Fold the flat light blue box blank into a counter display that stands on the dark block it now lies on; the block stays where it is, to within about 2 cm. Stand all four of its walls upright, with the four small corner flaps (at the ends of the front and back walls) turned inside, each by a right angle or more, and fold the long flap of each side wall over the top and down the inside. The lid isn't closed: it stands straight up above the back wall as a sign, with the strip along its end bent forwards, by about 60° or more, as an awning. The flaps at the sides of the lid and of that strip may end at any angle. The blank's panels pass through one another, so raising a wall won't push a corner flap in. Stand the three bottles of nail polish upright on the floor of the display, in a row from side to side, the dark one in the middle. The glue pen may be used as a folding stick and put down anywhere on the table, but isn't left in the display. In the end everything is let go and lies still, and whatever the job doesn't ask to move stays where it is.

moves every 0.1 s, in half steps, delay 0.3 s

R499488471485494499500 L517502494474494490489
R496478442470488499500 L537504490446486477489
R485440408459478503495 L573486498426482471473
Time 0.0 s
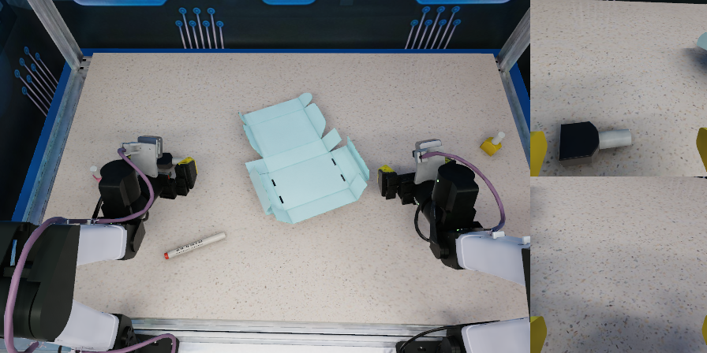C562 R572689357490545589599492515094 L443688362524540589597486480093

R477412390454470506495 L593468508417476470479
R467434404434460517489 L607464499416472474468
R455476412414452526491 L610474482414470481479
R449512432403452539489 L607494459413468492468
R443520441406456553493 L603496448416466502479
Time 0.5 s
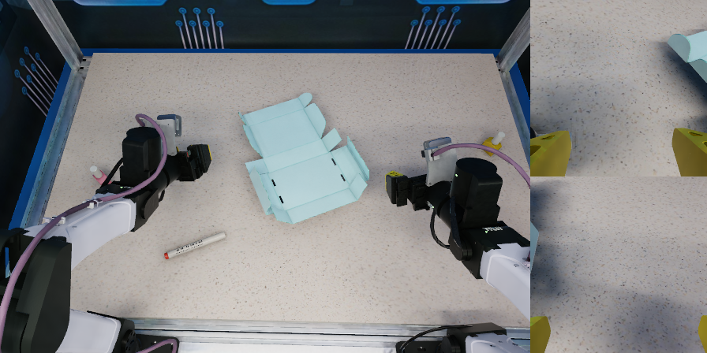C562 R571679348484554583597495522089 L455684365528558576595471487063

R441502448416464565491 L599496435423462510473
R440472458425472573494 L594494426428460517484
R440460469432476575492 L595502411436460523487
R444458476433478574495 L594508400442460529500
R454470481442482563494 L581506407457472524500
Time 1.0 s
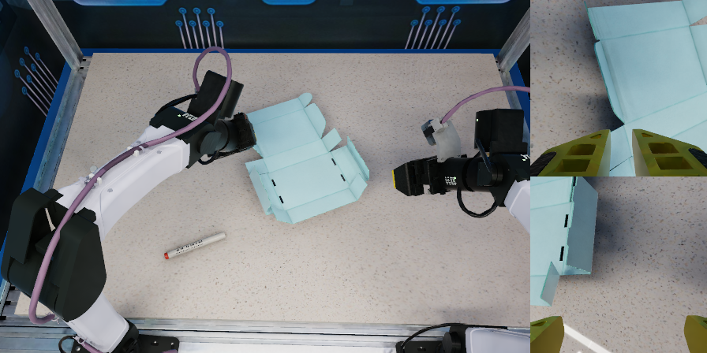C562 R565674344452578540587534536071 L488673364528584546592462513008

R464478486453486551500 L569498421471482520500
R466496479469490535500 L527522453483486514500
R467510477485490524500 L501546489491486511500
R474504479489496518500 L480550502495486512500
R479502480488498514500 L478542505495490512500
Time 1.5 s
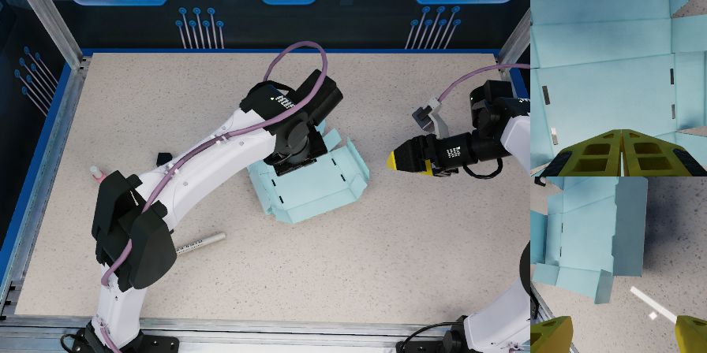C562 R559673346426567510567569527061 L515671349519595526592474529000

R483498487490500514500 L484526509499492509500
R484496488492500513500 L487514511502494506500
R484496488491500511500 L487514511502494506500
R486496488491500511500 L487514511502494506500
R486496488491500511500 L486512509500494506500
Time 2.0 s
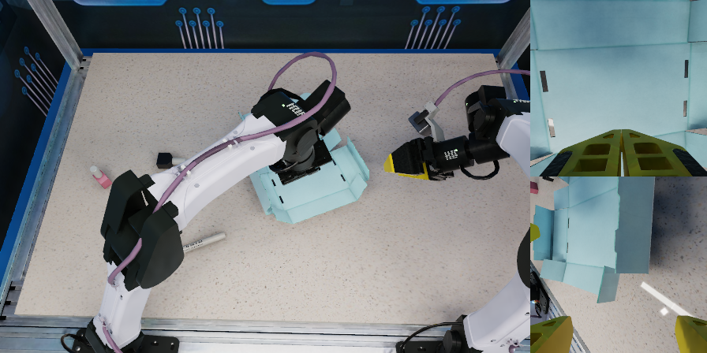C562 R558674345424564507564573525061 L515675347515596523592478533000

R486498488490500509500 L488510508499496504500
R490498489492500507500 L491510505
R493498492493500504500 L493508504
R498500492494500502500 L496504501
R500500494
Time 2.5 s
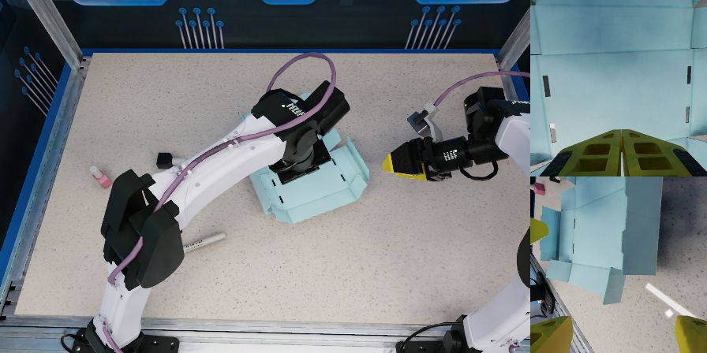C562 R557674345422562507561575525061 L514676348514596524591478534000

R500500494
hold
hold
hold
hold
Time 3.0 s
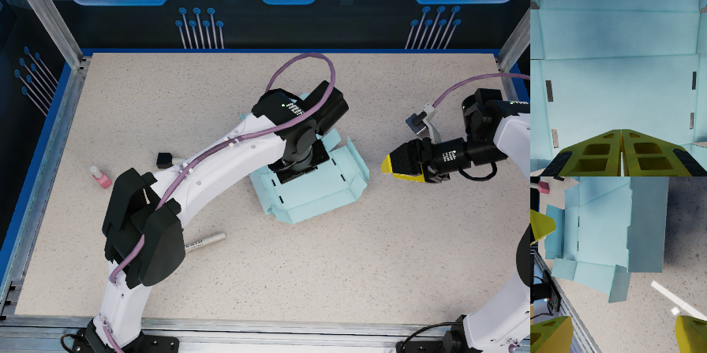C562 R556674344420560505560577523061 L513677349512596524591479535000

hold
R489502504506502500500 L506518504501500502500
R476506504510502499500 L512538511
R467522502510502499500 L517558513
R466528507515504500500 L524566517503502501500
R475524506516504499500 L521560514
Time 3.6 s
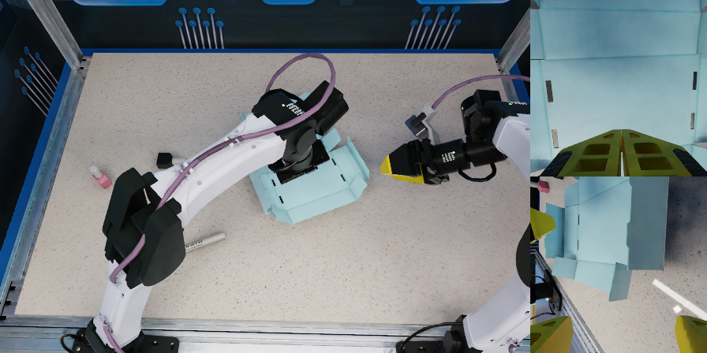C562 R555675343420560504560578520061 L513678349512596524591480535000

R481520506516502499500 L518548511508502498500
R490504514518502498500 L509538503506502498500
R495492518519502500500 L506534498504502499500
R500484521519502500500 L508518499
R502480520518502498500 L508512499
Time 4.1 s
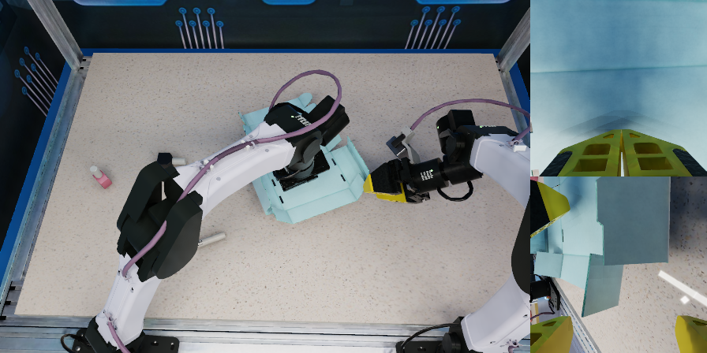C562 R548685338420560500560579515061 L514690350508597522592484536000

R502480518518500498500 L508510499
R502480518518500498500 L508510499
R502480518518500498500 L508512499
R502482514516500499500 L508510499
R501490510510500499500 L508510499
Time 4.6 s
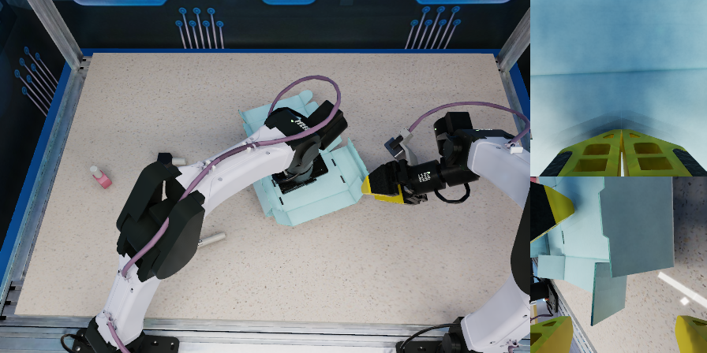C562 R548686338420560501560579516061 L514692349508597522592484536000

R502498506 L508510499
R503504501 L508510499
R502504499 L508510499
L508510499
L508510499
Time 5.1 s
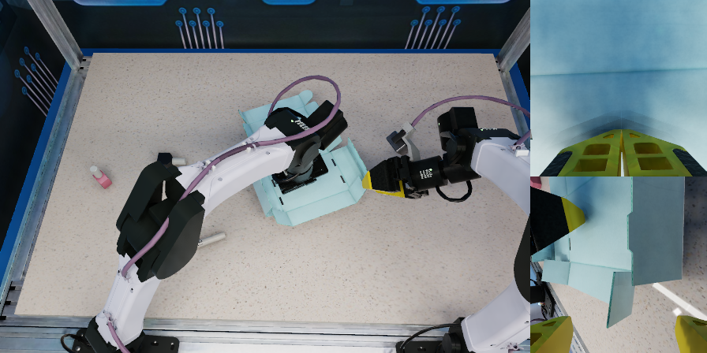C562 R548683340420560505560577522061 L514692349508597522592484536000

L508510499
L508510499
L508510499
L508510499
L508512499
L508510499
L508510499
L508510499
L508510499
R487504500501502497500 L508512499
R475506500502506493500 L508510499
R467500494500506494495 L508510499
R462484493503504497495 L508510499
R466472500506506498491 L508510499
R466472500504506501494 L508512499
R466478498504504501491 L508510499
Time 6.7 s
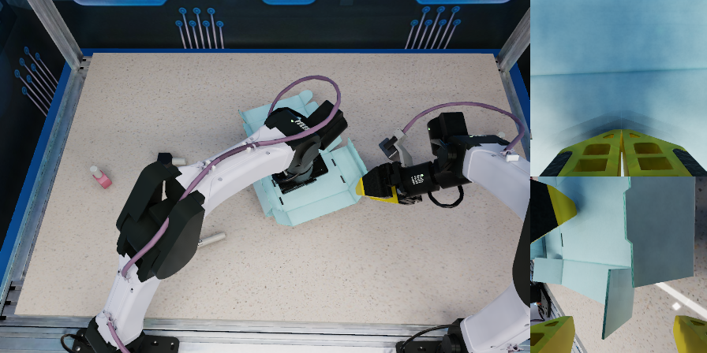C562 R544686338422563504562576520058 L514692349508597522592484536000

R467484496504504501493 L508512499
R473490488502500499500 L508512499
R477492482500498500500 L508512499
R518478496497494505508 L508510499
R558466511495492510508 L508510499
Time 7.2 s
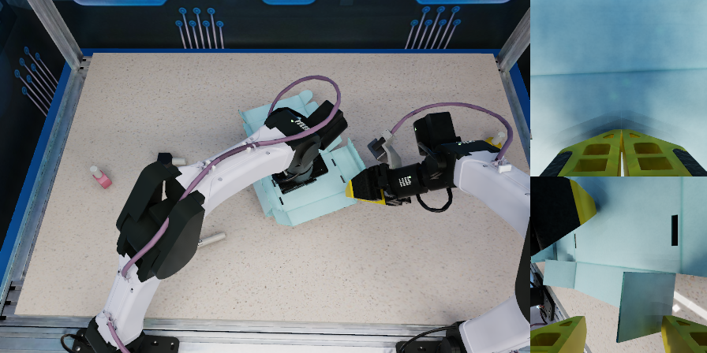C562 R538684335422563504562575520045 L514692349508597522592484536000

R592460538495494512512 L508510499
R608466556495498512507 L508512499
R559484573491500511505 L508510499
R509494592489500510500 L508510499
R462496596497500505500 L508510499
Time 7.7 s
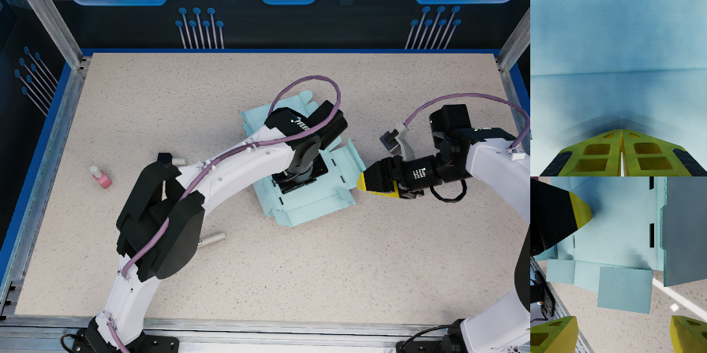C562 R547681340422563505562576521057 L514692349508597522592484536000

R441498590506502498500 L508510499
R435490540506504498500 L508510499
R444484508506504498500 L508510499
R451490493503506497500 L508510499
R456488487504508494500 L508510499
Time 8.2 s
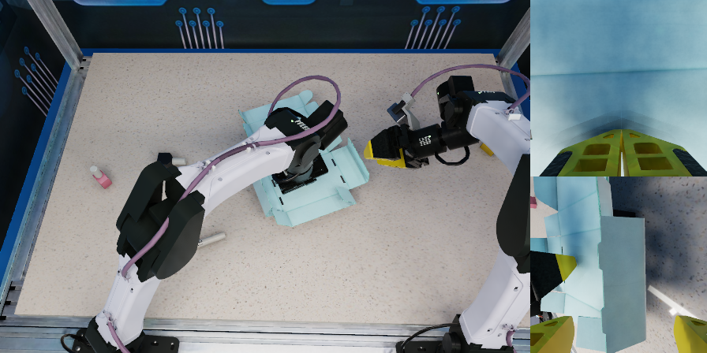C562 R549682357422562505562576521060 L514692349508597522592484536000

R454484494510506493500 L508510499
R456484500513506489500 L508510499
R460490498512502492500 L508510499
R464496499511502494500 L508510499
R475498502510502497500 L508510499
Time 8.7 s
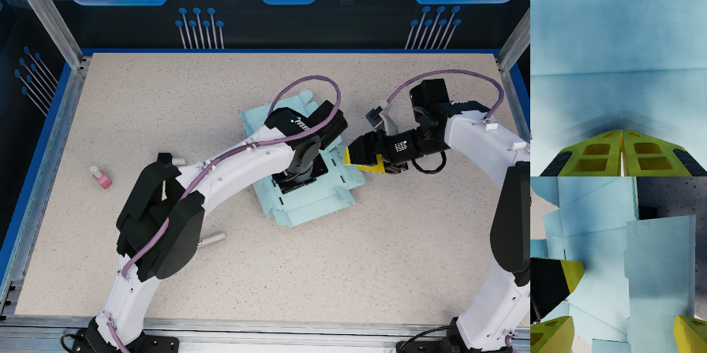C562 R539683353425565505565573521060 L514692349508597522592484536000

R484500501508502499500 L508512499
R491496505508502499500 L508510499
R494496506506502500500 L508510499
R494492506506502500500 L508510499
R494488506 L508510499
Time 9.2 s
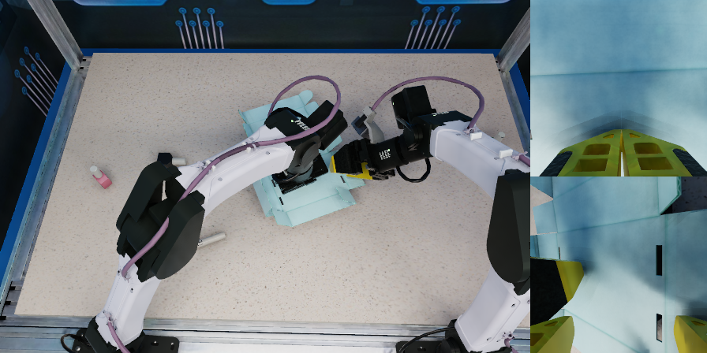C562 R534687351427568505567571522060 L514692349508597522592484536000

R494488506 L508510499
R494486506 L508512499
R494486506 L508510499
R493486504 L508510499
R495486504 L508510499
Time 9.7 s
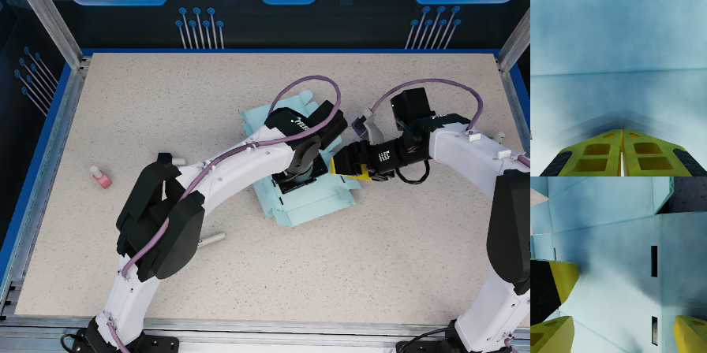C562 R534688351427568506567570523060 L514692349508597522592484536000

R497488503 L508510499
R499490503 L508510499
R501496502 L508510499
L508510499
L508510499
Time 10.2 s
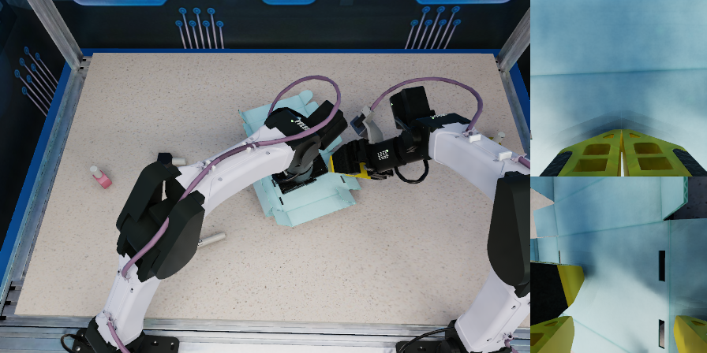C562 R533686352427568507567570524060 L514692349508597522592484536000

L508510499
R515480501490496516500 L508510499
R529458505481492531500 L508510499
R541458531478492530500 L508512499
R552476557478496522500 L508510499
R534508560471492514500 L508510499
R516522556465486507500 L508510499
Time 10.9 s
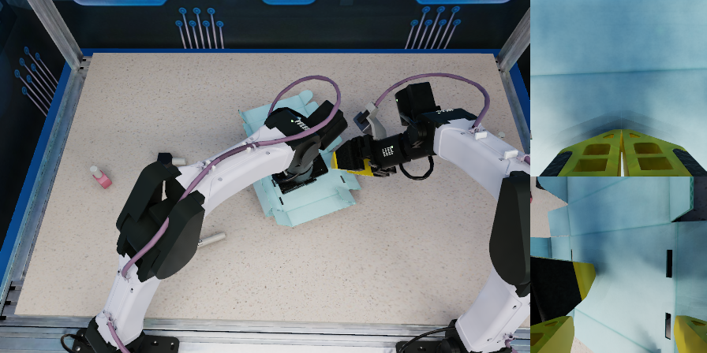C562 R535682353423564506563574523060 L514692349508597522592484536000

R488530554468480500500 L508510499
R472534549473476494500 L508510499
R466538532482480495500 L508510499
R466544517488486495500 L508510499
R463532489487494498500 L508510499
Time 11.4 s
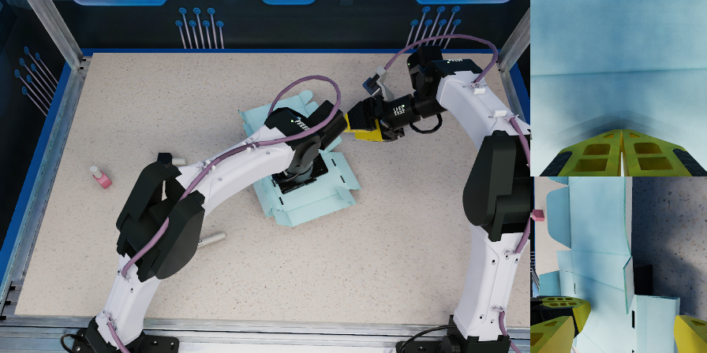C562 R540680374421562500560577522060 L514692349508597522592484536000

R462516485491502499500 L508512499
R458506480490504501500 L508510499
R455492477492504501500 L508510499
R458472486498502501491 L508512499
R463464491503502501491 L508510499
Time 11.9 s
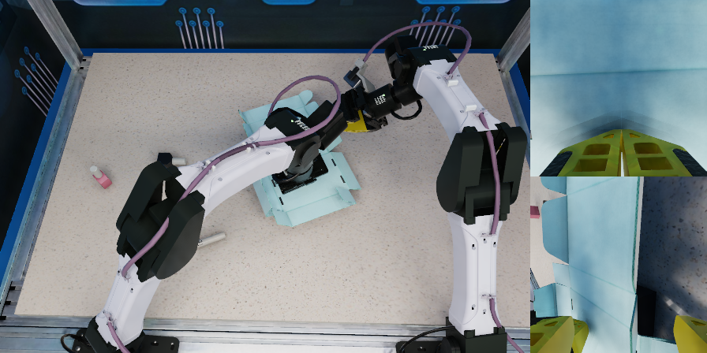C562 R532684377423563493560576524060 L514692349508597522592484536000

R472474492503502501488 L508510499
R476486491501502502493 L508510499
R481496485498500501500 L508510499
R484498482496498501500 L508510499
R526482502502498506509 L508510499
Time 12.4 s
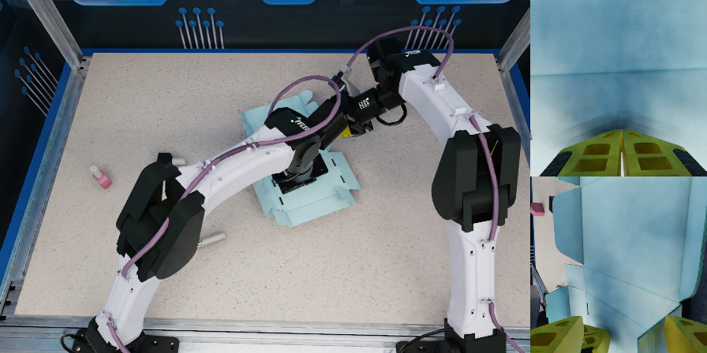C562 R524681374423563492560576523047 L514692349508597522592484536000

R566464523508500512509 L508510499
R590450505524506515514 L508510499
R605446481535514518509 L508510499
R599476435528514516512 L508512499
R582486427530510514508 L508512499
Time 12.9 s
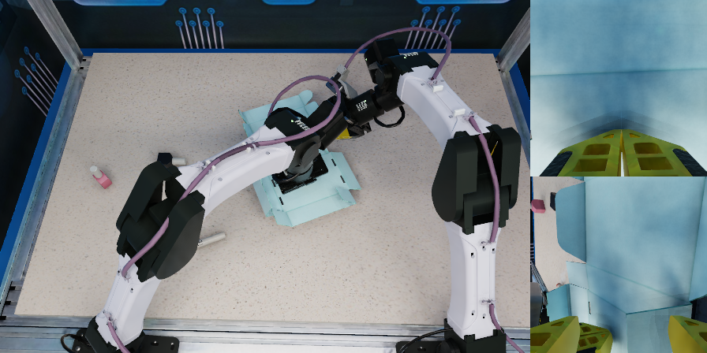C562 R523681373423563492560576524053 L514692349508597522592484536000

R566544456521504512510 L508510499
R557602473506500511506 L508512499
R520616489495500510500 L508512499
R482608489488500508500 L508510499
R461560489495500504500 L508510499
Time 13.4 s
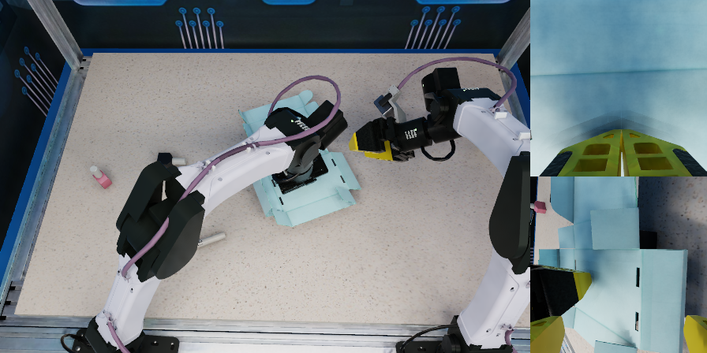C562 R544681359420560507560576524073 L514692349508597522592484536000

R455518491502502499500 L508510499
R458502493 L508510499
R462492493 L508512499
R465490495502502499500 L508510499
R467496490 L508510499
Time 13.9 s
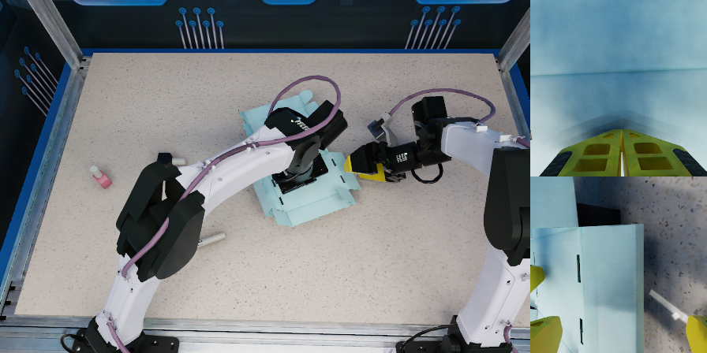C562 R543695356420560505560577522075 L514692349508597522592484536000

R491480497 L508510499
R513462502497500499500 L508510499
R520440508499500504496 L508510499
R514426506499498511500 L508512499
R508422504502498512491 L508512499
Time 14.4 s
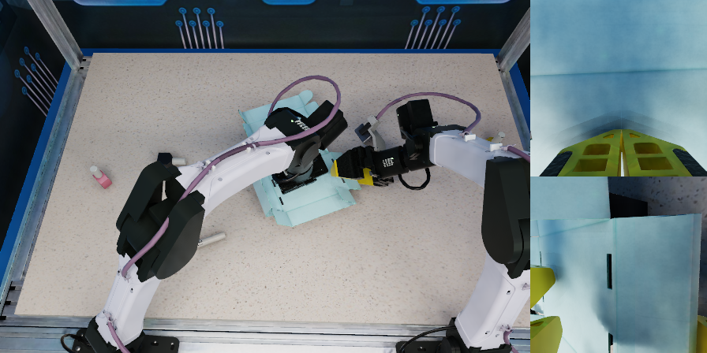C562 R536694353421561506561576523075 L514692349508597522592484536000

R501422502502496512493 L508512499
R489436497497498505492 L508510499
R479450492494500500495 L508510499
R474472485494500500500 L508512499
R474488483 L508510499
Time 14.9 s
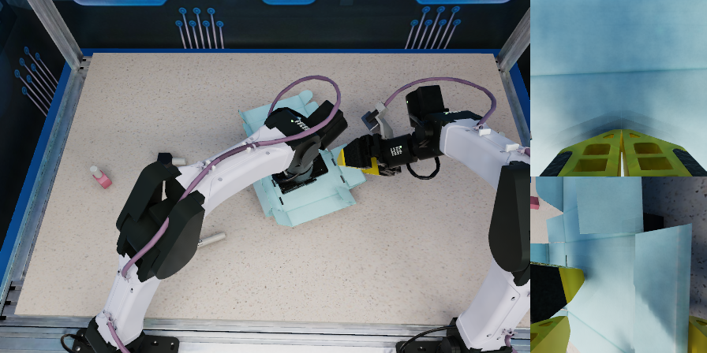C562 R537686355421561507560576523065 L514692350508597522592484536000

R479498486 L508510499
R485506486494502500500 L508510499
R491506492 L508512499
R492500496 L508510499
R496496501 L508510499
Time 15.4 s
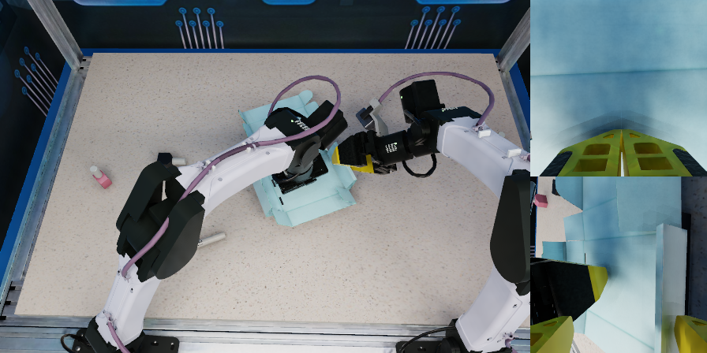C562 R533681352421561506560577522061 L514692350508597522592484536000

R498496501 L508510499
L508510499
L508510499
L508512499
L508510499
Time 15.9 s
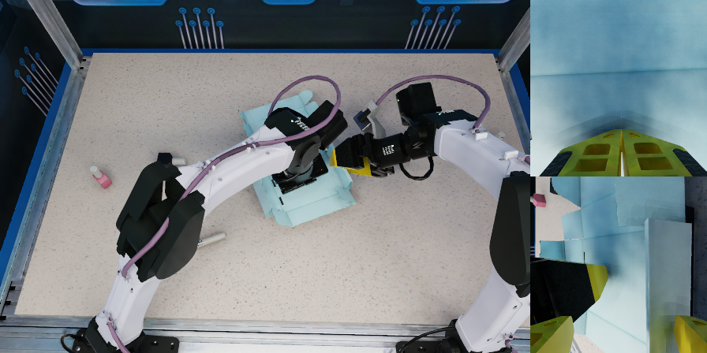C562 R532682352421561506561577521060 L514692350508597522592484536000

L508510499
L508512499
R531492498490496503500 L508442498506502494514
R560486497483494506500 L507372496511502490505
R559480500482494489477 L514336485528496470515
R547488504483494472477 L519314475543492450510
R503512491481494441469 L502328447549488438529
R474530485481496416480 L503344438551490431520
R445544484493494406479 L498372434551492425530
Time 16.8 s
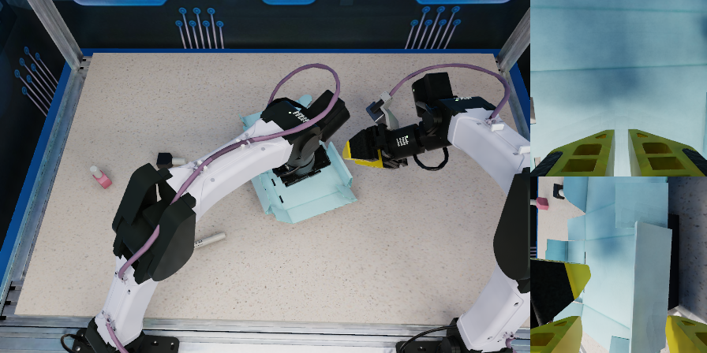C562 R538677354421561506561576521050 L514685350511596524591481536008

R438552489504496402489 L494388435550494421520
R447568492509498424488 L477434428548496420515
R455574496514498445494 L469464422548500420505
R487576504508502466500 L480508445537500438500
R509576514505506477500 L502532472527502453500
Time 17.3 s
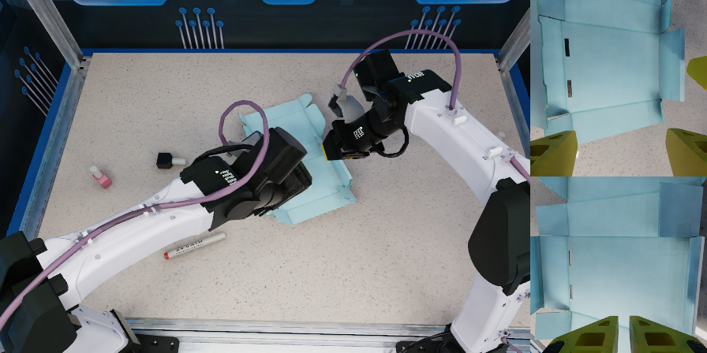C562 R527674353451587505583546531007 L506666334536582545579448533055

R519566521501508485500 L525534507518500471500
R517550520498508488500 L528542516512500484500
R511538520499506492500 L530518515510500486500
R511536515498506492500 L525498511510502486500
R511536513495504491500 L521474508512502484500
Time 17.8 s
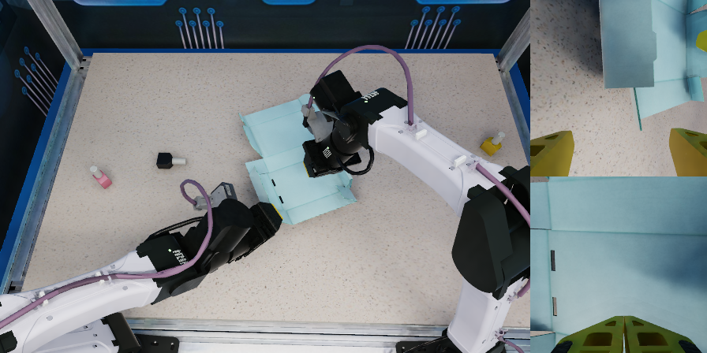C562 R519682349469595509589526537000 L495680320551567554565429527059

R512536511495504491500 L521468508512502484500
R511532509495504491500 L519472507510502486500
R509516508498504494500 L518474505510502486500
R506502506 L518474503510502486500
R504496505 L518474503510502486500
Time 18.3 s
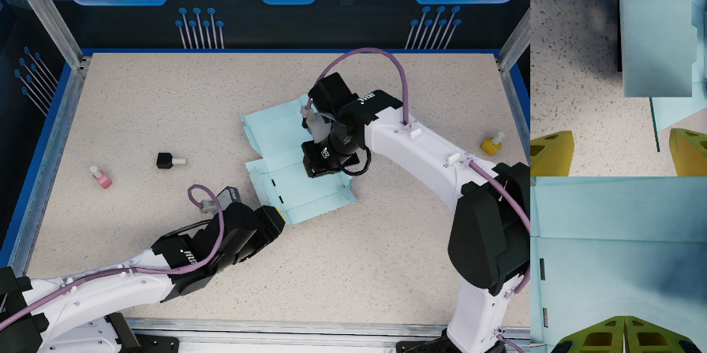C562 R519685350470595509590525536000 L497687321550568553566430528059

R501496504 L514476504509502489500
R499496503 L511478503508502491500
R499496503 L507482502504500494500
R499496503 L504488501
R499496503 L500490500
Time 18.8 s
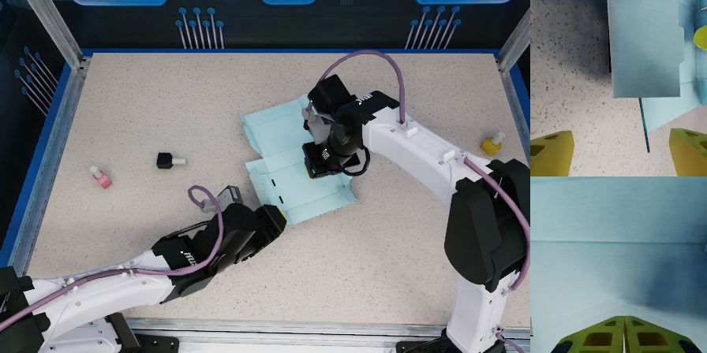C562 R521688351473596509591522534000 L498686322553565555563427526059

R498496501 L500492500
R496496501 L500494500
R498496501
R498496501
R498496501
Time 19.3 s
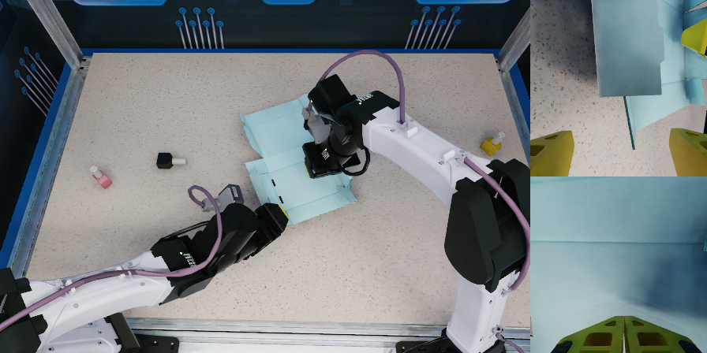C562 R521688351473596509591522534000 L499684322554563556562425525059

hold
hold
hold
hold
hold
R497514503501500502500
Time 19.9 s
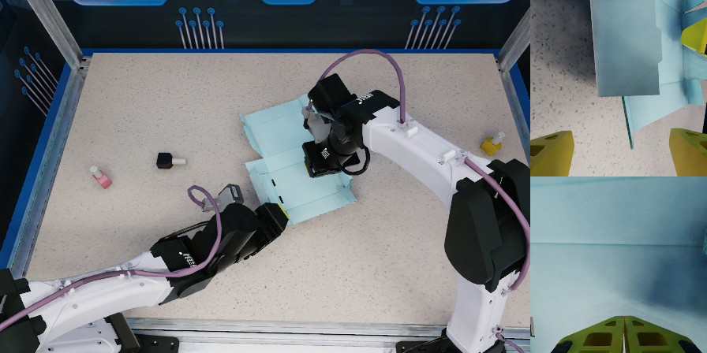C562 R520687351473596509591522534000 L499684322554563556561425525059

R496530508503500503500
R497540505
R501552497497500499500
R507550489493500498500
R506544487492500496500
R508536487492500496500
R508532487493500498500
R506530487493500498500
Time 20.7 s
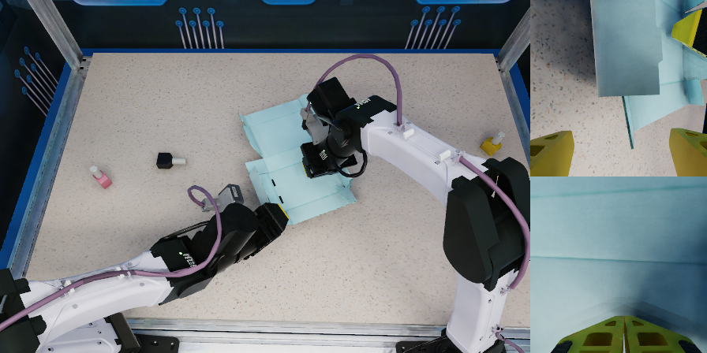C562 R519690353471595512591523535000 L499684322554563556561425525059

R508530487493500498500
R508528487493500498500
R508526487492500496500
R506522487493500498500
R505518490
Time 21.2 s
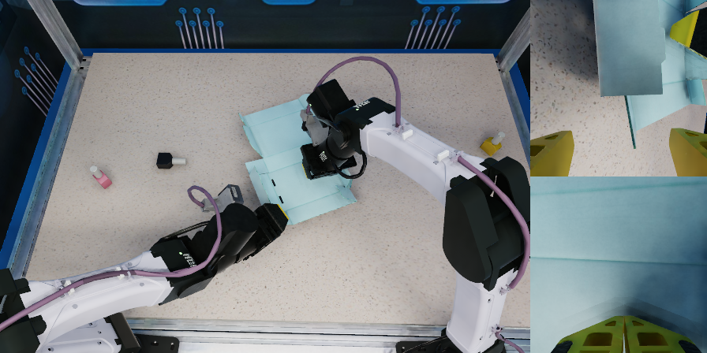C562 R520691353472595512591523535000 L499684322554563556562425525059

R505518490
R505518490
R505518490
R505518490
R505518490
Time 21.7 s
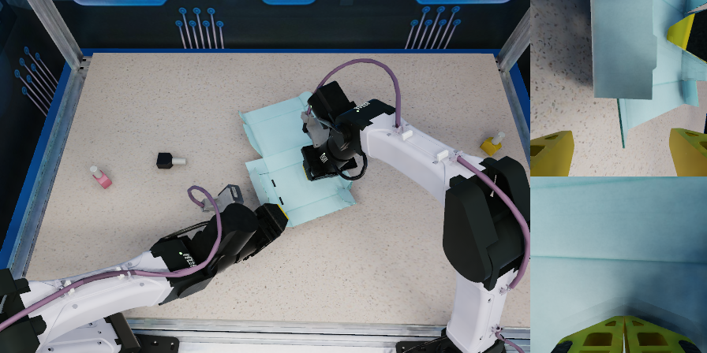C562 R520692352471595511591523535000 L499684322554563556562425525059

R505518490
R505518490
R505518490 L525484511503502497500
R505518490 L548470520504504494500
R505518490496498495500 L553476521502502499500
R505518490496498495500 L541492516496500506500
R505518490496498495500 L526504510494498508491
R505518490 L522508510494498508491
R505518490 L530502514498498501488
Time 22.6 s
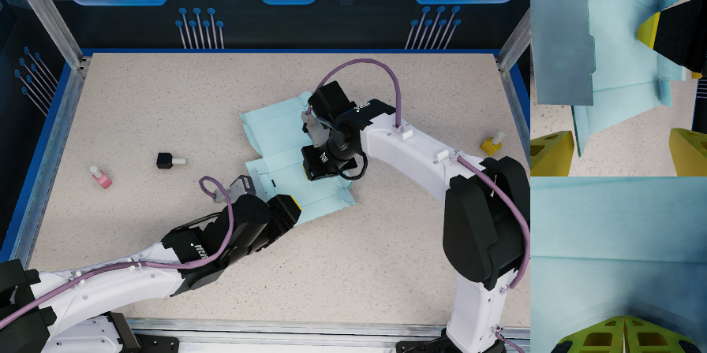C562 R520692352471595511591524535000 L506679325556560556560423522059

R505518490 L537496517503498495493
R505518490 L535498516503498495500
R505518490494500496500 L532498515504500494500
R505518490 L525494511504500494500
R505518490 L520492508504500494500
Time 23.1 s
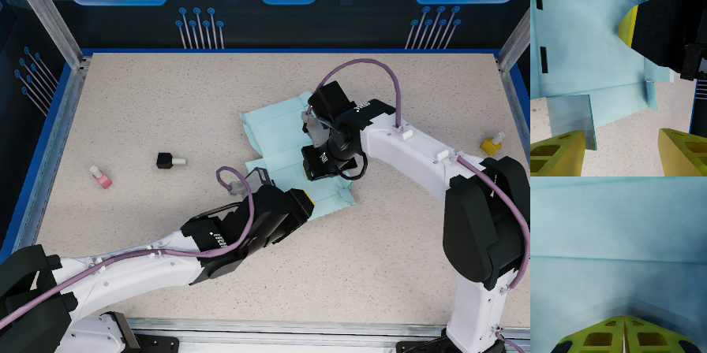C562 R520692352471595511591524535000 L512678327555562556561424523045

R505518490 L463496483501506502507
R505518490 L411500459494510508507
R505518490 L378500441496514508511
R505518490 L368502435496518508508
R505518490 L394520492497516505506
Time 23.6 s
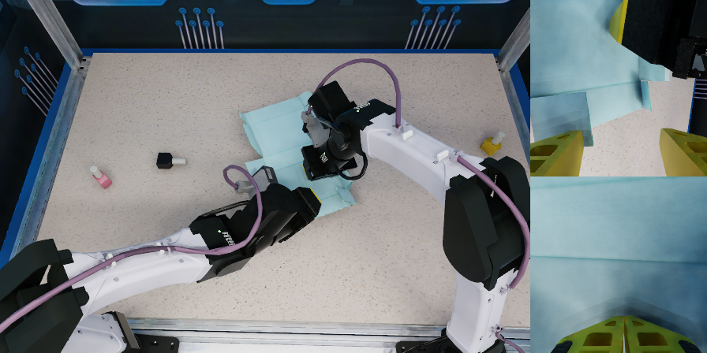C562 R520692352471595511591524535000 L515677328556561556561424523047

R505518490 L418542545497516505500
R505518490 L459534589499508504500
R505518490 L498514597504506499500
R505518490 L540492567506504494500
R505518490 L560468550511500490500
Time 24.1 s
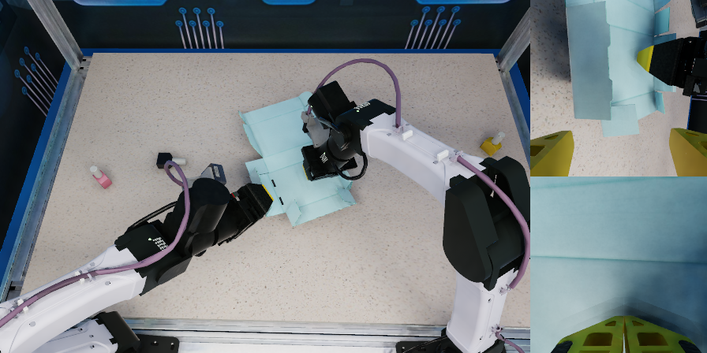C562 R520692352471595511591524535000 L490674329556561556561424523059

R505518490496498495500 L557482526505500496500
R505518490 L548510512496500506500
R505518490 L540522512493498511500
R505518490 L531526513492498515500
R505518490496498495500 L529526512494498514500
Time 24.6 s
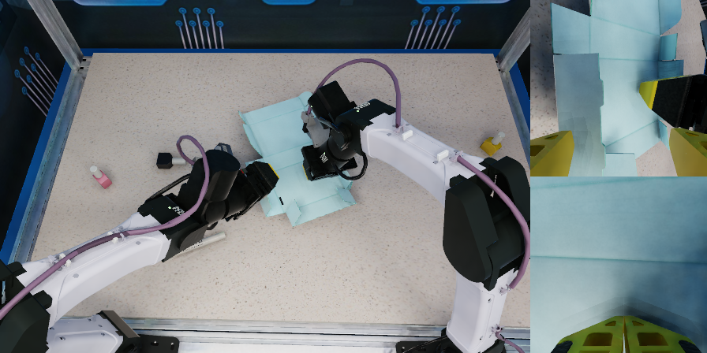C562 R520692352471595511591524535000 L496676339554563555562425524059

R505518490 L526528510494500513500
R505518490494498496500 L523522512498500507500
R505518490 L519516515502500499500
R505518490 L503532503501498502500
R505518490 L491546492497498503500
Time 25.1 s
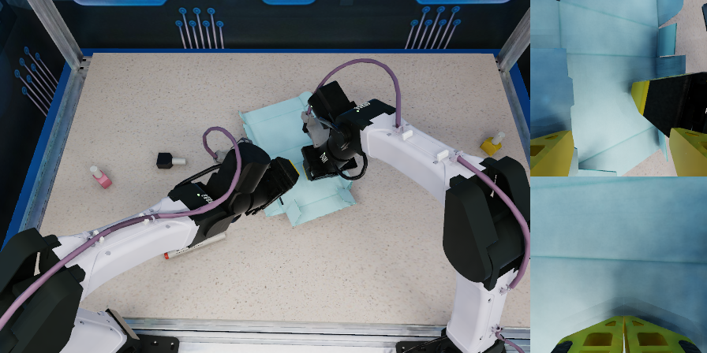C562 R520692352471595511591524535000 L504678342551567554567430525059

R505518490 L491544492
R505518490 L491542490
R505518490 L494532494
R505518490 L494526496
R505518490 L494526496
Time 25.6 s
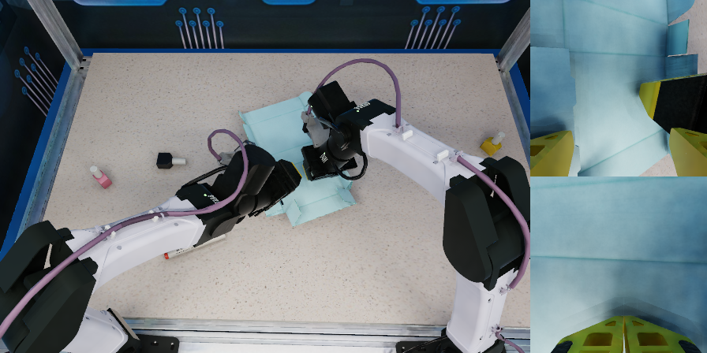C562 R520692352471595511591524535000 L504681342549569553568431526059

R505518490 L494528496
R505518490 L496524495
R505518490 L497514499
R505518490
R505518490
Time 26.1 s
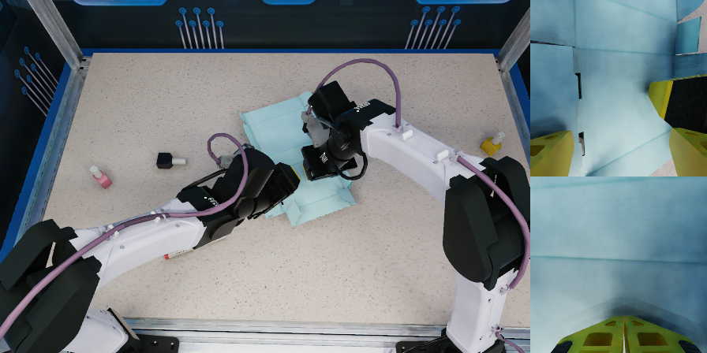C562 R520692352471595511591524535000 L504684341549569553568432526059

R505518490
R505518490
R505518490
R505518490
R505518490 L481474487505508488500
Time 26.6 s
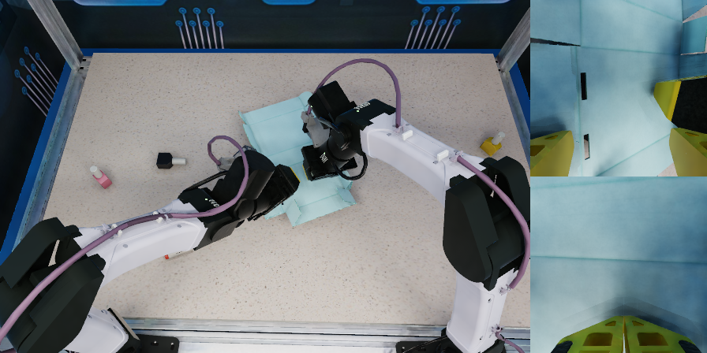C562 R520692352471595511591524535000 L504684341549569553568432526059

R505518490 L461448477510516474500
R505518490494500496500 L433454482510520474500
R505518490 L420454500514522477500
R505518490 L435480540509524482500
R505518490 L450508560500530487500
R505518490 L465530566491530490500
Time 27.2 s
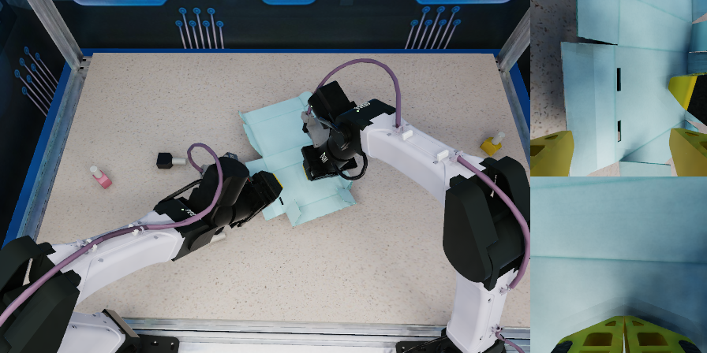C562 R520692352471595511591524535000 L496685338553568551565429527059

R505518490 L477538564485528492500
R505518490 L515508560496526489500
R505518490 L547486554507524489500
R505518490 L556478543508512491500
R505518490 L553476542507500496500
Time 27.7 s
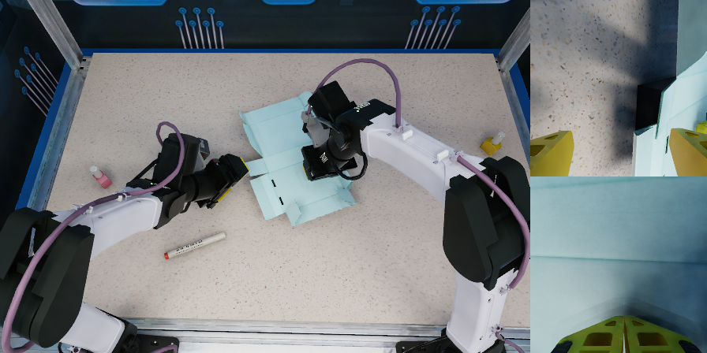C562 R520692352471595511591524535000 L480693352559568545562427529059

R505518490 L553474533505498496500
R505518490 L550478532
R505518490496498495500 L535452518501500497500
R505518490496498495500 L525426507
R505518490 L514418504
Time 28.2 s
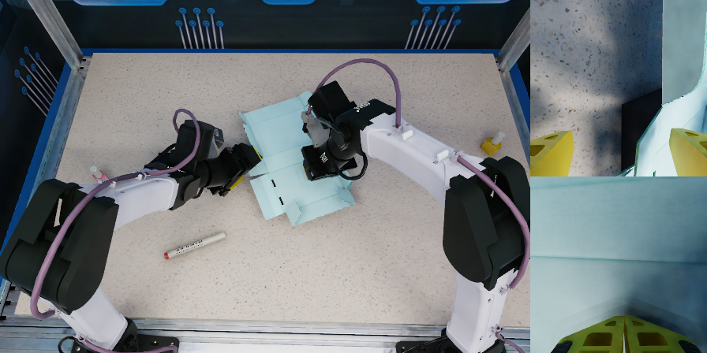C562 R520692352471595511591524535000 L488694358561567542562426527059

R505518490494498496500 L508416499
R505518490494498496500 L511440503497500499500
R505518490 L518468505494500502500
R505518490 L527476506494500502491
R505518490 L532478509496500501491
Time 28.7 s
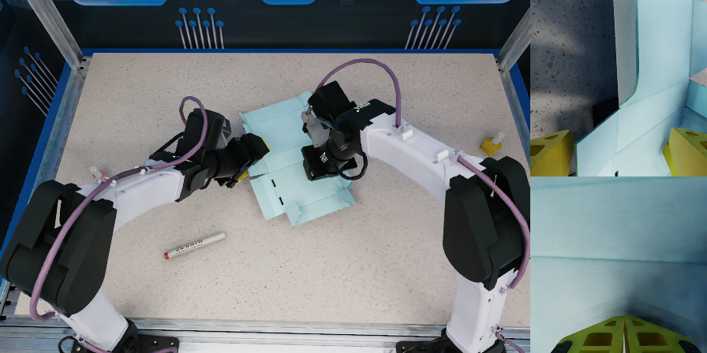C562 R520692352471595511591524535000 L491687360561567543562426527059

R505518490496500495500 L536484514496502499488
R505518490 L537492516496500499493
R505518490 L533490510496502501500
R505518490494498496500 L532486507498504501500
R505518490494498496500 L483468487502504499508
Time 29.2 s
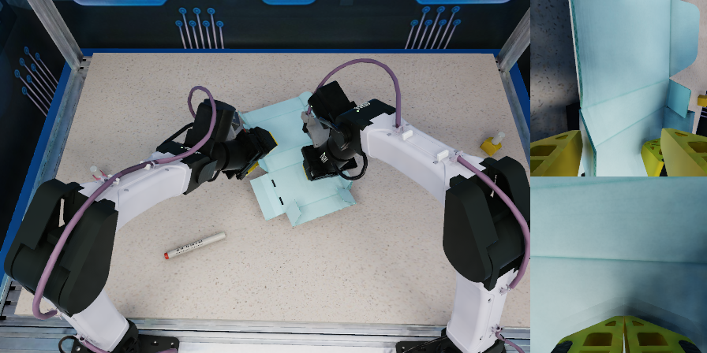C562 R520692352471595511591524535000 L497683362561567543562426527047

R505518490 L437452468505504496508
R505518490496498495500 L432446440516490497513
R505518490496500495500 L446434425526476496509
R505518490 L483446409530476495512
R505518490496498495500 L507462403529482493508
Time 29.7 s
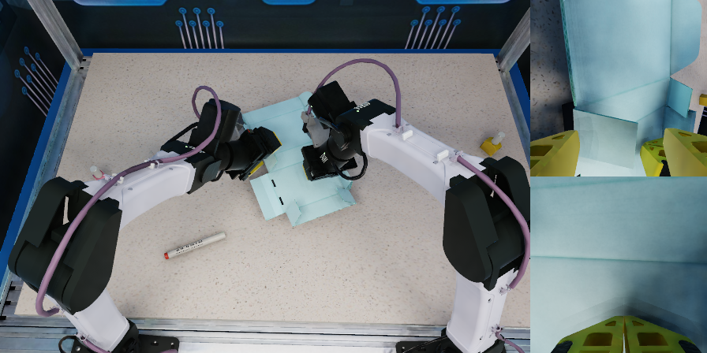C562 R520692352471595511591524535000 L495683360560568543562427528054

R505518490494498496500 L499504418521488493512
R505518490 L489532439517492493508
R505518490496498495500 L496564474507494496500
R505518490 L507580496500494500500
R505518490494500496500 L540532527503496497500
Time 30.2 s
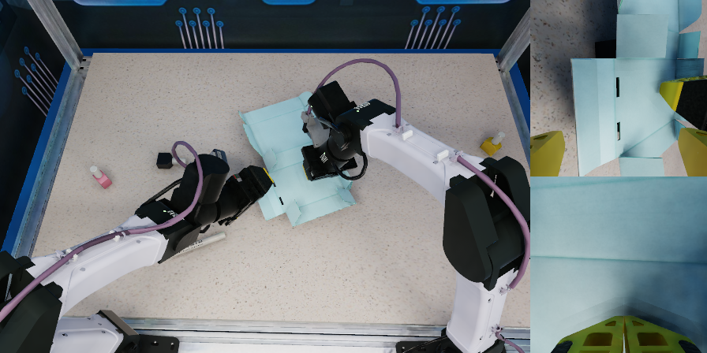C562 R520692352471595511591524535000 L491682339557563553561425524071

R505518490494500496500 L559486540508498493500
R505518490 L500500500500500500500
R505518490 L500500500
R505518490496498495500 L487504492
R505518490 L490502495
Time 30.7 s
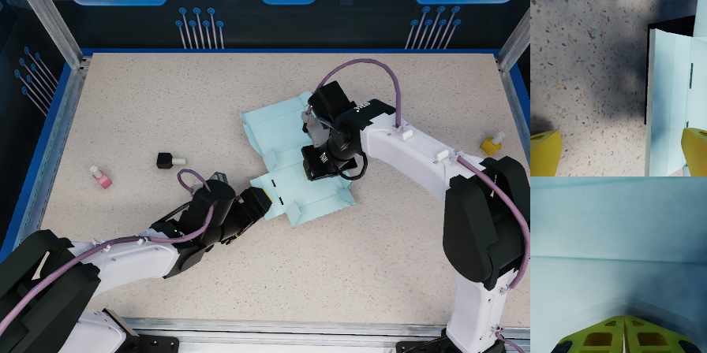C562 R520692352471595511591524535000 L491697335553566553563428528074

R505518490496498495500 L490502495
R505518490496498495500 L489486497505504496500
R505518490496498495500 L486472502510508493500
R505518490494500496500 L499478509506502498500
R505518490494500496500 L519482515499498503500
R505518490496498495500 L542482518
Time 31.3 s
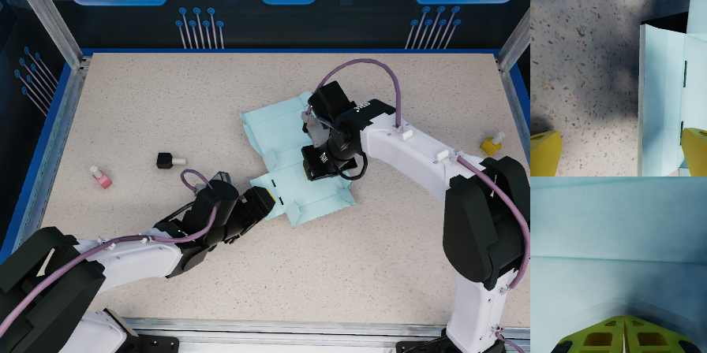C562 R520692352471595511591524535000 L491697335554565553562427527074

R505518490496498495500 L552482525
R505518490 L548488520499500503500
R505518490496498495500 L545492515499502503500
R505518490496498495500 L533490512
R505518490496500495500 L525486513
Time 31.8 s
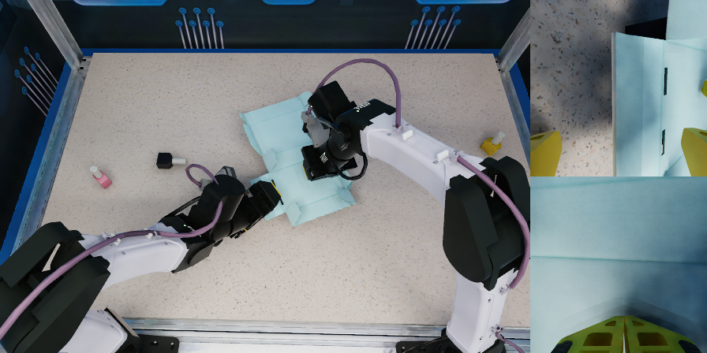C562 R520692352471595511591524535000 L496695337554565554562426526074

R505518490494500496500 L516460512502500499500
R505518490494498496500 L512438511503500497500
R505518490496498495500 L511438509
R505518490496498495500 L509440508
R505518490496500495500 L509450508
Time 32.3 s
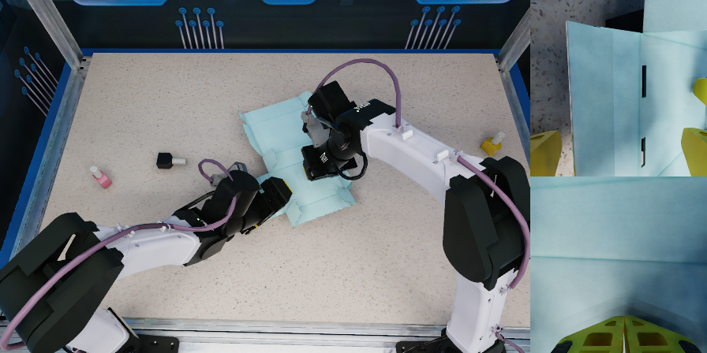C562 R520692352471595511591524535000 L500694339554565553563427526074

R505518490496500495500 L506464504
R505518490494498496500 L506466504
R505518490494498496500 L508464506
R505518490496498495500 L508464506505502496500
R505518490494498496500 L508466506504502494500
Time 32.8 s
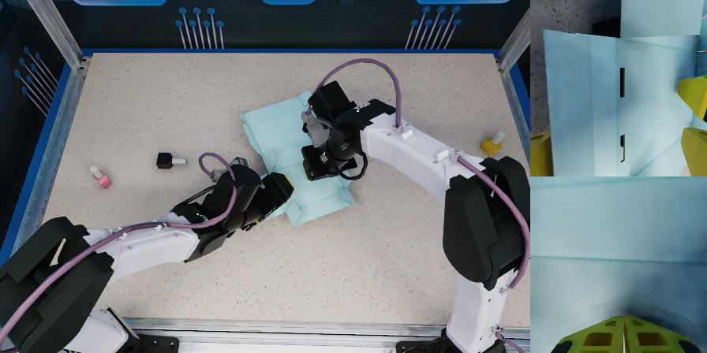C562 R520692352471595511591524535000 L501691339554565553563427526074

R505518490496500495500 L508472504504502494500
R505518490496500495500 L506482504
R505518490496498495500 L502496499
R505518490494498496500 L501504497
R505518490494498496500 L501506496
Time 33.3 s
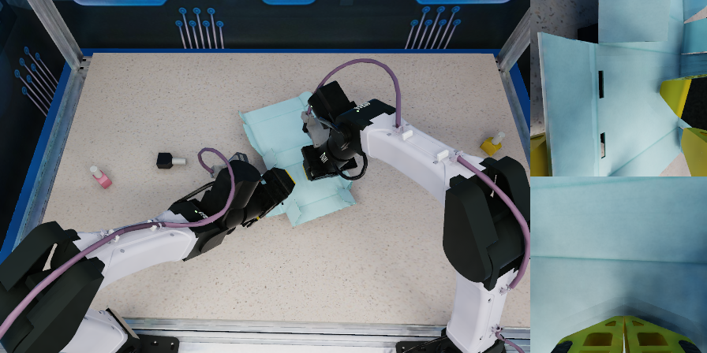C562 R520692352471595511591524535000 L502687340554564554562426525074

R505518490496498495500 L501506496
R505518490496500495500 L499506498
R505518490494500496500 L499506498
R505518490496498495500 L499506498
R505518490496498495500 L501506497
R505518490496498495500 L499506498
R505518490496498495500 L499506498
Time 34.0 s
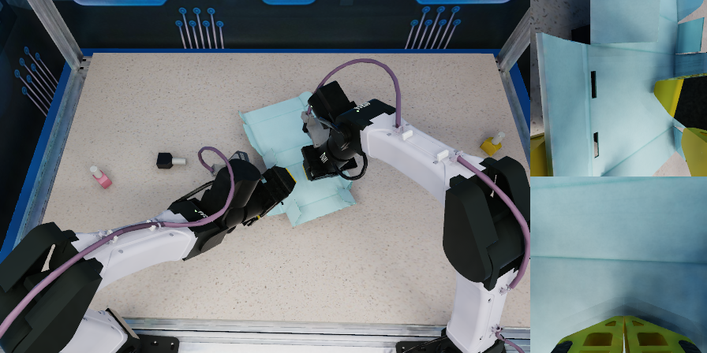C562 R520692352471595511591524535000 L502686340555563555561425524074

R505518490494498496500 L497506499
R505518490496500495500 L499506498
R505518490494500496500 L497506499
R505518490496498495500 L497506499
R505518490496498495500 L497504499
R505518490494498496500 L499504498
R505518490494498496500 L499504498
R505518490496498495500 L497504499
R505518490496500495500 L498504501
R505518490494500496500 L496498499499498503495
R505518490496498495500 L495492497499496504495
R505518490496498495500 L497486497499496504490
R505518490496498495500 L500474500499496503493
R505518490496498495500 L506474506501496502493
R505518490496498495500 L511472513500496500500
R505518490494498496500 L518462517505496496500
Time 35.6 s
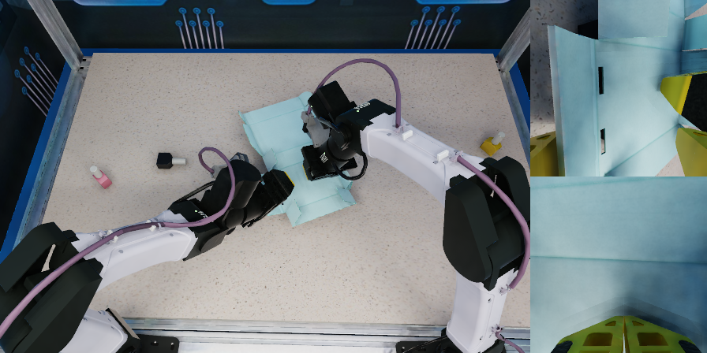C562 R520692352471595511591524535000 L502687339554565553563427525066

R505518490494500496500 L521458519507496496500
R505518490496500495500 L518464515505496496500
R505518490496498495500 L513468515505496496500
R505518490494498496500 L507476515503494497500
R505518490494498496500 L504480513504494499500
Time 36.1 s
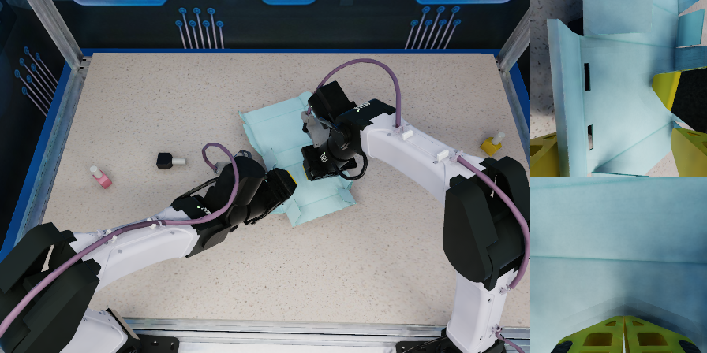C562 R520692352471595511591524535000 L504684340555565552564427524061

R505518490 L506480513504494499500
R505518490496500495500 L506480513504494499500
R505518490496500495500 L506480513503494497500
R505518490494498496500 L504480513503494497500
R505518490494498496500 L504484511501494497500
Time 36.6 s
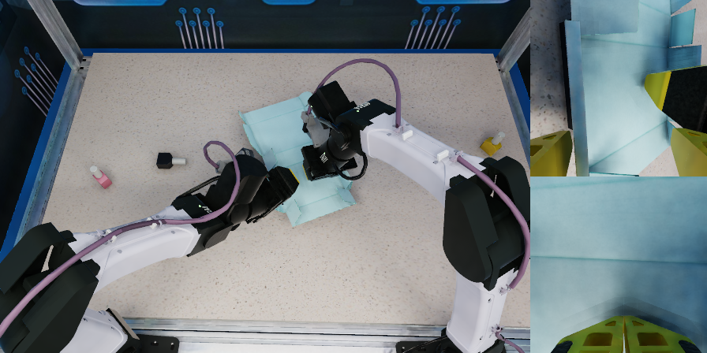C562 R520692352471595511591524535000 L504683340555565553563426524061

R505518490496498495500 L502490508
R505518490496498495500
R505518490494500496500
R505518490494500496500 L497506499
R505518490496498495500 L497504499
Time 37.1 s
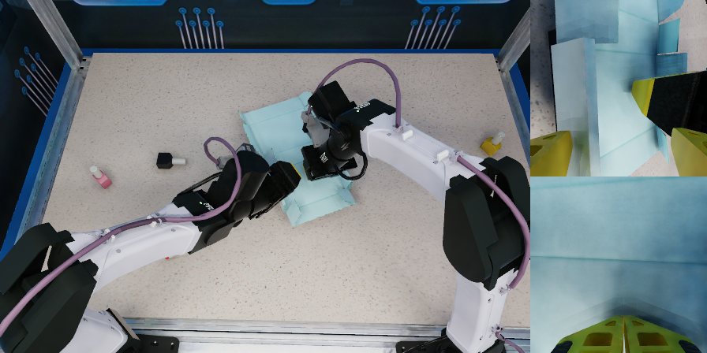C562 R520692352471595511591524535000 L505680342555563555562425524061

R505518490496498495500 L499504498
R505518490496498495500
R505518490494498496500
R514458477492500494500 L461486489504514518500
R522398464489500491500 L422470479506528538500
R560374496492524482514 L409464506509540568500
R593362533500548473508 L417456542514546590500
R634390564510574467515 L439472558514556596500
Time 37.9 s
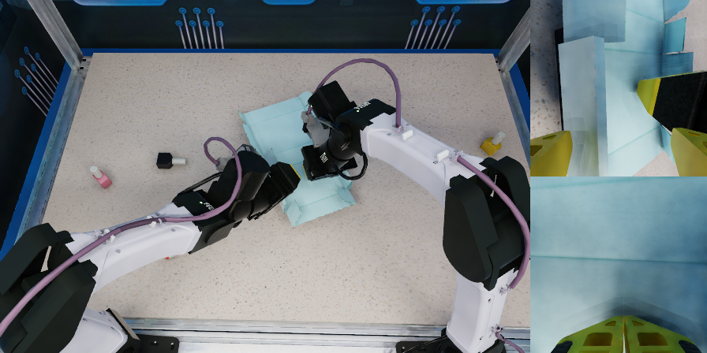C562 R520691352472595509591523534000 L503681341553566553566429524061

R660426573516588463508 L439508551510560602500
R667462574518594465518 L423544535498564604500
R663472582528594468512 L417548529491566602500
R667492568527594466518 L417538529486572595500
R675506549524594465512 L416532527483574590500
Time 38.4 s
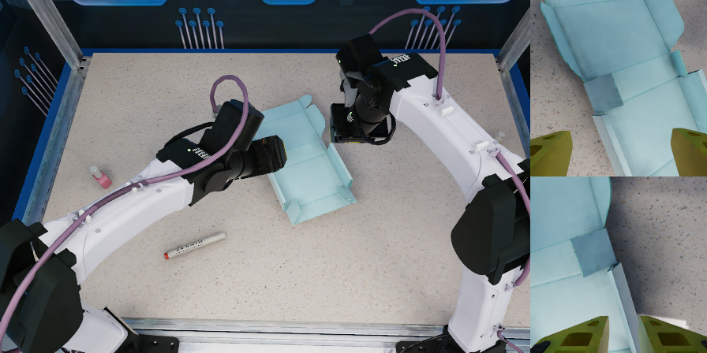C562 R535673362485597521599514507018 L495669352536577553591458499061

R679508539528594464518 L414534519475578586500
R682508530530594463512 L412536514470580583500
R680500524536592461513 L409538506462582579500
R681492520542592459507 L406536501457582577500
R678492506543590457500 L404536495452584572500
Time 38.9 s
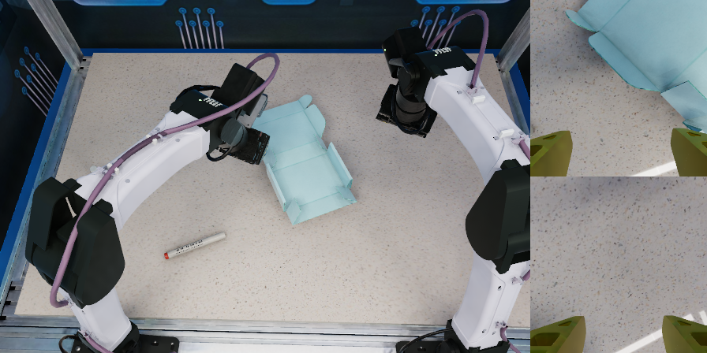C562 R571675373523593528584496446049 L483674362507591540590512458061

R677492496543586457500 L404534489446584568500
R651500491534570462500 L404534483440586561500
R626506493528552468500 L403532481436586556500
R583512503518528477500 L404532476432584551500
R551518509508510485500 L406530476431580545500
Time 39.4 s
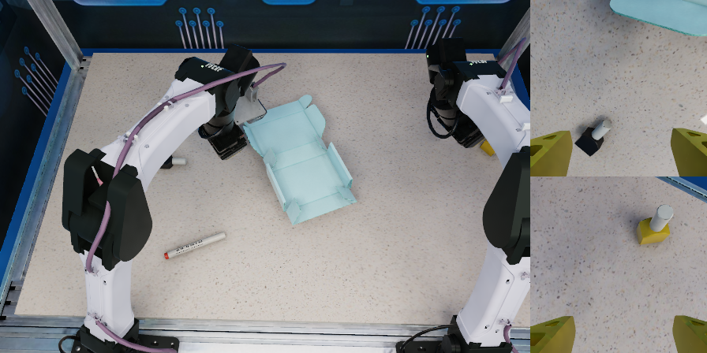C562 R602679374553582523546495411059 L471678368486595527556530423061

R527508512505502488500 L417536478440564536500
R514498510501500491500 L429540481450548529500
R509490503499500492500 L447552473462530520500
R509486501499500490500 L463560470473518513500
R509484501499500490500 L473552469478510509500
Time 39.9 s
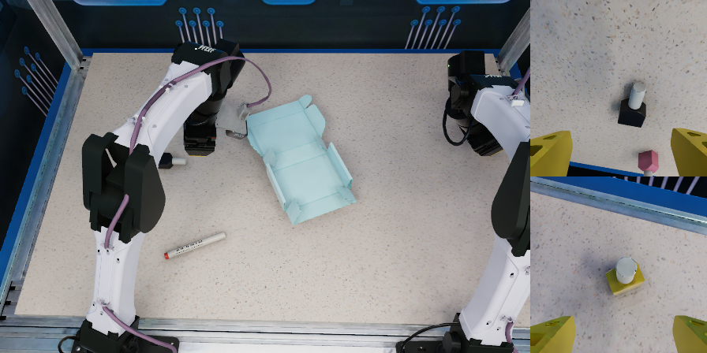C562 R618685374564575518527500404059 L457683371468594510506512401061

R509484501499500490500 L479538475483506506500
R509484501499500490500 L483516487489504504500
R506486500499500492500 L483514487490502503500
R504488501500500494500 L482514483489502504500
R503490503 L482514483489502504500
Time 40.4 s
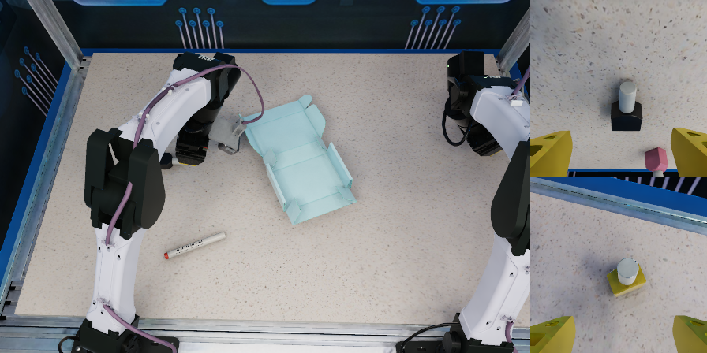C562 R618686374565574518526500404059 L453689369463593504496503400061

R499492504 L484512482489502504500
R499494504 L489506487490500503500
R497494505 L494504489494500502500
R497494503 L497502490
R497496503 L497502490
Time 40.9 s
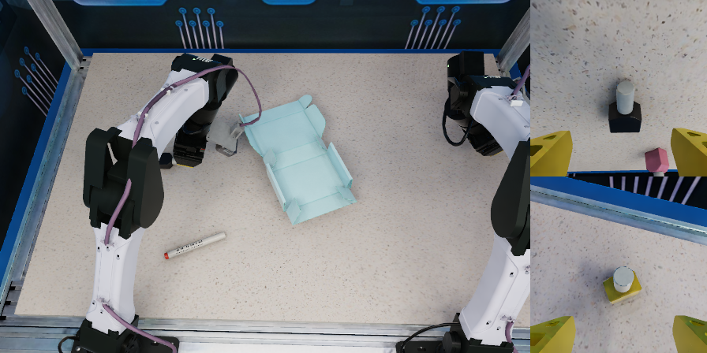C562 R619685374567572517526498403059 L452691368463593502496501400061

L497502490
L498502492
L498502494
L499500496
hold
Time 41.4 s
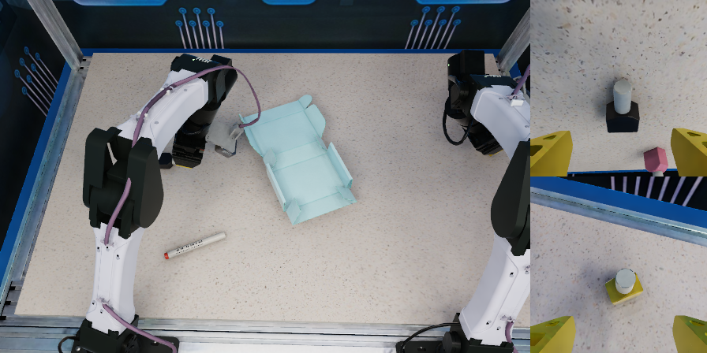C562 R619684374568572517526499403059 L451691368462593501495499400061

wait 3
R505514509499494504500 L498512507504502499500
R510528518500488506500 L494524514506502498500
R523540520499486504500 L485540518508502498500
R539552517499490503500 L481546527512502498500
R544560505496494501500 L481546527512502498500
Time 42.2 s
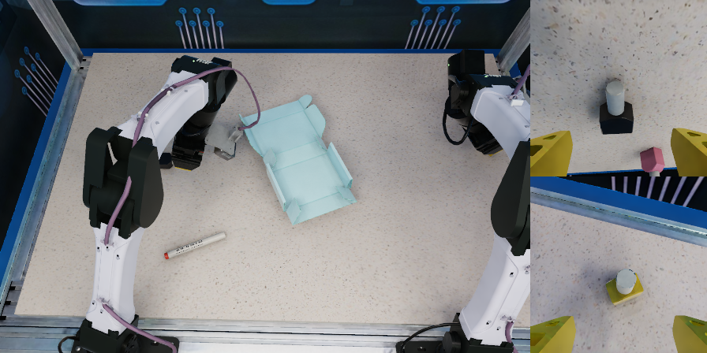C562 R619684375567572518527499404059 L450692366461592498495496400061

R538562500 L486538528513502496500
R527552498499496503500 L492528526513502496500
R518542498501498504500 L495522523511502496500
R512532498 L499510523511502496500
R508528498 L503504522511502496500
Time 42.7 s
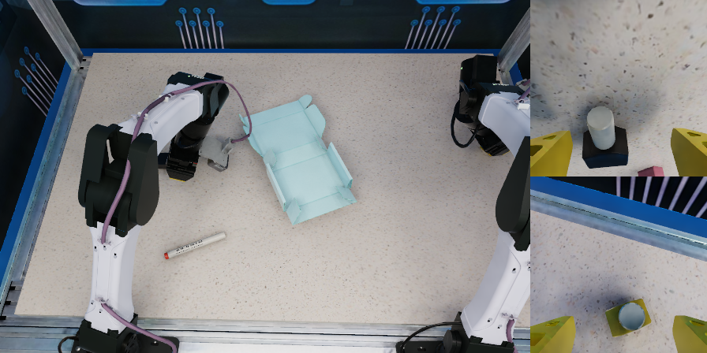C562 R626690376568571520530498405059 L445702364460592496495493400061

R505528496 L502500520510502497500
R503528495 L504498520510502497500
R500528494 L504498520510502497500
R500528494497498505500 L504498520510500497500
R499528492497498505500 L504498520510500497500
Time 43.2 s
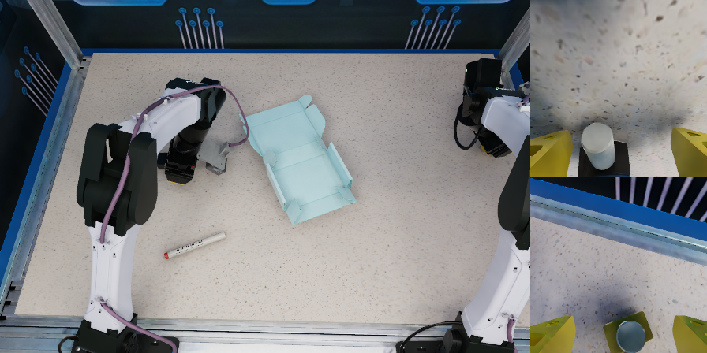C562 R629691377568570521530500404059 L444705364460592496495493400061

R500524494 L504496518510500497500
R499514498 L504496513508500498500
R499504503 L502496508
L501496504
L501496502
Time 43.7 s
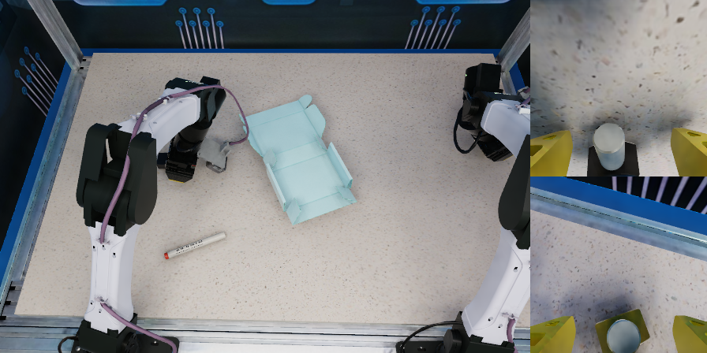C562 R629694376567572520530499405059 L444705366461592498495496400061

L502496499
L502496499
L502496499
L502496499
L502496499
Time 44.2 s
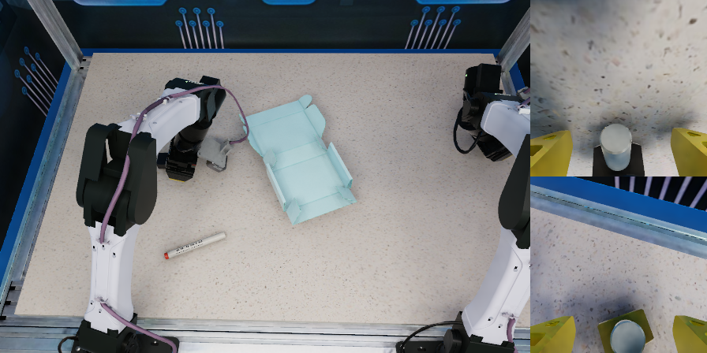C562 R629694376566572521530500405059 L444705367461592500494497400061

L502496499
L502496499
L502496499
L500496500
L502496499
L500496500
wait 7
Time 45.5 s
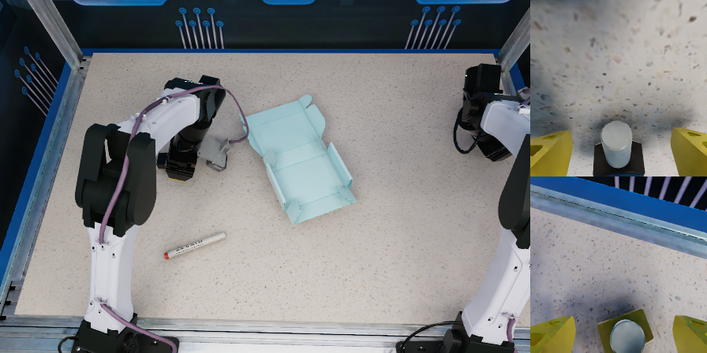C562 R629694376566572521530500405059 L444705367461592500494498400061

L500500500498500501462
L500500500500500500463
L500500500500500500467
L500500500498500501485
L500500500498500501490
L500498500498500501493
L511450494502492493493
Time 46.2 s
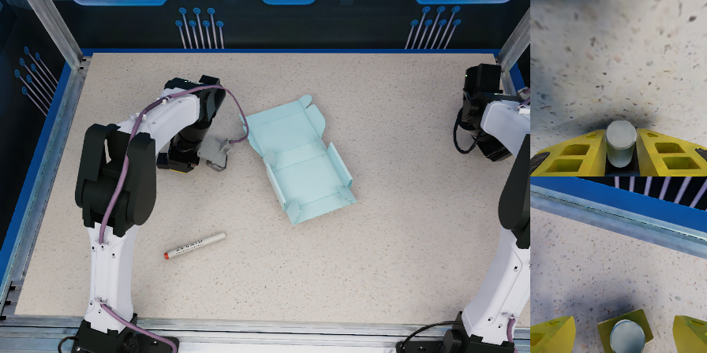C562 R629694376566572521530500405059 L444705367461592501494498400017

L522402491504486486493
L572372489526476462490
L615360486545470444490
L646366476552466427490
L669384477552466414490
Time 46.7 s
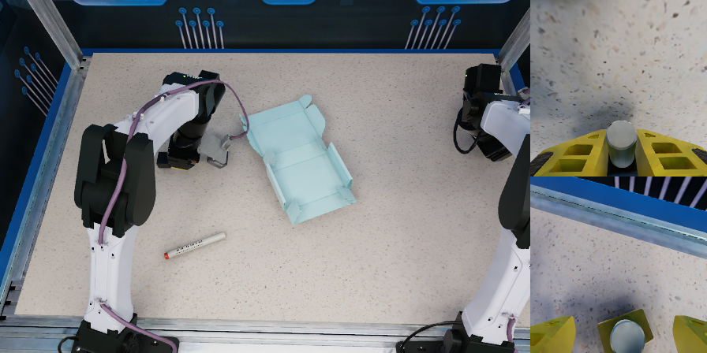C562 R629694376566572521530500405059 L445702367464593499496497400016

L677404489545468404490
L677410502540470397490
L683404506535478388490
L687394507532484383490
L697388500528496378490
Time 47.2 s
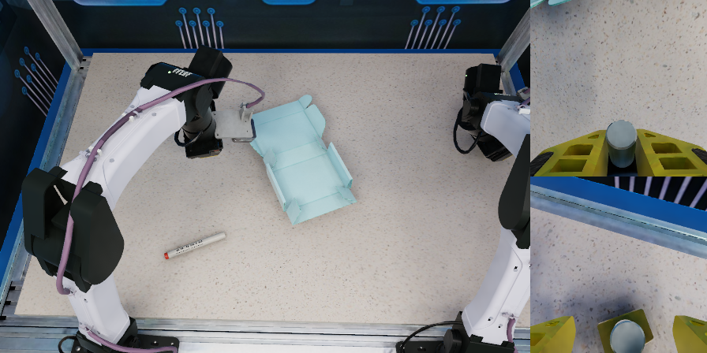C562 R629694376566572521530500405059 L470672360505596526520524405016

L702382494524506372490
L696402477517518377490
L688416463512528381490
L648472478512524408490
L612516495514518432490
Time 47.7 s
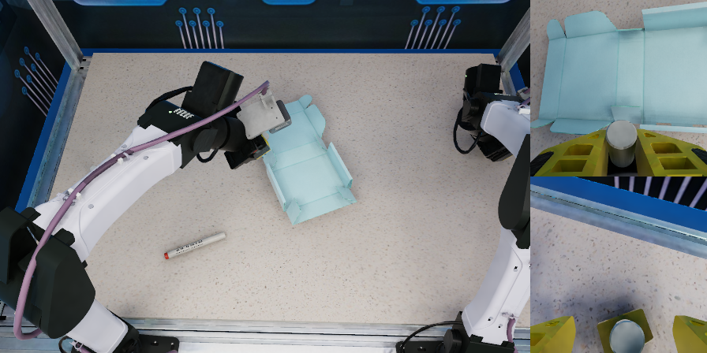C562 R629694376566572521530499405059 L499661354556574538542514410016

L570528509513510456490
L544538511510506474490
L529514505510506480490
L527492506511506482490
L527486506512506484490
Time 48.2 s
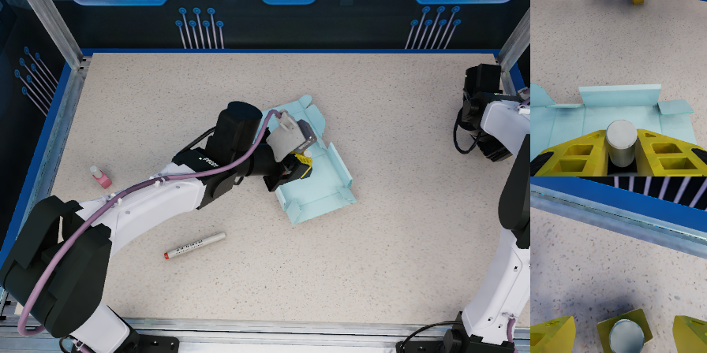C562 R629694376566572521530499405059 L517667348581549531537498407016

L525490505508504485490
L522494503506504487490
L522496503506504487490
L522496503506504487490
L522496503507504489490
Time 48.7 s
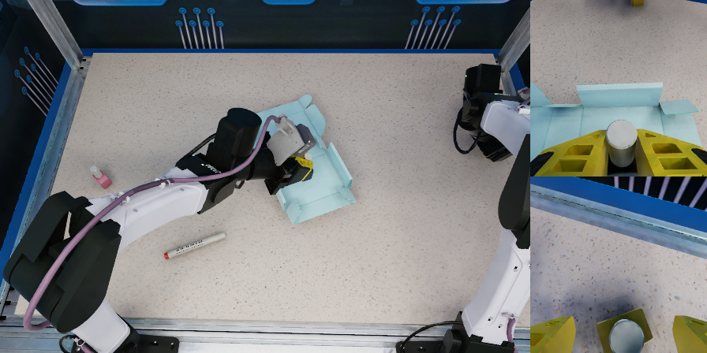C562 R629694376566572521530499405059 L518670348583546531537497407016

L518494505507504489490
L516490505508504491490
L514484504508502491490
L510482505508502493490
L506486504507500496490
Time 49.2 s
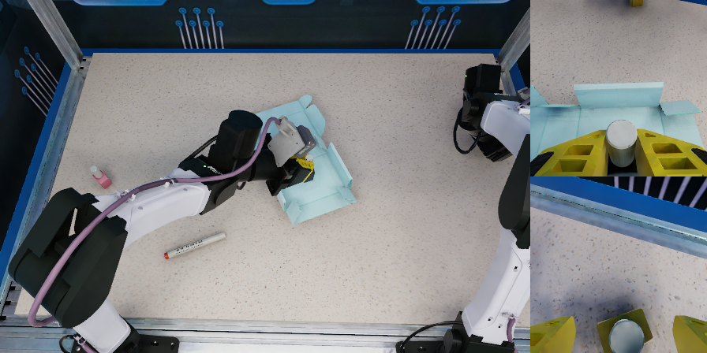C562 R629694376566572521530499405059 L519671349584545531536496407016

L501492504
hold
hold
hold
hold
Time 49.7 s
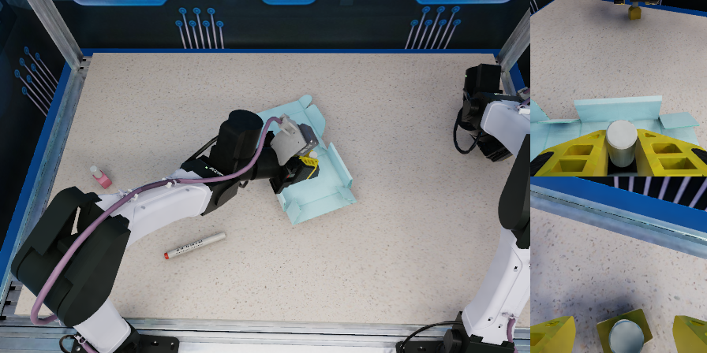C562 R629694376566572521530499405059 L520669349586541531535498406016

L497512505503498501490
L498520507504496501490
L498536507
L497546505502496499490
L497546503
L499538503
L499526504502496499490
L500518506
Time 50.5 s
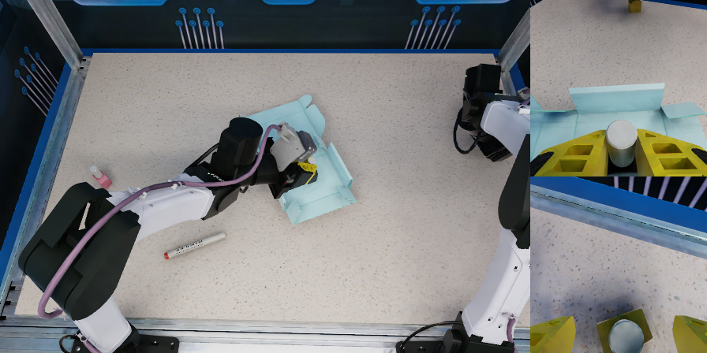C562 R629694376566572521530499405059 L520674349586541531535498406016

L498510507
L497510505
L497508505
L497508505
L497508505
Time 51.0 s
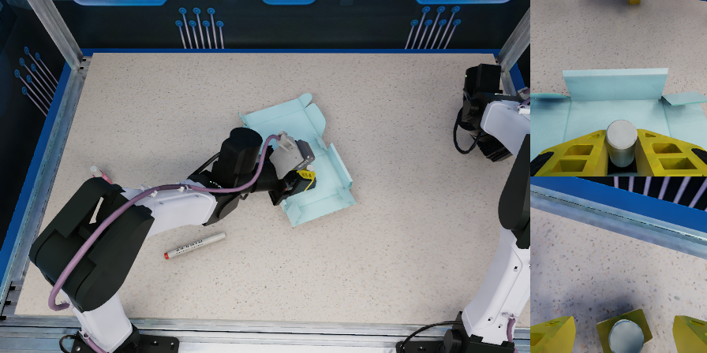C562 R629694376566572521530499405059 L520680348586540531535498406015

L497508505
L497508505
L497508503
L497508503
L496508501
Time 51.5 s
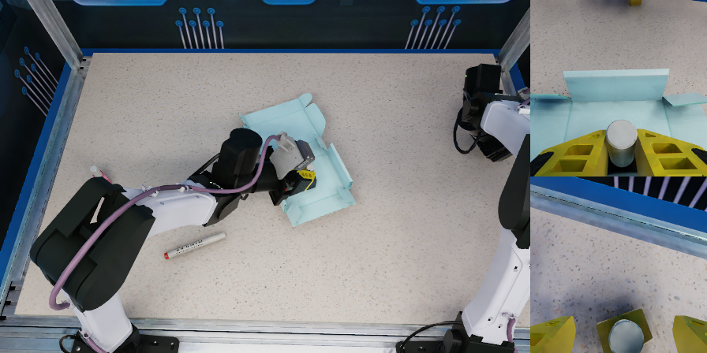C562 R629694376566572521530499405059 L520680348586540532535499406015

L496508501
L496508501
L496508499
L497508499
L497508499
L497506499
L497508499
L497506499
L497506499
L497506499
L497506499
L497506499
L497506499
L497506499
L497506499
L497506499
L497506499
R500500500500500500465 L499506498
R500498500500500500465 L499506498
R500500500500500500467 L497506499499500503514
R500500500500500500486 L498506501
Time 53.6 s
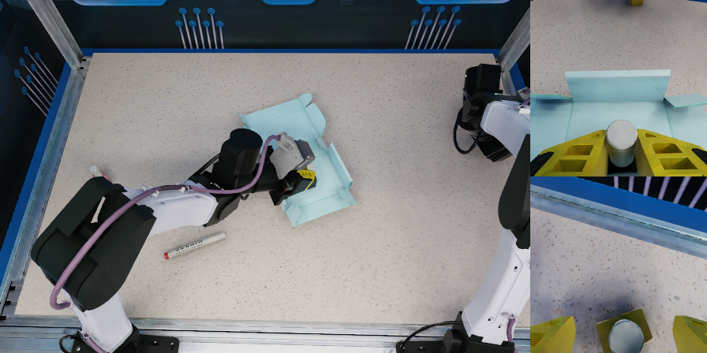C562 R629694376566572521530499405051 L520680348586539532536499407016

R500500500500500500491 L494516494492500507518
R500498500500500500493 L498512488489504506508
R495448497496494501493 L479470480496508506500
R487398494493488504494 L462428472501512504500
R440390511481456512490 L430378504518502517500
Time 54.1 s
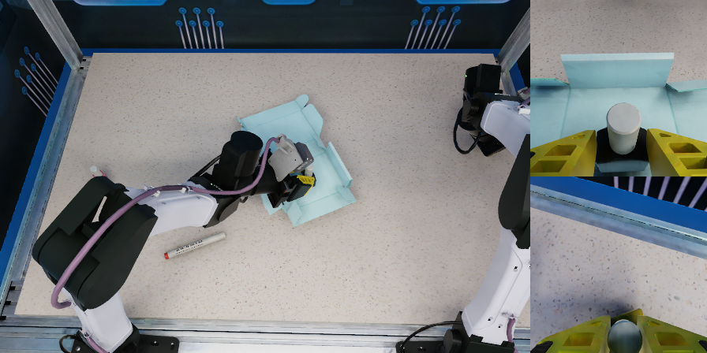C562 R629694376566572521530499405016 L519683348584543534538498408031

R395394532477428520490 L406332541535492531500
R369430536471408526490 L389372573538488553507
R352470531465400528490 L378434592536488572507
R357486519465398528490 L361498572523492585509
R363480511469398527490 L351532552514496590505
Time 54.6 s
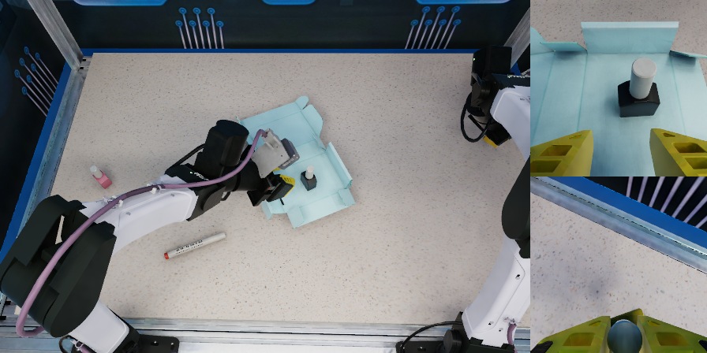C562 R622682377559577524547492412016 L506677349573558536542503409036

R361462507477396526490 L349534534506504591507
R355446507484394528490 L349520528503510589505
R351436502490392528490 L348506517498518587507
R351434495493392530490 L347500509493522584505
R350432485497392528490 L344496493483528583507
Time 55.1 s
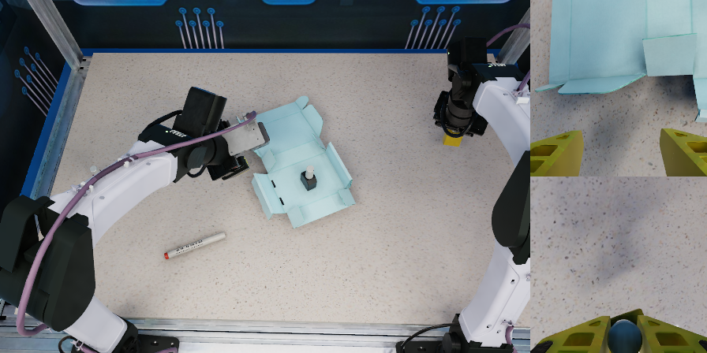C562 R598683377530591529588484456016 L479680360533583544537532413049

R350430479499392530490 L344494485476530583500
R350426471504390532490 L347484474467534580500
R350422466507390534490 L350478466460536578500
R352418457512390536490 L358470464456538571500
R352414453517392539490 L366466461452538566500
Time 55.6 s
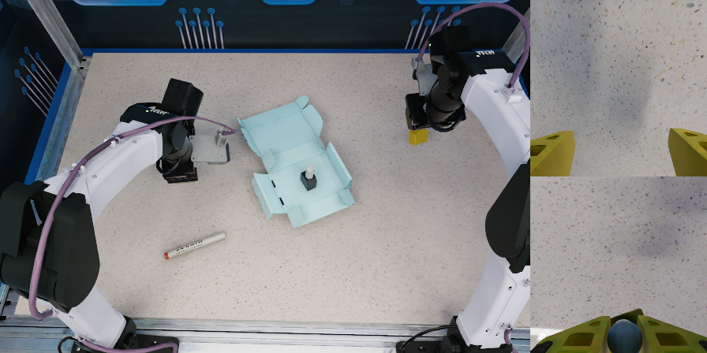C562 R577677375503596529599494510016 L453686359493594533511534407058

R354412446522392541490 L388484460455530548500
R357410441525392545490 L407506460460522534500
R360424432526394548490 L439518488483512518500
R364436422523396551490 L463526510499506509500
R366452430530400553490 L483518520507504502500
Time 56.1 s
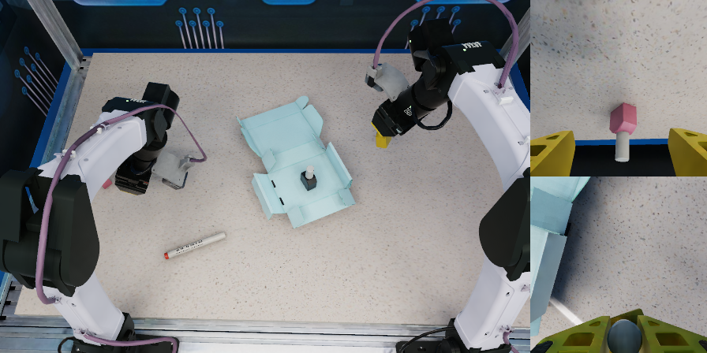C562 R554669368472593522575507566016 L426687351457589512484505401058

R368466437535402556490 L495506525510504499500
R397488453529424550490 L496496520510502499500
R422496475527444544490 L497490518508502499500
R448504489520464536490 L497490516506502498500
R461510496516478529490 L498490513506502498500
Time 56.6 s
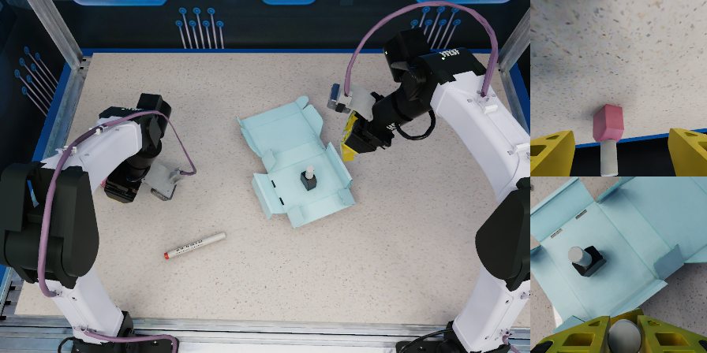C562 R532665355443582504519508598016 L419693349450586506480495402058

R467502496510484526490 L498488513506502498500
R469494495505488523490 L497490511506500498500
R470478497507490523490 L499490509
R470472499505490523490 L501490508
R472472497505492522490 L502490508
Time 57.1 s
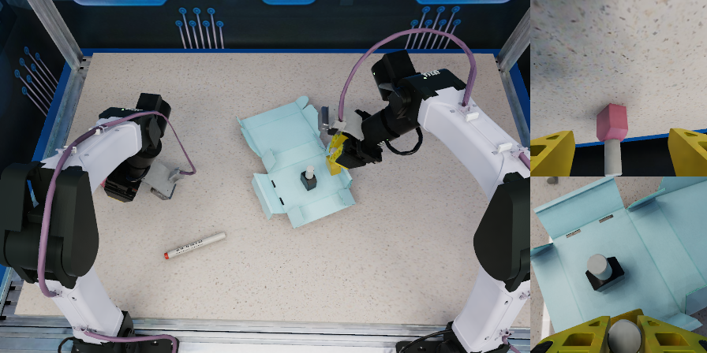C562 R528672351438578498503505600016 L418693350450586507479496402058

R472470497505492522490 L502490508
R472470497505492522490 L502490508
R472470497503492522490 L502490508
R475472495502492520490 L502492506
R479476494501494516490 L501494502
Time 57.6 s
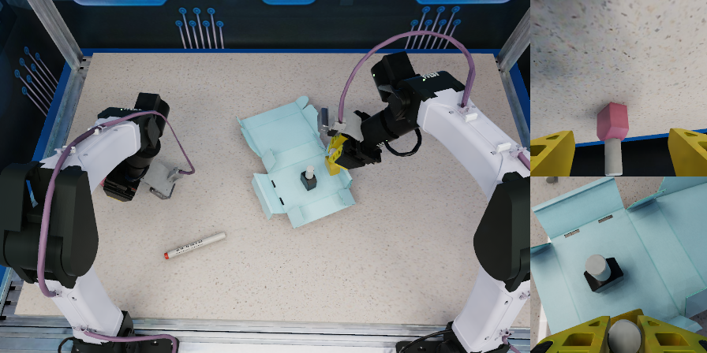C562 R528673352437578499503504600016 L418693350450586507479496402058

R484482495502496512490
R489486497501498508490
R495490497
hold
hold
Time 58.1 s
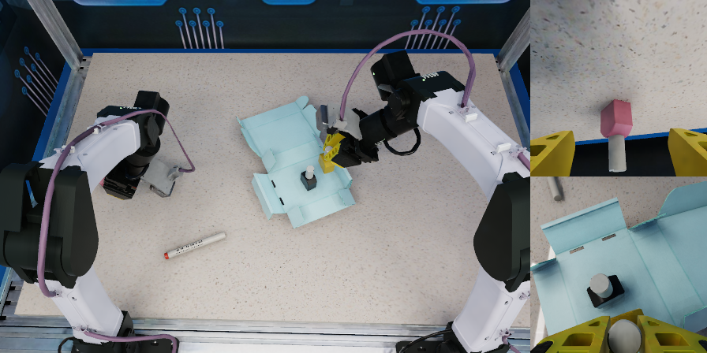C562 R525670351431572498499503600016 L418692351450586508479497402058

hold
hold
hold
hold
hold
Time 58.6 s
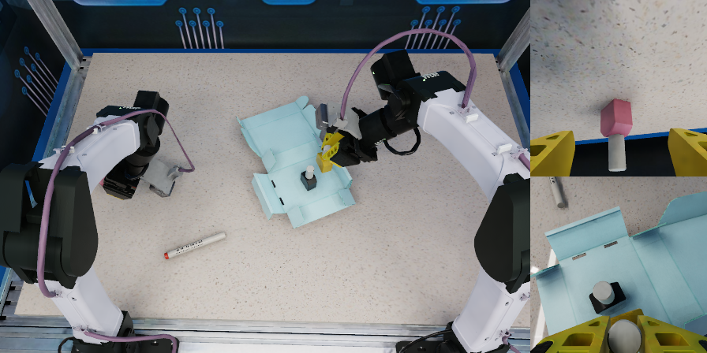C562 R524669351429571497499502600016 L418692351450586509479498402058

hold
R501526504499500498490 L522456489501496491500
R499552509497498497490 L543410478503490482500
R499562509 L527396479514458466500
R499566511499496498490 L501410479521428453500
R499566509 L482458476518414446500
R500564506499496498490 L467496477515408443500
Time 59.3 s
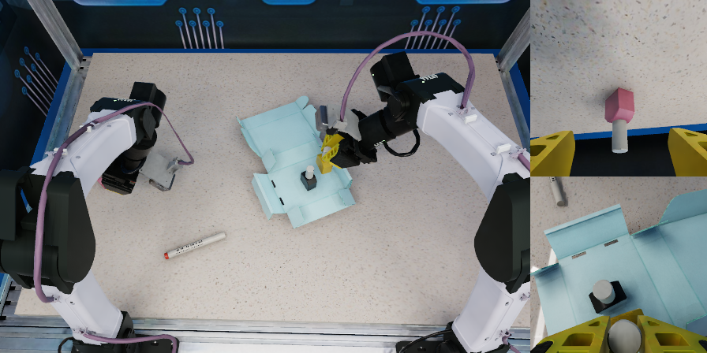C562 R524671351429571497499502600016 L420684352455588511482503402058

R500558506 L474508492521410441500
R500554506 L482500510528412438500
R500548506 L485488505525412440500
R500544506 L486478496520410439500
R501542504493498498490 L483470499520412439500
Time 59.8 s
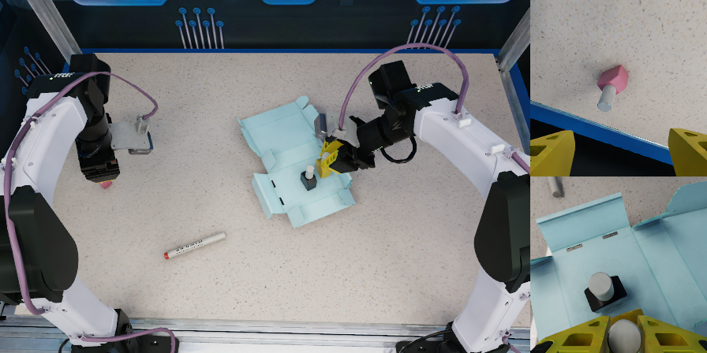C562 R524675351429571498497500600016 L414674352475596510530518406058

R501540504493498498490 L479466500520412439500
R501540504493498498490 L473486507519428454500
R501534502493500498490 L468508510517442469500
R501520502 L484546516508464479500
R500506500 L494578521499480484500
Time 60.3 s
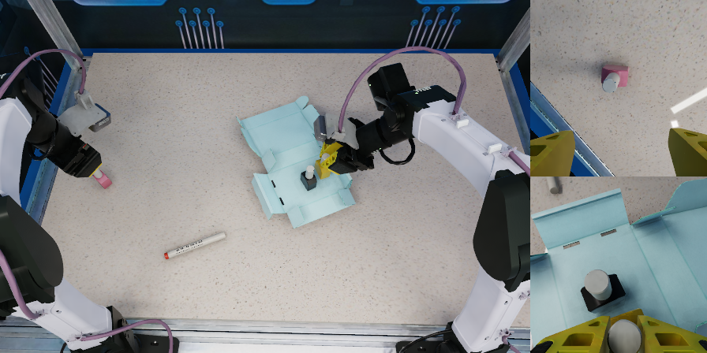C562 R524678351429571497496500600016 L403670351501598519583510445058

L506574517496490487500
L509564514494494489500
L509554510495496491500
L509544508495496491500
L509540510495496491500
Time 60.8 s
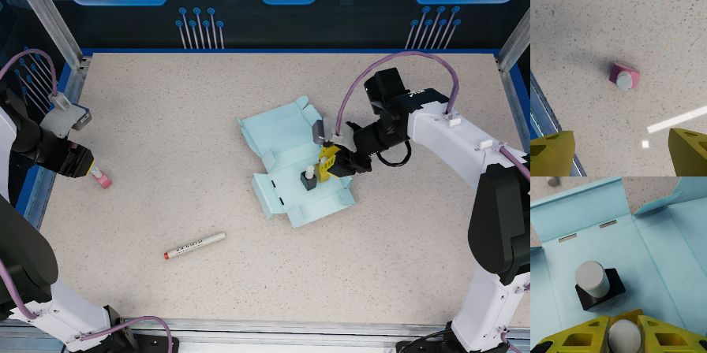C562 R524681351430571496496502600016 L399673351506597523592504461058

L511540507495496491500
L511540507495496491500
L511540507495498491500
L508536506495498491500
L508522504496500495500
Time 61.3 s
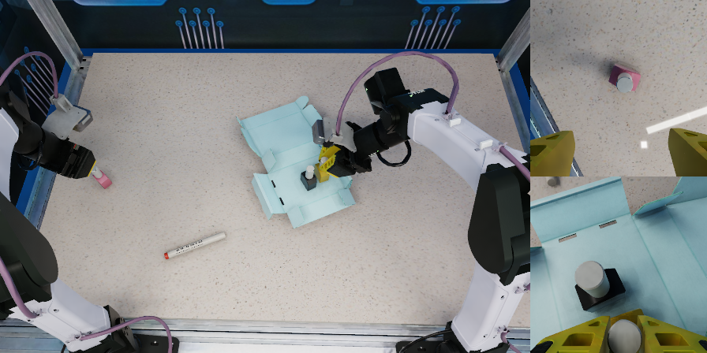C562 R524681351430571496496502600016 L399675352506597523593503462058

L505508503
hold
hold
hold
hold
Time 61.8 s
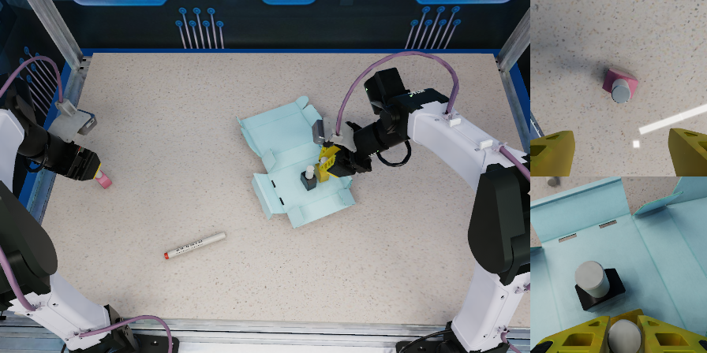C562 R524681351430571496496502600016 L400680352509597521593499464058

R500504500 L507516508501508502500
R500506500 L512534519503514503500
R500506500500500500514 L512552524503514501500
R500508500 L505562523503512501500
R504506486493500498518 L496558520503508501500
R508508474484500495507 L495548516503506501500
R517452482491502497500 L494532514503506501500
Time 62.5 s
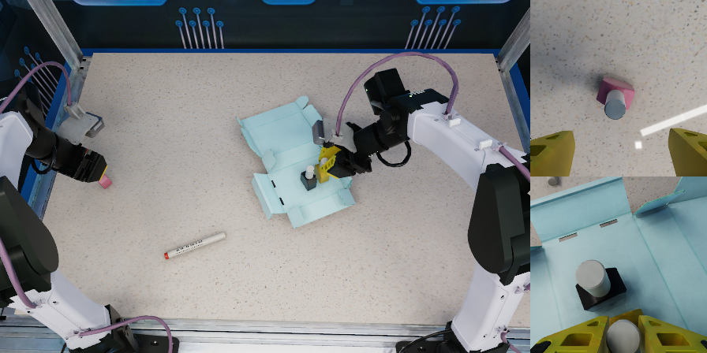C562 R524681351430571496496502600023 L402685354510597521592499461058

R525394492500504500500 L495520512503506501500
R543358497508522485500 L496512508
R566340498514542470500 L499508504
R548384466521568460487 L501506502
R518434444526588456487 L500506500
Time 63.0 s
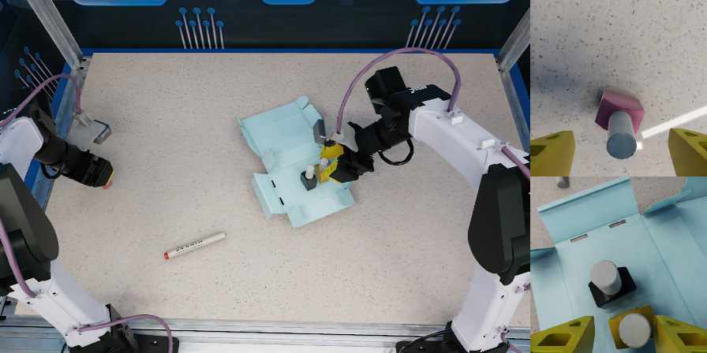C562 R524680349431572492496507600035 L402693355511597520592498460058

R498492435528600470483 L500506500
R487514458534608489490 L500506500
R508516491544614511489 L499506498
R517500507552618530494 L499504498
R521480512554612550492
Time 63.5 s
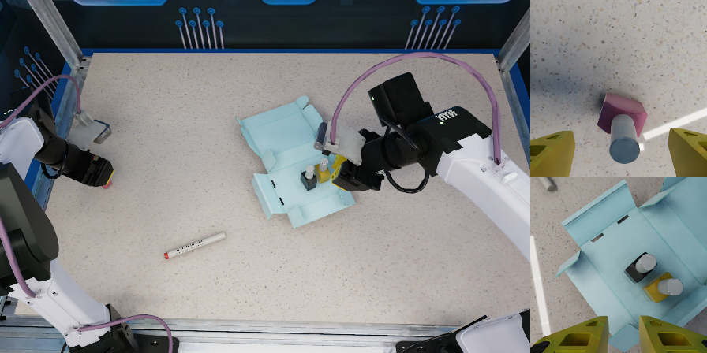C562 R526665335450584520529495595016 L401693356511597521591499459058

R518466511557604566500
R526466515554596577500
R528470510552590582500
R521496514543572568500
R512520519536556552500
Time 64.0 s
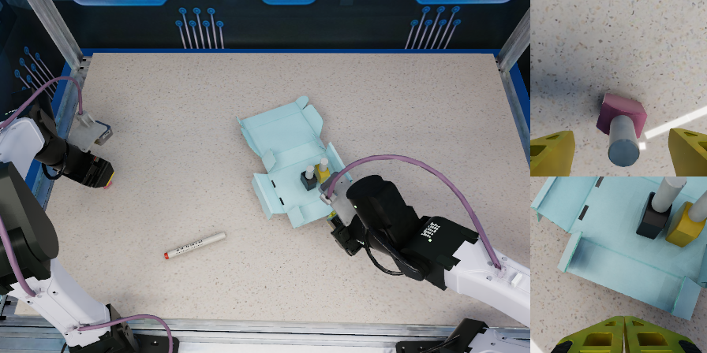C562 R528680322463574555575488566000 L401694356511597520590499457058

R505522528527534531500
R497518530520516517500
R491488532521510514500
R491476530521510512500
R494468527518508511500
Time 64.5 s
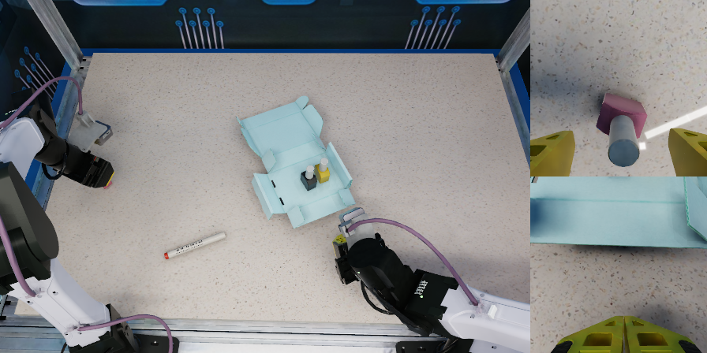C562 R533696317468563571591499542000 L401694356511597520590499457058

R499466523518508509500
R501466523518508509500
R502468520517508507500
R502468520514508506500
R502470520514508506500
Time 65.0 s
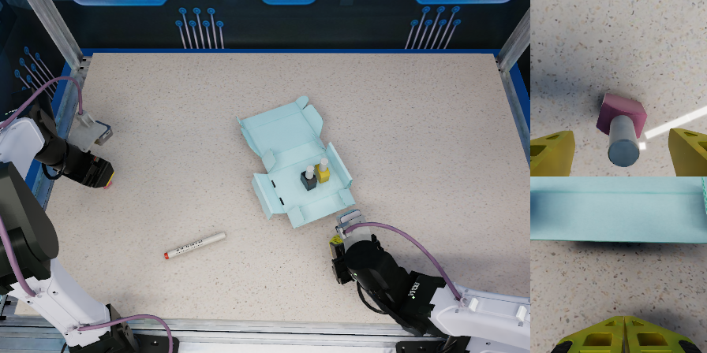C562 R531698318467561572591500542000 L401694356511597520590499457058

R504472520514508504500
R504474518512508505500
R506482513509506501500
R504488507507504502500
R503492503
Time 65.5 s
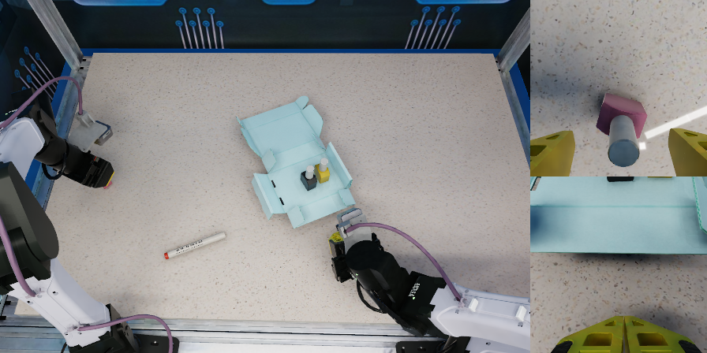C562 R531696319466558574591501541000 L401694356511597520590499457058

hold
hold
R501506497
R501506497
R499504498
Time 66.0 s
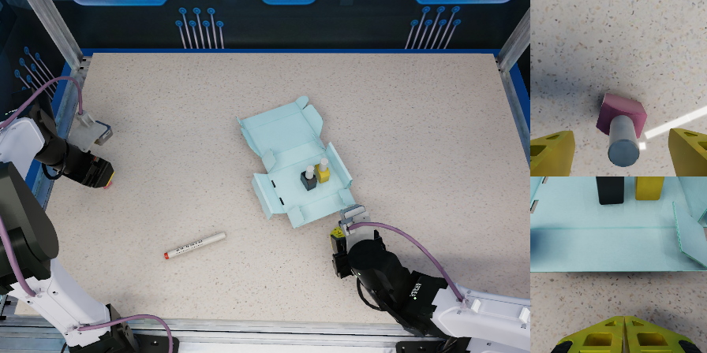C562 R532694321467554578592500539000 L401694356511597520590499457058

hold
hold
L500500500500500500465
L500498500500500500465
L500500500500500500467
L500500500500500500485
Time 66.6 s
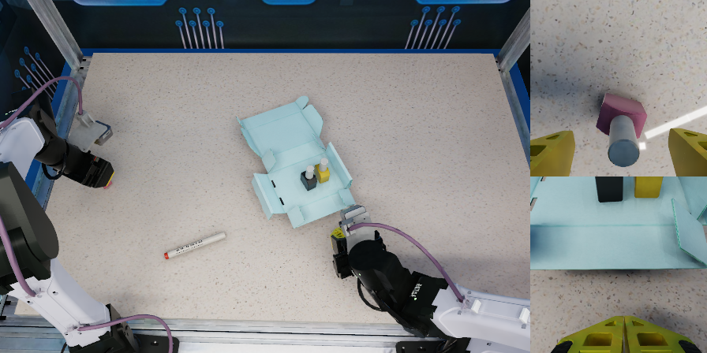C562 R532694321467554578592500539000 L401694356511597520590499457051

L500498500500500500491
L500498500500500500493
L506450494497494499493
L513400487497488497493
L538396507492490502490
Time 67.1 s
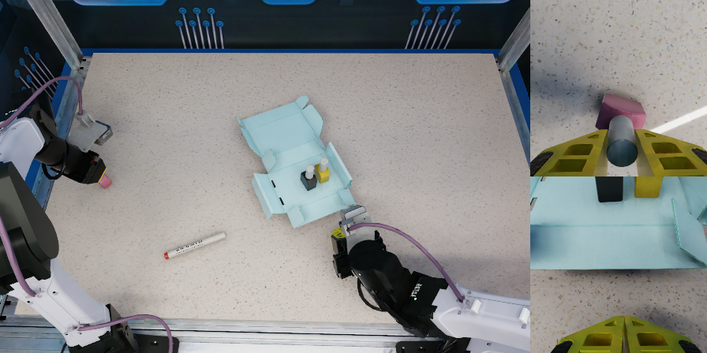C562 R532694321467554578592500539000 L401694356511597520590499457016

L567408527490496507490
L606430535490504509490
L623448536490506507490
L624464527490504507490
L621468522490502507490
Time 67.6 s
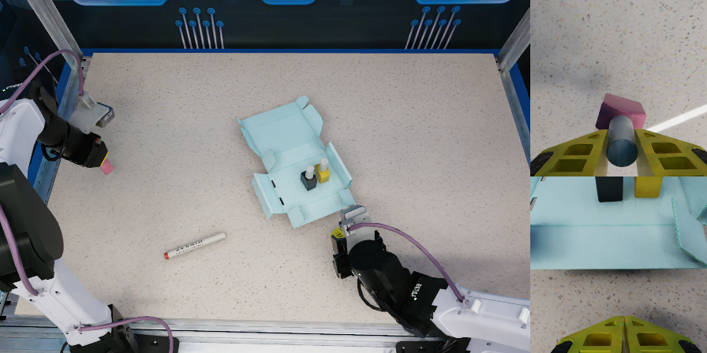C562 R532694321467554578592500539000 L409682361511597520590499457016

L622464513494502508490
L625458508496502508490
L625460498498502507490
L625460491498502507490
L624464479499502509490
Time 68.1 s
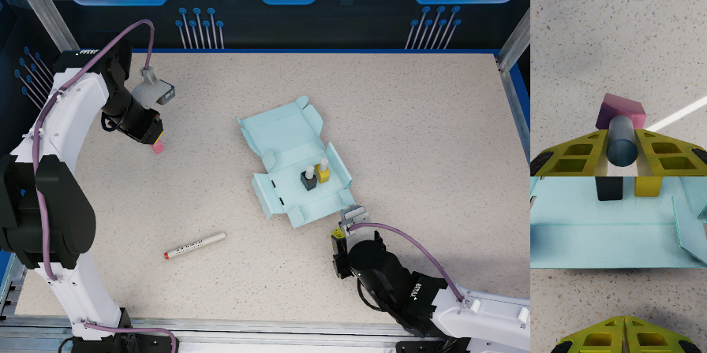C562 R532694321467554577592500539000 L439675368511598516585499447015

L624464473499502509490
L621464463501502508490
L619464459501502508490
L616466448500502506490
L616466442501502504490
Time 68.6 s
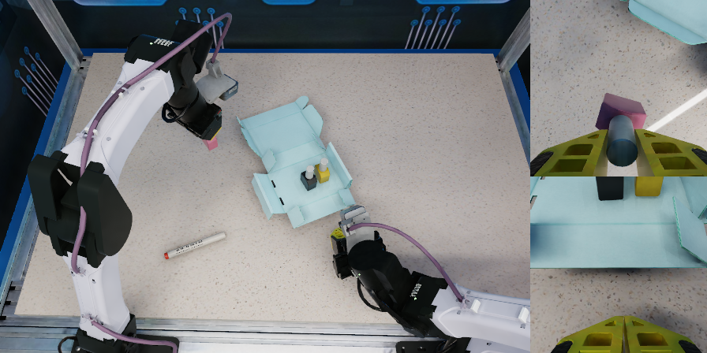C562 R532694321467554577592500539000 L469669366513598515579499438016

L612466430501504502490
L613464426504508499490
L599486443508510498490
L588510459510510497490
L550528486510504499490
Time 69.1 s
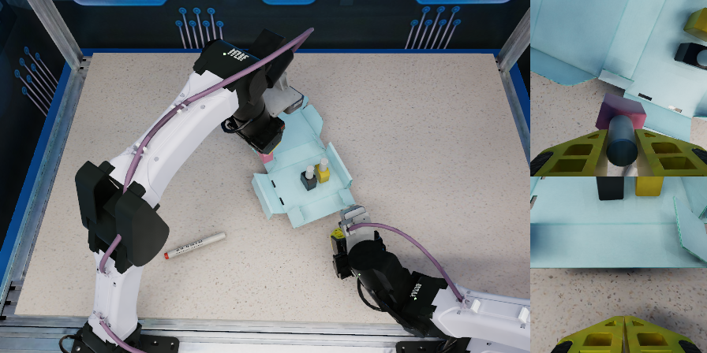C562 R532694321467554577592500539000 L496664355516598514573498431016

L520540508510498499490
L497536518507494502490
L491518518509492501490
L496492520512494498490
L494486521512494498490
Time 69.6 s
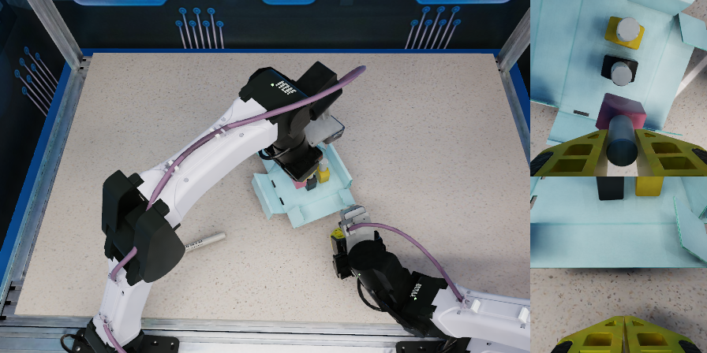C562 R532694321467554577592500539000 L512669342517598510565496424016

L493480519512494498490
L493480519512494498490
L493480519512494498490
L491480518512494498490
L492480515510494499490
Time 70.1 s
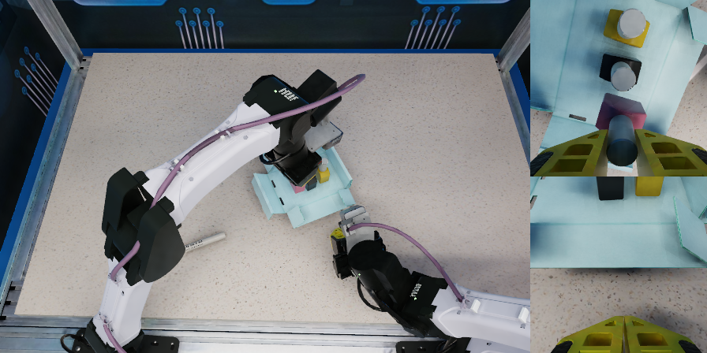C562 R532694321467554577592500539000 L512672343516598509565496424016

L493480511508496499490
L494478508506498498490
L497478505505498496490
L501480502
L502484499
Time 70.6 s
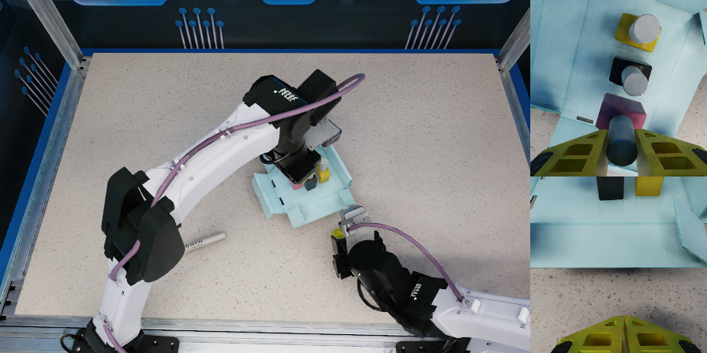C562 R532694321467554577592500539000 L512673344515598512566499425016

L502494499
hold
L503504501
L502504499
L502504499
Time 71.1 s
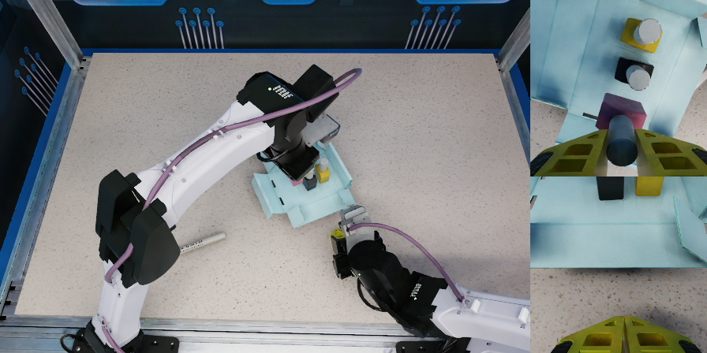C562 R532694321467554577592500539000 L511670345516598515567500426016

L502504499
L502504499
L502504499
L502504499
L502504499
L502504499
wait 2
L506510504502502499490
L509518510505502496490
L507536510
L504552505
L498548501500502500490
L499538503
L499526503502502499490
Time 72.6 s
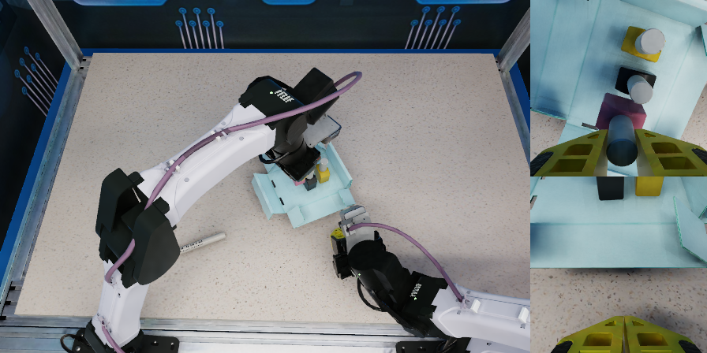C562 R532694321467554577592500539000 L512673346517597516567500426016

L496520499
L496512499500502500490
L492514496
L492514496
L492514496
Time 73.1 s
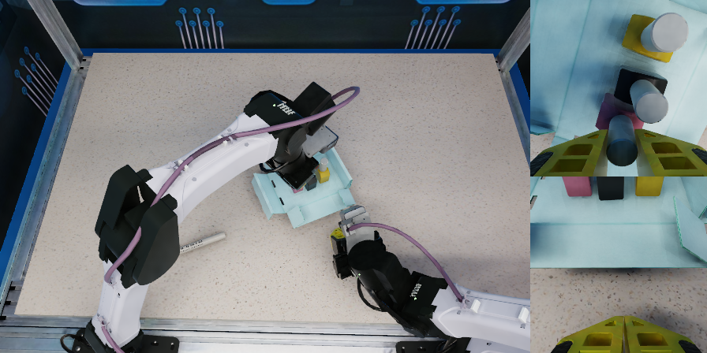C562 R532694321467554577592500539000 L512680346517597515567500426016

L492514496
L492514496
L492514496
L492514496
L493512498
L493512498
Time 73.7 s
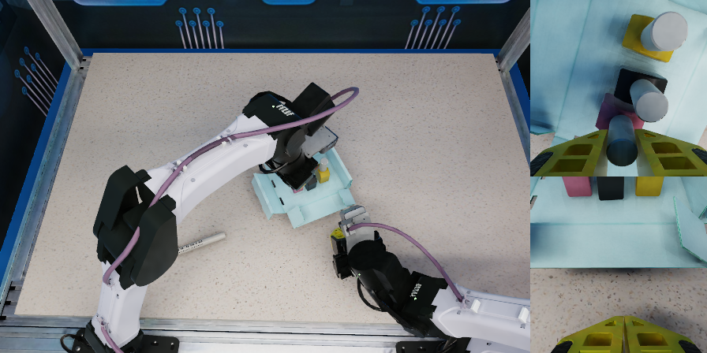C562 R532694321467554577592500539000 L512680346517597516567500426016

L495512497
L495512497
L495512497
L495512497
L492502496497500505490
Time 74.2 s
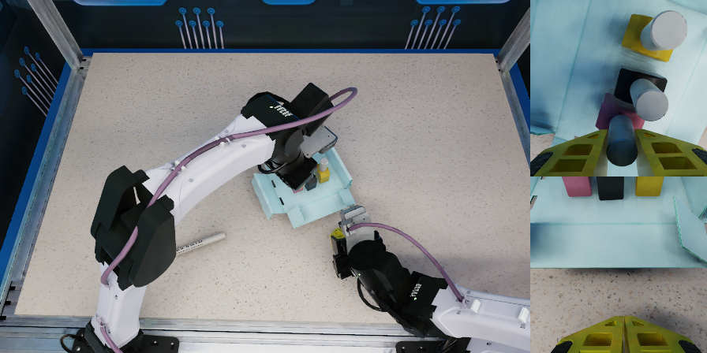C562 R532694321467554577592500539000 L512680346518597516567499426016

L492490494496500506490
L492490494496500506514
L492488494496500506500
L491488492496500506518
L491488490496500506508
L490460489496500506500
L490432489496500506500
L491404490496478487507
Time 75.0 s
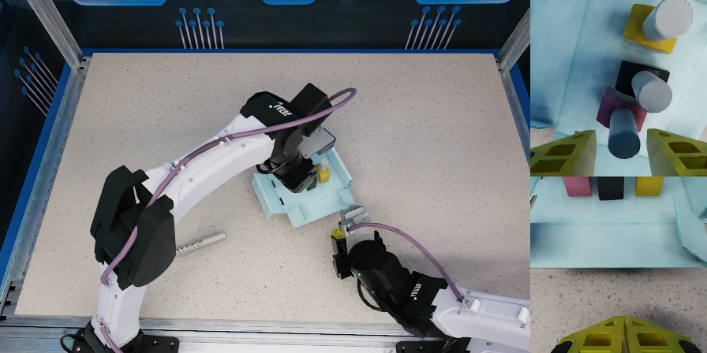C562 R532694321467554577592500539000 L511680345517597514567499425031

L489398491493454471507
L486416496496432449516
L496416506505420429513
L497434505508416426519
L506442513509414424513
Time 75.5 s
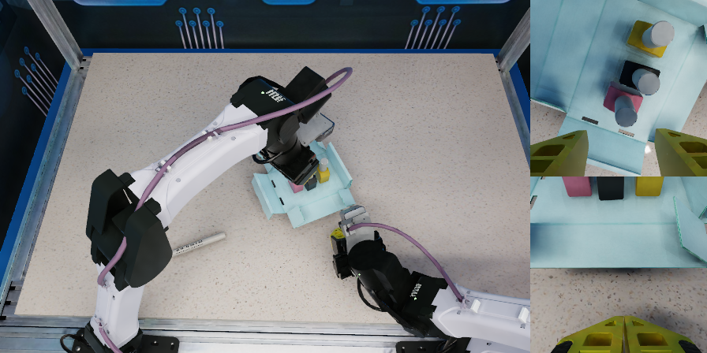C562 R532694321467554577592500539000 L509670346521596516574495433044

L502452518512412425519
L490456522512410427513
L484454516510414421517
L482448510508418415510
L481456493502428409506
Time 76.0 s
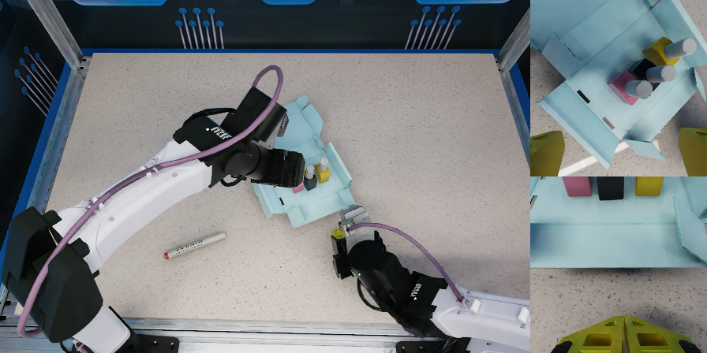C562 R532694321467554577592500539000 L502668342538587530591471471071

L481466481497438406500
L490490482503454423500
L500508487509466443500
L518518505507480464500
L525524513506488479500
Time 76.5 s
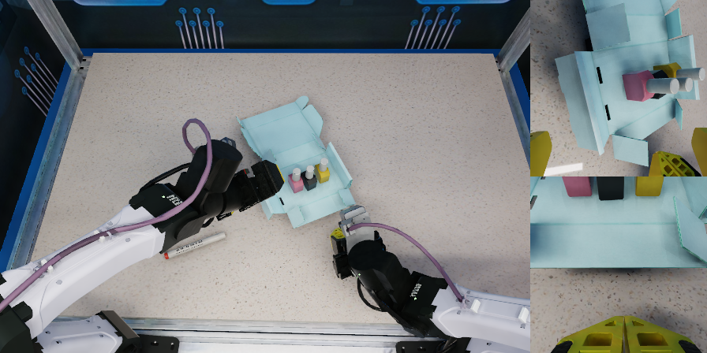C562 R532694321467554577592500539000 L492673335551570550574435517087

L530500520508492485500
L524492517507494489500
L519482513507496489500
L517478513508496491500
L514482512506496492500
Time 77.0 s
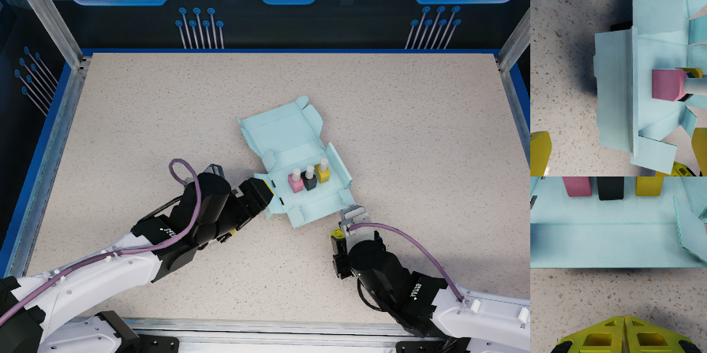C562 R532694321467554577592500539000 L490684332554565554562426526087

L514482510504496494500
L514484510504496494500
L513486508504498494500
L509486508
L506488506
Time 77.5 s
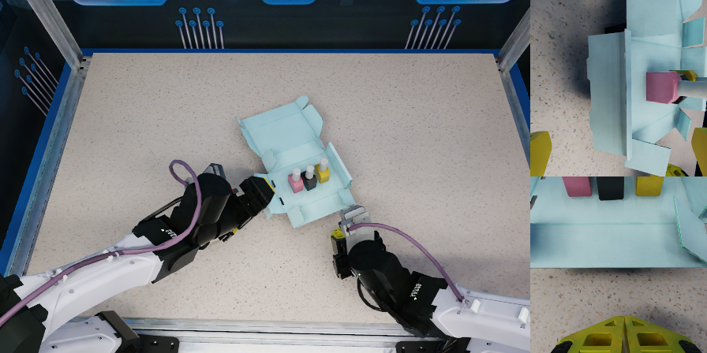C562 R532694321467554577592500539000 L491683333554563556560425526087

L506490504
L503492503
L503494503
L503494503
L503494503
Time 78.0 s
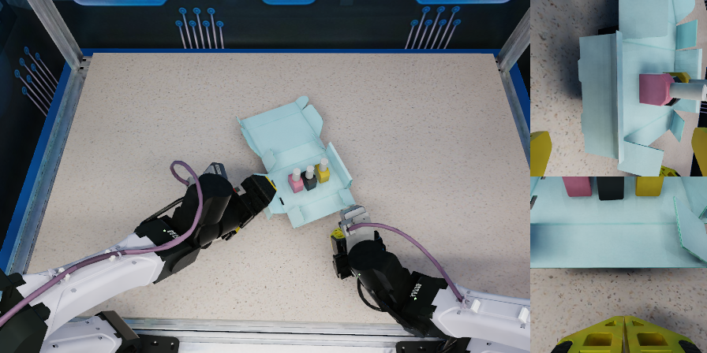C562 R532694321467554577592500539000 L492682333555561557559423526087

L503494503
L503496501
hold
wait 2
L525486513504498494506
L550472524509494489506
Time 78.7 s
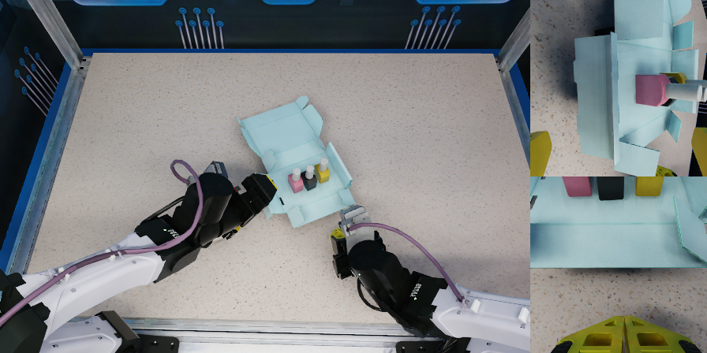C562 R532694321467554577592500539000 L492681334555560557558423525087

L559476525508496491500
L550486524506496494500
L534496521503496497500
L526502517
L525500513
L527494512
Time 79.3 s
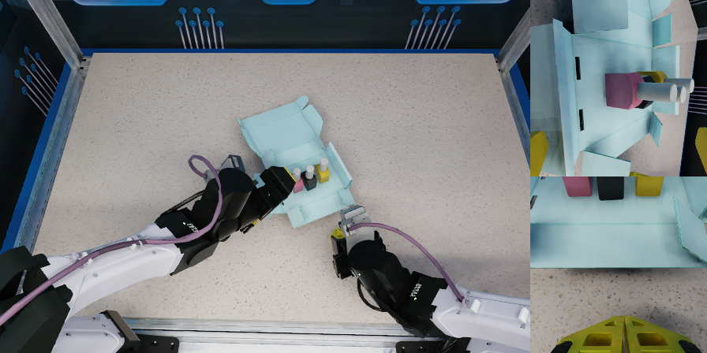C562 R532694321467554577592500539000 L501679337557557559556420523092

L520500508498498501500
L509510503495498504500
L502514499495498504500
L497518497494498506500
L494518496494498506500
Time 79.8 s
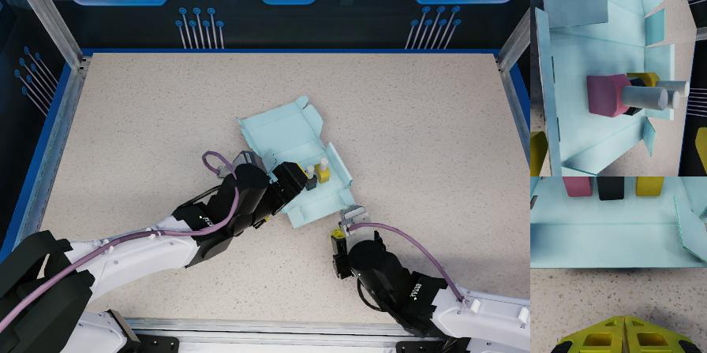C562 R532694321467554577592500539000 L507679339557557559556420523092

L494514496496498506500
L492516496496498506500
L492516494496498506500
L492516496496498506500
L492514496495498504500
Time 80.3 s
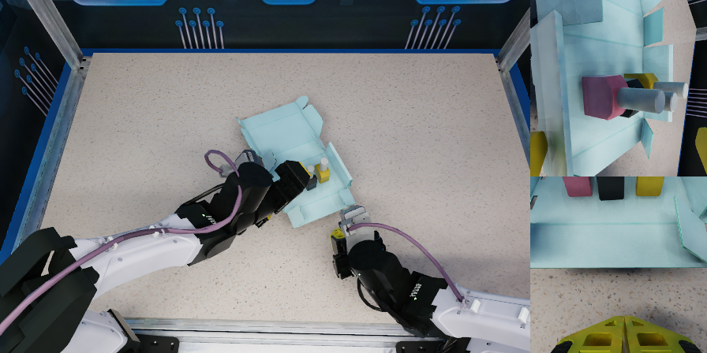C562 R532694321467554577592500539000 L508679339557557559556420523092

L495510497
L497506497
hold
hold
hold
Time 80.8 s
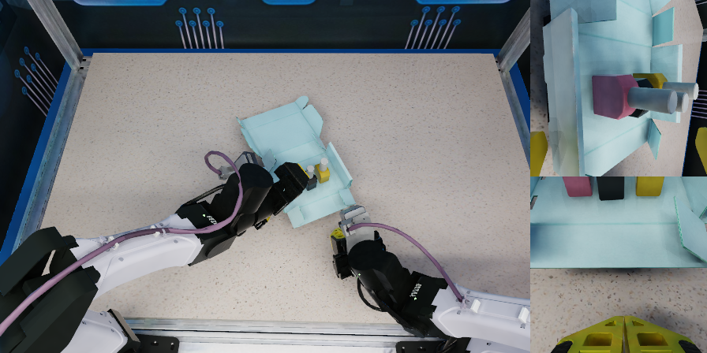C562 R532694321467554577592500539000 L507681339555559558557422525092

L493480498502504499500
L487460498506510498500
L489452499505508496500
L496442501506508494500
L508462504505504496500
L516486503502500499500
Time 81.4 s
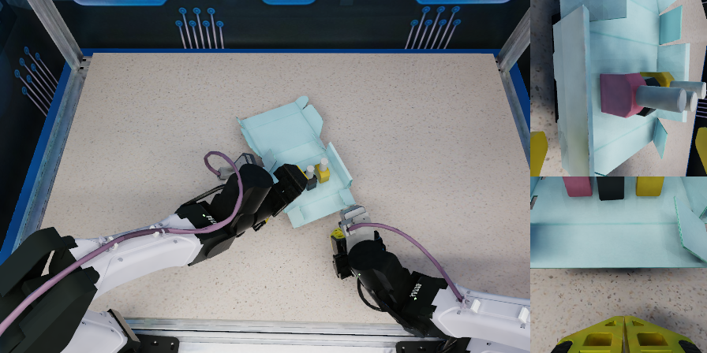C562 R532694321467554577592500539000 L506681338555561557559423526092

L515492501
L513496502
L509494503
L506490506
L506488506
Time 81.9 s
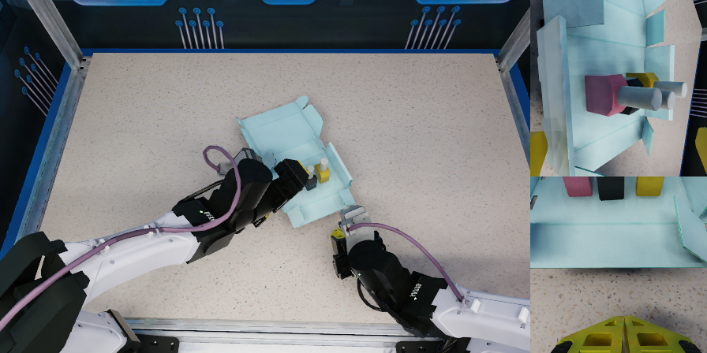C562 R532694321467554577592500539000 L507678339555560558558422525092

L504490505
L503492503
L503494503
L503494503
L503494503
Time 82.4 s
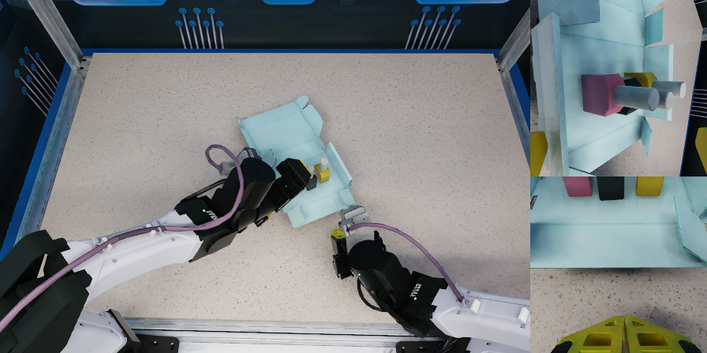C562 R532694321467554577592500539000 L507678339555560558558423525092

L503494501
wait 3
L505498503
L509498503
L508498504
L504500501
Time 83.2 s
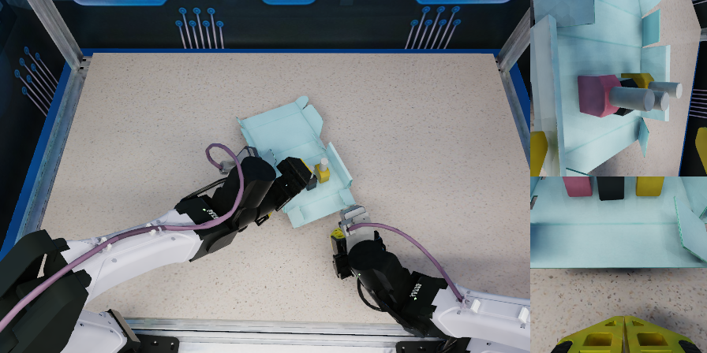C562 R532694321467554577592500539000 L508677339555560558558422525092

hold
hold
hold
hold
L472504478497506503500
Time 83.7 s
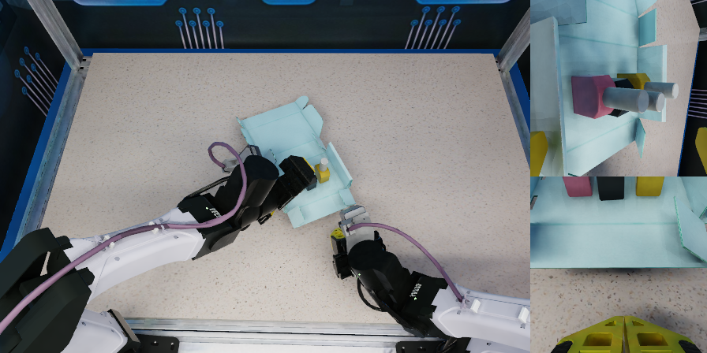C562 R532694321467554577592500539000 L509677340555560558558422525092

L442508456494514506500
L416510443484524509494
L403506439478532511494
L438492497471544509490
L477492539463556508493
L493492576465558495491
L490496581473556481494
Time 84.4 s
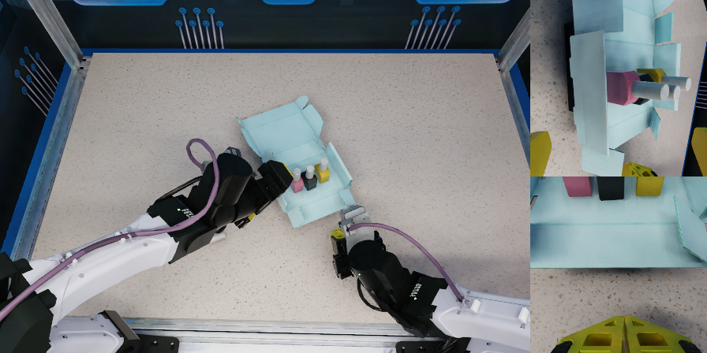C562 R532694321467554577592500539000 L498675336556565551562426526086

L467522561477548474495
L456536554479540469500
L456546558493530473500
L455546569506518479500
L489556531503514482500
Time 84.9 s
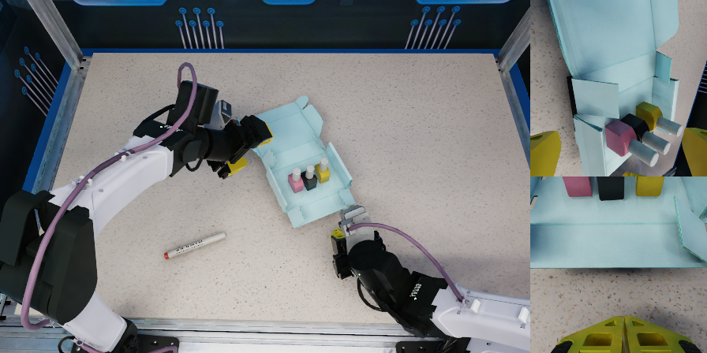C562 R532694321467554577592500539000 L491675359567569528564427526075

L521562500499512484500
L531544484500512485500
L525536479498512488500
L515524482496508489500
L508518485495506491500
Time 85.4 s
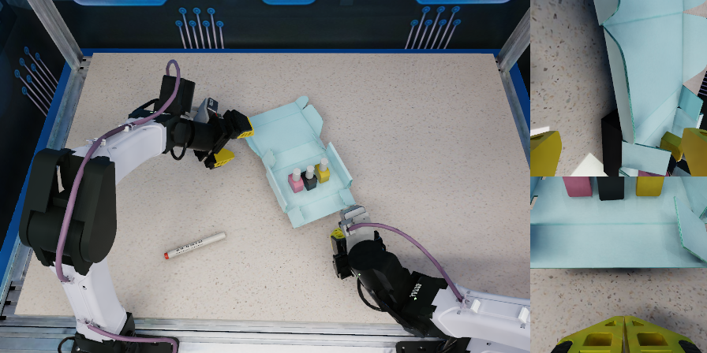C562 R532694321467554577592500539000 L484688369572565523560424527075

L507514483495506491500
L507516481493506492500
L505514482493506492500
L505514482495506491500
L505512482495506491500
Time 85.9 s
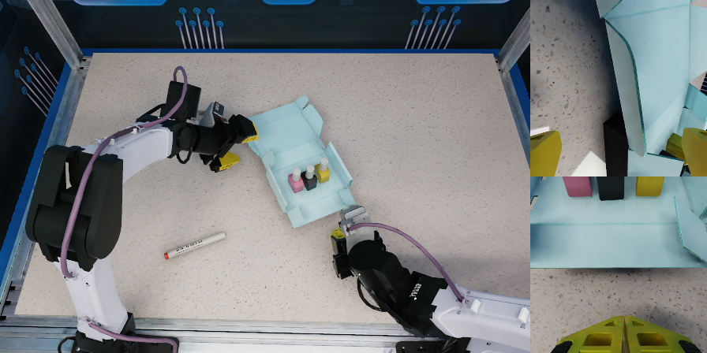C562 R532694321467554577592500539000 L486691369574564522559424525075

L507512481495506491500
L505512482496506493500
L502508487496504495500
L502504493
hold
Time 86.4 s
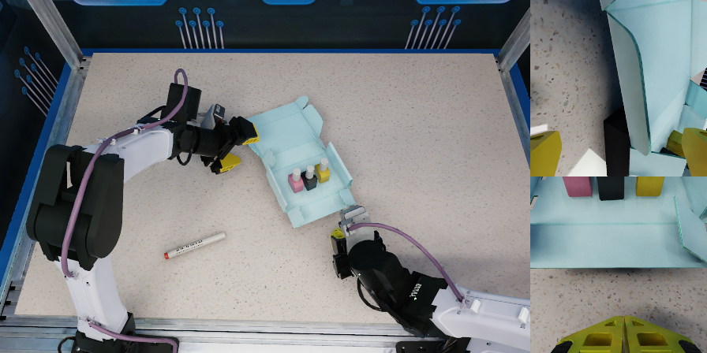C562 R532694321467554577592500539000 L486692368575563520558423525075

hold
hold
hold
R496508508500498500500 L538494526501494504500
R490516514501494502500 L577486551502490506500
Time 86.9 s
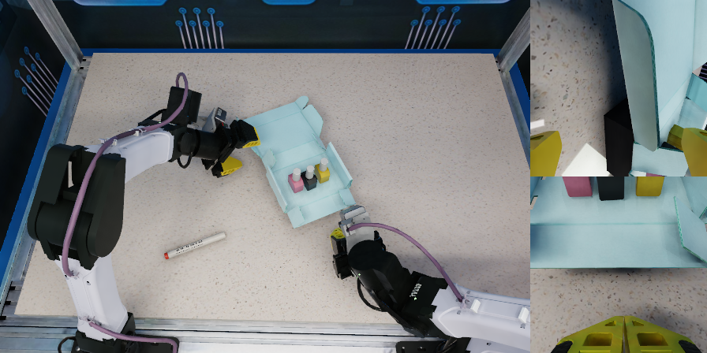C562 R532694321467554577592500539000 L487692367577561518557422525075

R489522518501494502500 L592476563508490504500
R489520518503494503500 L591462567517492501500
R476498529506494506500 L547444548538492500494
R464482539509494510500 L515432535558494502494
R466476545509496510500 L499426523569494505494
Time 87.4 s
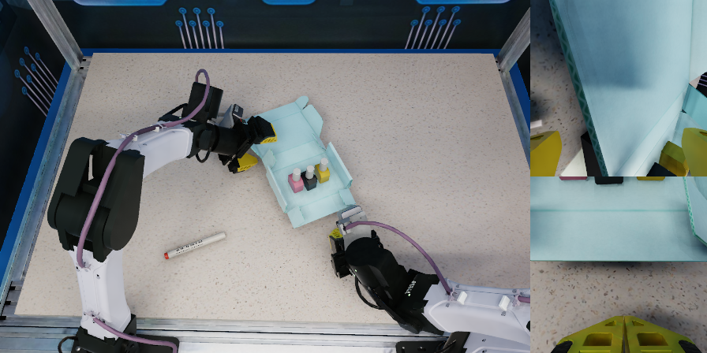C562 R532699322468557576592499540000 L498693370577562517558422525075

R469478546509496508500 L498406520577494505500
R482490542506498504500 L506384525587496503500
R489498537501500502500 L508378525590496500500
R499482521500500500500 L505386522589496501500
R503464510500498500500 L503390516588498499500
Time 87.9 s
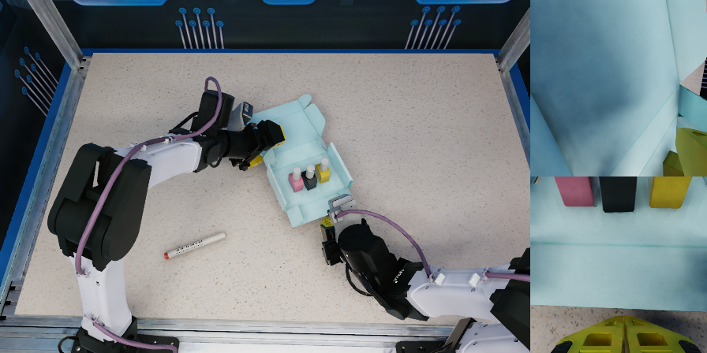C562 R527698329466554577591500541000 L501691370575559530560420507067

R504456501 L504388513588500499500
R506452500 L505386509590500498500
R505460503 L506384506591502496495
R508468506496500495500 L507382502591504496495
R502462514499502498500 L512402492587512497495
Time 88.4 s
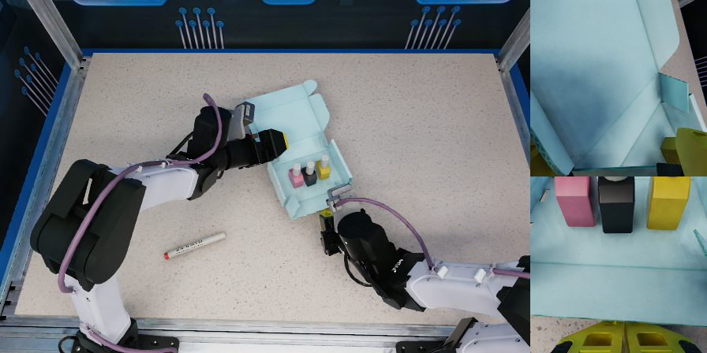C562 R526694332466553577592501540000 L502685368575546548562426475067

R495452525505502503500 L518422484584520498500
R496476520502502499500 L508426487582520499495
R500502513497500497500 L498432492580518501500
R503522503493500492500 L496444489577520505495
R506530500493500490500 L499452484574524508500
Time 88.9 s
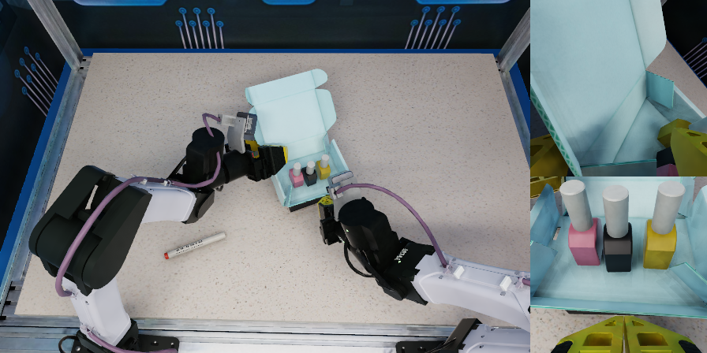C562 R525685336466552578592502539000 L503681363579528554559443444060

R506524498493500492500 L498458480569526511495
R504514499496500495500 L498466475564528515500
R504510501 L497462478552528519500
R504508501 L496462482542524520500
R504508499 L494464489535518516500
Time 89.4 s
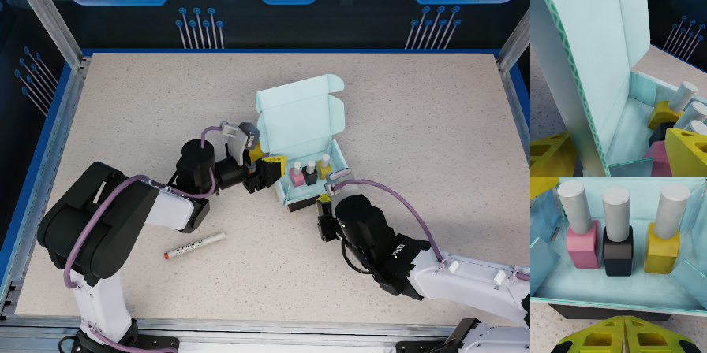C562 R525687336467553578592501538000 L503678359587514548550470419053

R504508501 L494462494530514514500
R504508501 L494460502525508507500
R504506501 L496460506520504502500
R502504499 L497458509515500500483
L497458511512498498483
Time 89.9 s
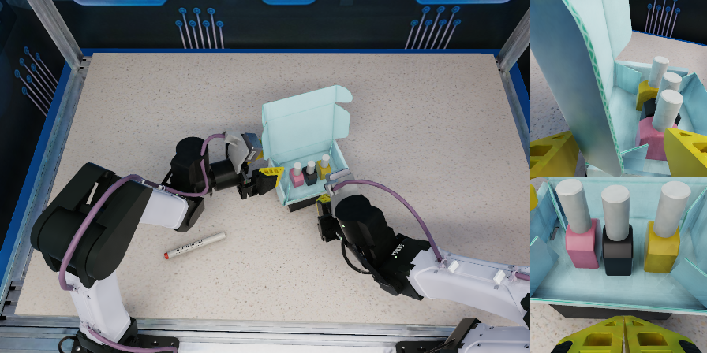C562 R525687336467554578592501538000 L502679355591516538539489409052

L497458511512498498476
L497458511510498497484
L497460511510498497480
L499468511508498498487
L499482509504498499485
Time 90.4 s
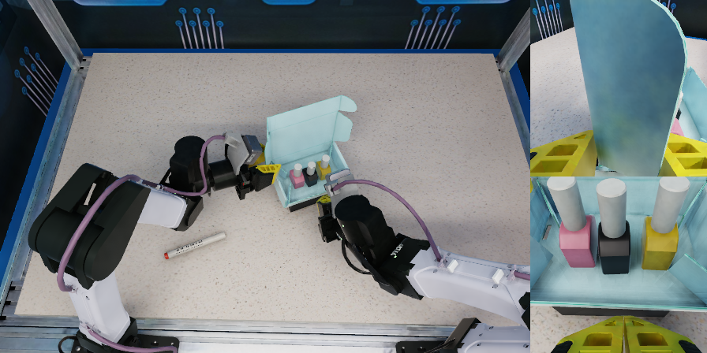C562 R525688336468555577592500538000 L502678354592516536537494407025

L499496504502498499492
hold
hold
hold
hold
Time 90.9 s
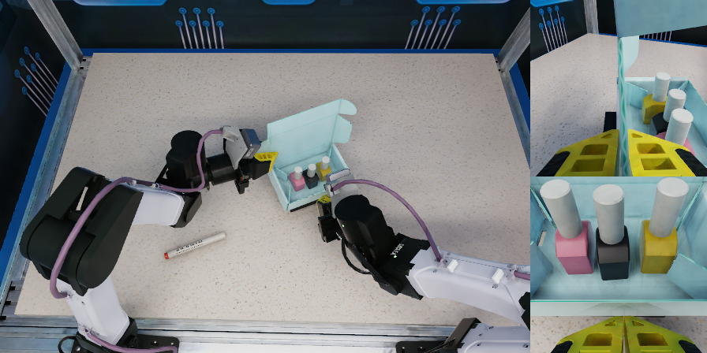C562 R525688336468555577592500538000 L502674355592514537537498407002

R515478476494506500500
R531456452488512502500
R529414459473528519514
R518384477458540539511
R502392512444556547522
R495422523434562549512
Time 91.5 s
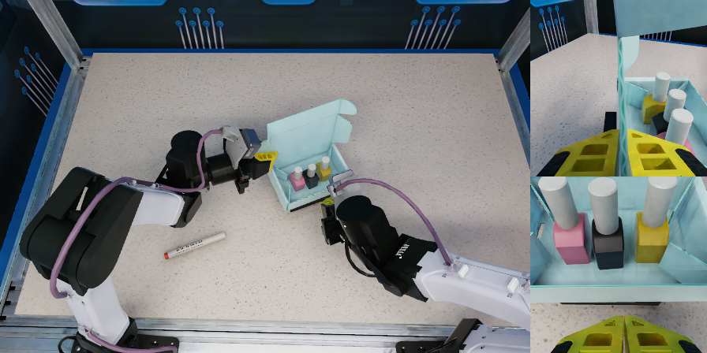C562 R527687334470558576593500537000 L502674355592514537537498407002

R498448532427568549521
R498462534428570550514
R503464537433574553521
R504462539437576554514
R505480541439578553516
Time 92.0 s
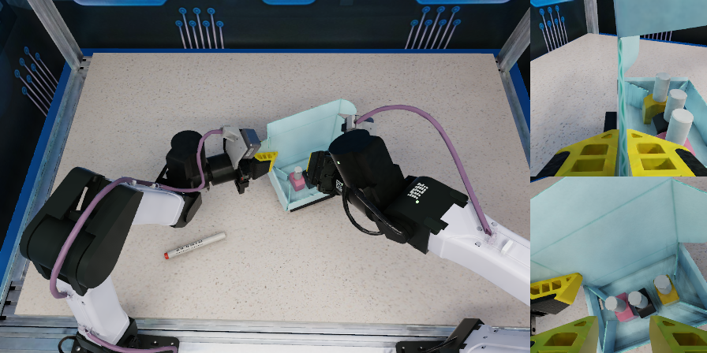C562 R522656343472566570593538502034 L502674355592514537538498407002

R505498542439580553509
R508516544443580552505
R506524551447578551500
R503546547463560541500
R498566545474542531500
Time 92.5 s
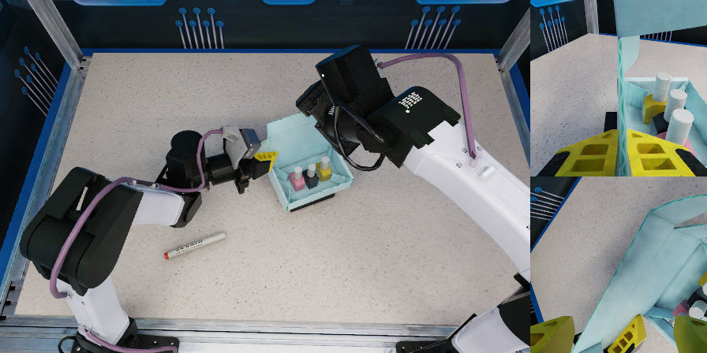C562 R520644358476576560563559450060 L502674355592514537538498407002

R502562518488524521500
R502548508499514517500
R501536479501506510500
R501512458504502507500
R507478451509502508500 L500504500
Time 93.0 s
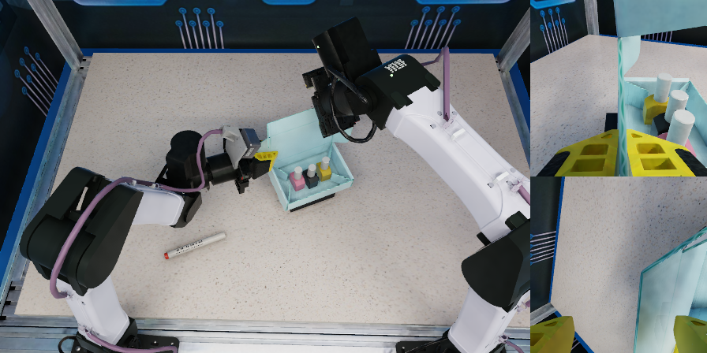C562 R520651367478581554533558426060 L502673355592513537538498407002

R514466453509502510500
R518472457509502508500
R520488458506502504500
R519510460498502501500
R517524463496502499500
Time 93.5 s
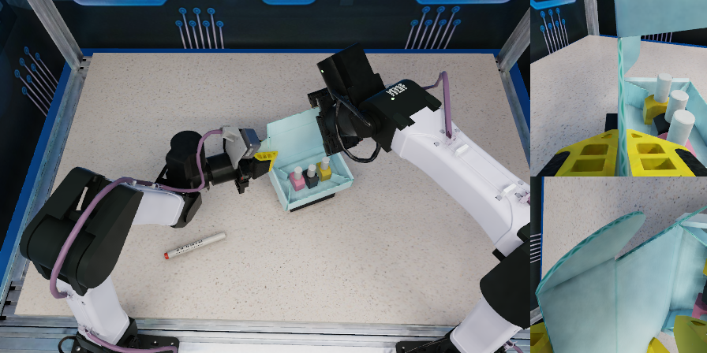C562 R522657362478582553531557424060 L502673355592513537538498407002

R512524471
R508520474497502499500
R505504482
R502494487
R502494487
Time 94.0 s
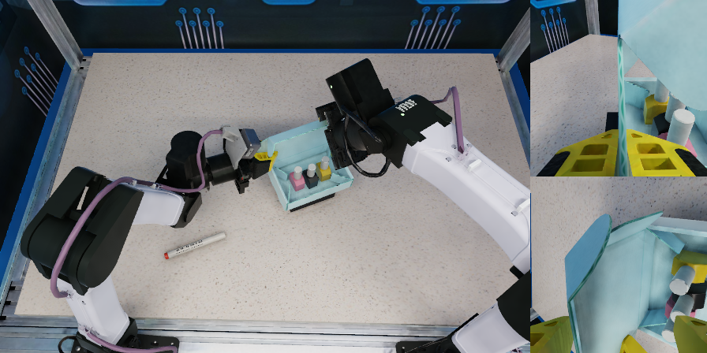C562 R526660356479583551532555423060 L502674355592513537538498408002

R502494487
R502494487
R502494487
R501492489
R501492496
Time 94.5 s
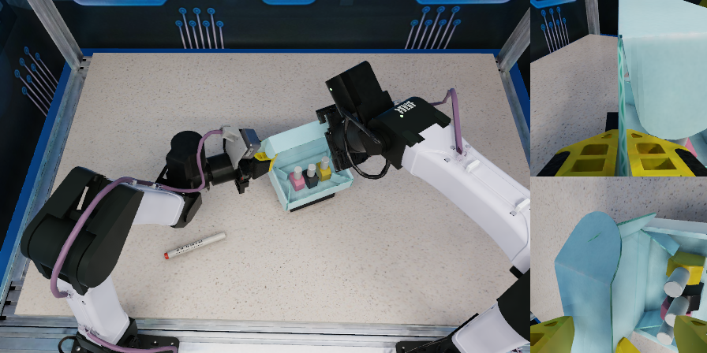C562 R527661356479584550532555423060 L502674355592513537538498408002

hold
R503502501
R503504501
hold
hold
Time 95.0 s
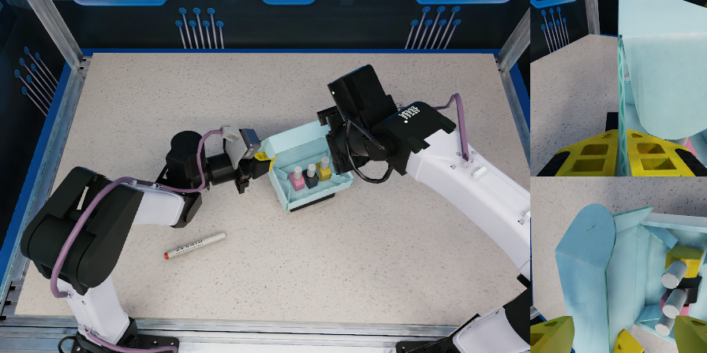C562 R526660354478583552531556423060 L502674355592513537538498408002

hold
L500500500498500501525
L500500500498500501525
L500500500498500501540
L500500500498500501525
R510474480495500497500 L499496498498500501538
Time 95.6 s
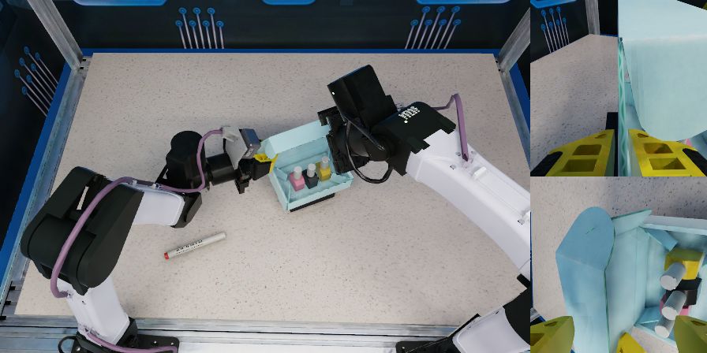C562 R527660354479583552531556423060 L502674355592513537538498408008

R519444462492500496500 L499490498498500501526
R547416445492494496500 L499492496496500501532
R572392435496490499500 L499492496496500501520
R599416422493490498500 L489474480494506502511
R612452416488490495500 L480456464492510501500
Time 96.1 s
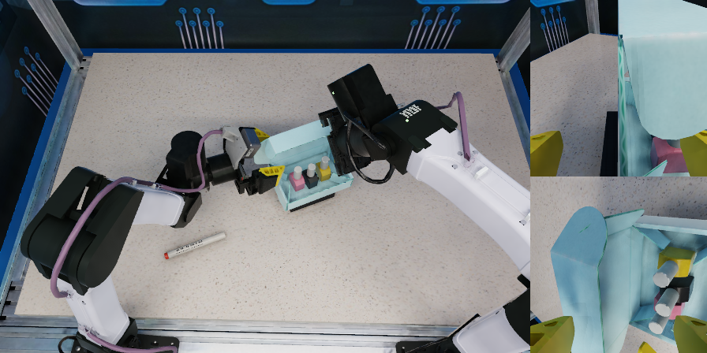C562 R528658352480584550532554422060 L502674355592514537538498408077

R597476431488494495500 L437434436497512499500
R577490446489494497500 L397426415502512499500
R552492464492496501500 L383446418500510500500
R536492476494498502500 L394464431500508500500
R519496479494496502500 L424484453498506501500
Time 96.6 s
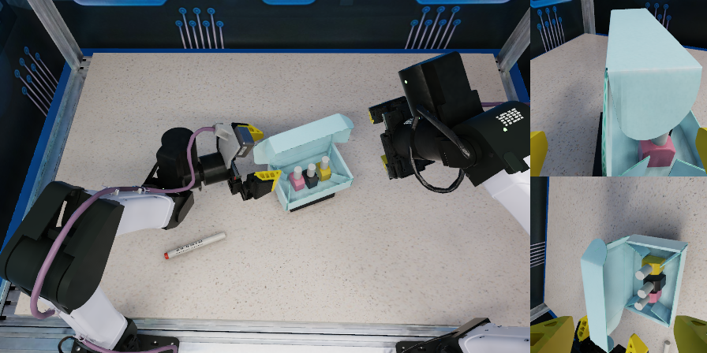C562 R545641342480582554531558424060 L496668351592515536537496407092

R508500480494494502500 L442494468494504502500
R505504484492494501500 L466496479496504499500
R503506484492494501500 L482498483
R503506484492494501500 L494500483
R504506486492494501500 L497502484
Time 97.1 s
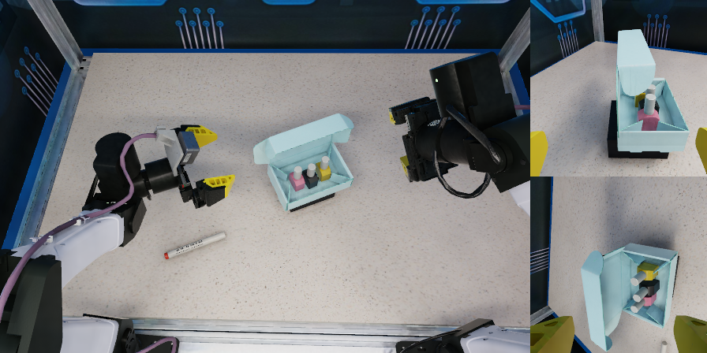C562 R551638340480581555529559424060 L477659345591512539540499408092

R504506486494494500500 L497502484
R503504489494496502500 L496502487
R501500491 L498502486
R501498496 L498502486
L498502488
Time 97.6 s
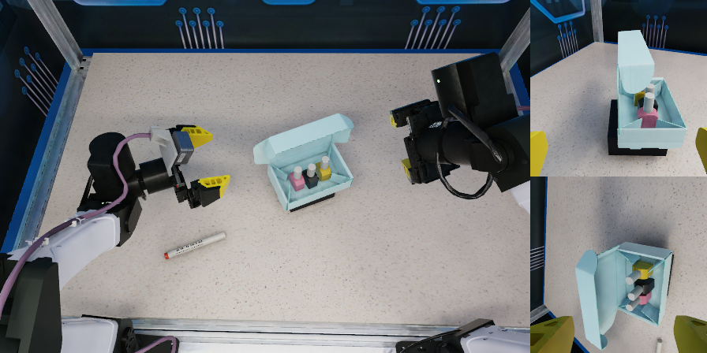C562 R551639339480582553530557424060 L476658344592512538539498408092

L499500490
R501496502 L498500494
R501496502
R501496502
R501496502
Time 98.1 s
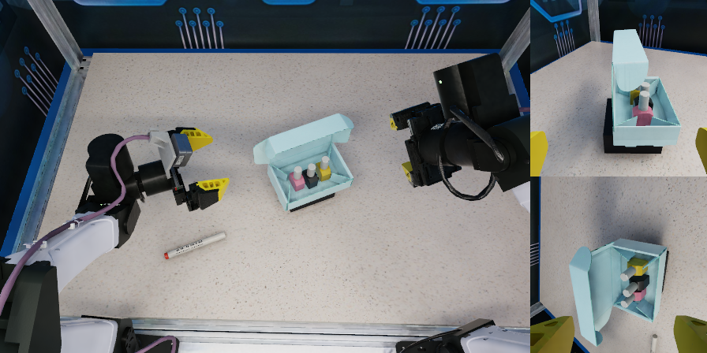C562 R551640338478583551531555423060 L475658343592512537537497407092

hold
hold
hold
hold
hold
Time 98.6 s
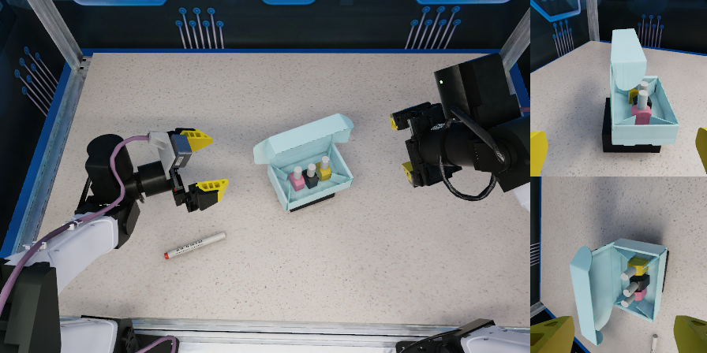C562 R551639338478583551531556423060 L475659343592512537537497407092

hold
hold
hold
hold
hold
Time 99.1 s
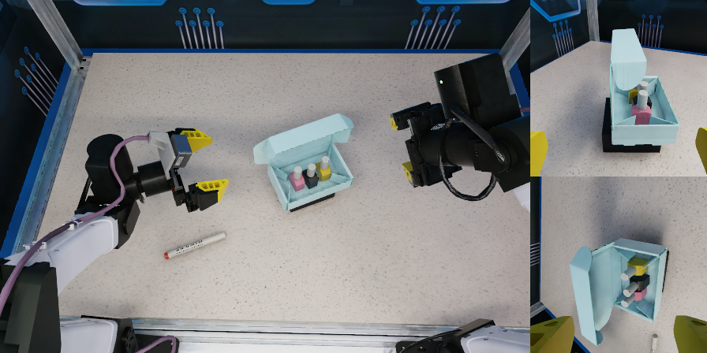C562 R551639338478583551531556423060 L475659342592512537537497407092

hold
hold
hold
hold
hold
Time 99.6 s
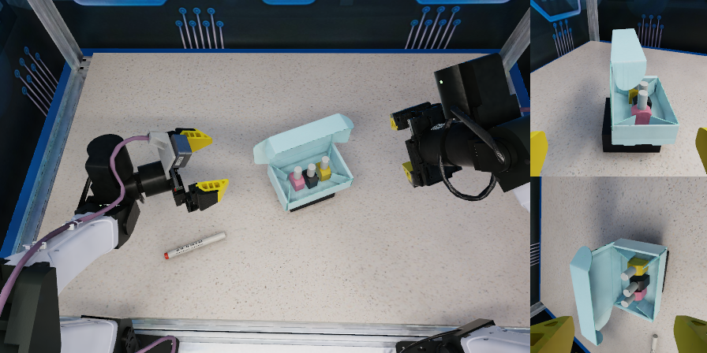C562 R551639338478583551531556423060 L475659342592512536537497407092

done
